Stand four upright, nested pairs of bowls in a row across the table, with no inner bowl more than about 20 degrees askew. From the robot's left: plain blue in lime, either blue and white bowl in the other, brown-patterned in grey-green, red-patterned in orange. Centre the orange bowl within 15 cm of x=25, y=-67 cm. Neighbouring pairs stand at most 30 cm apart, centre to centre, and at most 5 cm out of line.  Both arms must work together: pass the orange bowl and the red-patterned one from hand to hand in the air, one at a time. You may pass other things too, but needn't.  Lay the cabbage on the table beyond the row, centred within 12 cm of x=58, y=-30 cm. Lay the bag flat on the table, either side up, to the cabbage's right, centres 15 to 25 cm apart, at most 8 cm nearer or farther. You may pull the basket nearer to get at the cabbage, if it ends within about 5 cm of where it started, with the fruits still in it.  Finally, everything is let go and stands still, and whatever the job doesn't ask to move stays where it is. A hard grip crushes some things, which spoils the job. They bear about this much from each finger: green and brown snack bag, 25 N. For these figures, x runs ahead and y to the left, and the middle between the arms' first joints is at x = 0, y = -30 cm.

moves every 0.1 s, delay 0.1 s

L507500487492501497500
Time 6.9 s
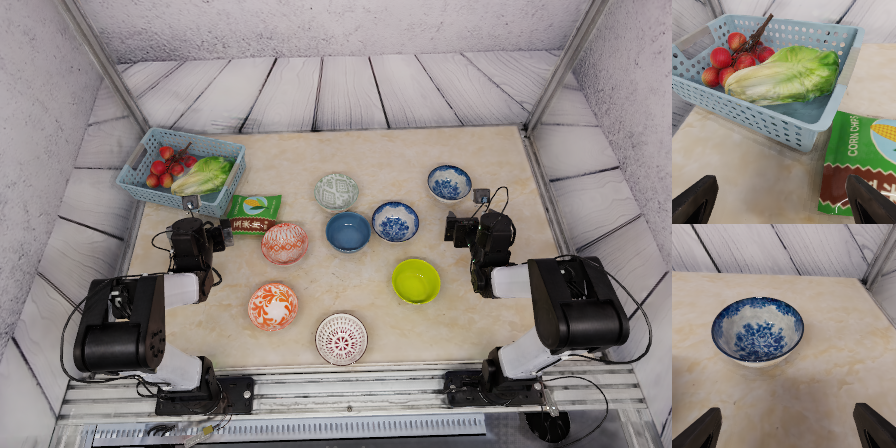C560 R579719385506542591600492497089 L414717381478544587598508521089

L515500474484503494500
L526498455474505489500
L534499443466506486500
L538508431458507484482
L538519420451508483483
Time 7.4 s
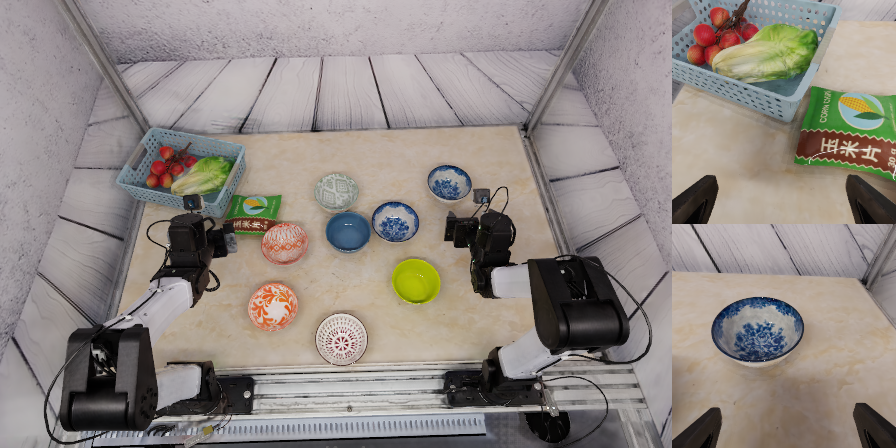C560 R579719385506542591600492497089 L421712371487561578599503514085

L538524411447508482474
L539521407447508481482
L540513408450508480473
L539507410452508480482
L533503423459506483491
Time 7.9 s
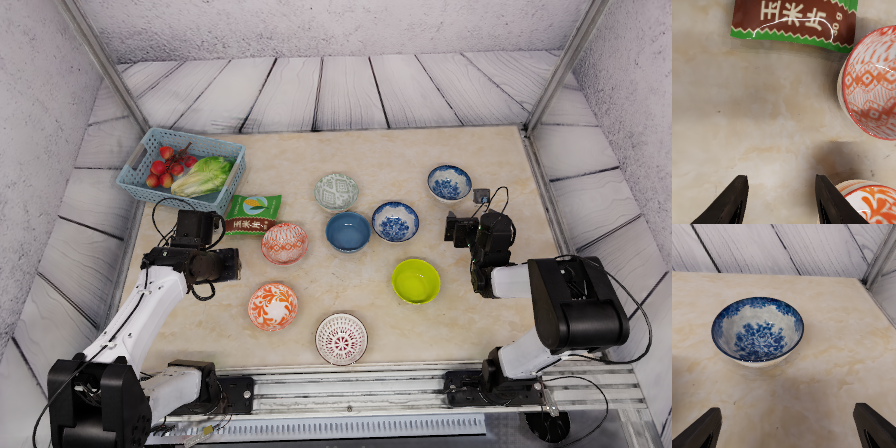C560 R579719385506542591600492497089 L436716345512593535599485505042

L527501436466505486500
L517499457477503490500
L510497474486501494500
L506495486492500496500
L504495491495500498500
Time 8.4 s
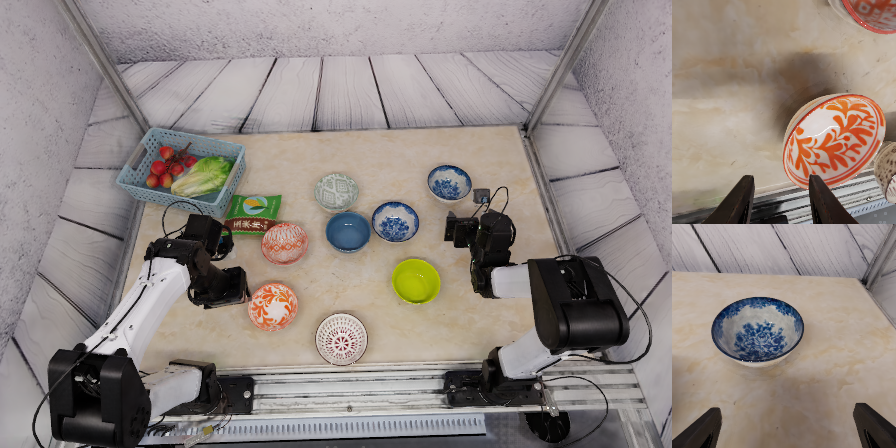C560 R579719385506542591600492497089 L444717329526596505596473506037

L503495494497500498500
L502496494497500499500
L502497495
L501498497
L501499498
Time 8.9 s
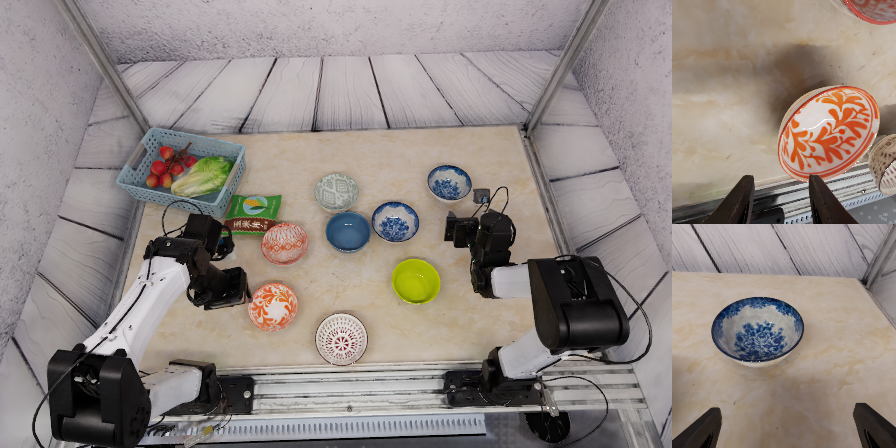C560 R579719385506542591600492497089 L444716328528596502596472507037

hold
hold
hold
hold
L501519501
L503538501
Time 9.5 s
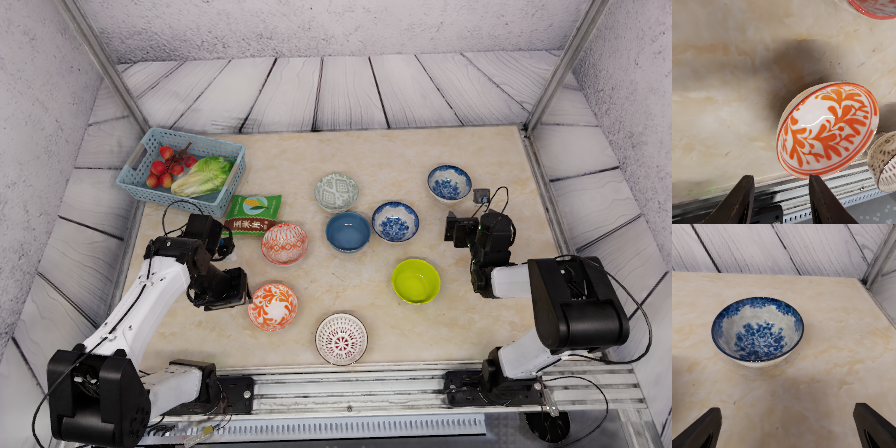C560 R579719385506542591600492497089 L445716327528596501596472507037

L506550500
L508551502
R485494493492499502500 L506528508504499499480
R470488486484498505500 L503510511506498499480
R449475478473496508500 L500497509505499499472
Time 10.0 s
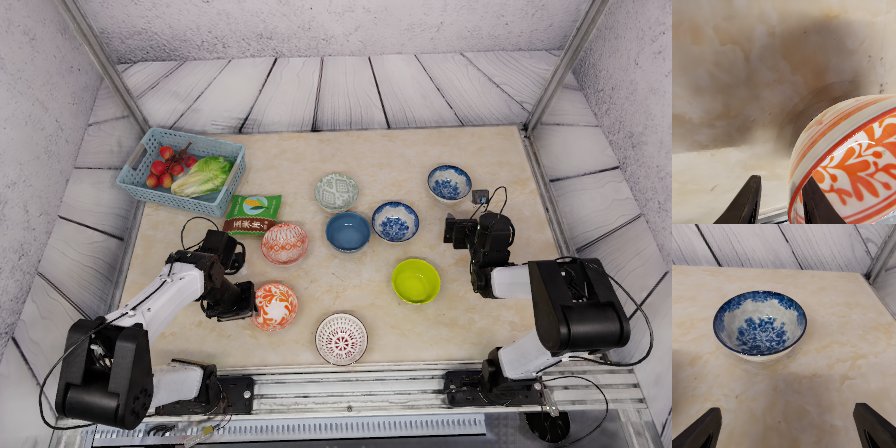C560 R575719382503548588600493500089 L447731326528596499596472507018

R439469472465497511500 L498495504503499500482
R435479460455498511483 L502479506502500500495
R438494446446499510483 L508464509502500501495
R441502437441500508473 L532456524503500500495
R441501434440499508482 L552458534503501500495
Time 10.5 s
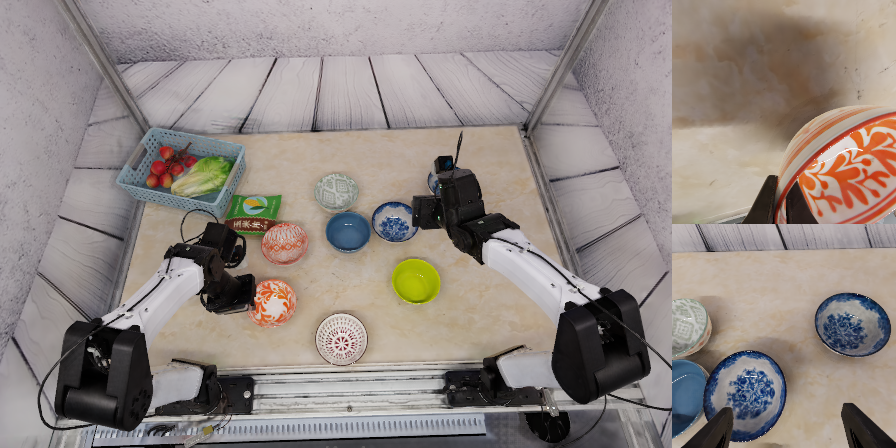C560 R545698377485576564599510511064 L450722330528596501596472505005

R441497433442499509474 L565466538
R441490433444498509482 L566472541498497501495
R453490440453499508490 L564472542499496501495
R464490447460499506500 L563470543500496501495
R484496457472500502500 L550475535500497501495
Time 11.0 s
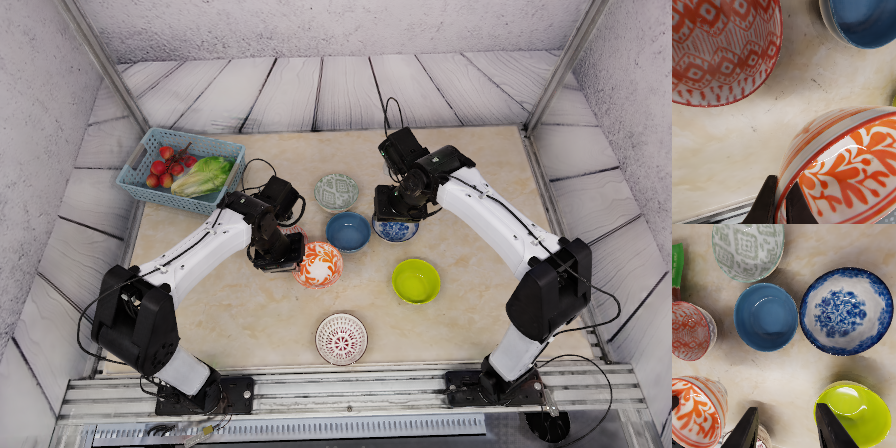C560 R520692363472595514596527507038 L480708348529596500596471500005

R495498469481501500500 L537481526499497502495
R501501478488501499500 L515492511498497503495
R501500486492501499500 L502498503498497503495
R499499490495501500500 L496501499499498502495
R499499493496500500500 L497500501
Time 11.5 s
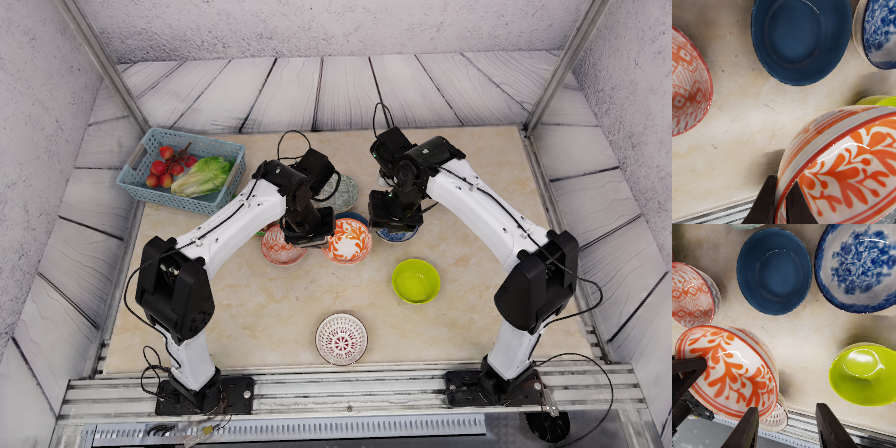C560 R519692357472596501596528503038 L490704355528596499596472502005

R498499495 L499500503
R498499497 L499500504
R499500498 L499500504
L500499504
L501499503
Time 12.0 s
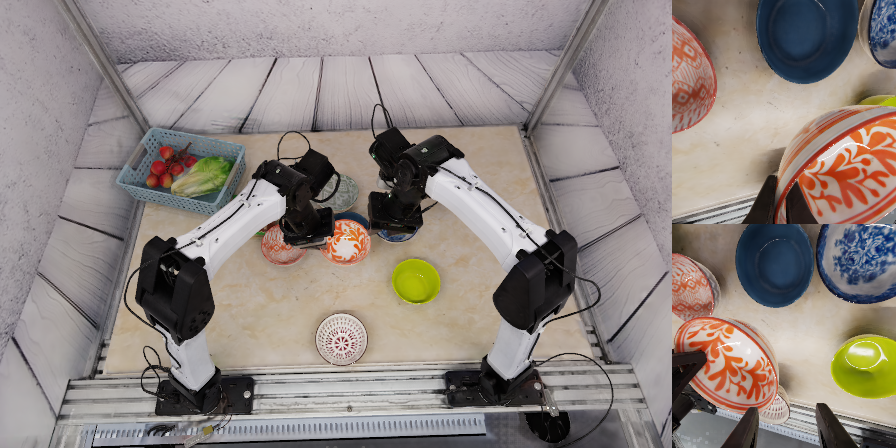C560 R519692355472596498596528502038 L489704354527596499596473503005

L501499502
L501499502
hold
hold
hold
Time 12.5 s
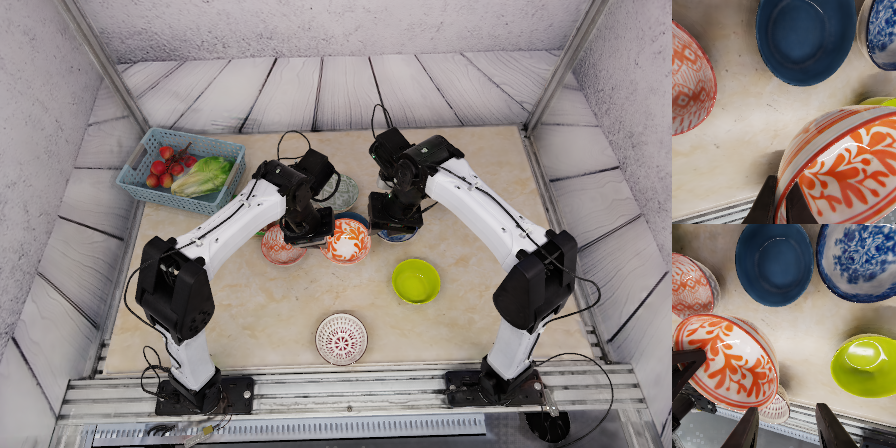C560 R519692355472596498596528502038 L489704355528596500596473503005

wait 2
R492515499
R484530497
R482541497
R483542501
R490523507503502501480
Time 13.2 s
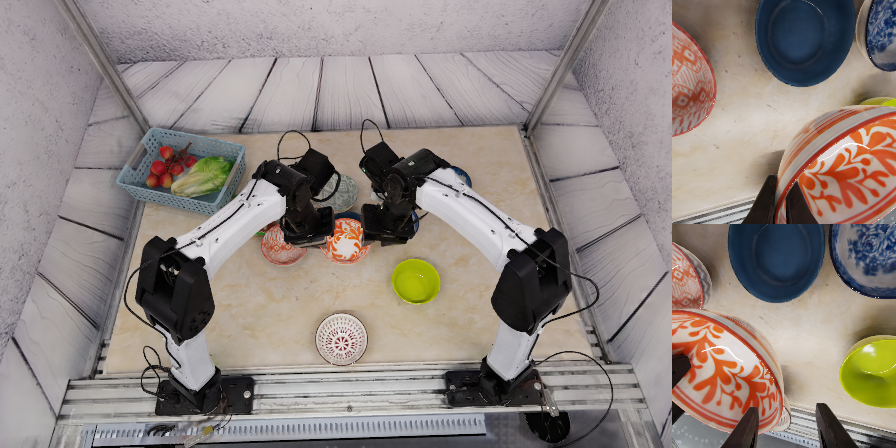C560 R515702352474596495596527503038 L490704355528596500596472503005

R495508509503502502480
R499496507503502501472
R502492504502502501482
R504493503502501499494
R504494502502500499494
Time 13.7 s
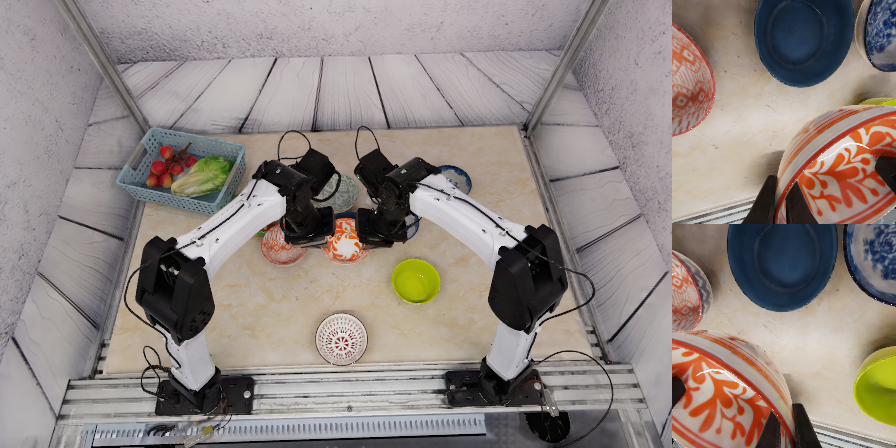C560 R513704353471596497596529500007 L490704355528596500596472503005

R504494502502499499494 L499500499500500501533
R504494502 L499500499500500501533
R503494502 L499500500500500501522
R501494504503499500500
R500493505503499501500
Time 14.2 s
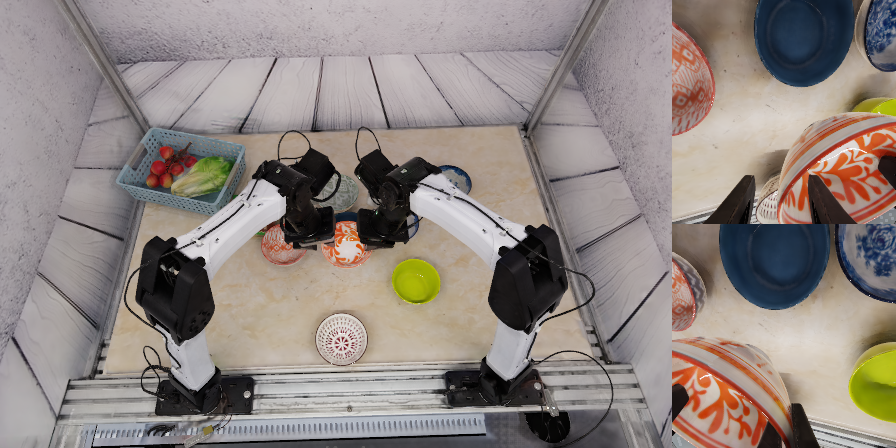C560 R514704353473596496596527500005 L490704355528596500596472503036

R500494504503500501496
R500496502 L493484500
R500497501 L487469500
R515497499 L466481506500499500500
R531498496 L443503511499498500500
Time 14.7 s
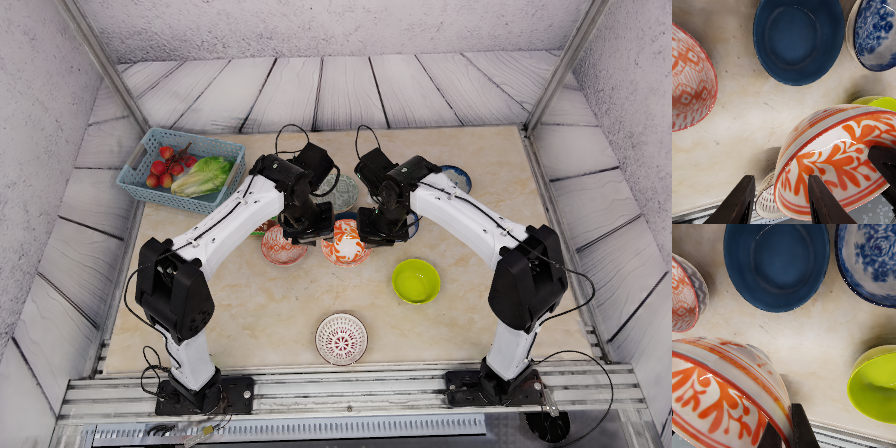C560 R514703354473596498596527501005 L489699356529596502596471503036

R554499490 L427529513497497500500
R569499486 L427542514497498500500
R574499484 L436545516499501498500
R573500481499496502496 L442542518502502496500
R572503478498494502496 L455533517503503495500
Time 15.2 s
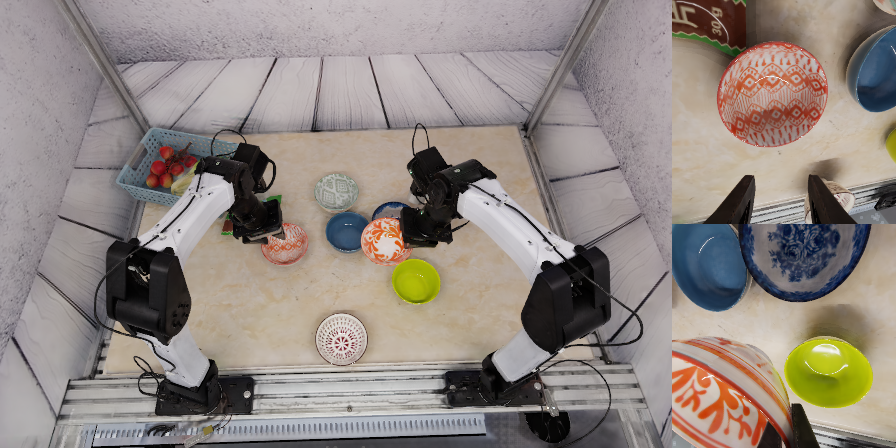C560 R542702353474597503596526497005 L456710363527596502595473514036

R571505476497493502496 L466529514502504496500
R570509474497493503496 L485521508501505497500
R568512474497492503496 L498517501499505497500
R564520473496491504496 L503514496497504497500
R561527475497491504496 L504512495497503498500
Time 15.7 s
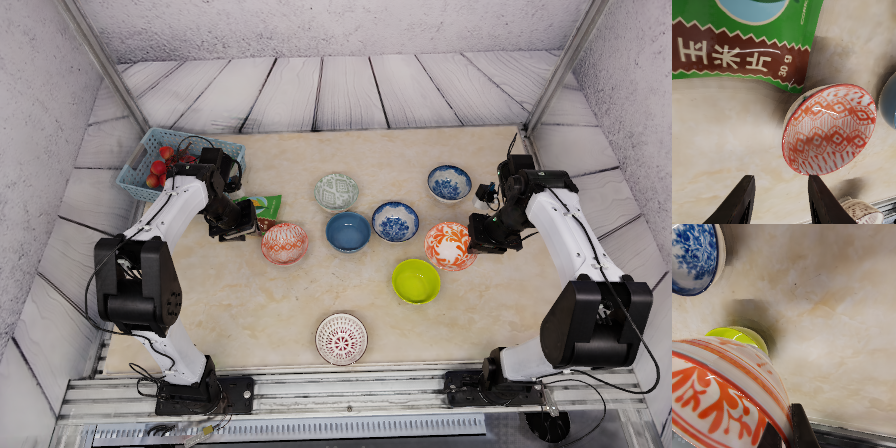C560 R573704349475597504597525494005 L446714367529596506595471513036

R556535476497491504496 L503512495496502498500
R552542479496491504496 L503512494496502498500
R539539484497491504496 L502511495496501499500
R529533487498491504496 L502507496
R512520490498493503496 L501503499
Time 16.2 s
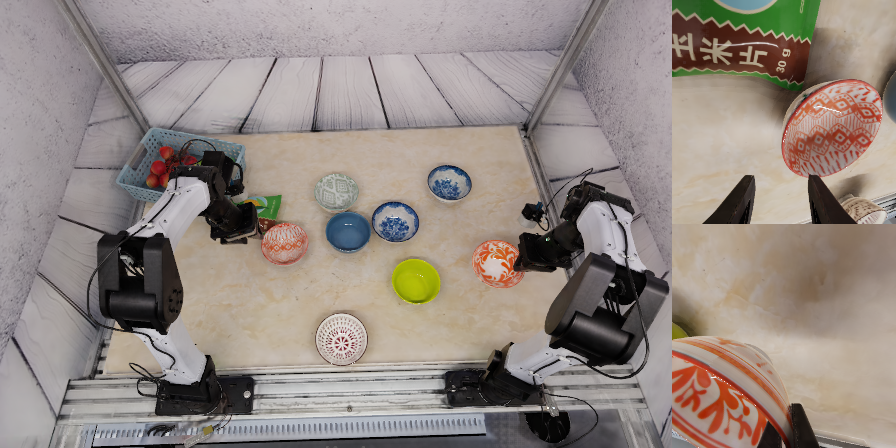C560 R599715344474597503597526496005 L447717366530595503595470511036

R500513492497494504496
R492509491496496504496
R490508490495498505496
R490508490495499505496
R490508490495499505496
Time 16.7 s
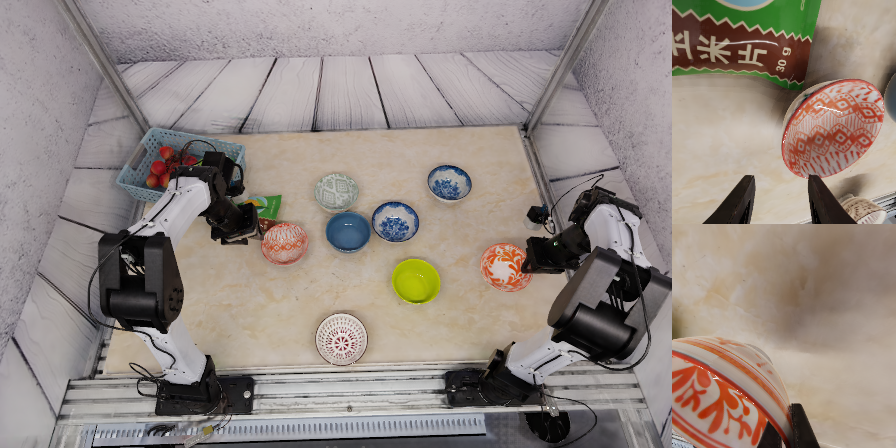C560 R603717344475597504597525502005 L447717366531595503594469511036

R491507490495500505496
R492505493496500504496
R494502495498500503496
R495500497
R496499499
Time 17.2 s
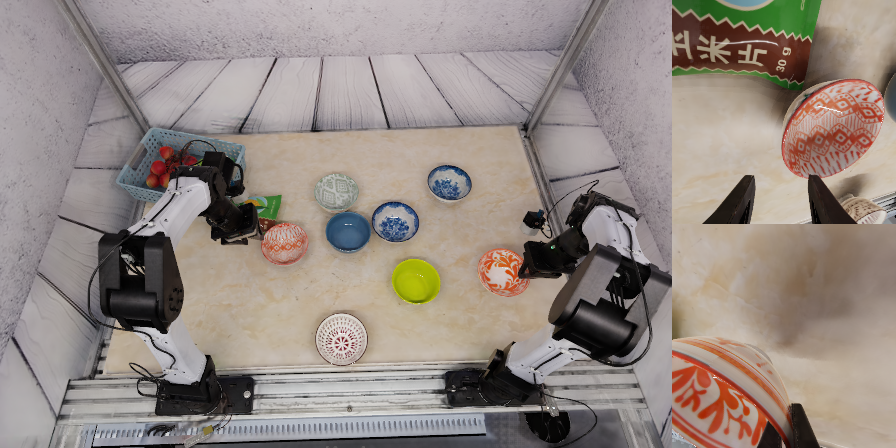C560 R601719342473596499596527501005 L447717366531595503594469511036

R497498500
R498498501
R499499501
hold
hold
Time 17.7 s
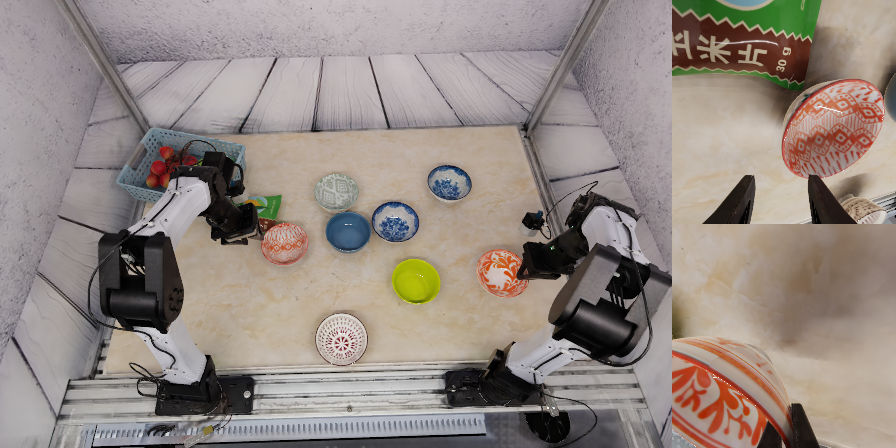C560 R601719342471596499596529501005 L447717366531595503594469511036

hold
R499510500495500500496
R498522500491500501496
R499529499491500501496
R503530499493501499496
R506519500497502497496
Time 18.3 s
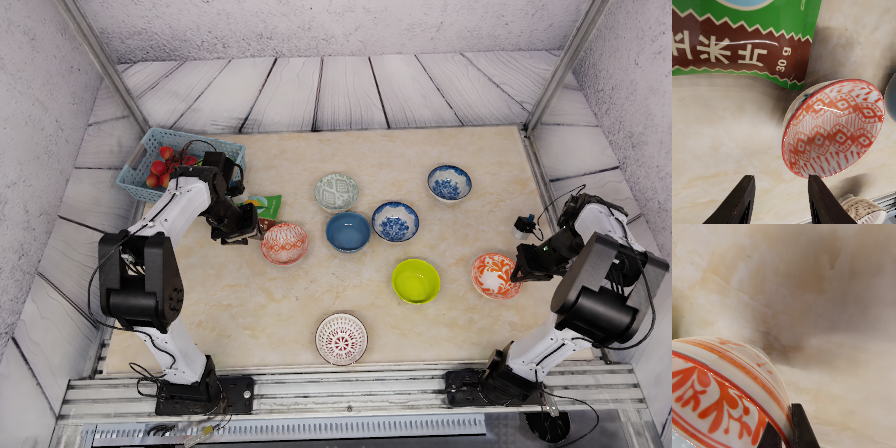C560 R598725341468594492595532501005 L447717366531595503594469511036

R507511501499502496496
R507506501499501496519 L504517501
R506504500499501497519 L508535503
R509487500498501497514 L511545504
R513471501498501497500 L512544507
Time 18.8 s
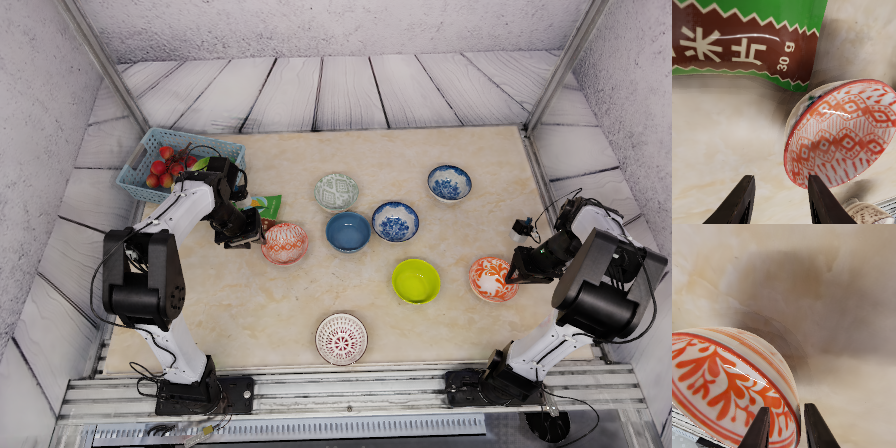C560 R598727341468594492595532500023 L449726365530595499595470511036

R490460504499501497500 L508522511504499499481
R466458505500501497500 L503503513506498499481
R438462501500501498505 L499491511505498499472
R427465502500503499505 L497488507504498499481
R426470503500507500508 L500473504503499500494
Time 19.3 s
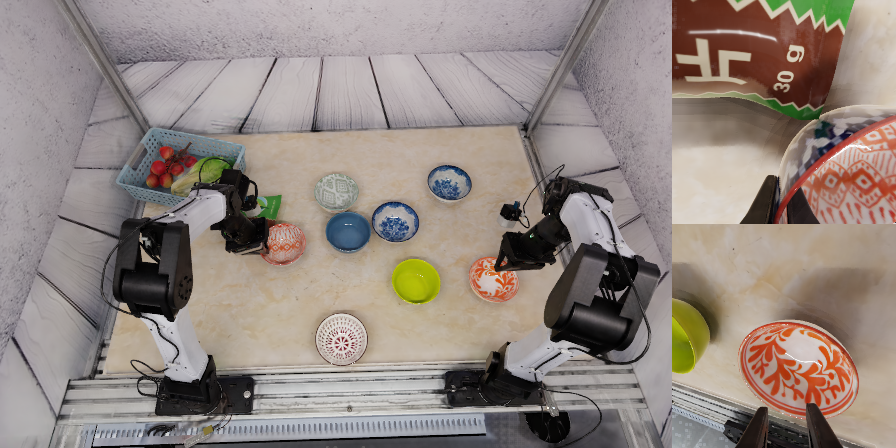C560 R582712344470595493595531508027 L451732366532595500594469511006

R428473503499509500506 L504459502503499501495
R429473506500510499508 L525448490503501500495
R429470512502511499505 L547442482505502499495
R428468516504511499500 L564443471505503498495
R428467517505512499500 L569447467503502498495
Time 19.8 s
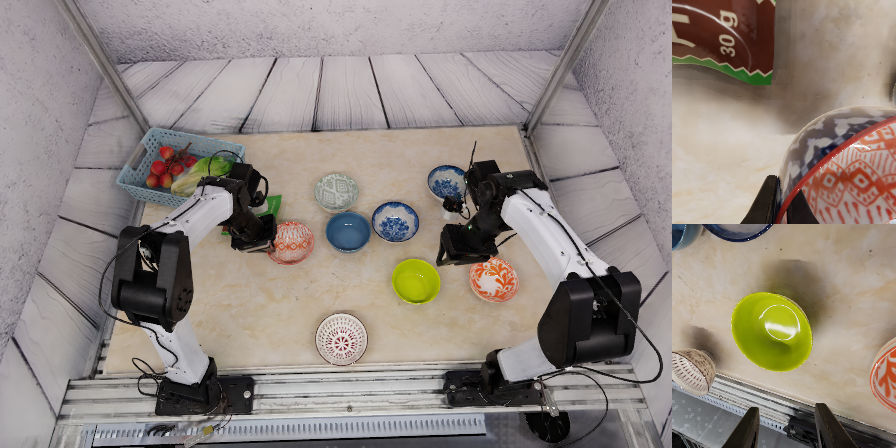C560 R549701343469595492594532510037 L463721360529596499596471505006

R430470517504512499500 L564451470503499498495
R431475518502512498500 L560452473503497498495
R446482518502512498500 L547457480503496497495
R459487518503511497500 L537461486504495497495
R482494516503510496500 L519469495504495497495
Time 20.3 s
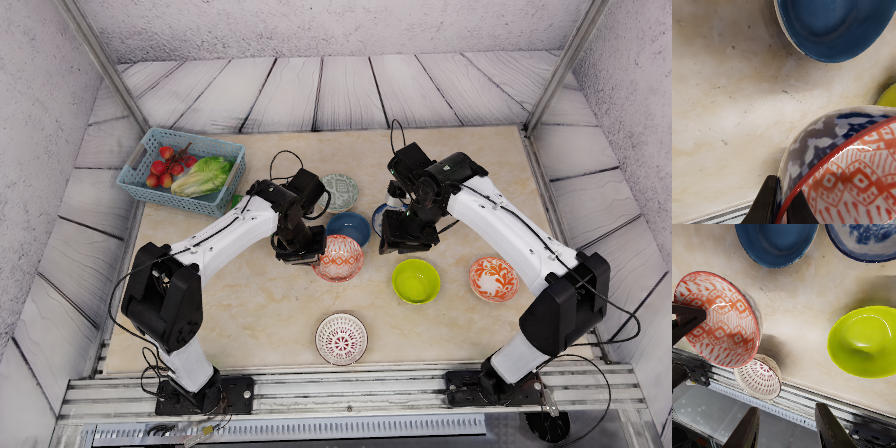C560 R522691344466594493594534508037 L486711347528596495596472499006

R496497516504509496500 L507475502504494497495
R502500515504507496500 L502478506504495497495
R504501515505505497500 L502479507505497496495
R503501515505504497500 L503479507505498496495
R502501516506504497500 L503479508506498496495
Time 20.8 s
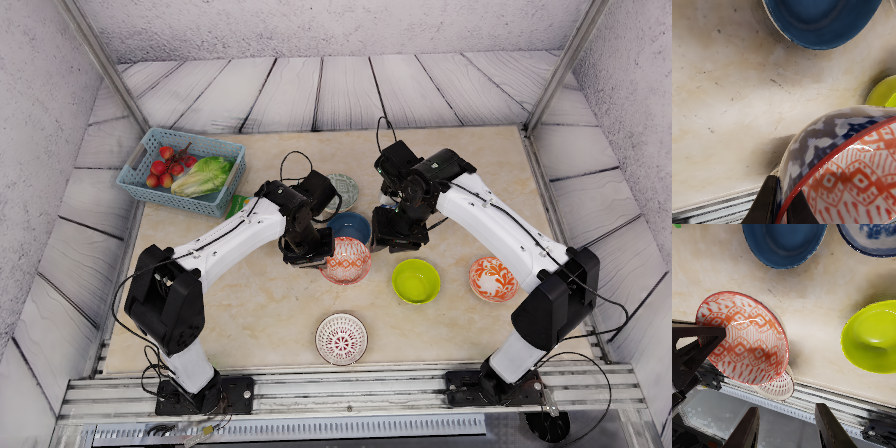C560 R519689344467594493594533503037 L489709345527596495596473502006

R501500515505503498500 L503481507505498496495
R500500512505502499500 L502486505504499496495
R500500508503501500500 L500493503
R500500504
L501502500
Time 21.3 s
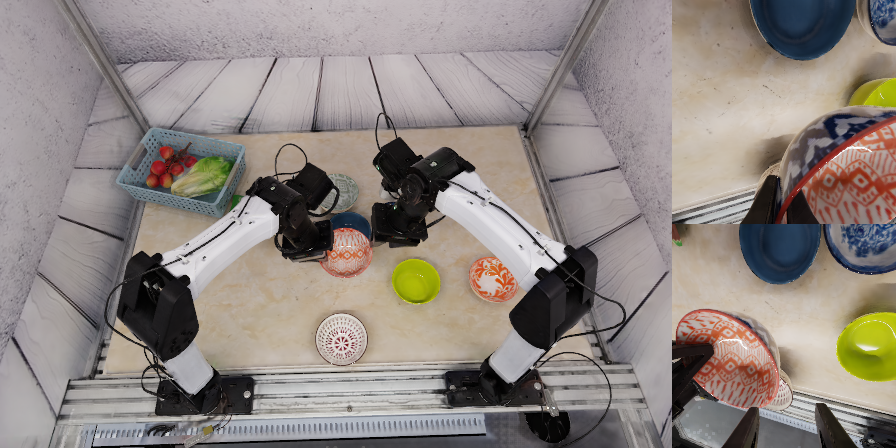C560 R519690347469595498595531502037 L489704347530595500595470503006

L501502500
L502502500
L502502499
L502502499
L501502500
L501502499
L501502499
L501502499
L500502499
L500502499
L500502499
R493512500 L500502499
R487523500 L500502499
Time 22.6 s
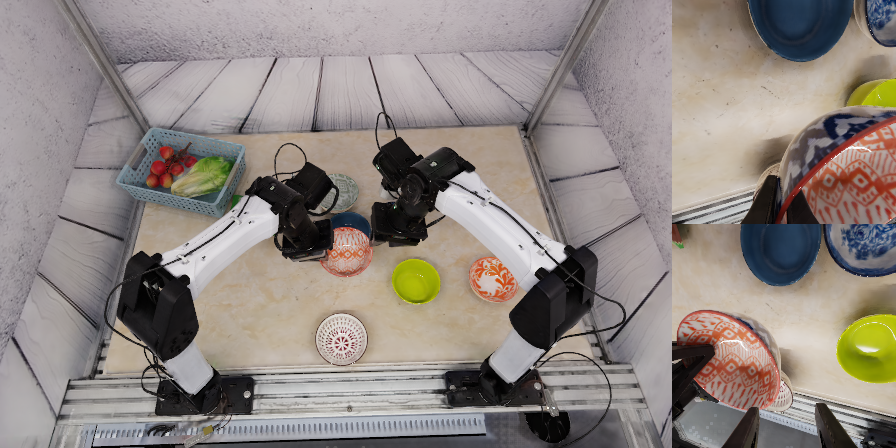C560 R519689347469595498595531502037 L490704347531595500595469503006

R486532501 L499502499
R486535500 L499502500
R489523501 L499502499
R493512502 L500502499
R495504502 L500502499
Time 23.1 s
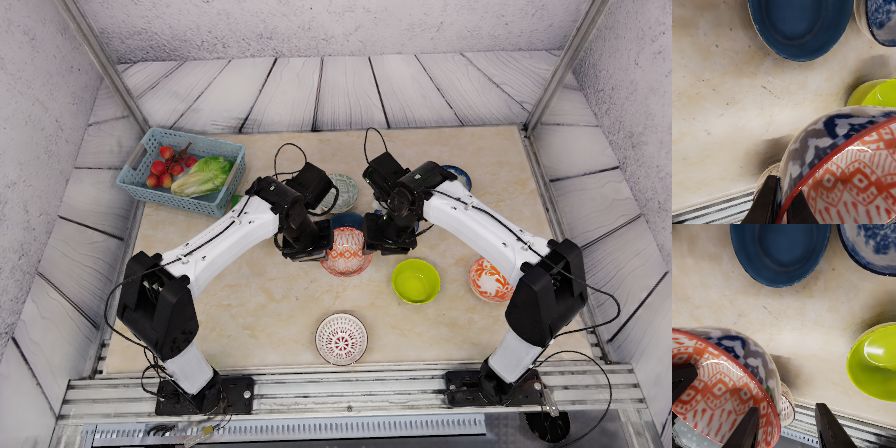C560 R515699348469595498595531502037 L490704347531595500595469503006

R498504500
R499504498500501499474
R499504497499500499474
R500504497499500499486
R500503498
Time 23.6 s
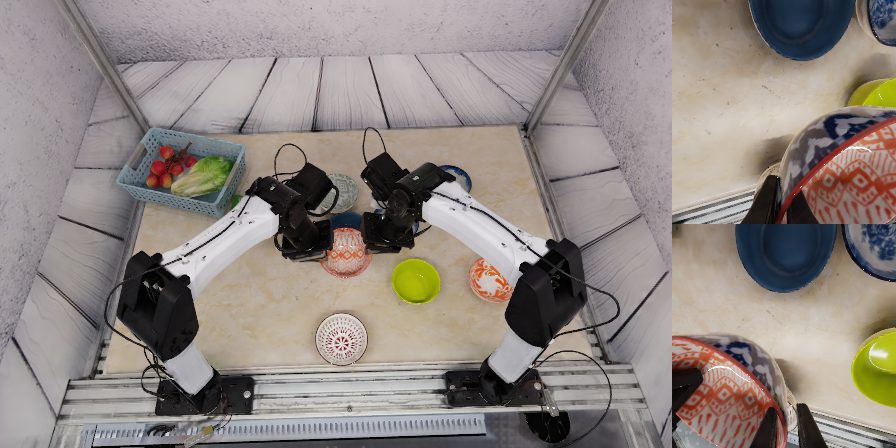C560 R515699348469595499595532502012 L490704347531595500595469503006

R501502499
hold
R500500500500500500489
R500500500500500500489
R502501500
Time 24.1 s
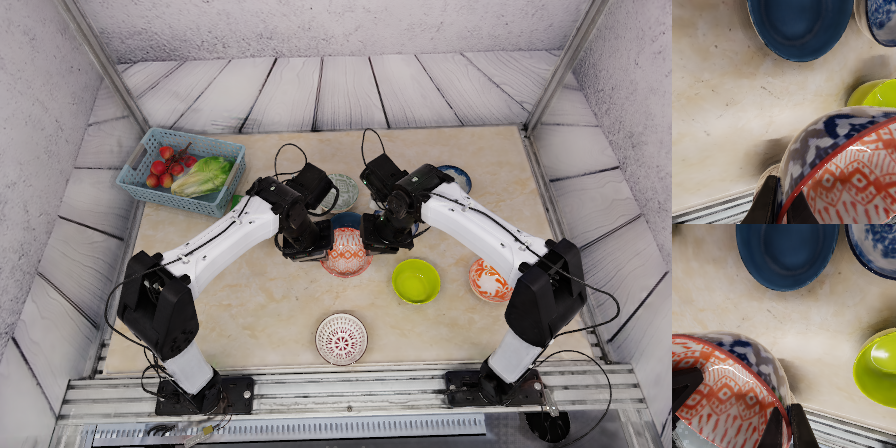C560 R514700348468595498595532502005 L490704347531595500595469503006

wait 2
L499500500500500501532
L499500500500500501532
L499500500500500501522
R498497500
R497495501
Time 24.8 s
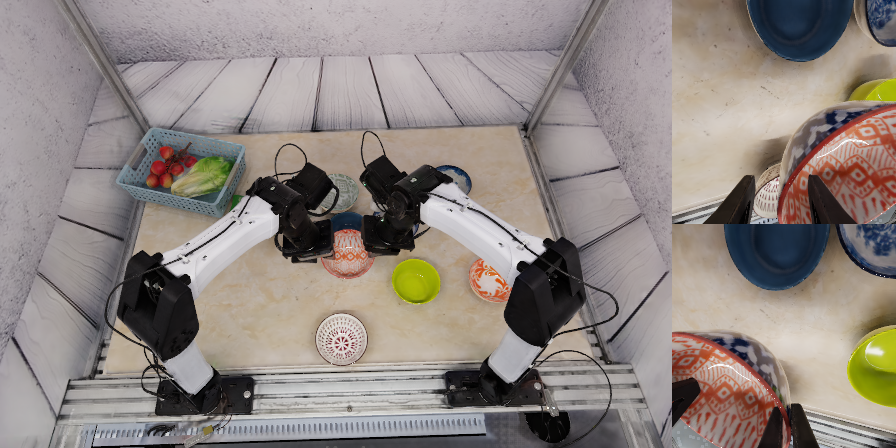C560 R515701347471596498596529501005 L490704347531595500595469503036

R497495501
R497495501 L493486500
R497496500 L487472500
R515497499 L466473504505499504500
R533498498 L444483506509499508500
R559500494 L425499505513498512500
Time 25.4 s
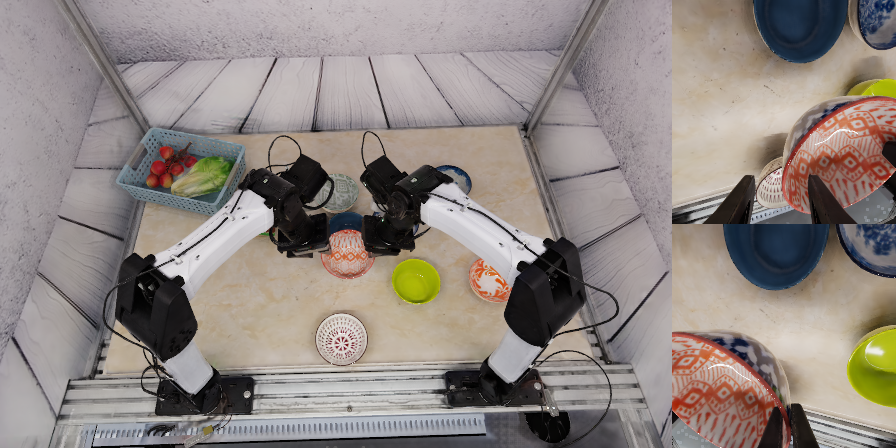C560 R517702347471596497596529501005 L486699349531595502595469503036

R575498492502499502496 L417509505516499515500
R581497488503496502496 L419515508517500516500
R581499486502494502496 L424515514519501515500
R579502484501491502496 L440511516518502513500
R579504482500490502496 L453506515517503511500
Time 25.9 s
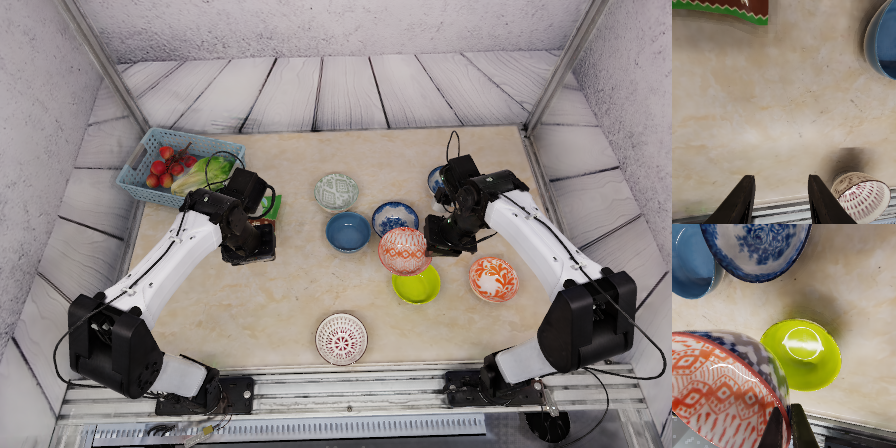C560 R550702348470596501595530493005 L455704348514598515599485506036

R578504481500489502496 L474500514513504507500
R576503479500488502496 L487497511510504504500
R573502479500487502496 L494496509507503503500
R571503480499487502496 L496497506505501502500
R557502485498487502496 L496497504504500502500
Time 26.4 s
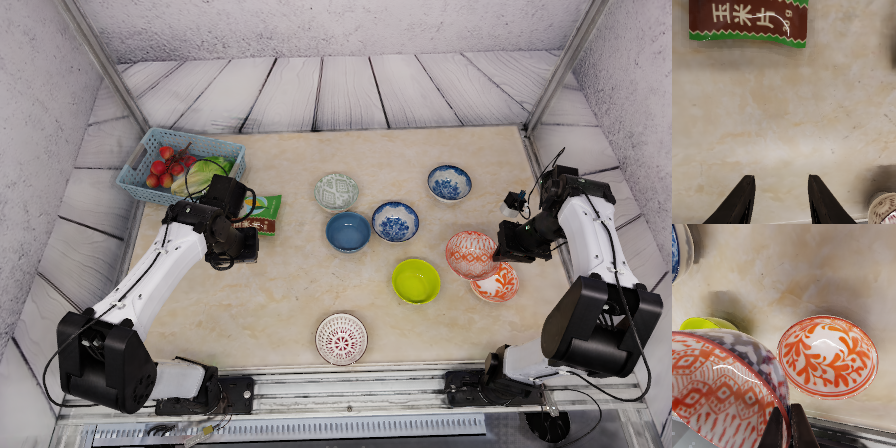C560 R589705345470595504595530491005 L447706351509597524600491502036

R544501488499487502496 L496497503504500501500
R520499489498488502496 L497497502503500501500
R504498489497490503496 L497498502
R495497490497493503496 L499499502
R494497491496495503496 L499500501
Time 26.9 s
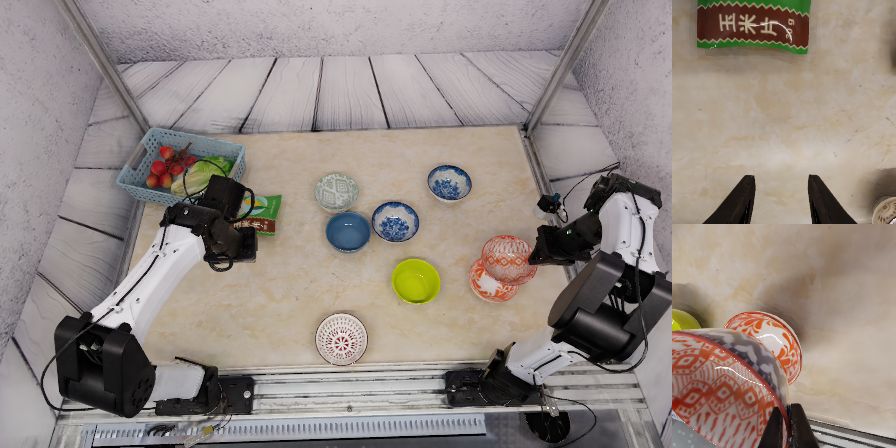C560 R602705344471596504596529499005 L446705352508596527600492501036

R494498492496497503496
R495497492496497503496
R495498493497498502496
R497499495497499501496
R498500497
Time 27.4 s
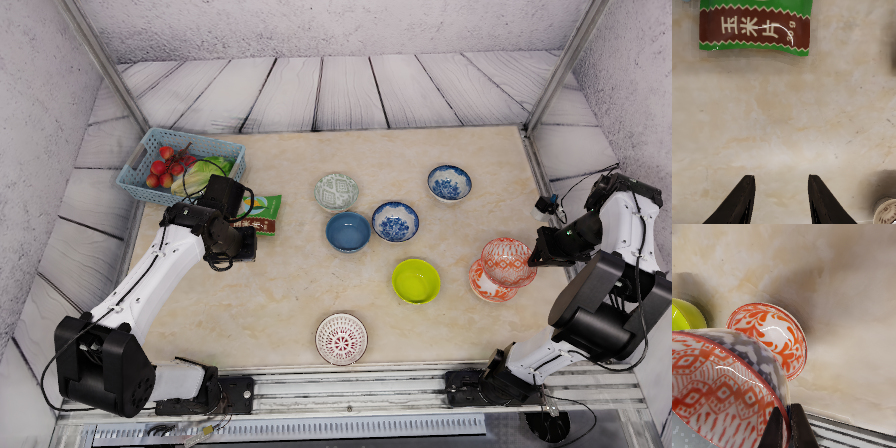C560 R601705342469595500595531501005 L446705352507596527600492501036

R499500498
hold
hold
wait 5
R499514502 L517503498498502499500
R499528503 L533506497496503498500
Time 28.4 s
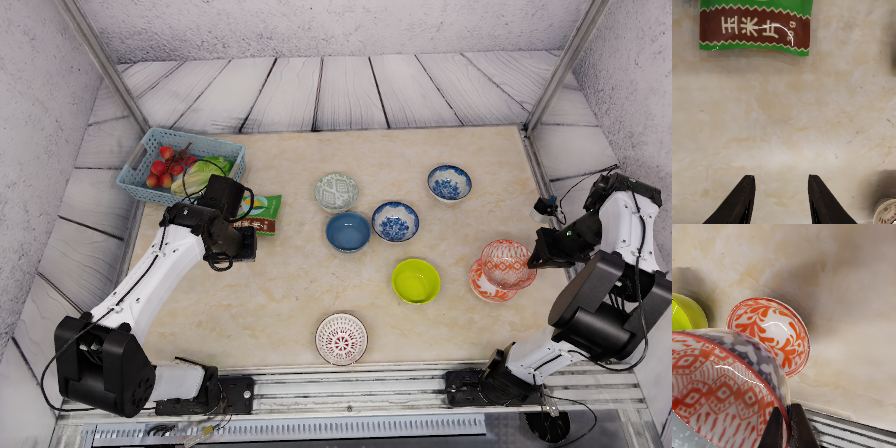C560 R601705342469595499595531501005 L446705352507596527600492501036

R498542503 L557510495493505497500
R499549503 L572512496491505496500
R501543505 L581510497491504494500
R503535507503501499496 L582509497491502493500
R503521506504501499496 L583509496491502492500
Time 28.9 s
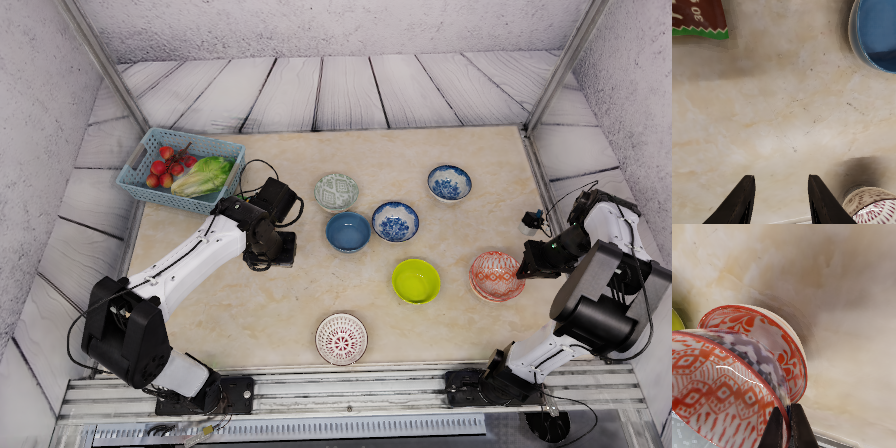C560 R600719341468595496595533501005 L469710350511598517599490490036

R502512504503501499496 L584510496490502492500
R500506502502501500519 L586510494490503492500
R499505500501501501519 L586511493489503492500
R503487501501501501515 L583512491489503492500
R509469503 L580512489488503493500
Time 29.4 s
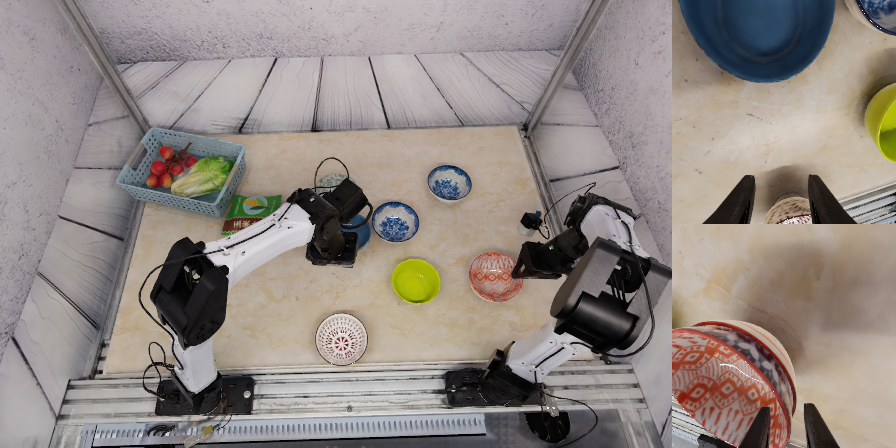C560 R601721343469595499595531502022 L503715349521598505596480482036

R502468532501505500500 L563511489489503495500
R493476558501508500500 L549509489490502496500
R480494575498512502505 L525506489492500499500
R474503581497515504505 L512504491494499500500
R477504583497518503508 L504503492495499501500
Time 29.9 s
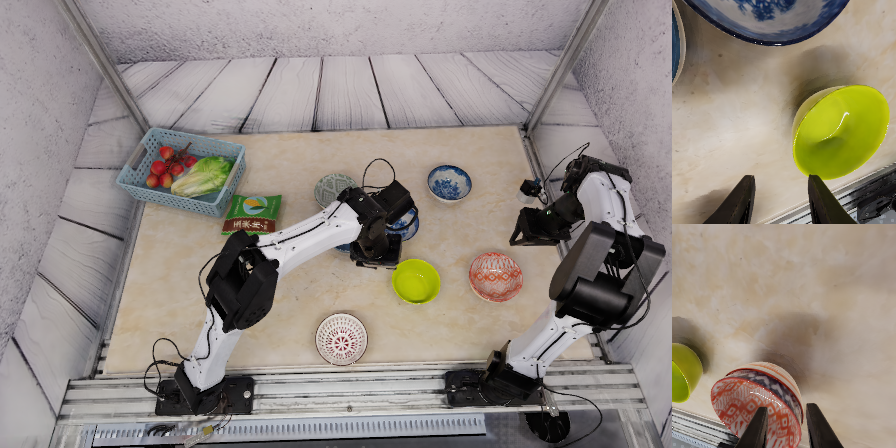C560 R597713366470595502595530498027 L524718348528596496594472479036

R480501584499520502505 L503504494496499501500
R480500584499520501508 L504503495496499500500
R479502581498519502505 L504503496497499500500
R483503564497517502500 L504503497
R486504547496514502500 L502503497
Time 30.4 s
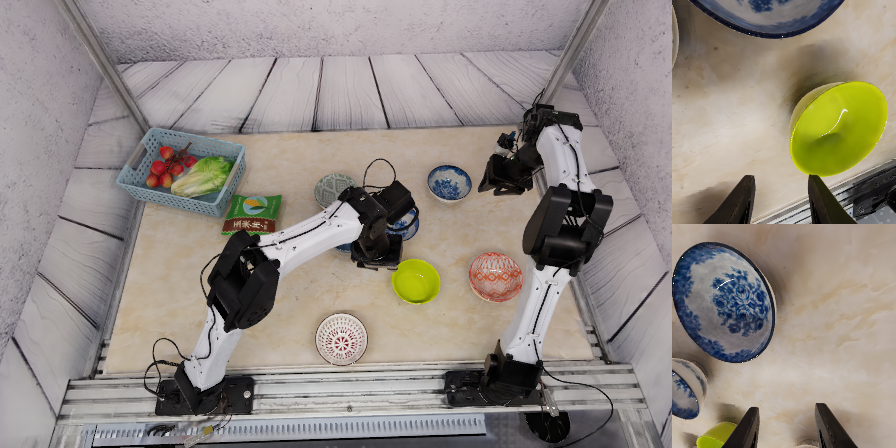C560 R589713399471595510594530484037 L525718347528596495594472480036

R493504518495510502500 L501502499
R498503503495507502500
R499504493495505502500
R500503497497503501500
R501503501
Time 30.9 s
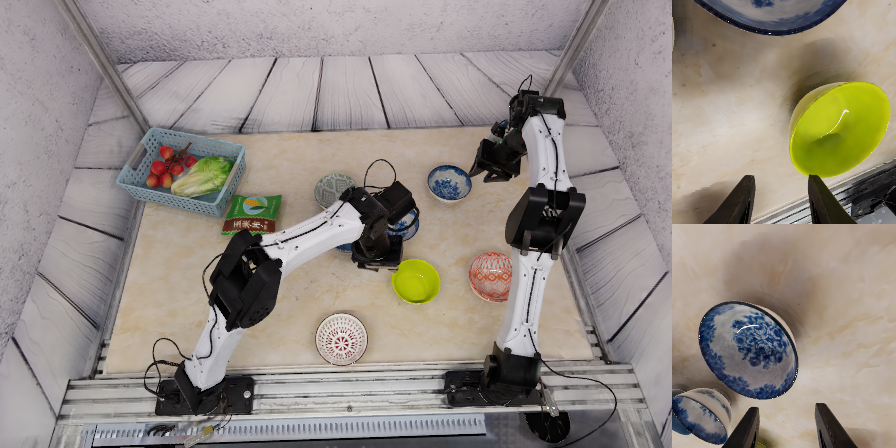C560 R586713407471595508592531474037 L525719347527596494594472482036

R502503502
R502503503
R502503503
R502503502
R502503502
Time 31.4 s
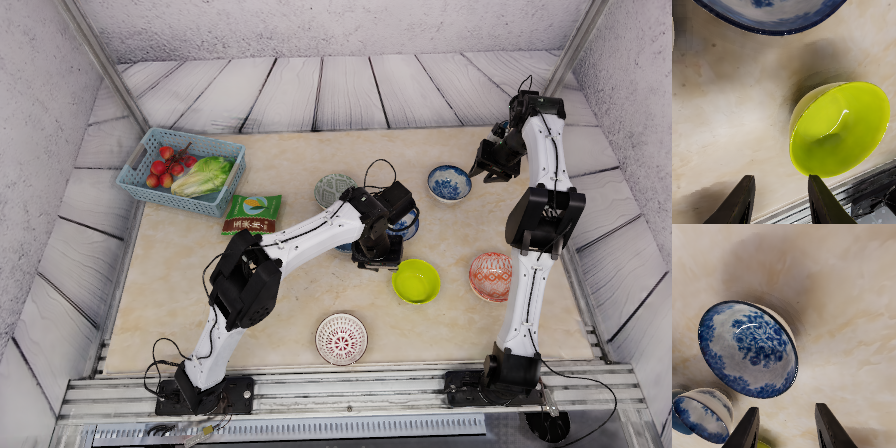C560 R586713407470595508591531472037 L525719347527596494594472482036

R501503502
R501502502
hold
R501498501
R500498501
R500498501
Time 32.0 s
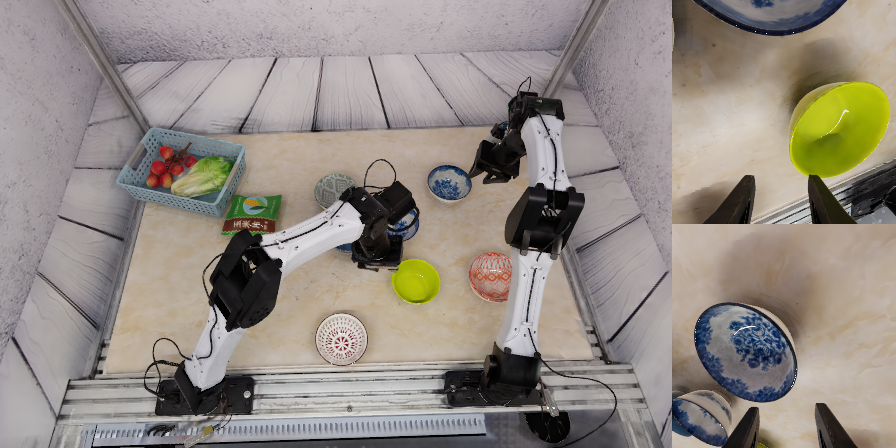C560 R586715407470595508591531472037 L525719347527596494594472482036

R500498500
hold
R500498499
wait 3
L506516499
L513532498
L515543497
L513548496
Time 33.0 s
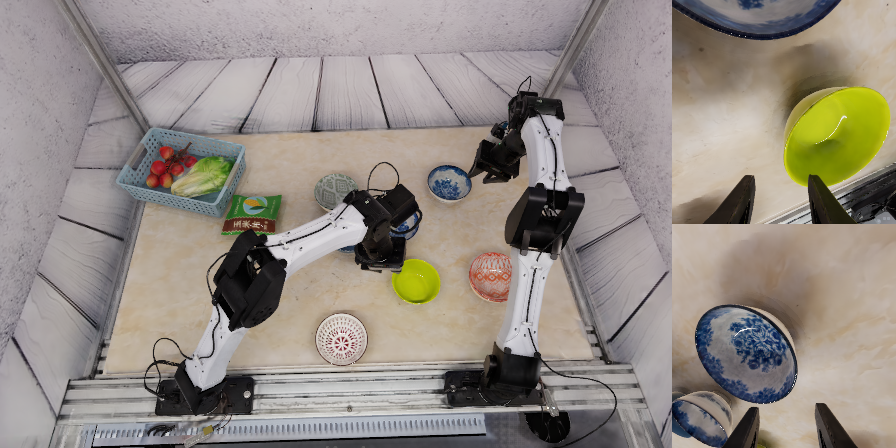C560 R586715407470595508591531472037 L528725346528596493594471480036

R500498500 L506531499500499501481
R500498500 L503512503501498499481
R500497500 L500499504501498499472
R500497500 L497495503501498499481
R500497500 L488483501500499500495
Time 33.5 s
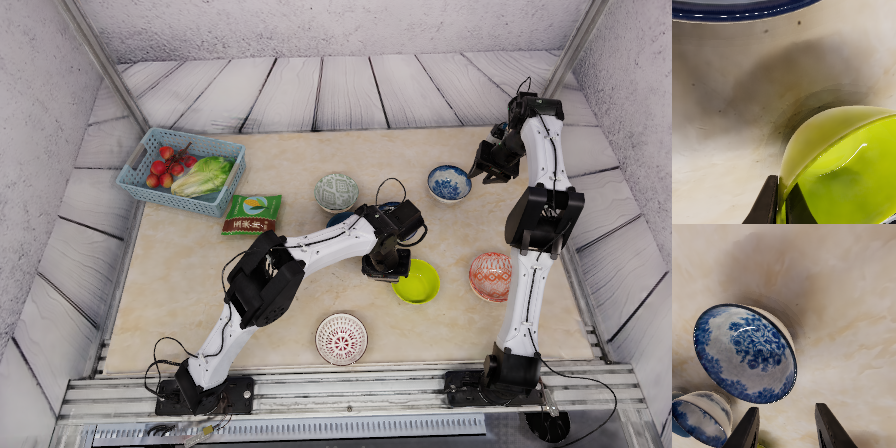C560 R586715407470595508591531472037 L531732345527596493594472480004

R500497500 L480471500
R500498500 L453471497500499500500
R500498500 L428472498
R500498500 L412476500502498498497
R500498500 L413480502503499496497
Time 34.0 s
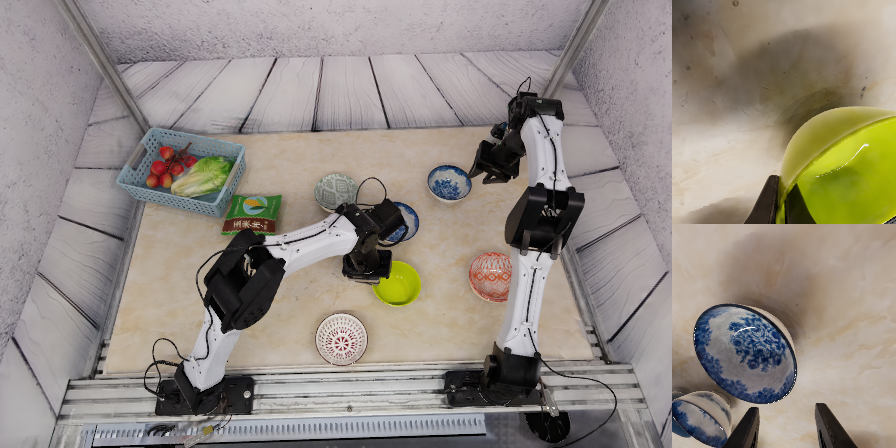C560 R586715407470595508591531472037 L514729343523597490596476484003

R500498500 L419485502504501494497
R500498500 L421488499504503494497
R500498500 L422489497504504495497
R500498500 L423490496504504495497
L438491495503505496497
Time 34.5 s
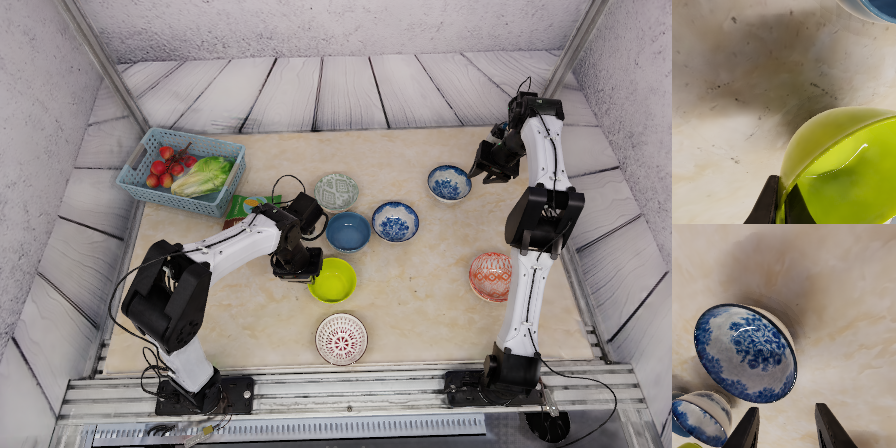C560 R586715407470595508591531472037 L478726343525597493596475489003

L451493493502506496497
L474495492501507497497
L489496490501507497497
L498495490501505497497
L500495491500503497497
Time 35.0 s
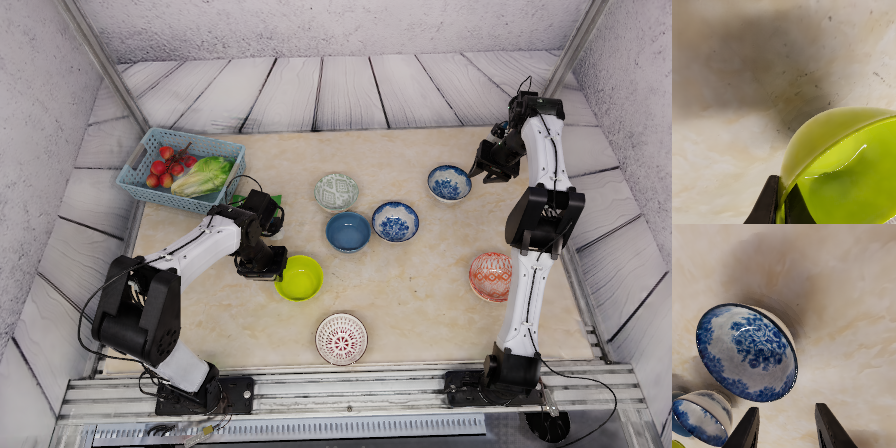C560 R586714407470595508591531472037 L463725344526596495596474486003

L500495492500502497497
L500495492500502497497
L500496493
L500497495
L500499498
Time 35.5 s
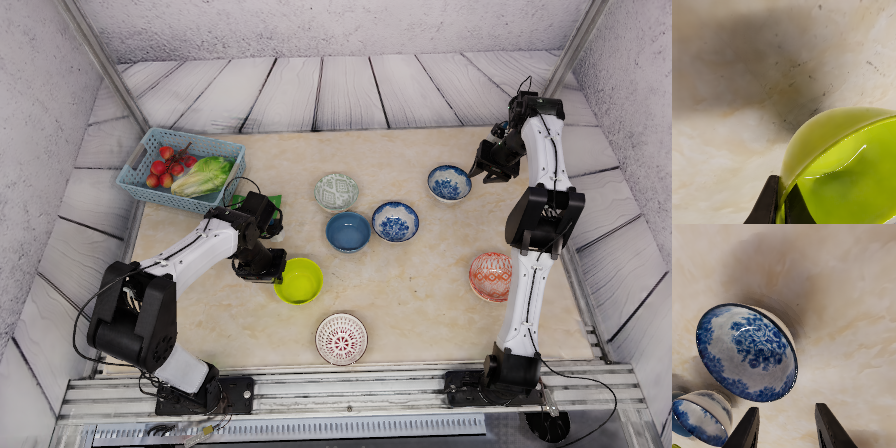C560 R586714407470595508591531472037 L463724342528596495595472484003

hold
hold
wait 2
R499520502 L501512499500500503497
R498539504 L503524498499499506497
R494549507 L501530499499499505497
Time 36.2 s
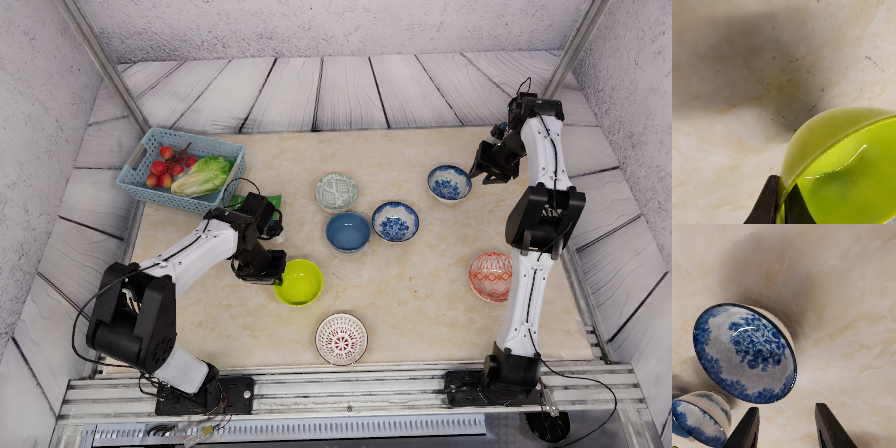C560 R586717406470595507591531472037 L463724341528596494594471484003

R493548513 L501531504500498505497
R495526516505500499481 L499522507502497503497
R496509514505500499481 L499512509503497502497
R499497512504500499472 L499506509503498502520
R501494507502500500481 L499504508502498502520
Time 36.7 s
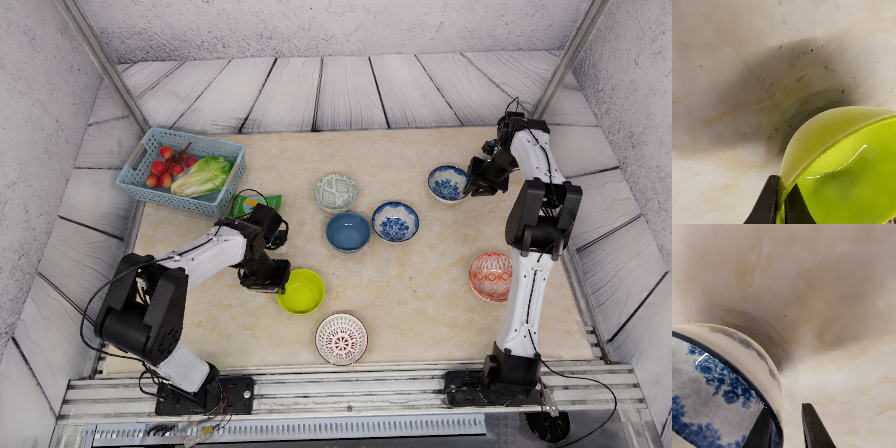C560 R584729407470595506591531471012 L464732339526596492595473483005

R501479504502500499495 L495488508501498503515
R499467502 L491471510501497503500
R485454486500496499500 L500465535501491502500
R472448470499493499500 L508466556502485501500
R457449453498490499497 L517478572501480501505
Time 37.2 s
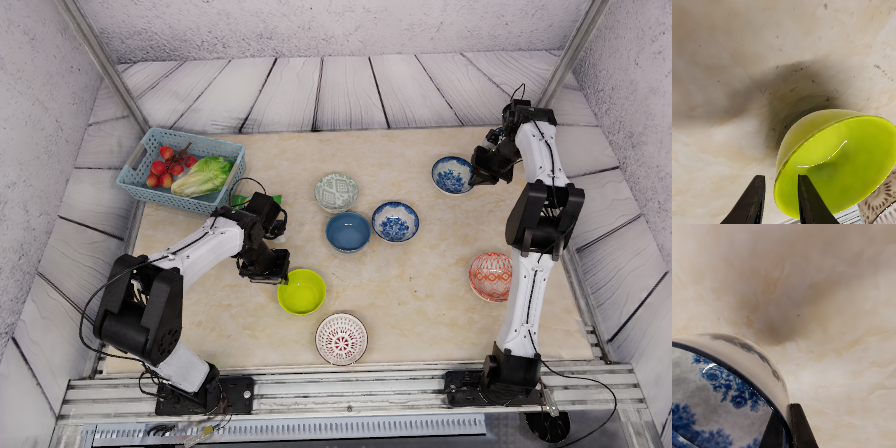C560 R584719407470595509591531473004 L464724346527596496595473486022

R449446446499489500497 L520493574498477502505
R446453445501488499497 L520499574496475502508
R447464446501488499497 L520498576497474501506
R447481444500488499497 L520495576497473500508
R446493445500488499497 L519495575497473499505
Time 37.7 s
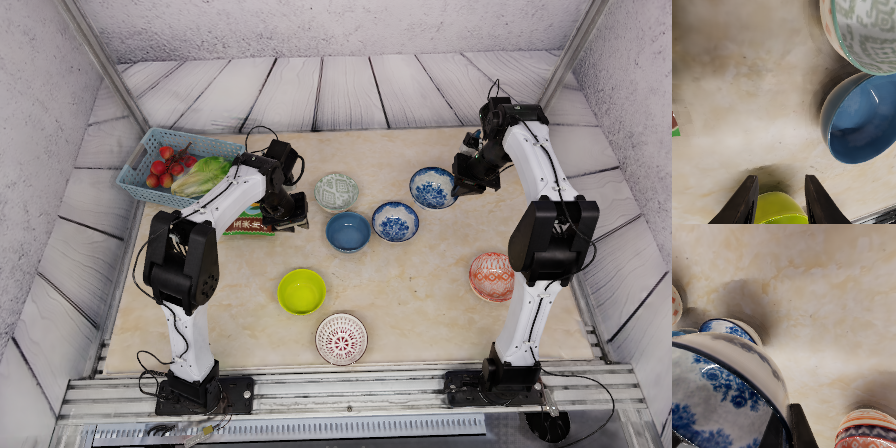C560 R563701384470595502594530488004 L475718379529595505595470510033

R447505446501489500497 L513499558496477500500
R447511450502489500497 L507503542495481501500
R448521454504491500497 L499507517494487502500
R449529459504491501497 L494508504494491503500
R452538464505493501497 L491509498495494503500
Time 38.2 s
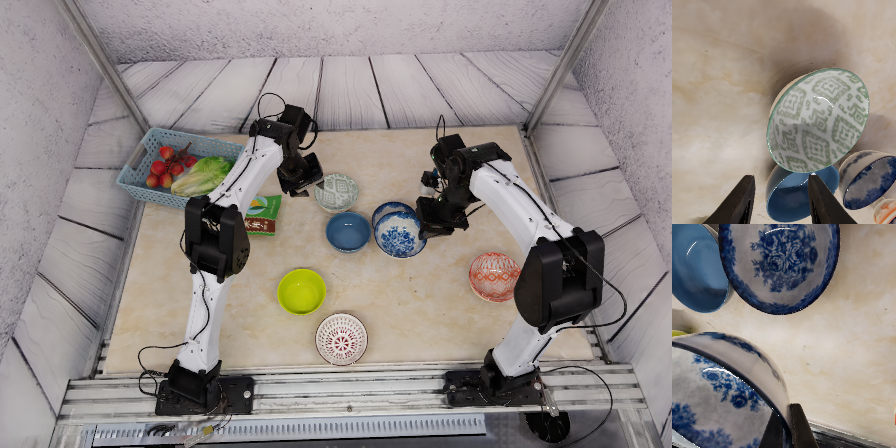C560 R540706353471595492595529507004 L482716400531594511589467530036

R455542469505494502497 L493508501497496503500
R462535481506496502497 L494507503498497503500
R468526490507498503497 L494507504499497503500
R479512504507500503497 L495507504499497502500
R487503510507501503497 L496506502
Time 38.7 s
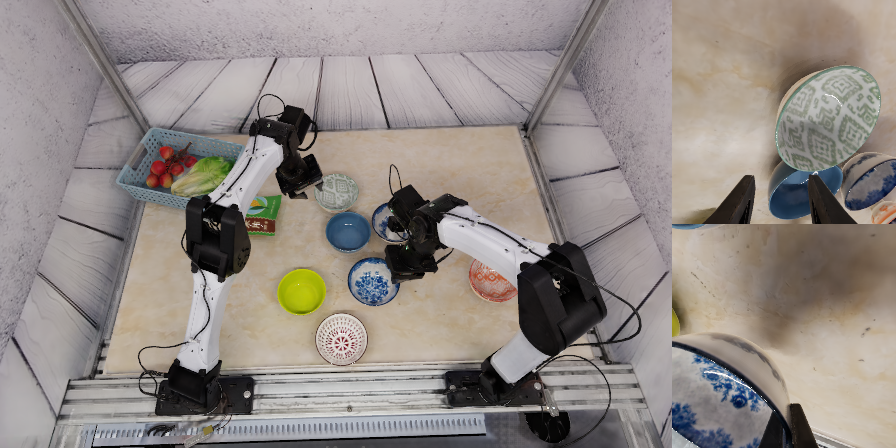C560 R528719339472595488594529515004 L481716399530595509589469533036

R493499512506502502497 L498503502
R495499509504501501497
R496499507503501501497
R497499505
R497499505
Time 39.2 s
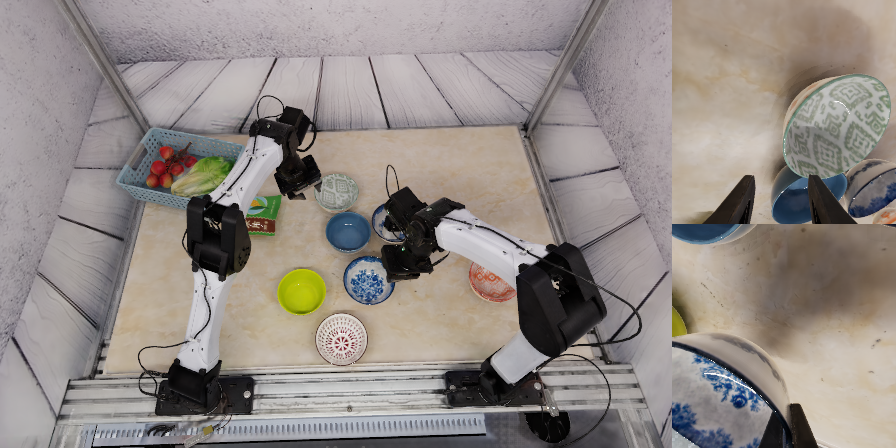C560 R527720341470595492594530515004 L480718400528596509589470535036

R498499504
R498500502
hold
hold
hold
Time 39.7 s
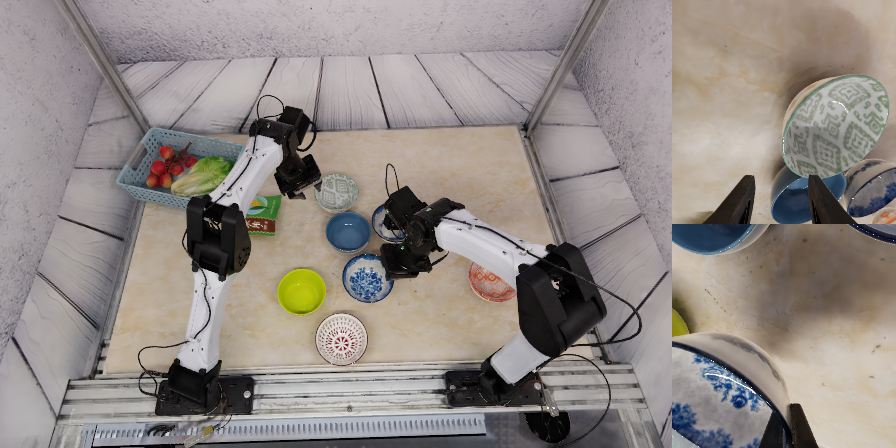C560 R526720342470595494594531515004 L480718400528595509589470535036

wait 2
R500510500498500497497 L503517504
R500520500496499494497 L505534508501501500500
R500527500496500494497 L509546509
R501530501496500495497 L510553507
R501521502 L507534506500501500481
R502514500 L505512504502500499481
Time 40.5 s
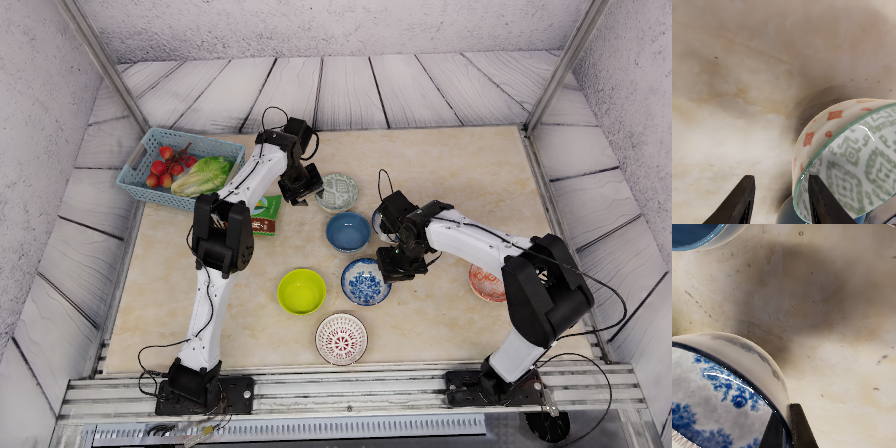C560 R525725342474596492595527515004 L481730402528596508589471535032

R503511498498500499520 L503496503502500499472
R504509496497500498520 L501491501502500499481
R509495496497500498515 L499476499501500500493
R515480496496500497500 L497465496500500502495
R536470499500501495500 L501439498503500499495
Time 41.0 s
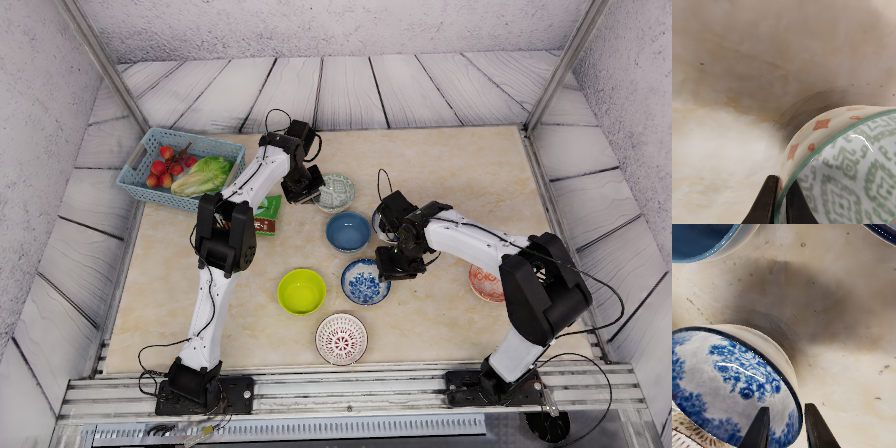C560 R526725342474596491595527515023 L482728402527596508589472535005

R553463505505500493500 L503422500507500496495
R573467505509500489500 L515427482506505496495
R582476503510498485500 L527437464504511498495
R586484501510497483500 L542456445500518500495
R588489498508496482500 L557461436500524500495
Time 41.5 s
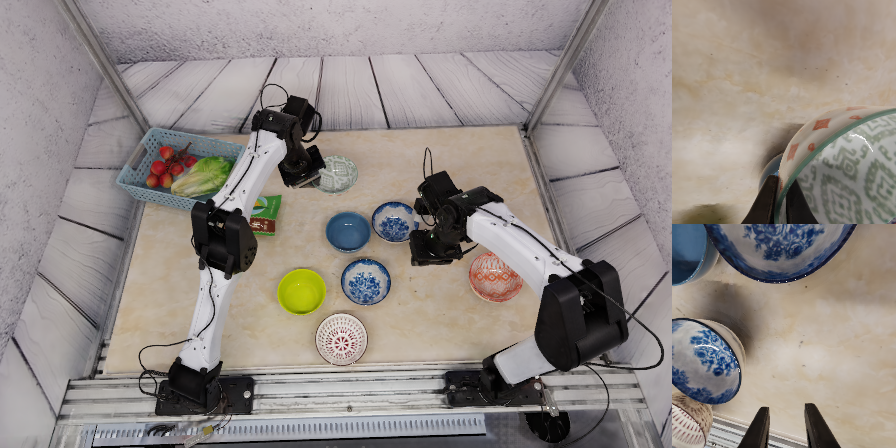C560 R546712348479598506597521512023 L485710400528595512590470530005

R587490498508496482500 L563465434502527499495
R585489499508495482500 L559470435502527499495
R581489499508494483500 L555473438503526497495
R578488500508494483500 L553474440503525496495
R562491500506493486500 L553475440504525494495
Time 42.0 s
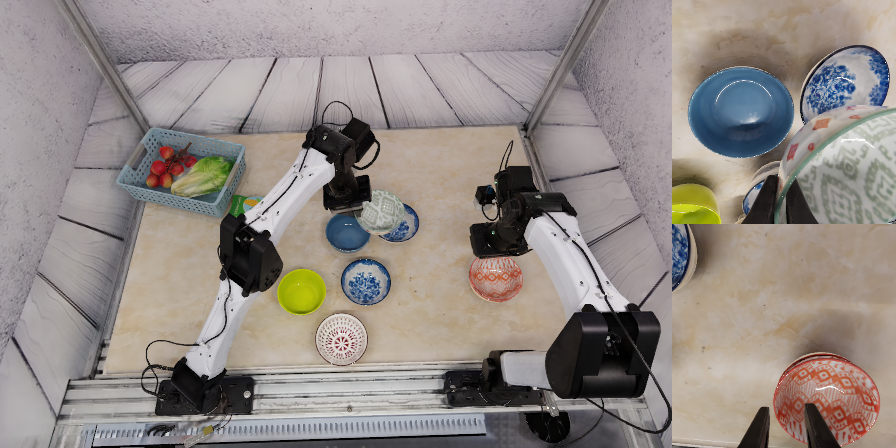C560 R579705352496597522600502509023 L511707375526597498597474500005

R548493501505493488500 L555474439504525492495
R527497501503493492500 L556482440504525491495
R513499501501494495500 L556489442503525490495
R506500501500495496500 L543512459500519493495
R504500500500497497500 L529536474498514497495
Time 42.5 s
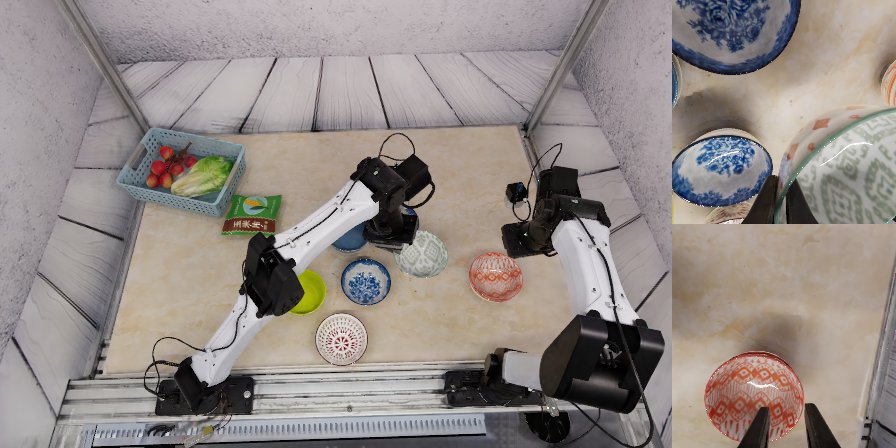C560 R594703352505596528599491513023 L534707348526596491590472466005

R504500499 L516546489497508498495
R504500499 L508547501498503498495
R503501499 L509526504500502495495
R502501499 L512506506502502493495
R502501499 L512494506502502492495
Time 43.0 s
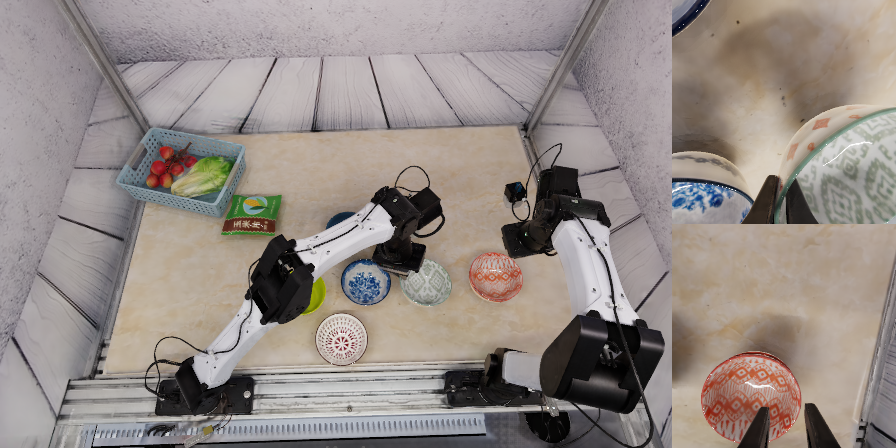C560 R594703353506596529598490515023 L535724344521597486590475463005

R501501499 L509493503501502493495
L507493502500502495495
L506493501500502495495
L504494500500502496495
L504494500500501496495
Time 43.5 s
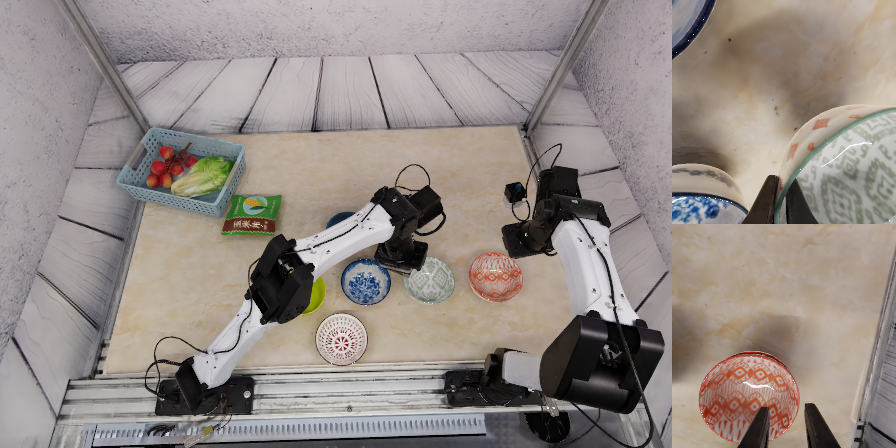C560 R594703353506596528598489515023 L537723346524596487588472462005

L502495499
L501495498
L500493499
L501492500
L500492500
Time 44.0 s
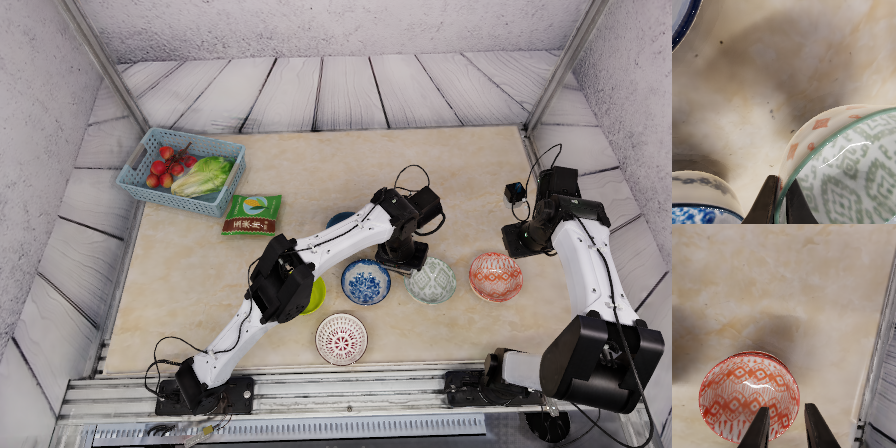C560 R594703353506596528598489515023 L538724346526596486588471461005

L500492500
L500493500
L500496500
hold
L500502500
L500503500
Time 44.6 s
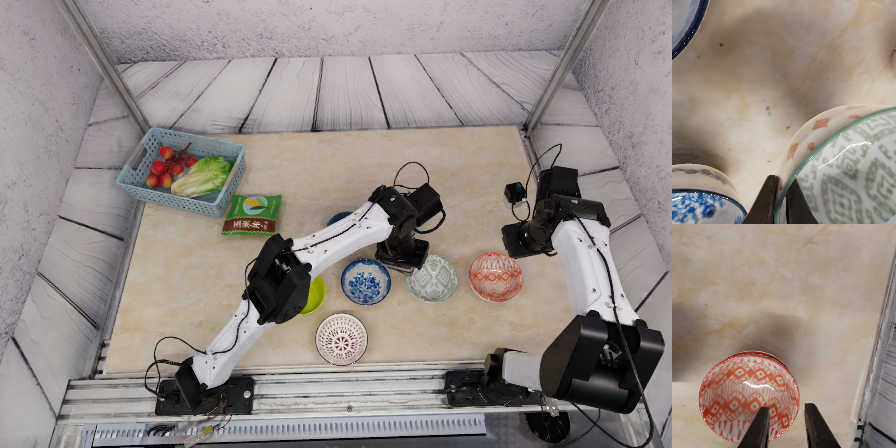C560 R594703353506596528598489515023 L538722346527595487587470461005

L500502500
L500503500
L500502500
L500502500
L500502500
L500502500
L500502500
L500512501503500503495
L499522503506500505495
L499529503506500504495
L498533503505499504495
L501523502503500502495
L504511503503500500495
R486504509497500504500 L505506503503500499518
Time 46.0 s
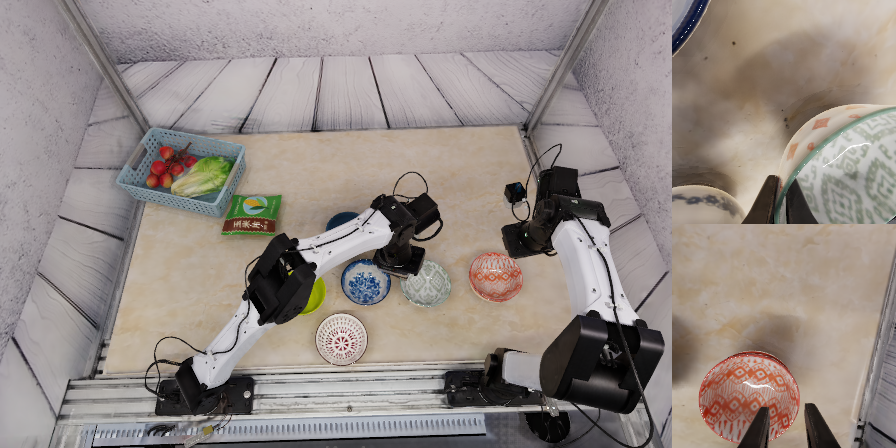C560 R594703353506596528598489515023 L537729347524597490588474460005

R472508519494501507500 L503506502502499500518
R453513535490502513500 L496491502502499501514
R440514546488503517500 L489475503
R433514550487505519508 L469472517501498504500
R429515548486506521508 L452469532501498504500
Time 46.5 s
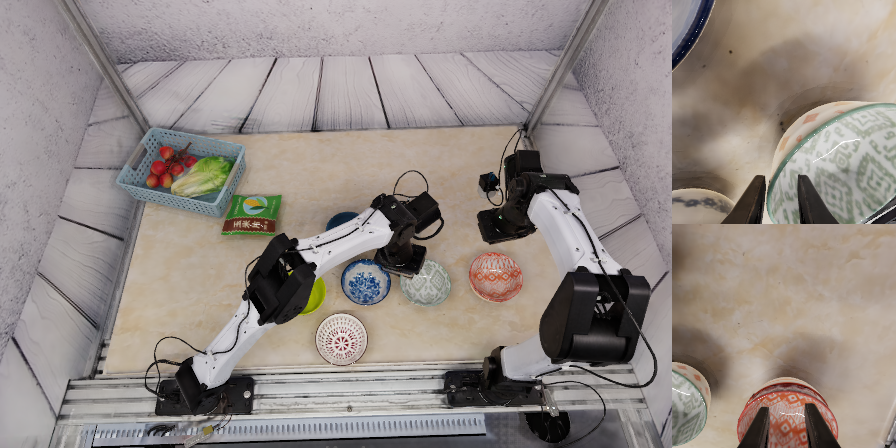C560 R578709366495599516598502518026 L537726347525596490588474460022

R429515545485507521511 L434478547501497505505
R429515542484507521507 L424489553501496506505
R440512532485506518500 L422500549500498508508
R451509521486505516500 L425506543499500508506
R470504506489504511500 L430505540499502508508
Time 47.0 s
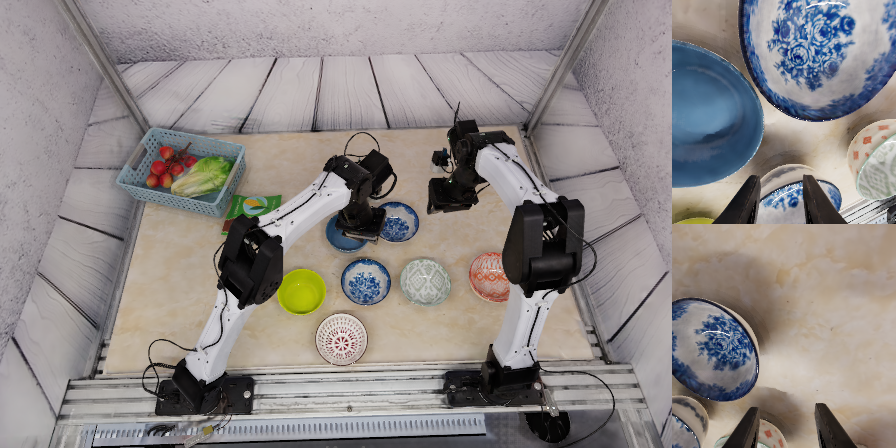C560 R556715384477597504597523513037 L513719368524597494592475469030

R483501498492503507500 L432505540499502508505
R490500494494502504500 L444505532499502508500
R492500495495501503500 L455510524498503508500
R493500497496501503500 L472518507496504508500
R493500498497500503500 L485520497494504507500
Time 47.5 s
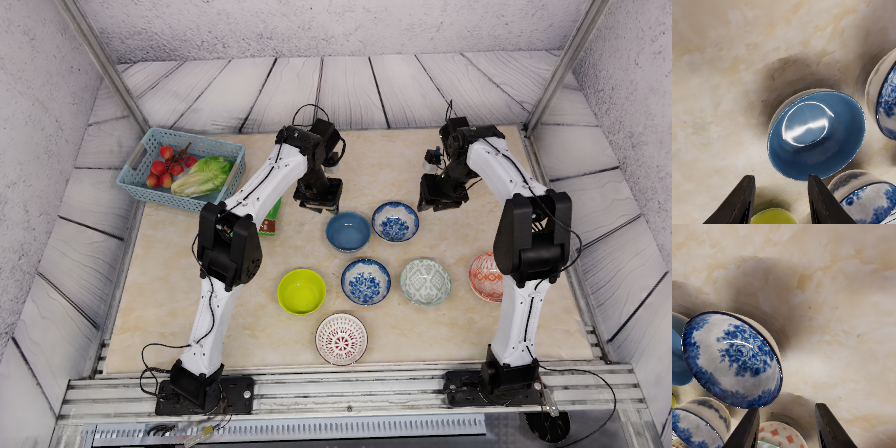C560 R552715385472596499596528508037 L491716385522598499594479472036

R494501499498500503500 L493518492495504506500
R495503498 L494516494496503505500
R497503498 L495515495496503505500
R499502499 L495515495496502505500
L495514495496502504500
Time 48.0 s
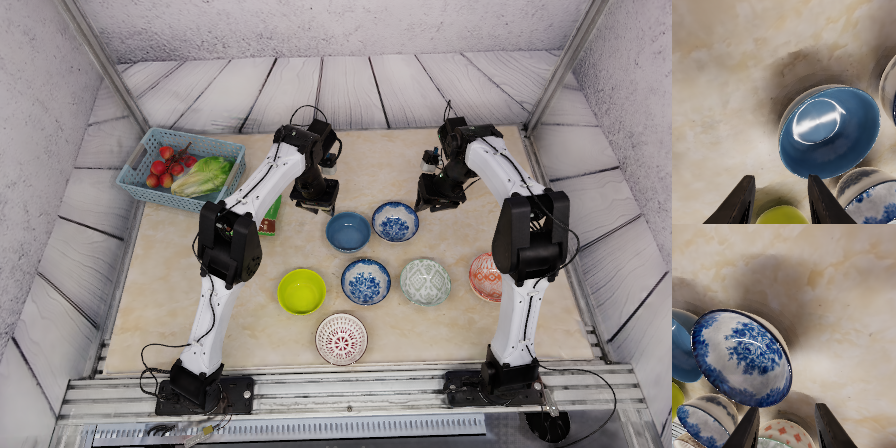C560 R550715384469595497595531507037 L489718384520598496593480470036

L497509496498501503500
L498503498
L499501498
L499501498
hold
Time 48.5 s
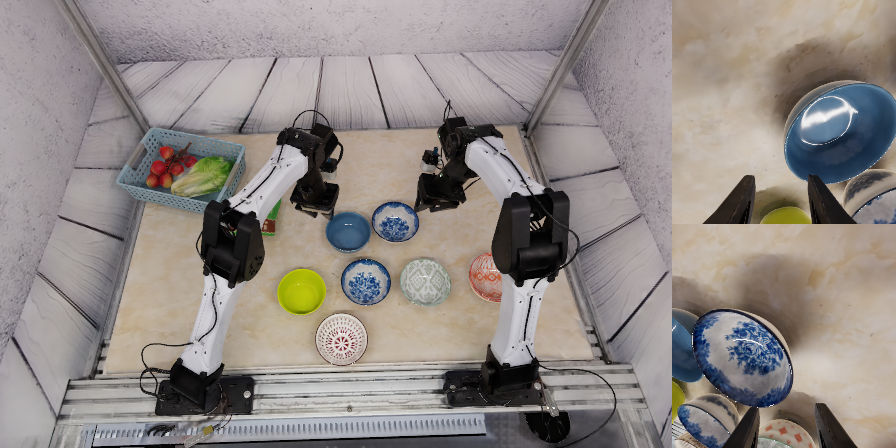C560 R550715384469595497595531508037 L488720384517598494593482469036

hold
hold
L501498501
L501498501
L501497501
L501497501
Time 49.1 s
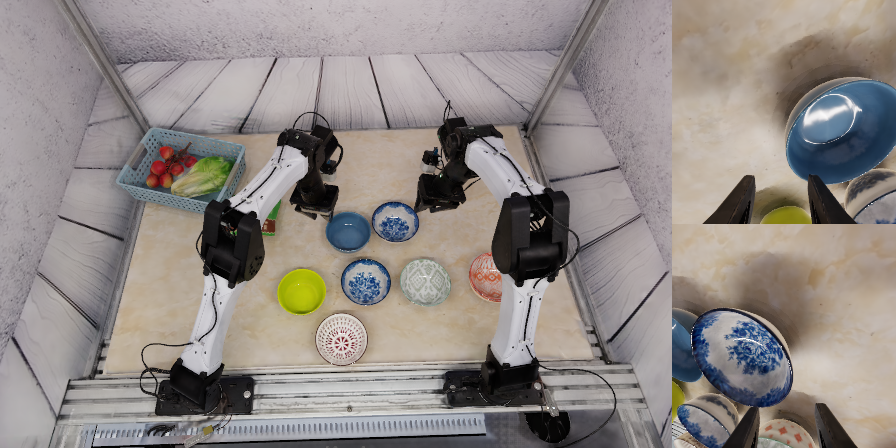C560 R550715384469595497595531507037 L488721383516598493594482469036

L501497501
L501497502
L504511502
L506525503
L507534501
L508535502
L507524504
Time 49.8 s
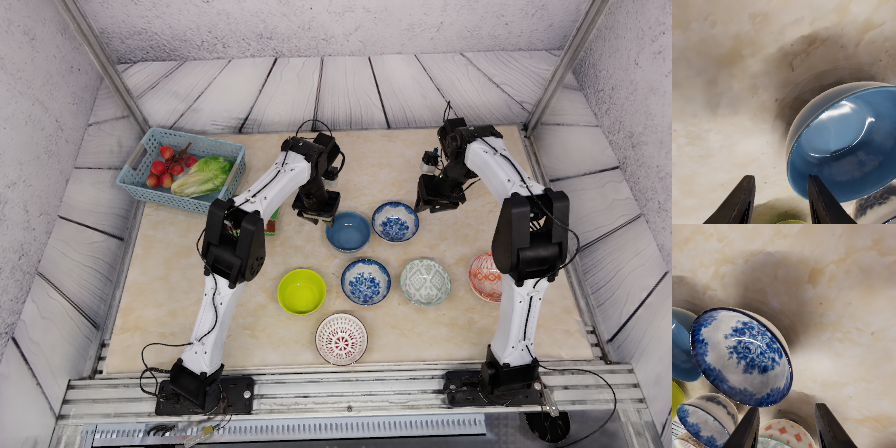C560 R550716384469595497595531507037 L489729382516598492593483468036

L505514506
R498515499 L503508506
R496531498500500499500 L501507503
R492538499 L500507501499498500474
R489536504 L499507500499498500474
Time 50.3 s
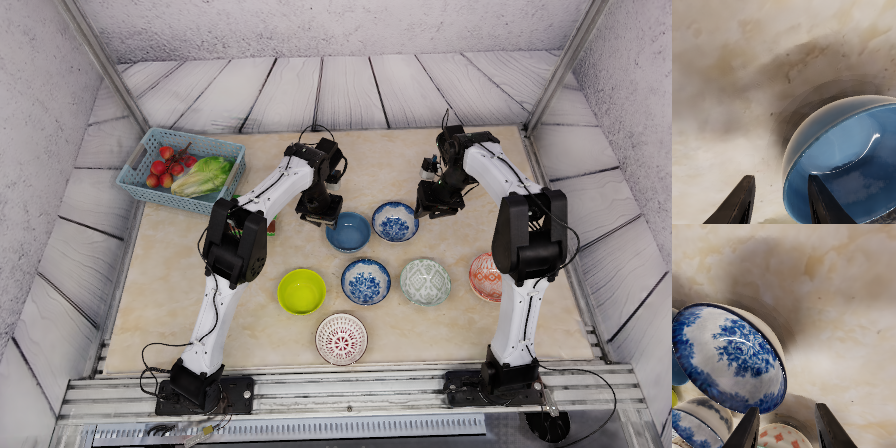C560 R550723381469595493595531506037 L490731383517598494593482468024

R490522509504500500500 L499507499499499501486
R493510510504500500500 L498507499
R496502510504500500500 L499504499
R497499508503500500500 L499502499
R498499506502500499474 L500500500500500500489
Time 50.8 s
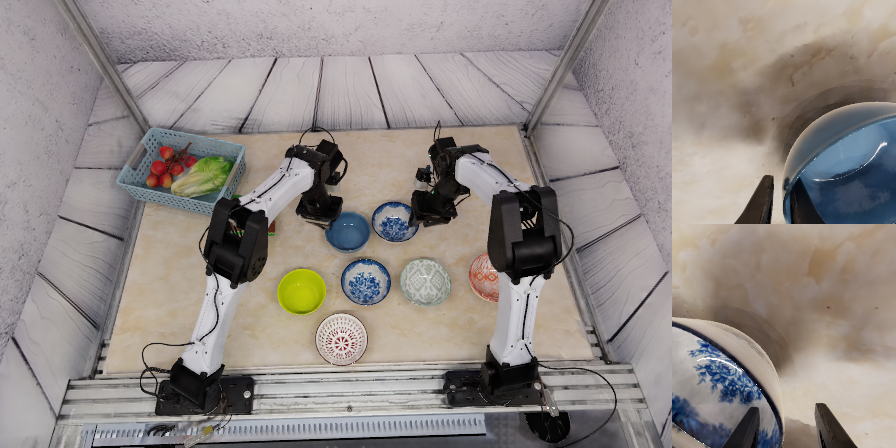C560 R548729382469595495595531507037 L490733383516598494593482469011

R498499505502500499474 L500499500500500500489
R498499504502500499486
R499499504
R500499504
R501499503
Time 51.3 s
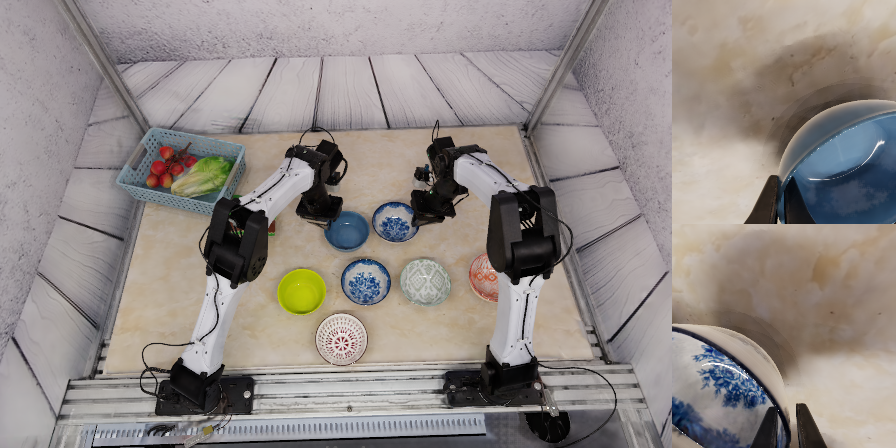C560 R547729382470595496595531507012 L490733383517598493593482469003

R500499502 L497482497
L494464493
L483445477
L473426463
R500499500500500501489 L461425446503501497498
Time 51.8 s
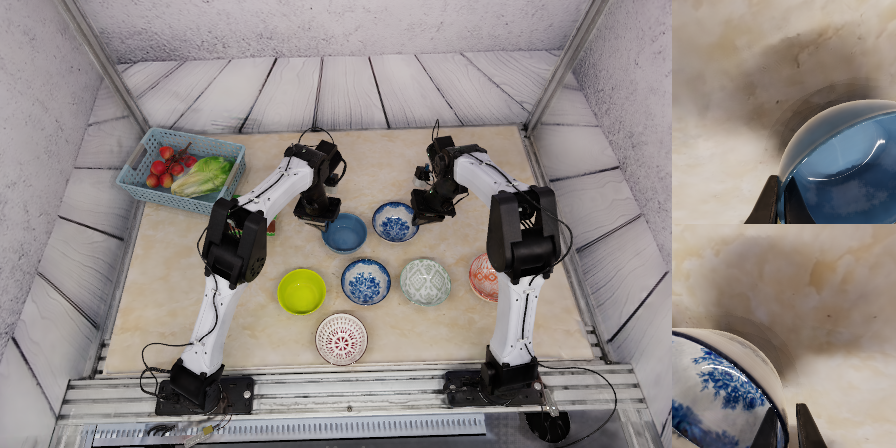C560 R547729383470595496595530507012 L486727377513599490594484470003

R500499500500500501489 L454436438504502496498
R500485499 L449462434503502497498
R502471497 L451482436503503497498
R498448492500498499500 L462491451504503497498
R492429485500497501496 L472492464505504496498
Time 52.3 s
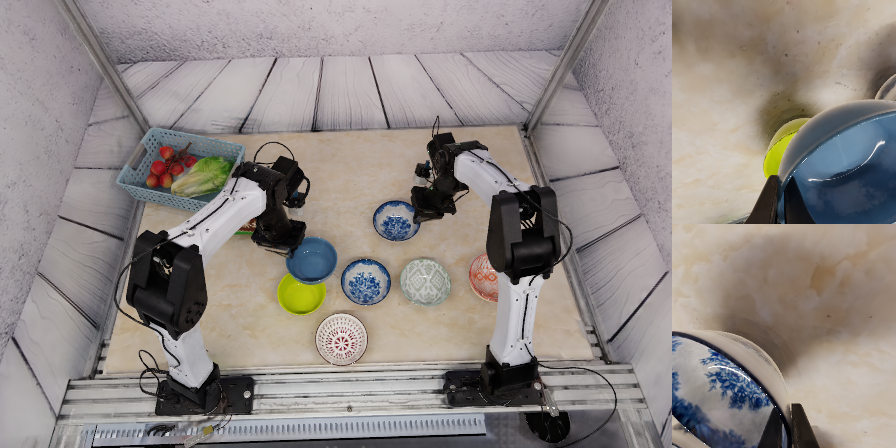C560 R547726384471596497595530507005 L468713350513598489594484471003

R481428465500493501496 L487490486506503496498
R472431445500490502496 L496491497506503496498
R465449428499488502496 L501492503505503497498
R463468420498487502496 L501492502504502497498
R465487421497488502496 L500492500503502497498
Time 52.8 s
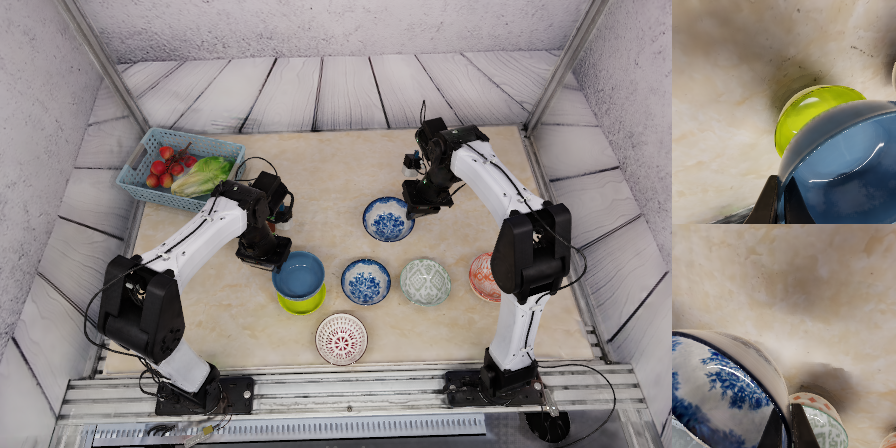C560 R538706370472596495594528519005 L463712344515599491594483469003

R466496428498490502496 L500492500503502497498
R474501447500493503496 L500493500503502498498
R479502465502496505496 L501494500
R488499485503500505496 L501497500
R493495496503501505496
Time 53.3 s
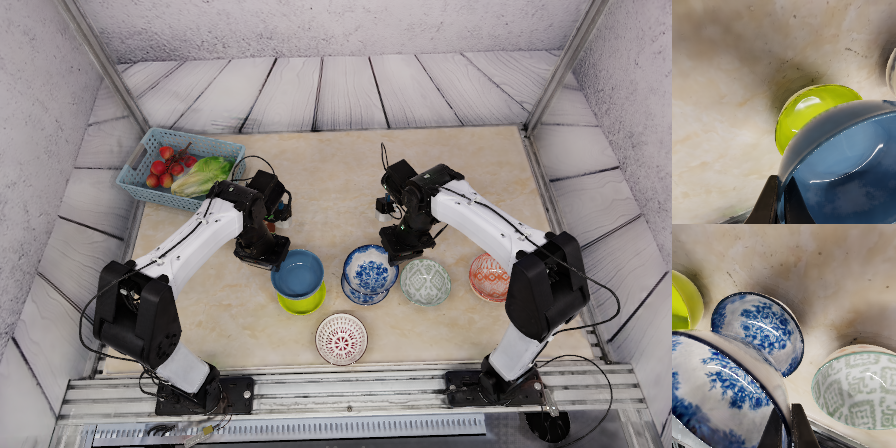C560 R527708345477596485591527533005 L463710344516599494593483467003

R496491500503502505496
R497490499503501505496
R498490498502501505496
R498490497502501504496
R499491497501501504496
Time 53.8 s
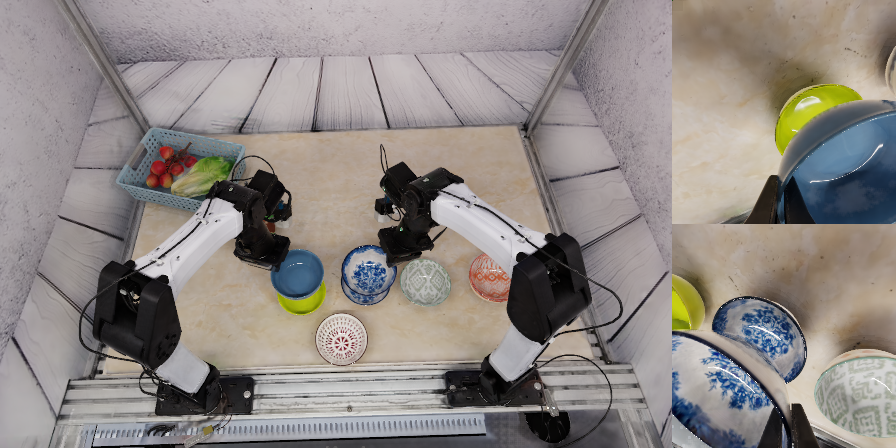C560 R526708345475596488591528532005 L463710344516599494593483466003

R498494497500501503496
R498498497
R498500498
hold
hold
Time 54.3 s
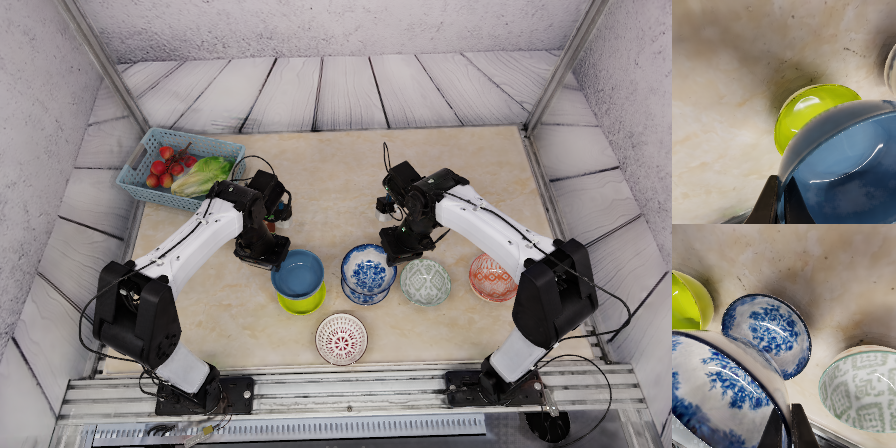C560 R526706344472595489590530532005 L463710344516598494593483466003

hold
hold
hold
L500512498
L500525495
L499535494
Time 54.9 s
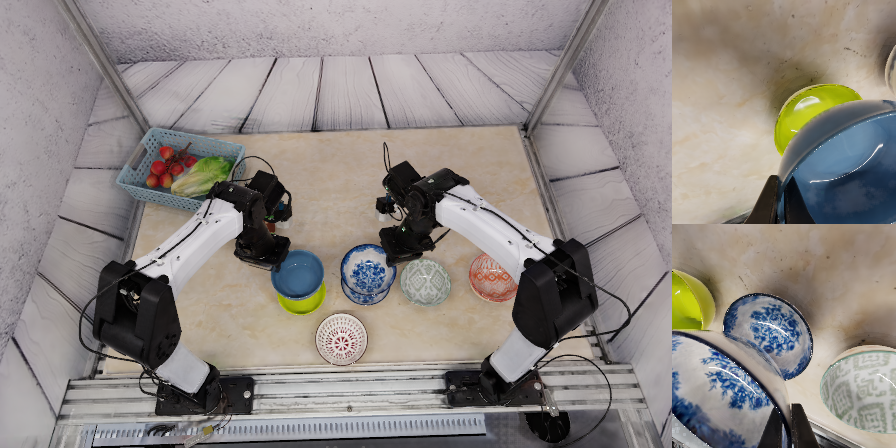C560 R526706344472595488590530531005 L463712344516598493593483466003

L501536496500499499498
L503530502502499498498
L505526505503499498498
L504518506
L503512505
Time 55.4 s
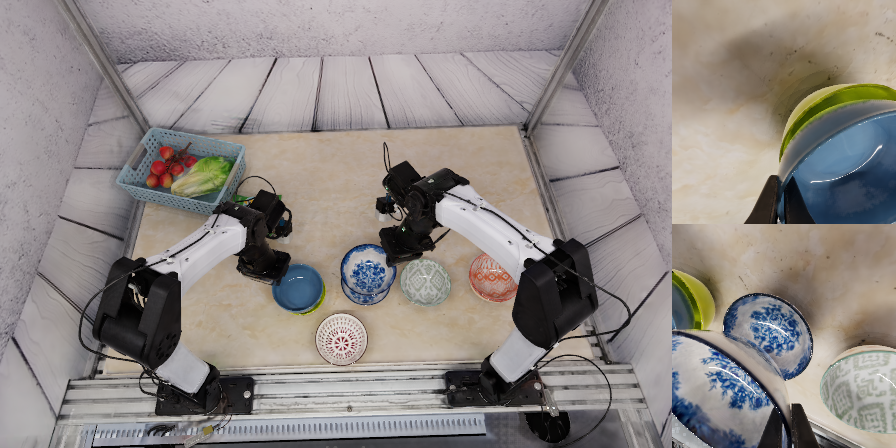C560 R526706344472595488590530531005 L462723341517598493592482466003

L502509503
L501508500
R500514503 L500508499498499501521
R499528507 L499508498498499502521
R499542509500499500496 L495489501498499502515
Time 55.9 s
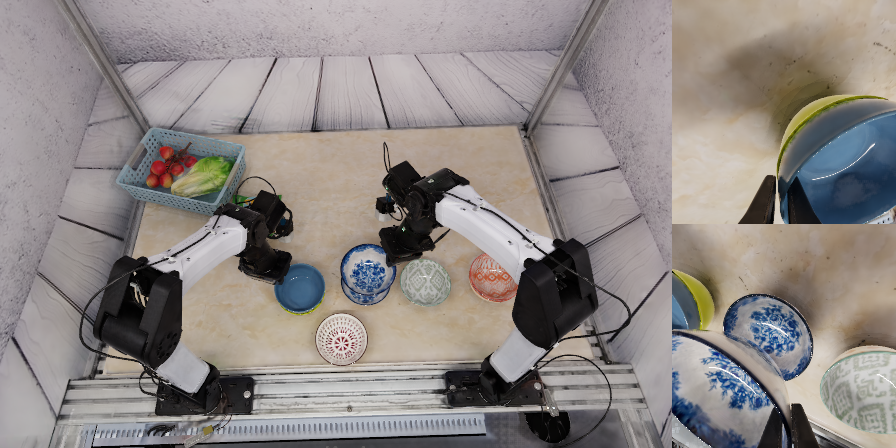C560 R525708345472595489590530532005 L463725343518598494592481467022

R498550509 L490469503
R498544509 L473464526504502500500
R497535508503499502496 L456468546509505499500
R496521508504498503496 L441480557511509499522
R497512506503498502496 L439489560511513500522
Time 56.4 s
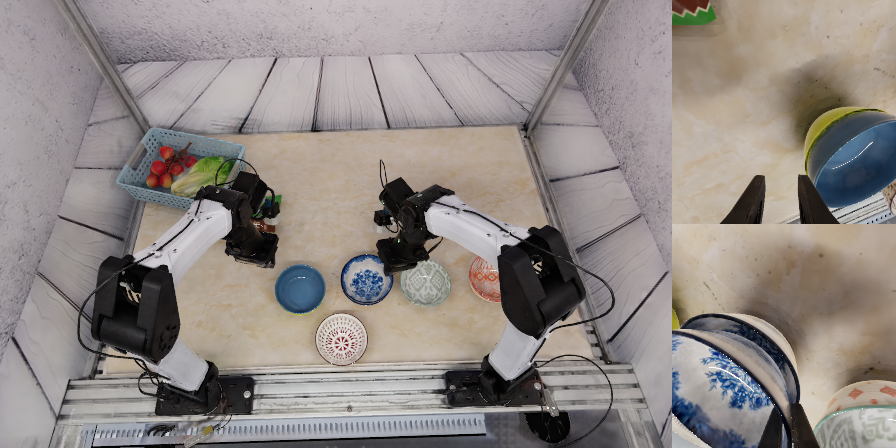C560 R526722345473595487591530530005 L454716353519598500593482469027

R498507504502498502519 L441494562512516500533
R499506502501498501519 L443493564514518500523
R504491502500499500514 L444491566515518499534
R510476504 L445491567516518499523
R487471516504509507500 L446491567516517499511
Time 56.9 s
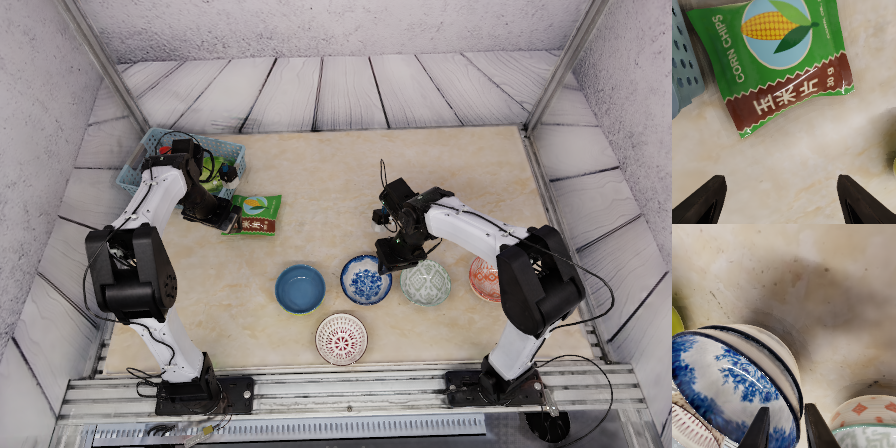C560 R525721347470595488590532531023 L424715381520597514590487457087

R462472526509518515500 L447491565515517500500
R440481532511527522523 L448491564515516500500
R424486537512531527523 L449491562514515500500
R418490542510533532534 L460494548511513499500
R417491547509534535522 L470495535508512499500
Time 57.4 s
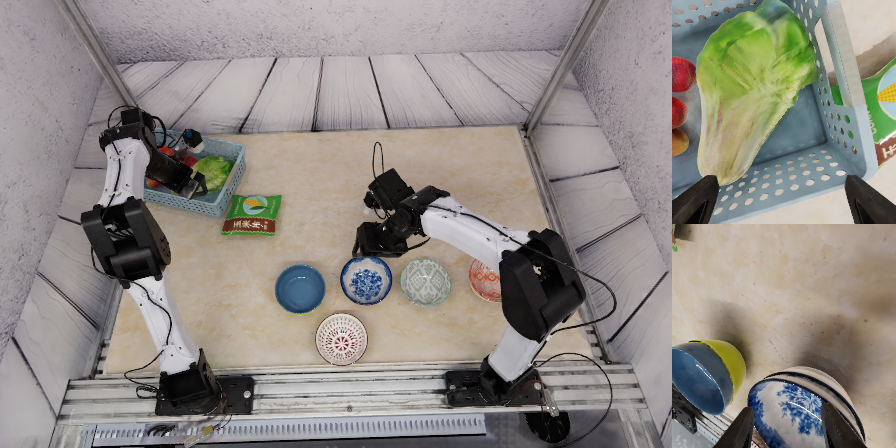C560 R509715355452587505587547514050 L402713407521593530584498446088

R416493552507534539533 L489498513503509498500
R415497553506532541523 L500498501500507498500
R417498553505530543512 L507499493498506498500
R418495554505529545500 L506497496499505499500
R434496548506524540500 L505496500501504499500
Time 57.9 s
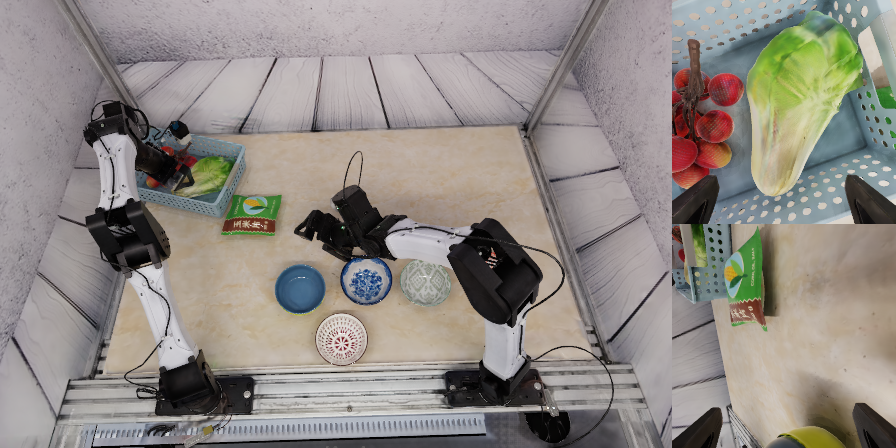C560 R477720368426562527561578488088 L395713413524592532581500441088

R447493542507520535500 L504497501501503499500
R468488533509515526500 L503500501
R482487525509511518500 L502500501
R491490518508508512500
R494495513507506508500
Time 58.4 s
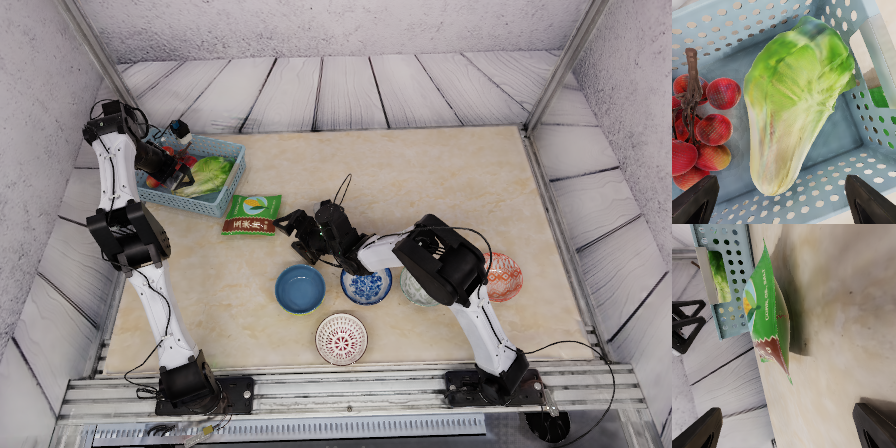C560 R462727376417539540534592480088 L396712413525591532579499439088

R496502511506505506500
R497506509505505504500
R498503509505505504500
R499503508504505502500
R500503507503505501500
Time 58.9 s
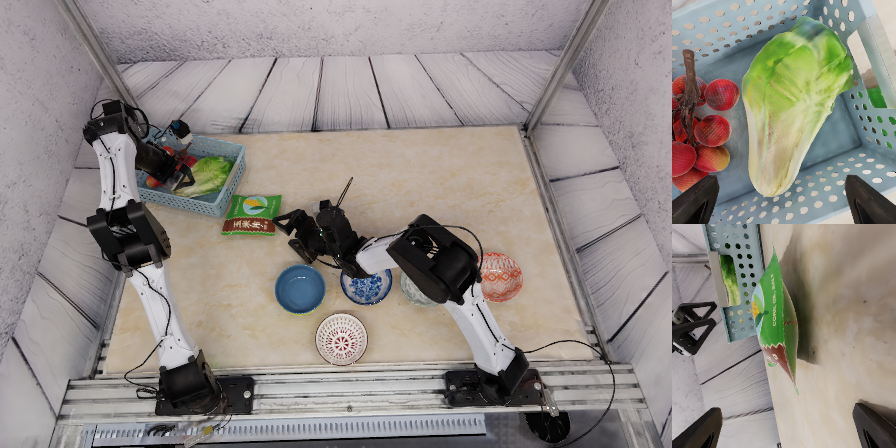C560 R461728377416534542530594482088 L396712413525591532579499439088

R500504507503505501500
R500504506502505501500
R500504506502505501500
R500503505502504500500
R500504503
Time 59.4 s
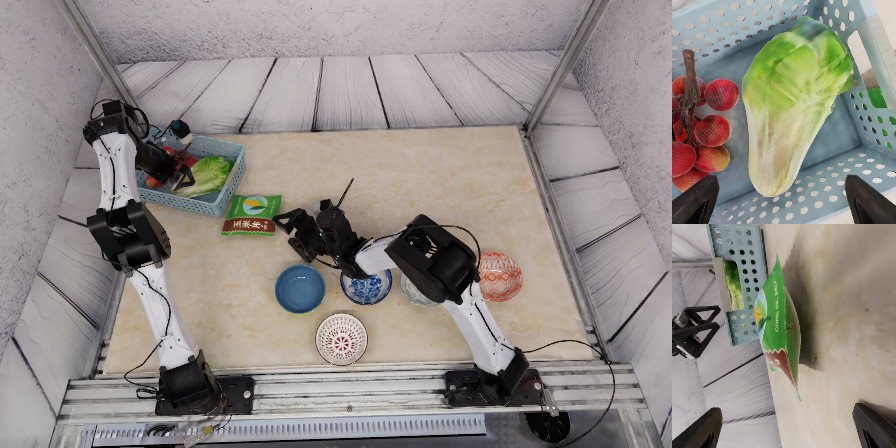C560 R461728379417532545528595483088 L396712413525591532579499439088

R500504500
R500504498
R500505497
R500505497
R500506497
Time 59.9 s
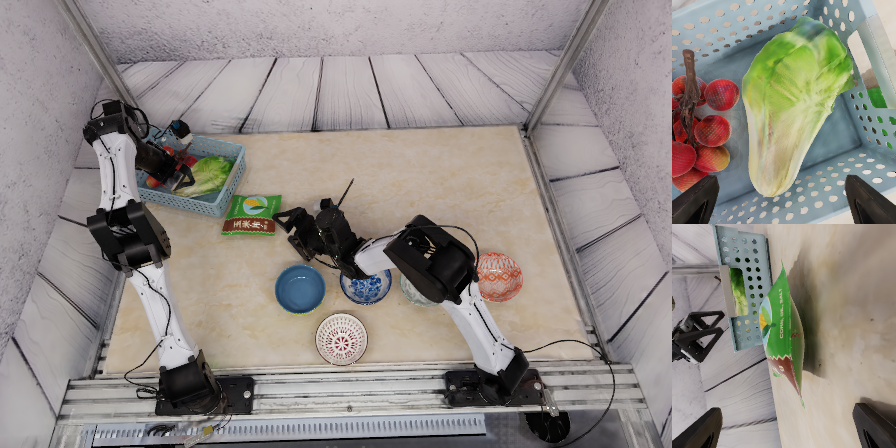C560 R461727380418531547527595484088 L396712413525591532579499439088

R501506497
R501505498
R501505498
R503498505498493498500
R505491512498486497500
R508479524499477498500
R512467533499471499500
R511470530501472501500
R507479517502473503500
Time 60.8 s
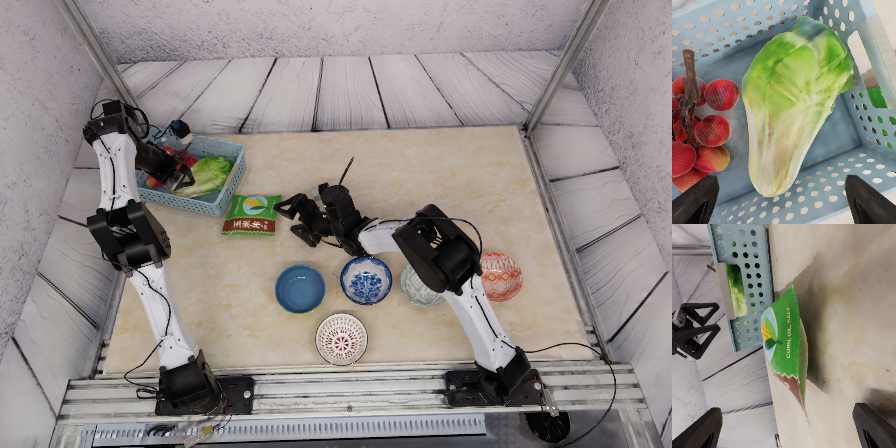C560 R463723392411534530531594488088 L396712413525591532579499439088

R503499499500479502500
R498513488499484501500
R499510489499490501500
R499499496502494502500
R500499499502496502500
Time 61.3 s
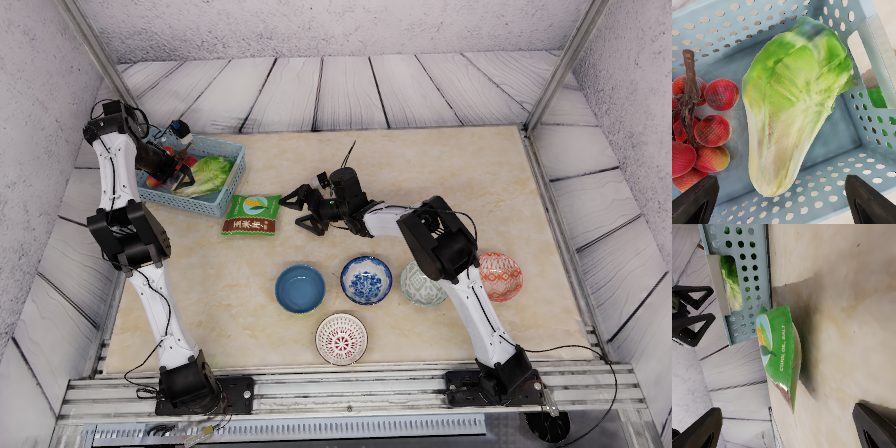C560 R464728392407534515533594491088 L396712413525591532579499439088

R500503500502497502500
R501503500
R502503501
R503503501
R503503501
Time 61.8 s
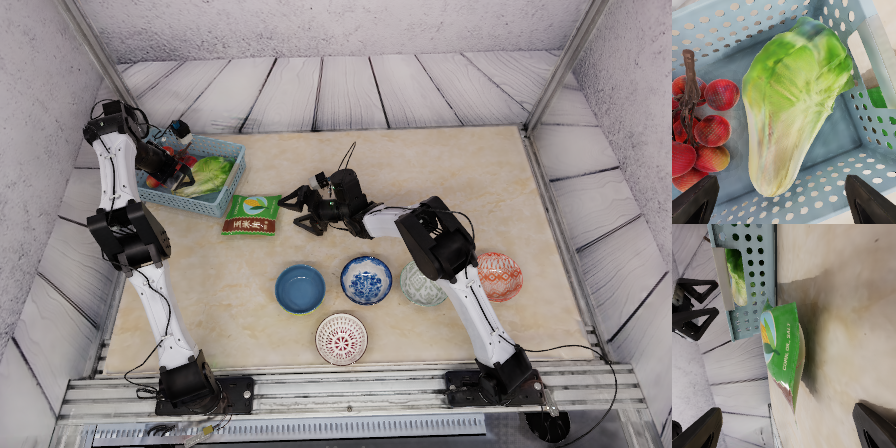C560 R463728391406531514530595495088 L396712413525591532579499439088

R503503500
R503503501
R503503501
R503503501
R503503500
R503503500
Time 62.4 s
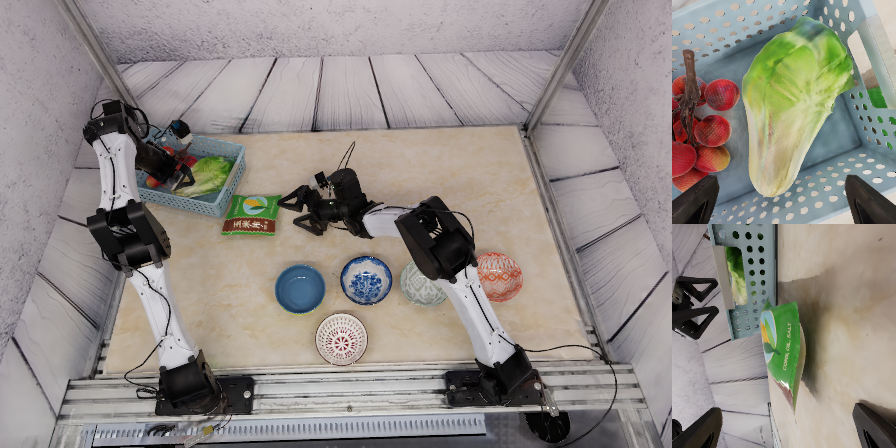C560 R463728391406531513530595495088 L396712413525591532579500439088

R502503499
R502503499
R501503498
R495499499
R489496499
R482496502
R475497504
R468498504
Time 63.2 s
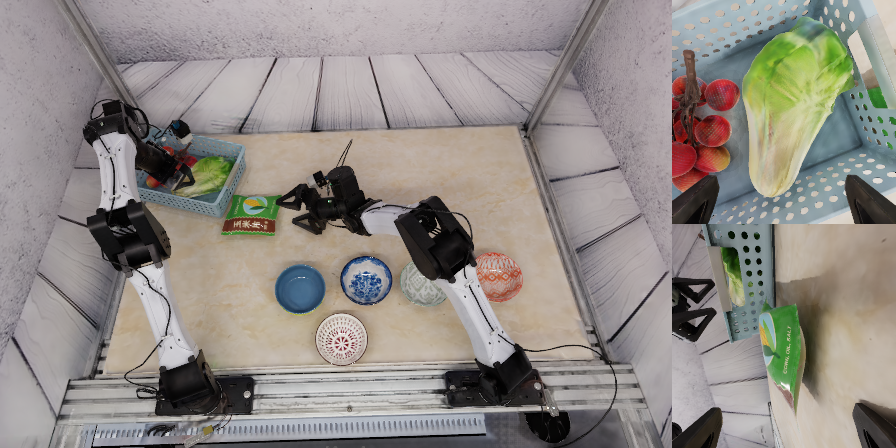C560 R462728392406532512532595494088 L396712413525591532579500439088

R466499504
R465499504
R467499505500504500500
R469499506499504500500
R470499506499504500500
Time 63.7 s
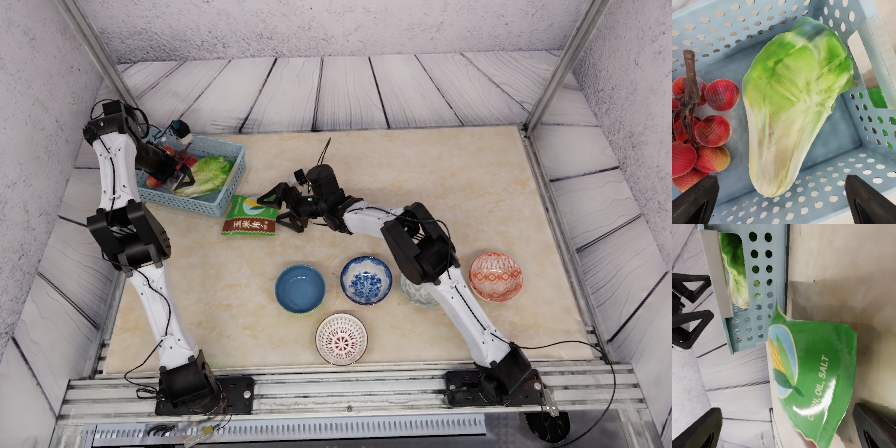C560 R449728393406532511531595496088 L396712413525591532579500439088

R479499505499504500500
R489499503499503500500
R495500501499503500500
R496499501
R496499502
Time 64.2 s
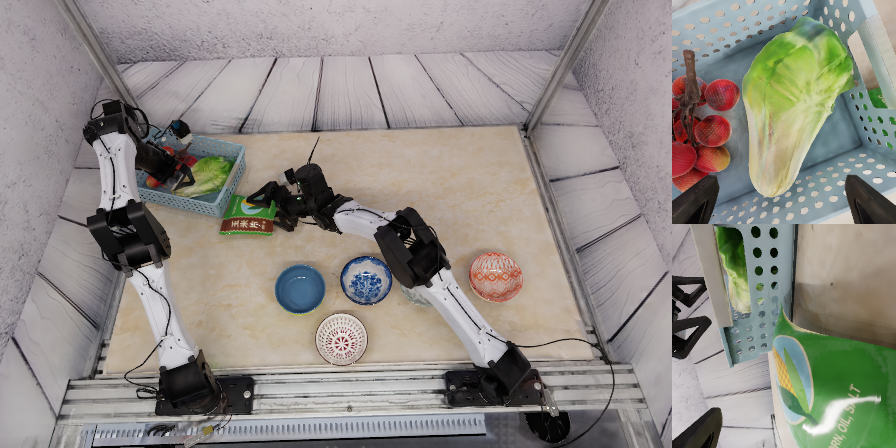C560 R444728394406532511532595495088 L396712413525591532579500439088

R496499502
R496499501
R497499501
R498499500
hold
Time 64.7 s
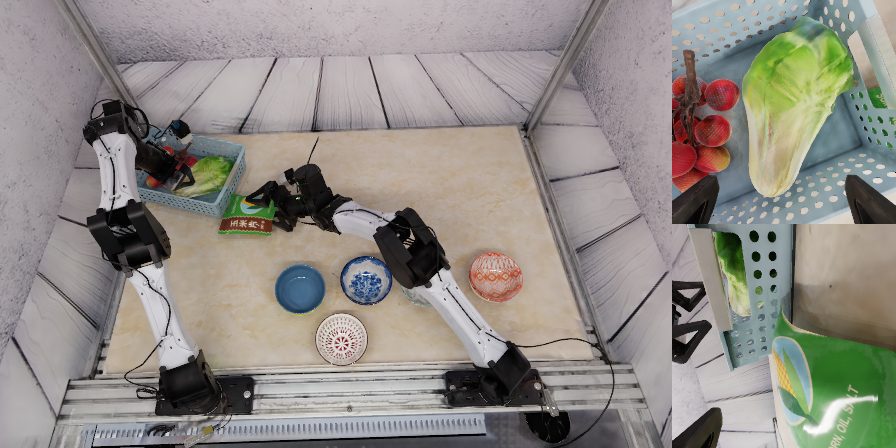C560 R443728395406532513532595493088 L396712413525591532579500439088

hold
hold
hold
hold
R498500500501500500486
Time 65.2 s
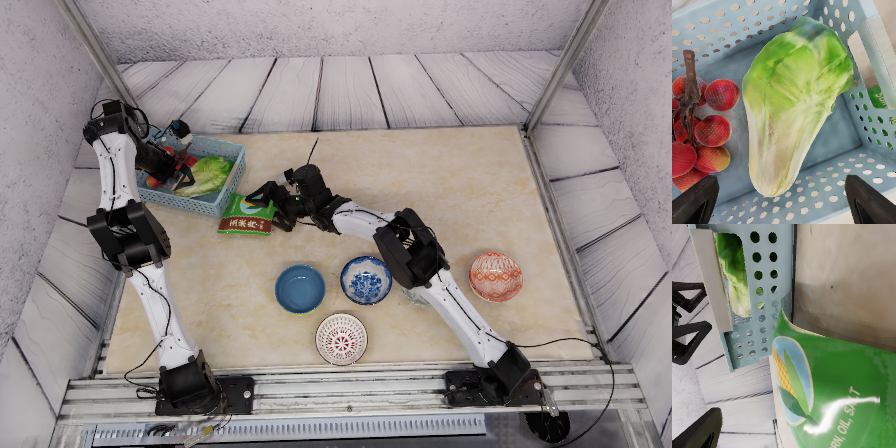C560 R443728395406532513532595493088 L396712413525591532579500439088

R496500500500500500486
R493498501501500501479
R492495502501499501487
R491492502501499501482
R491490502501499501488
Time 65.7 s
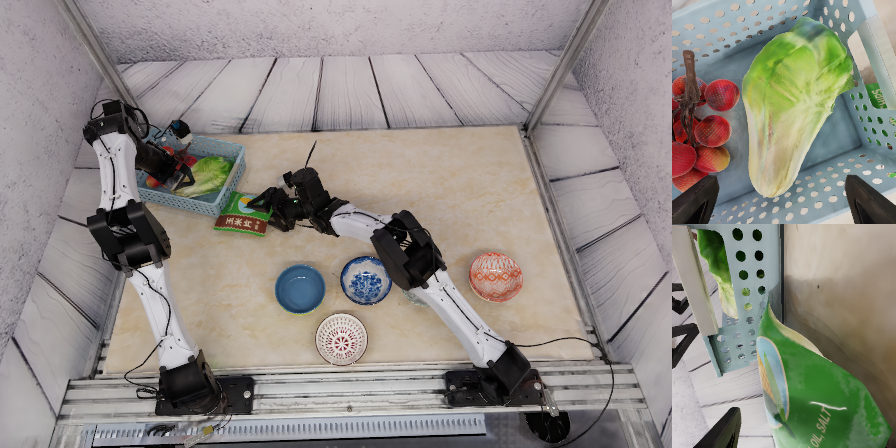C560 R441732395407534513533594492057 L396712413525591532579500439088

R491488502502500502484
R490485503502500502489
R492483503503500503494
R493481503503499503500
R496480503503499503500
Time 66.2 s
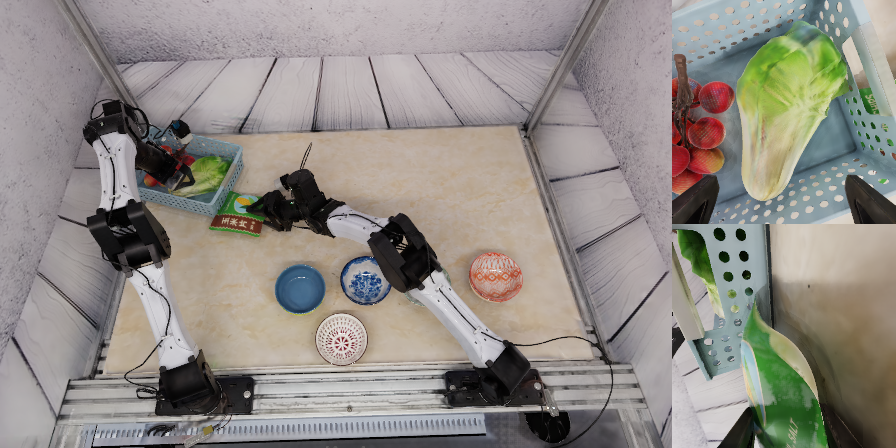C560 R439734394407535513534594491041 L396712413525591532579500439088

R496480503503499503500
R496480503503499503500
R496481503503499503500
R496481503504499503500
R497481503504500504500
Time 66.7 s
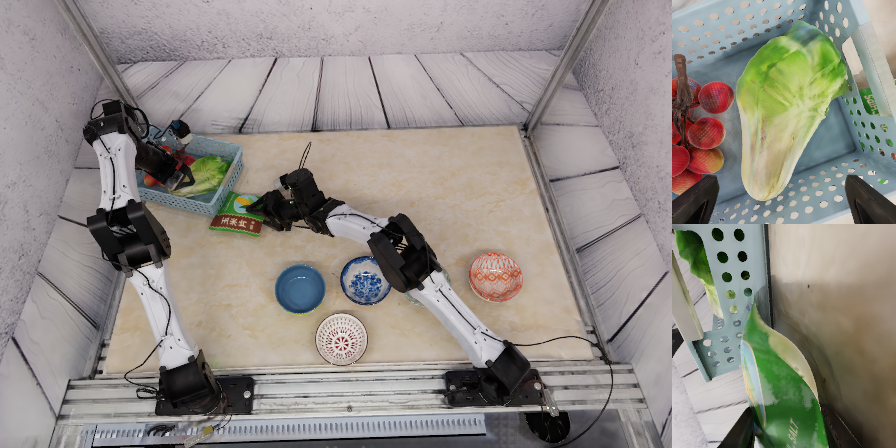C560 R439733395408536513535593490041 L396712413525591532579500439088

R497482503504500504500
R497483503504500504500
R497483503504500504500
R498484503504500503500
R498486502503500503500
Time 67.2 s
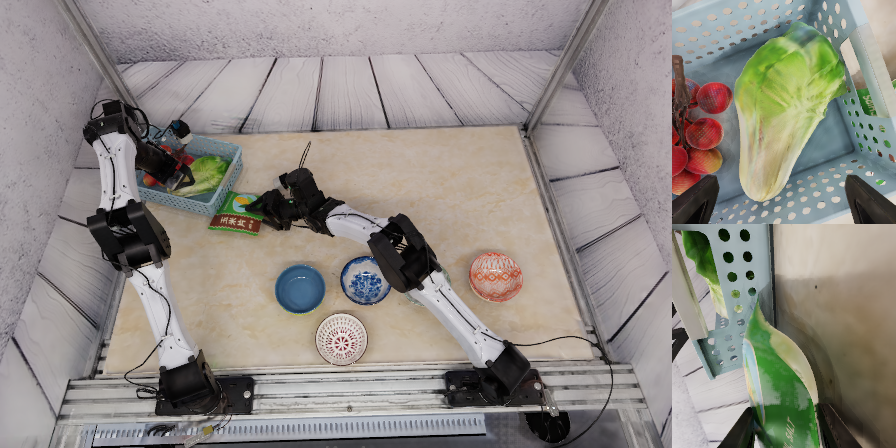C560 R439732395407534513534594492041 L396712413525591532579500439088

R499488502
R500490502
R500492501
R500493500
R500493500
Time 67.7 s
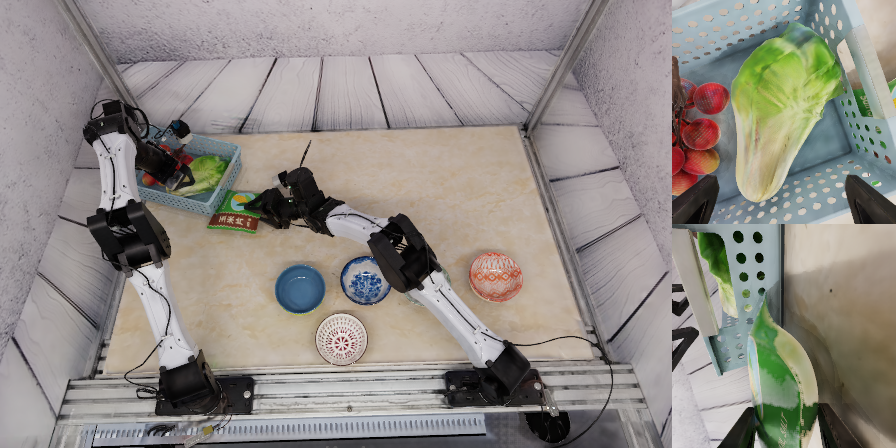C560 R438731395407533514532594493041 L396712413525591532579500439088

R500494500
R500494500
R501495500
R501497500
hold
R501503499
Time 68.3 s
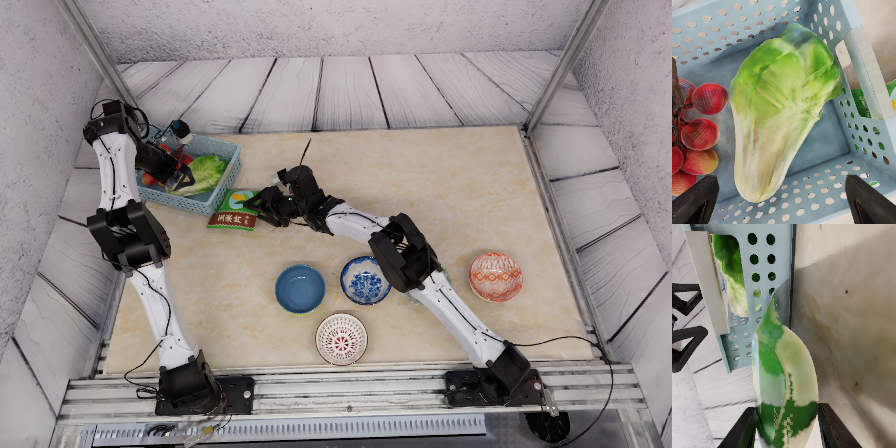C560 R438728395406531514531595494041 L396712413525591532579500439088

R501505499
R501506499
R501505499
R501505499
R501505499499500499488
R501505499499500499488
R501504500499500499493
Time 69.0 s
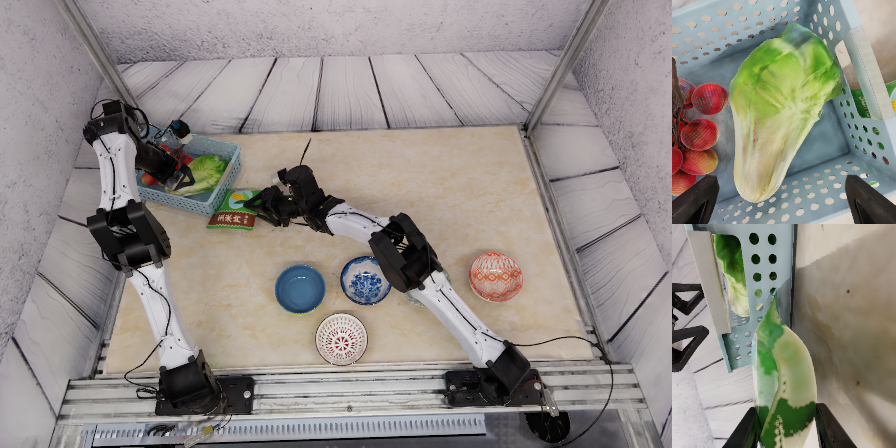C560 R438729395406532514531595494034 L396712413525591532579500439088

R501503500
R500503500
R500503500
R500502500
hold
hold
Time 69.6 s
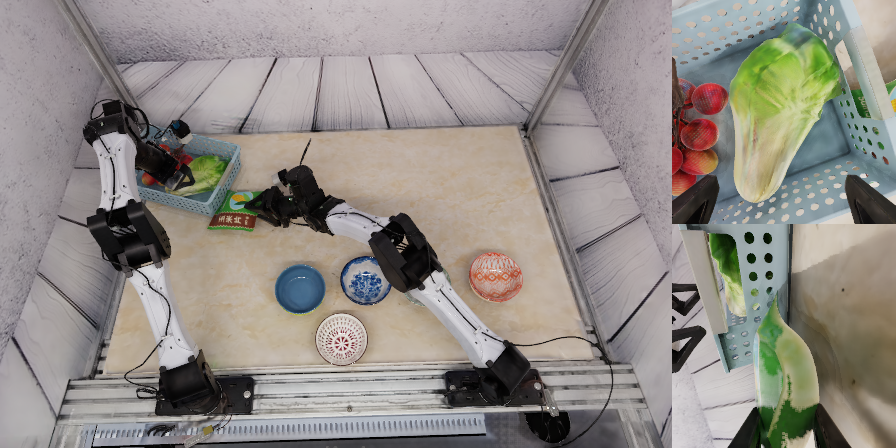C560 R438729395406533514532595493032 L396712413525591532579500439088

hold
R510489500
R521479500
R546474505
R563466513503499502500
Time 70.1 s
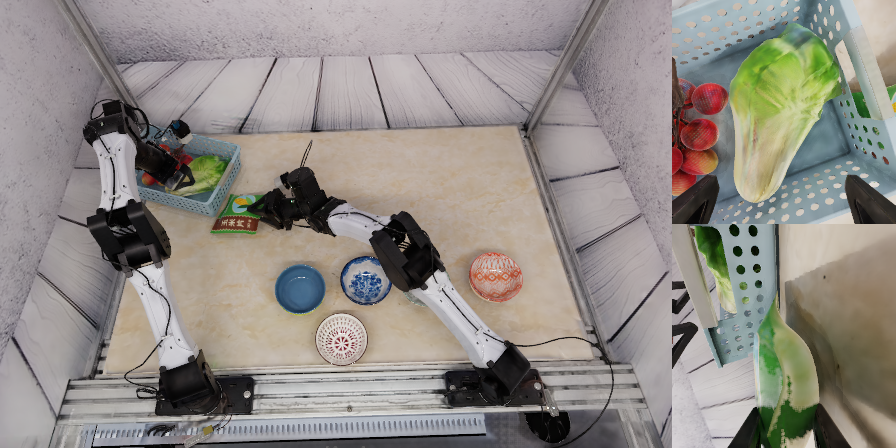C560 R441730393407536512535593490032 L396712413525591532579500439088

R579466523505500504500
R584471527506500504500
R583482521506498503500
R578489514505496502500
R577493510504495502500
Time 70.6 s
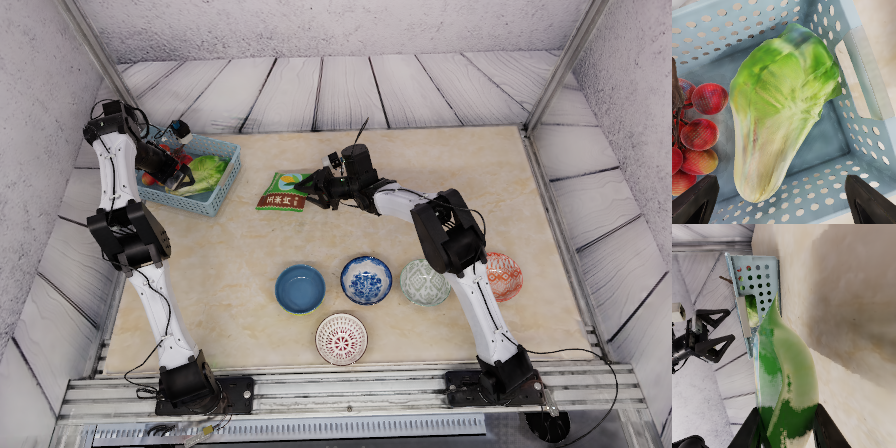C560 R475720405408534518533594488032 L396712413525591532579500439088

R576495506503494502500
R578497505502494502500
R578499505501494501500
R581500505501494501500
R580500505500494501500
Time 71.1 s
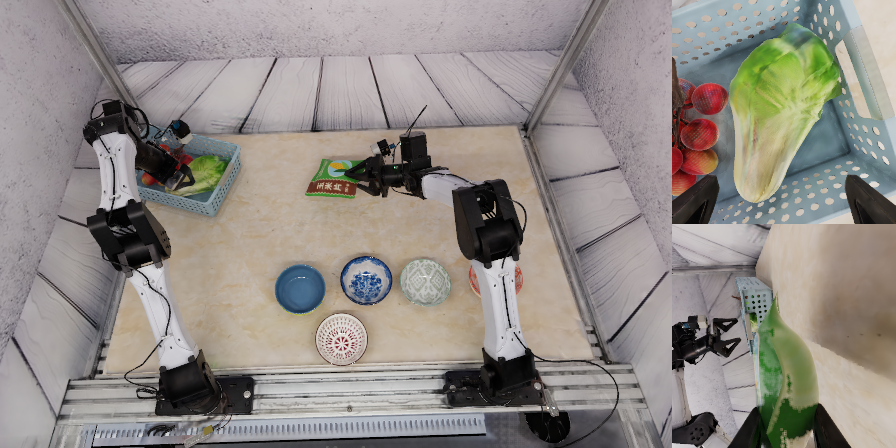C560 R511720414408533520532594490032 L396712413525591532579500439088

R576497505501493502500
R573502504500493502500
R557515497496493502500
R543528489491494502500
R521531482488494503500
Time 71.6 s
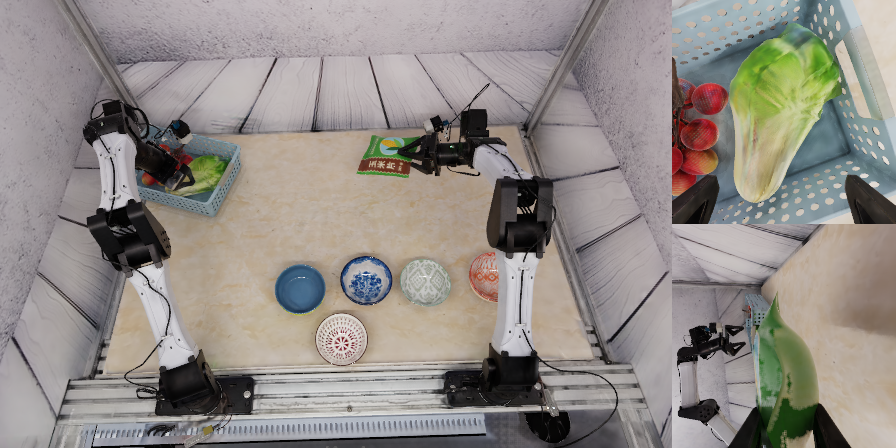C560 R541711424408532524533594500031 L396712413525591532579500439088

R502525481489494504500
R494518483492494505500
R494514488494496505500
R494513491495496505500
R494513492495497504500
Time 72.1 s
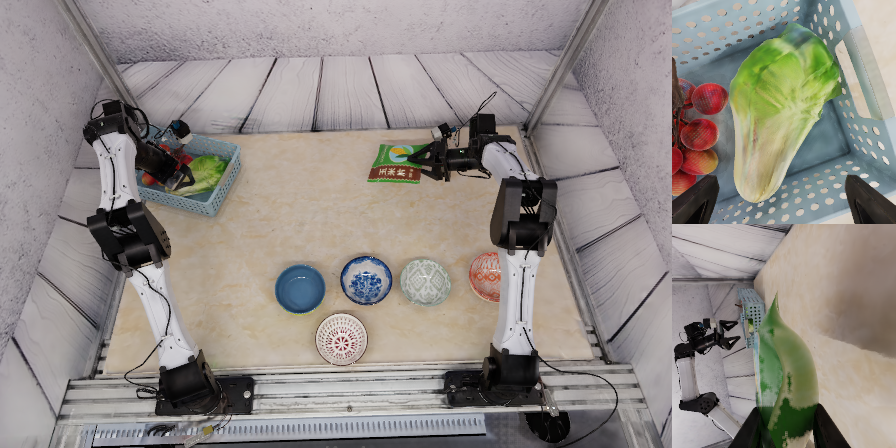C560 R545715421408534520534594496031 L396712413525591532579500439088

R495513494495498504500
R497509495496499502500
R499504497
R500502498
R500502499
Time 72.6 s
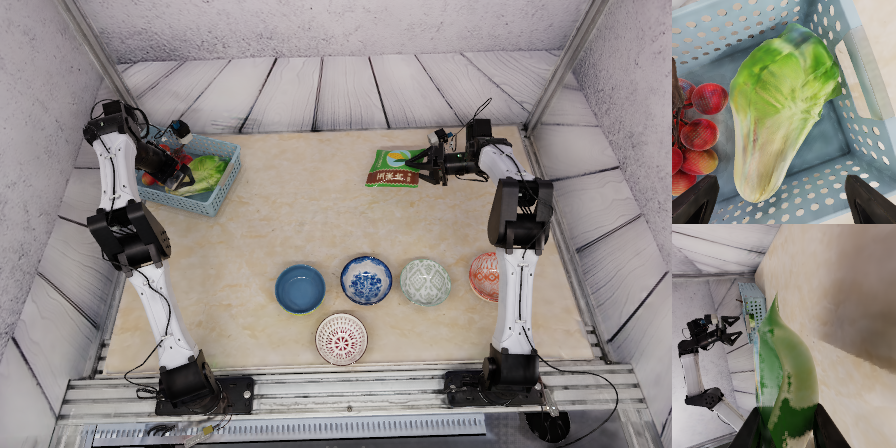C560 R543718420406531516531595493031 L396712413525591532579500439088

R500502499
R500503499
R500502499
R501501500
hold
hold
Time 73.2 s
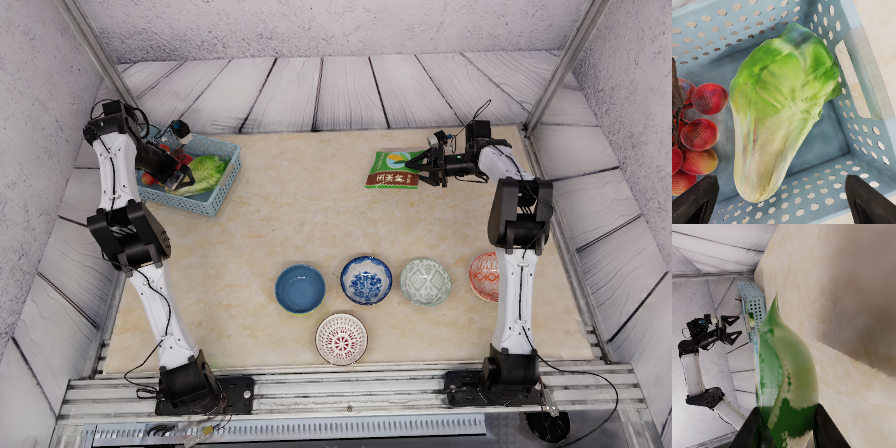C560 R543718419406531516530595492031 L396712413525591532579500439088

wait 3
R501509502
R501520502
R501527501
R501532500
R501524500
R501512501
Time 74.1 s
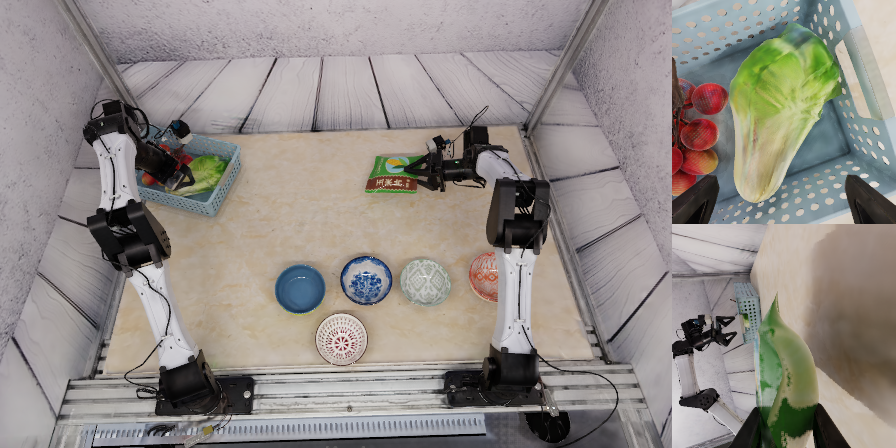C560 R543726419406531516531595492031 L396712413525591532579500439088

R501503502501500500540
R501501501501500500540
R501501501501500500540
R501500501501500500520
R517499497501500500510
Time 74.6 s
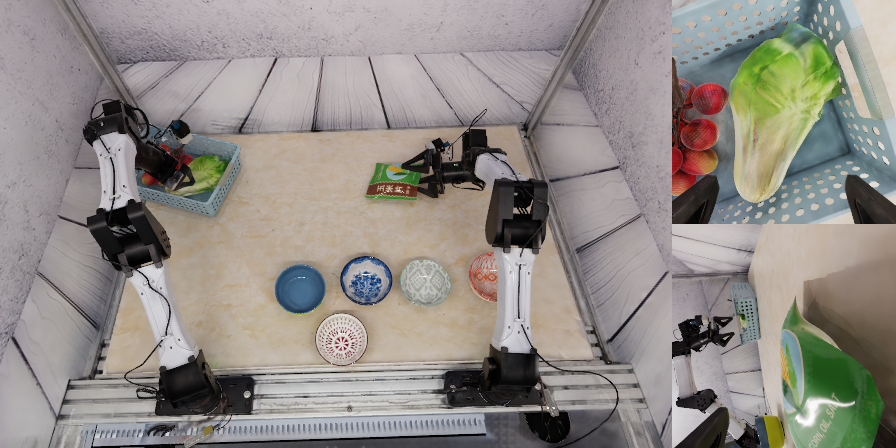C560 R543726419406531516531595493084 L396712413525591532579500439088

R534499494
R540493481500499498500
R544488470500499495500
R516478446500496489483
R488465431502493482483
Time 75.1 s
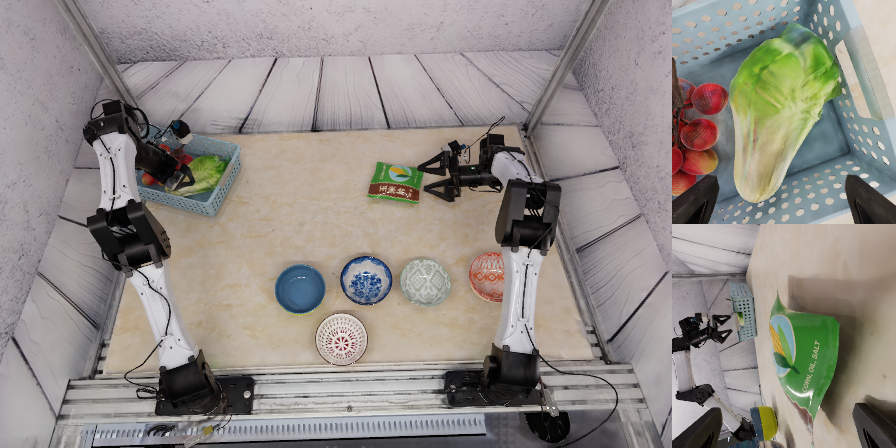C560 R557728413407534517533594491081 L396712413525591532579500439088

R466452423506489476474
R461446430512488473482
R465462432513488472474
R470482429509490471482
R473498427505491471491 L494503505502501507500
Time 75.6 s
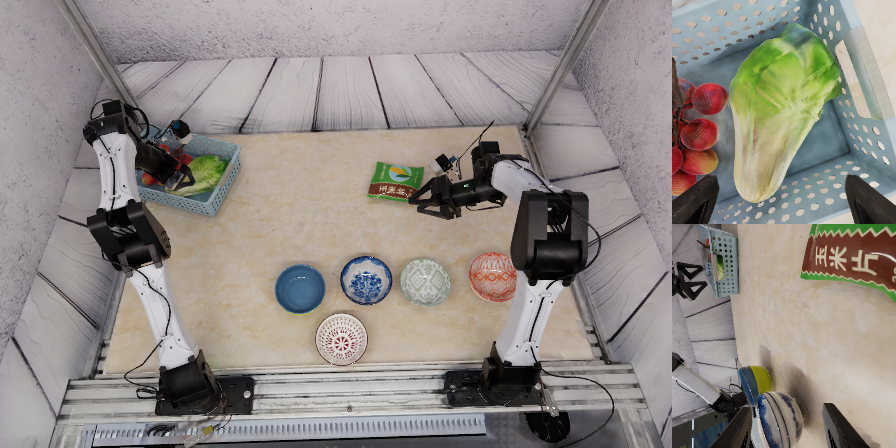C560 R542712382416554506554584504043 L396712413525591532579500439088

R473503427504491471500 L487506509505502515500
R474504428504491471500 L489520511501502515500
R475504429504492471500 L493526511497502513500
R476506429503493472500 L496521514499502510500
R477509429503493472500 L497530510497501507500
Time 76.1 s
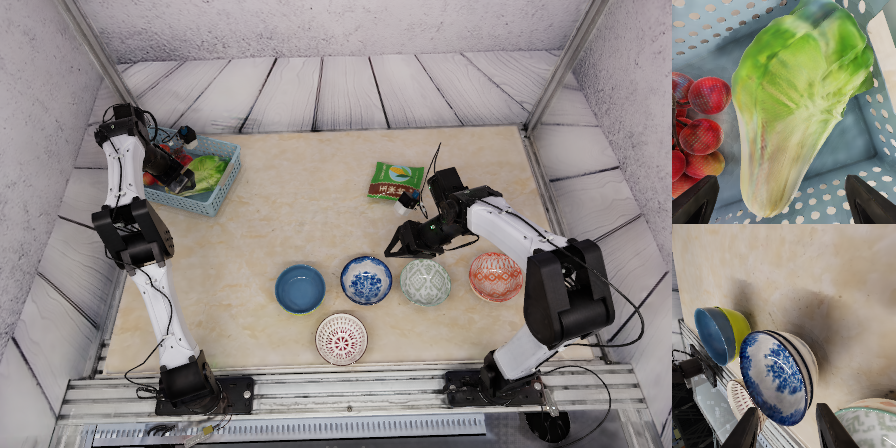C560 R526712349436577493574564522038 L394718416515594531578509438088

R479511432502494472500 L499534502495500503500
R481513433501495473500 L498531502497500502500
R488511447501499477500 L499528502
R496509461501502480500 L500526503
R505504483502506486500 L500518504
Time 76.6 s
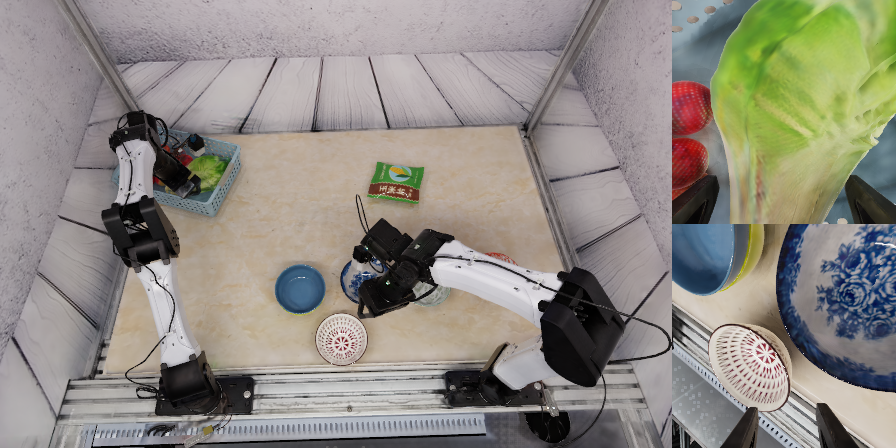C560 R512716316464592482582540541038 L394729418512595528577510437088

R509502498503507490500 L500514501
R509500505503507494500 L500512499
R508499506503505495500 L500512498
R507498506503504496500 L500511497
R507498506503503496500 L500512497
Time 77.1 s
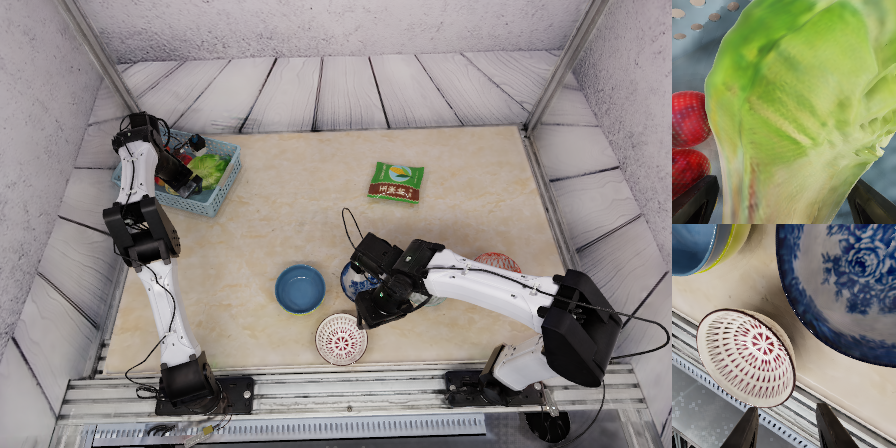C560 R513717314469594484586535537038 L394729419511595530577511437088

R505498505503503497500 L500511496
R503497504502502499500 L499510495
R501496503 L499508495
R499495502 L499502498
R498495501 L499496499
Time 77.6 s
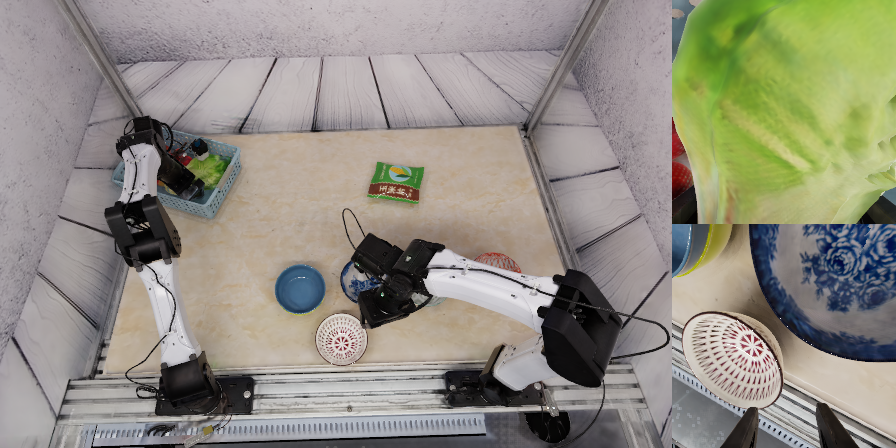C560 R515717315472595486588532536038 L394734419511596527577509437088

R498496500 L499494500
R499498500 L500494500
L500494500
L500494500
L500494501
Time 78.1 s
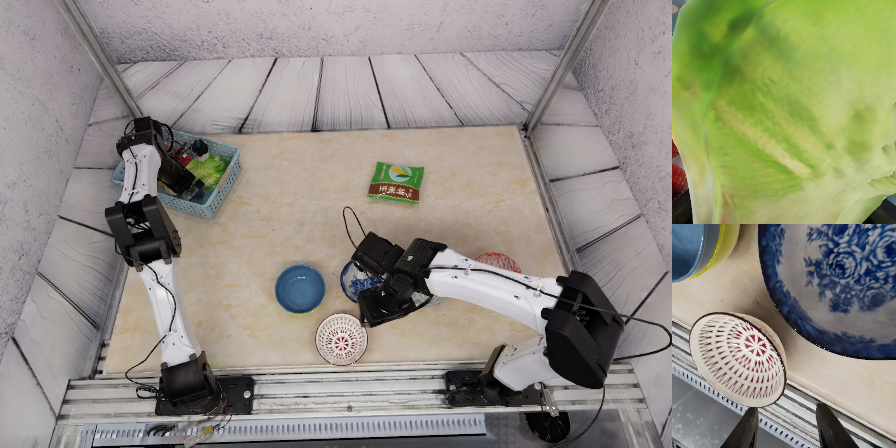C560 R514716315471595487588532536038 L394734418511596527577509437088

L500494502
L500494502
L500494502
L500494503
L500494503
R496515497 L500494502502500500460
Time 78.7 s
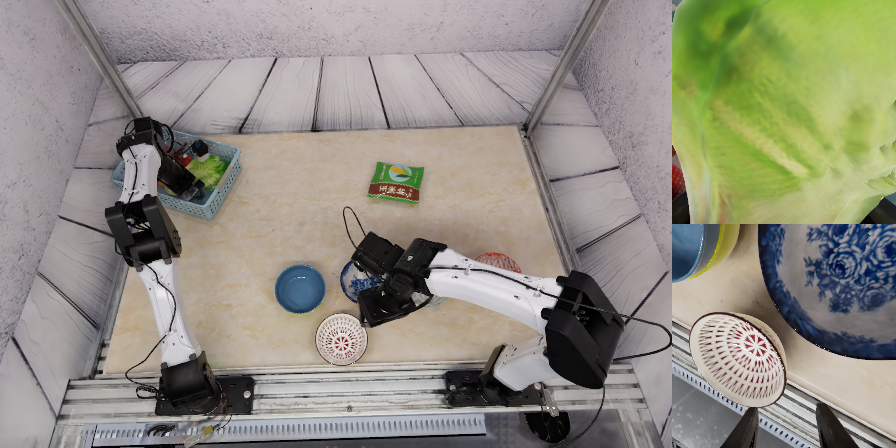C560 R514716315471595487588532536038 L394734418511596526577508436088

R491529495 L500495502502500500460
R490538495 L500496502501500500460
R490542494 L500497502501500500460
R492529497 L499478501503500500460
R494517500 L499459500504500501460
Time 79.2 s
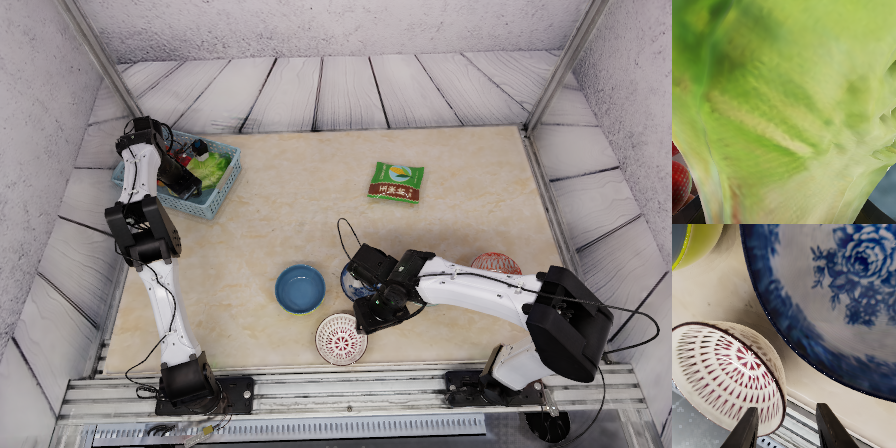C560 R512725314471595486588532536038 L394733418511596526577508436069

R497509500 L499436499508499502490
R499509499 L499419499512499503490
R502509497500500498473 L500409495514499503490
R503509497499499497473 L502409493515499503490
R503509496499499497486 L529437491507499500490
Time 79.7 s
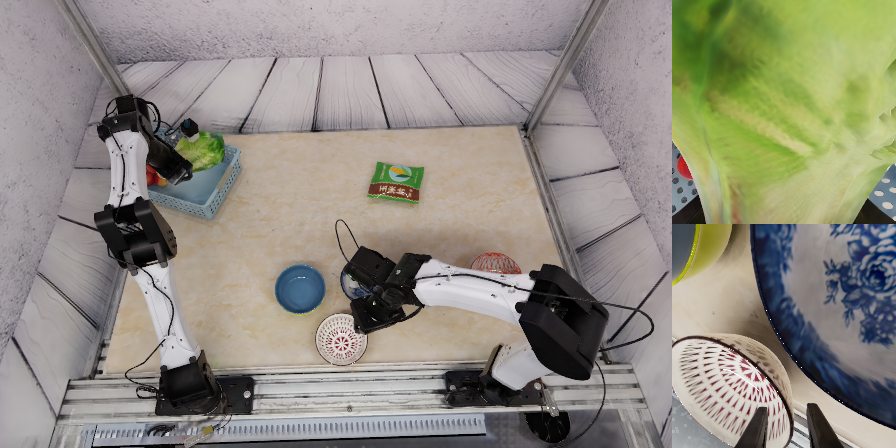C560 R510726314469594488587534536012 L394705417507592539576520438069

R503507498 L555463489499500498490
R502503498 L578487488492500496490
L594500488489501496490
R500500500500500500489 L593502485490499497490
R500500500500500500489 L584499485492496498490
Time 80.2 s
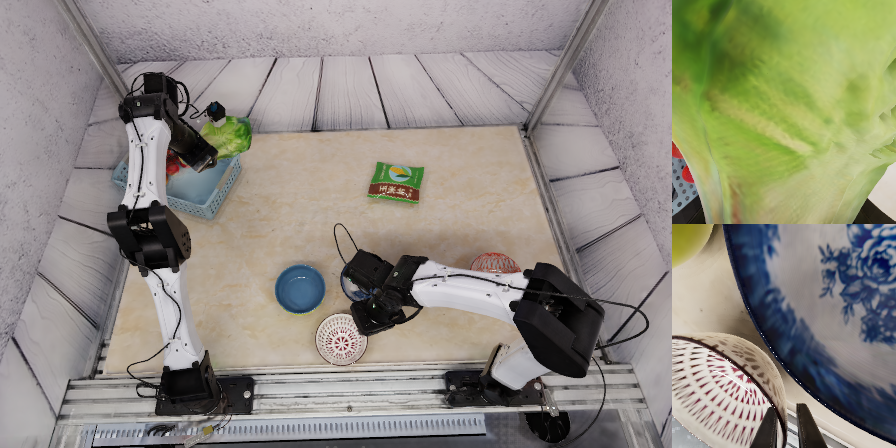C560 R511728314470595487587532536004 L424697414512593534572515432069

R501483501 L577503486494494499490
R503467501 L575508487494493500490
R510442506 L573522489496493500490
R514421512 L570537491497494501490
R530419521501498504497 L563554494498494501490
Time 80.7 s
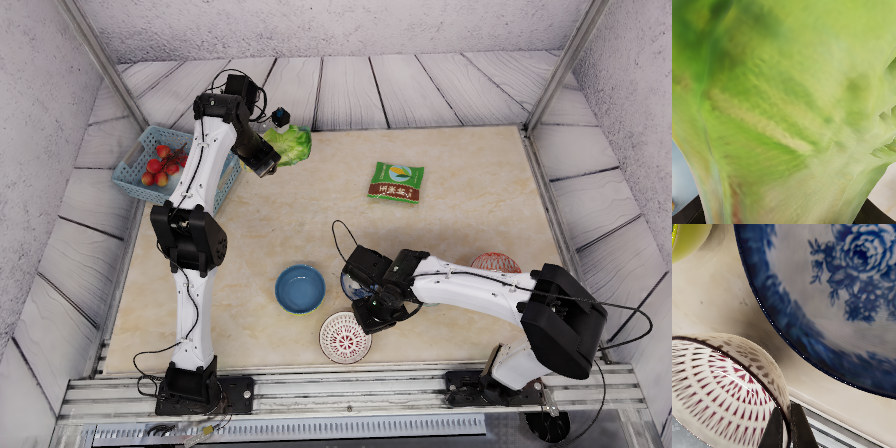C560 R513718315474596487589529535004 L459703408513596525571509430068

R549431526500496503497 L557556501502493500490
R567458527498494500497 L545543508505493499490
R573476525496491500497 L536532513507493498490
R571485525497489502497 L520519515507494498490
R566486527498487505497 L508518512504494500490
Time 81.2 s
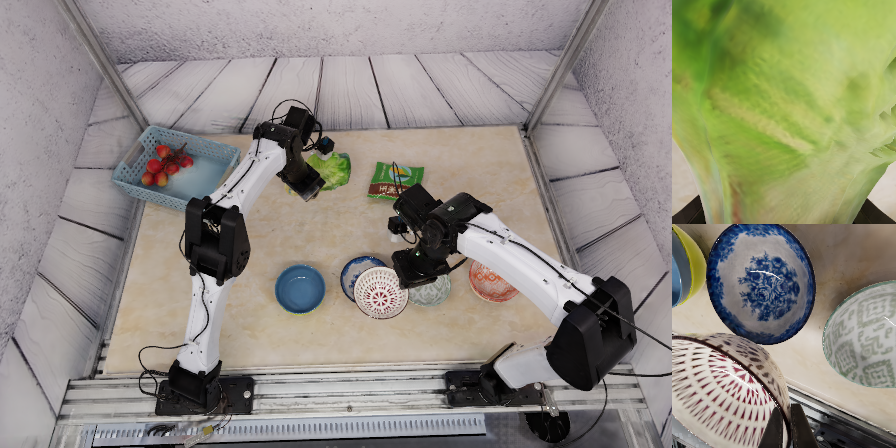C560 R535703331474596490591528531004 L478717404513596525571509430068

R560493529499486506497 L499517509501495501490
R556501530499485506497 L498514507500496501490
R540508521500486506497 L498514505500497501490
R527512514501487506497 L498515505499497501490
R510505506502490505497 L498514504499497501490
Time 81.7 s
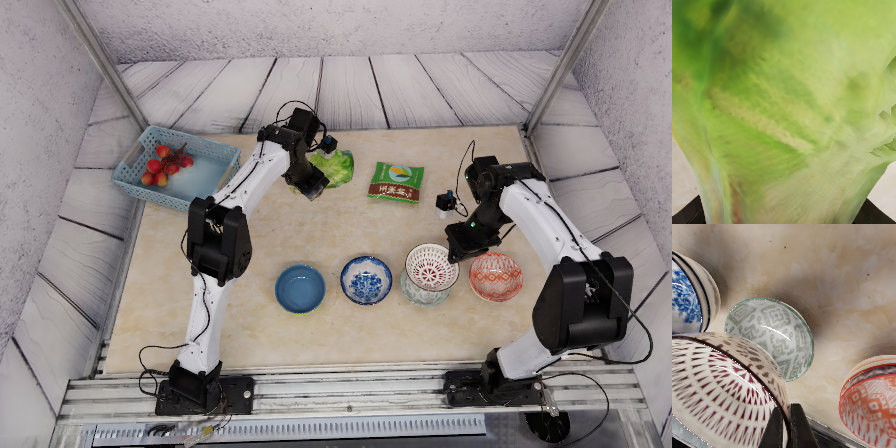C560 R560706346474595486589529535004 L479718406513595528573510432068

R501499501502492505497 L498513502
R497496498501495504497 L498507501
R497496496499497504497
R497496496499499504497 L499498501
R497496496499499503497 L500498500
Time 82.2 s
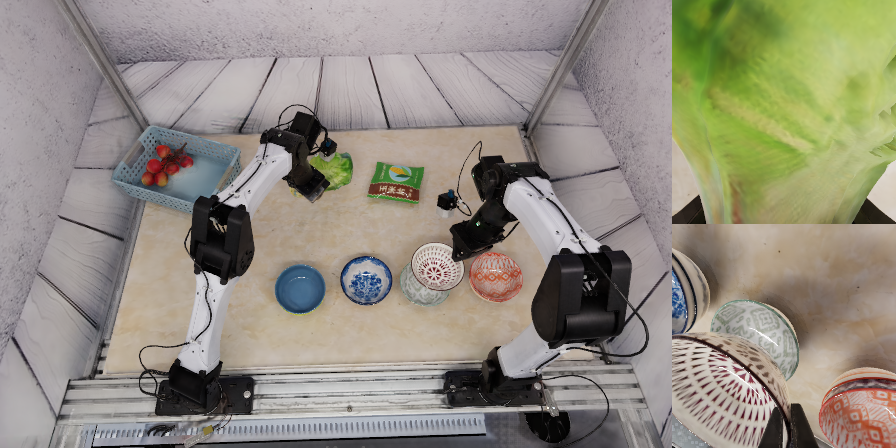C560 R562708348474596487586530542004 L478722407511596527574510434068

R497496495498500503497
R496496495498500503497 L500498499
R497496496499500503497 L500498499
R497497498
R498497499
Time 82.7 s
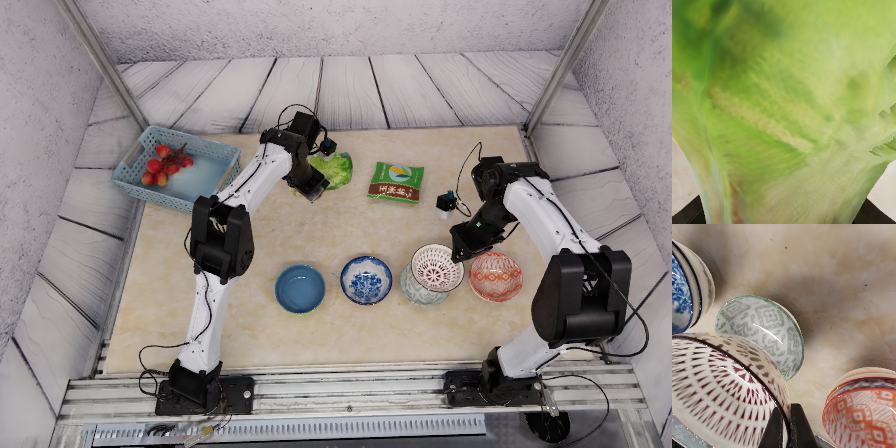C560 R562707347472595485584532543004 L478722407511596527574510434068

R499498500
R500498500
R500498501
R500498501
R500498501 L500498500
L500498500
L500498500
L500498500
L500498500
L500498500
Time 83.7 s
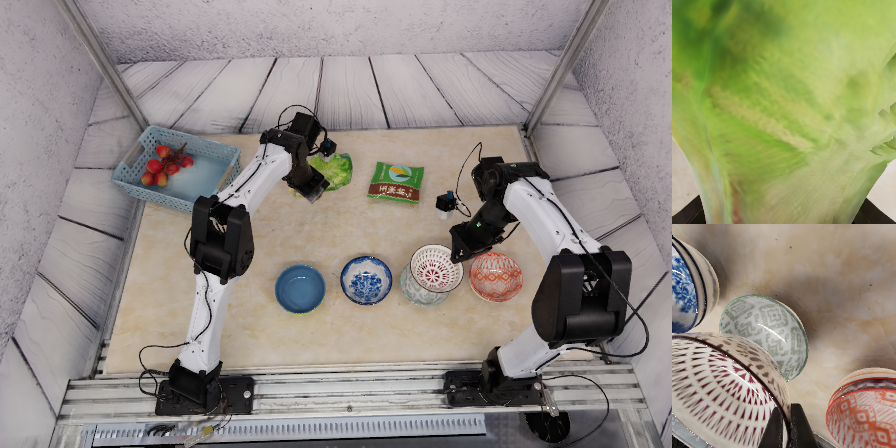C560 R561707346471594485584533543004 L478722407511596527574510434068

L501497500
L500497500
L500497501
R498513503 L500511501
R496527505501501499497 L501526501
R495540506 L501533501
R494549506500501498497 L502530503
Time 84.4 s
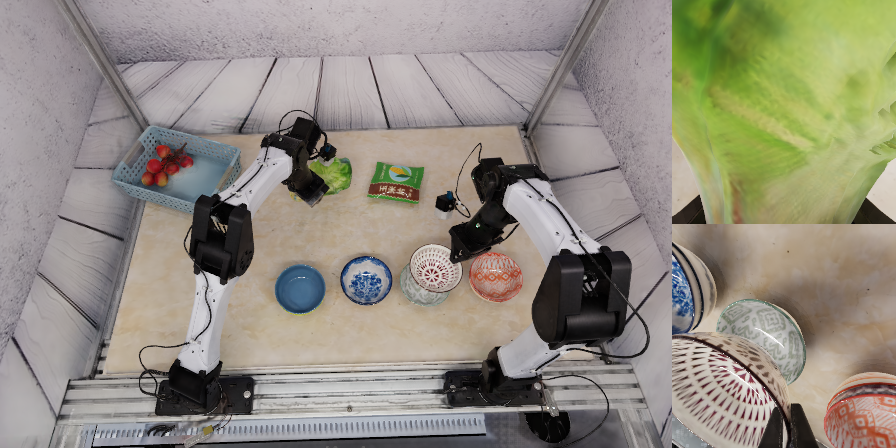C560 R561710347471595486584532543004 L478727406510596525574509434068

R495545507 L504516508504501499490
R496541508 L504508508504501499490
R499529506 L504503507503501499521
R500519504 L502503504502500500521
R500513502499500498520 L499487497500500500518
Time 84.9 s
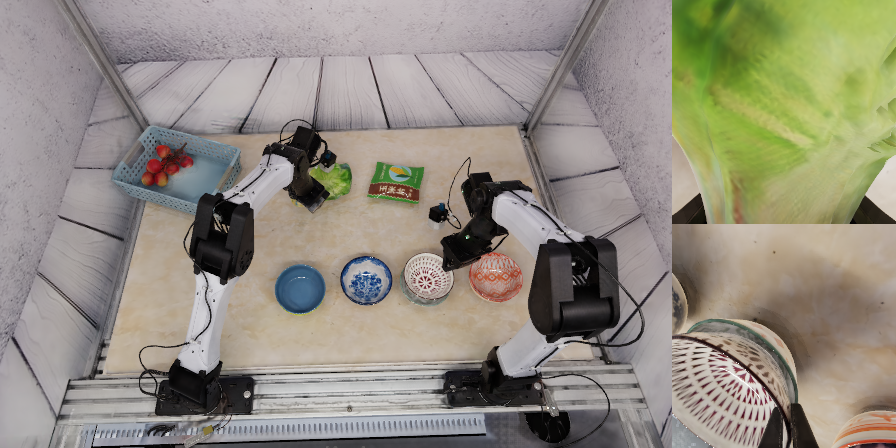C560 R560721348471595487585531543004 L478732407511596527574510434078

R500512499498500498520 L497472490
R506495500498500498515 L495448486
R512478503499500497500 L495427485
R538468505508501489500 L481424478501501501500
R562464506517502482500 L465434466500500503500
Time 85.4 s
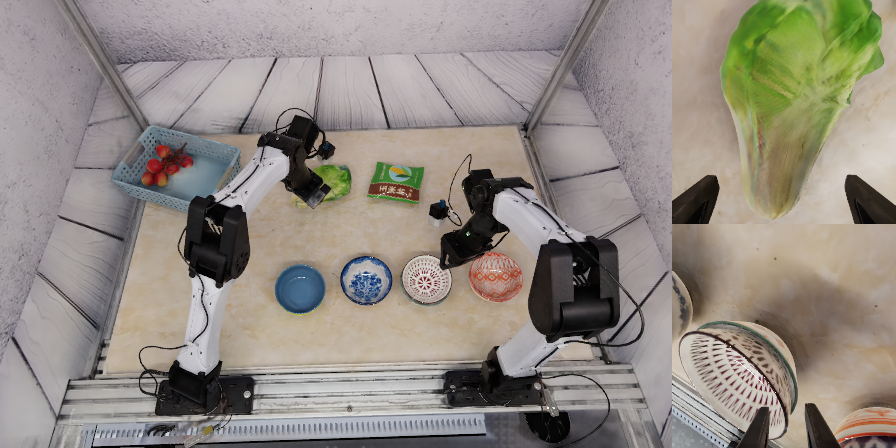C560 R560717350471595489585531543023 L477718405512595529574511434087

R583468501524502474500 L444463449497500506500
R590473500527501469500 L433487444496500508500
R576485500522499471500 L430504444496501509500
R563492504517498475500 L434506451499502508500
R541498508510497482500 L437503455501502507500
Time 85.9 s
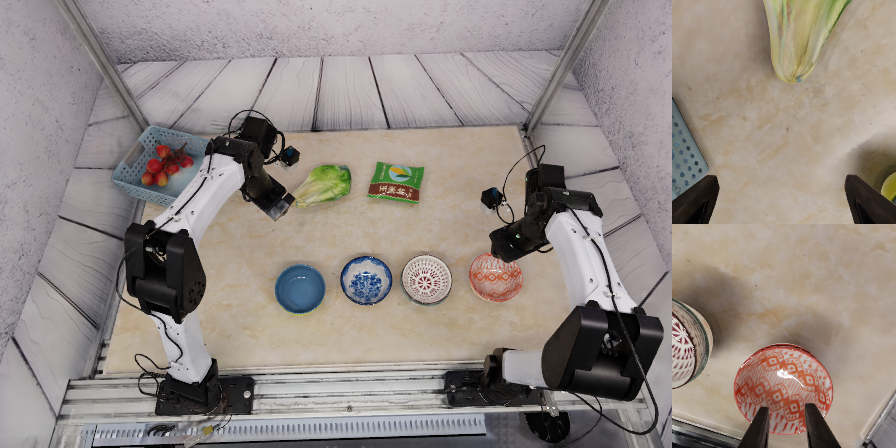C560 R587703350494598521592497540023 L455705384506596526575513436087

R525502508505497487500 L437499456502503506500
R515504507503498491500 L437498456503503506500
R511504505502499493500 L437500454502504507500
R510504504501499494500 L439502454501505507500
R509503503501500494500 L440503454500505507500
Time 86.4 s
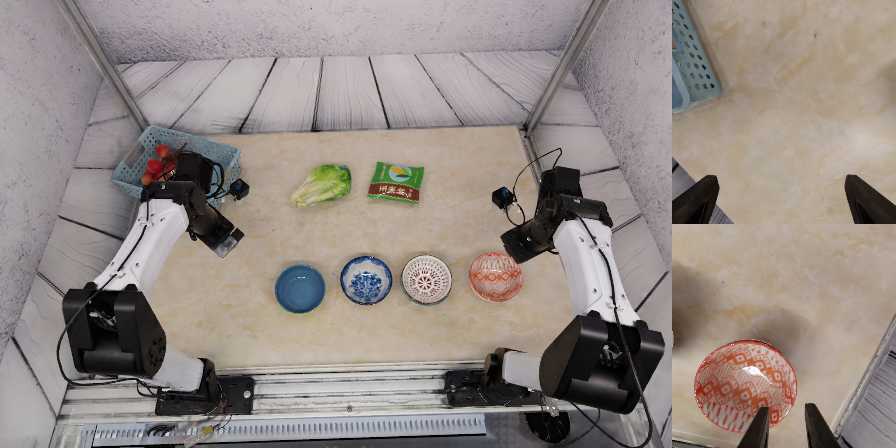C560 R593703352502596527590486542023 L427704362498596528576519438087

R507503503501500496500 L452503463499506506500
R505502502 L465504471498507505500
R503501501 L484504484497507503500
L497506491496507501500
L503505496497505499500
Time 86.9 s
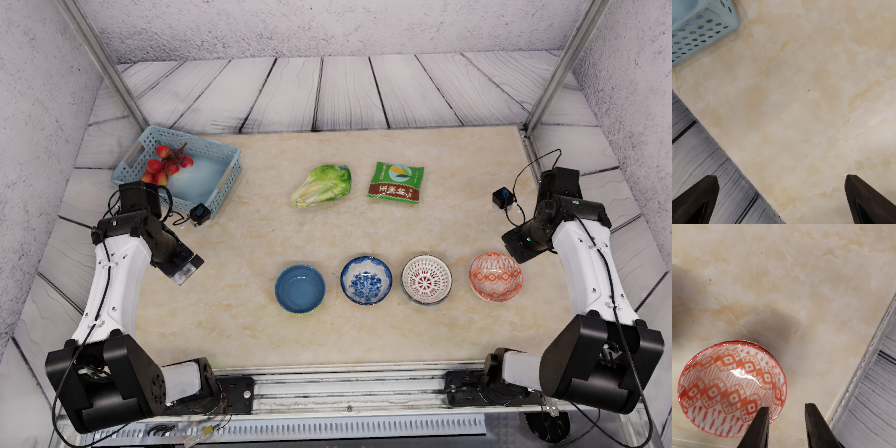C560 R595703353507596528589481542023 L409704350491595530574527438087

L504505496497504498500
L504505496497503498500
L504505496497502498500
L503505496497501498500
L503505497497501498500
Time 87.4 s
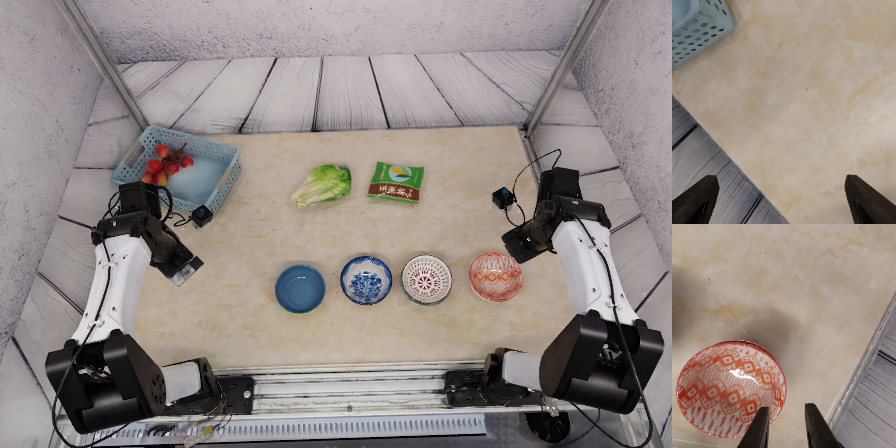C560 R595704352507596528589481542023 L410704350492595530572526436087

L502504498
L501503499
L500502499
hold
hold
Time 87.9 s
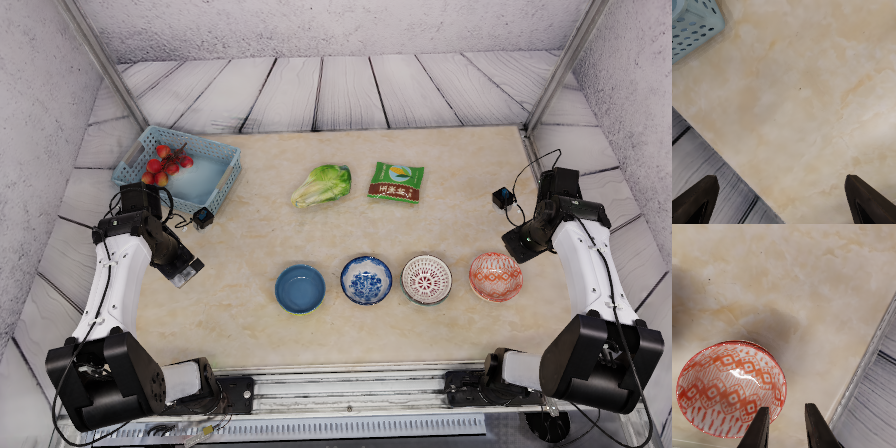C560 R595704352507596528589481542023 L410705349494596528572524434087

hold
hold
hold
hold
hold
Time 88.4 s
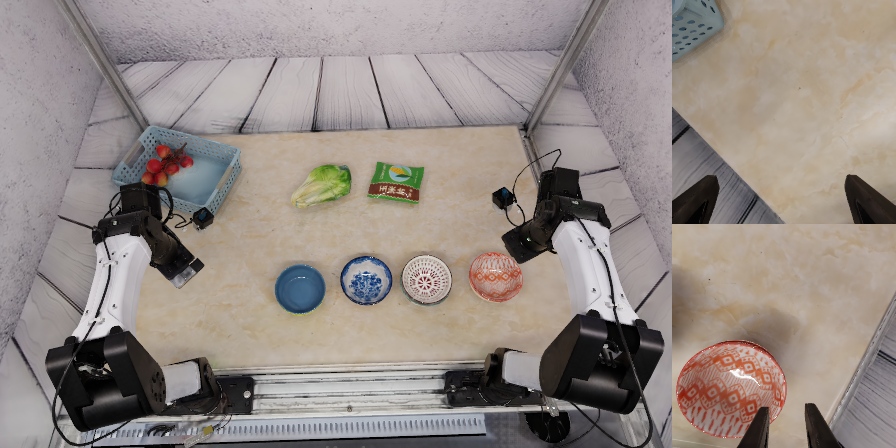C560 R595704352507596528589481542023 L410705349494596527572523434087

hold
hold
hold
hold
hold
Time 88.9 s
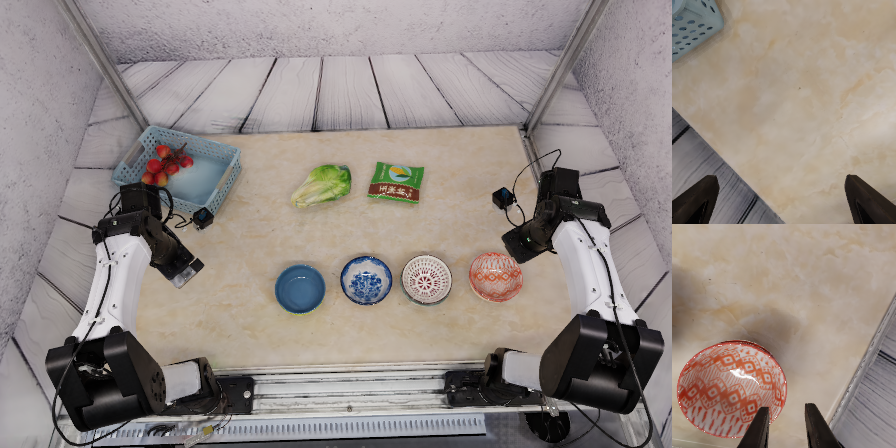C560 R595704352506596528589482542023 L410705349494596527572523434087

hold
hold
hold
hold
hold
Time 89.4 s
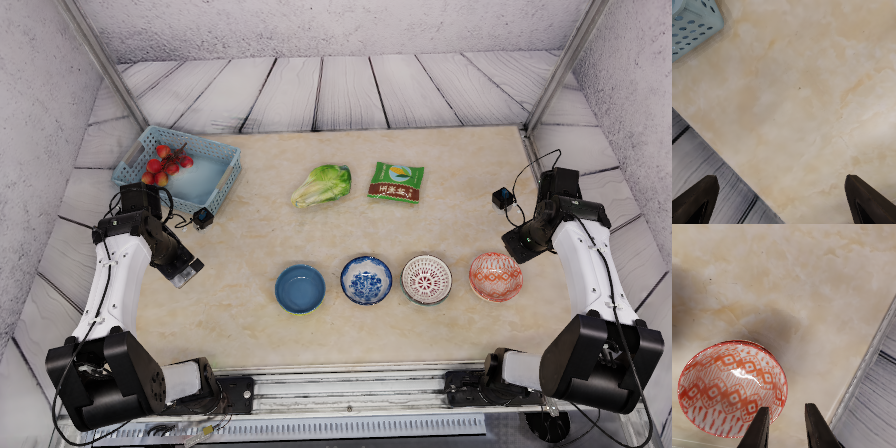C560 R595704352506596528589482542023 L410705349494596527572523434087

done
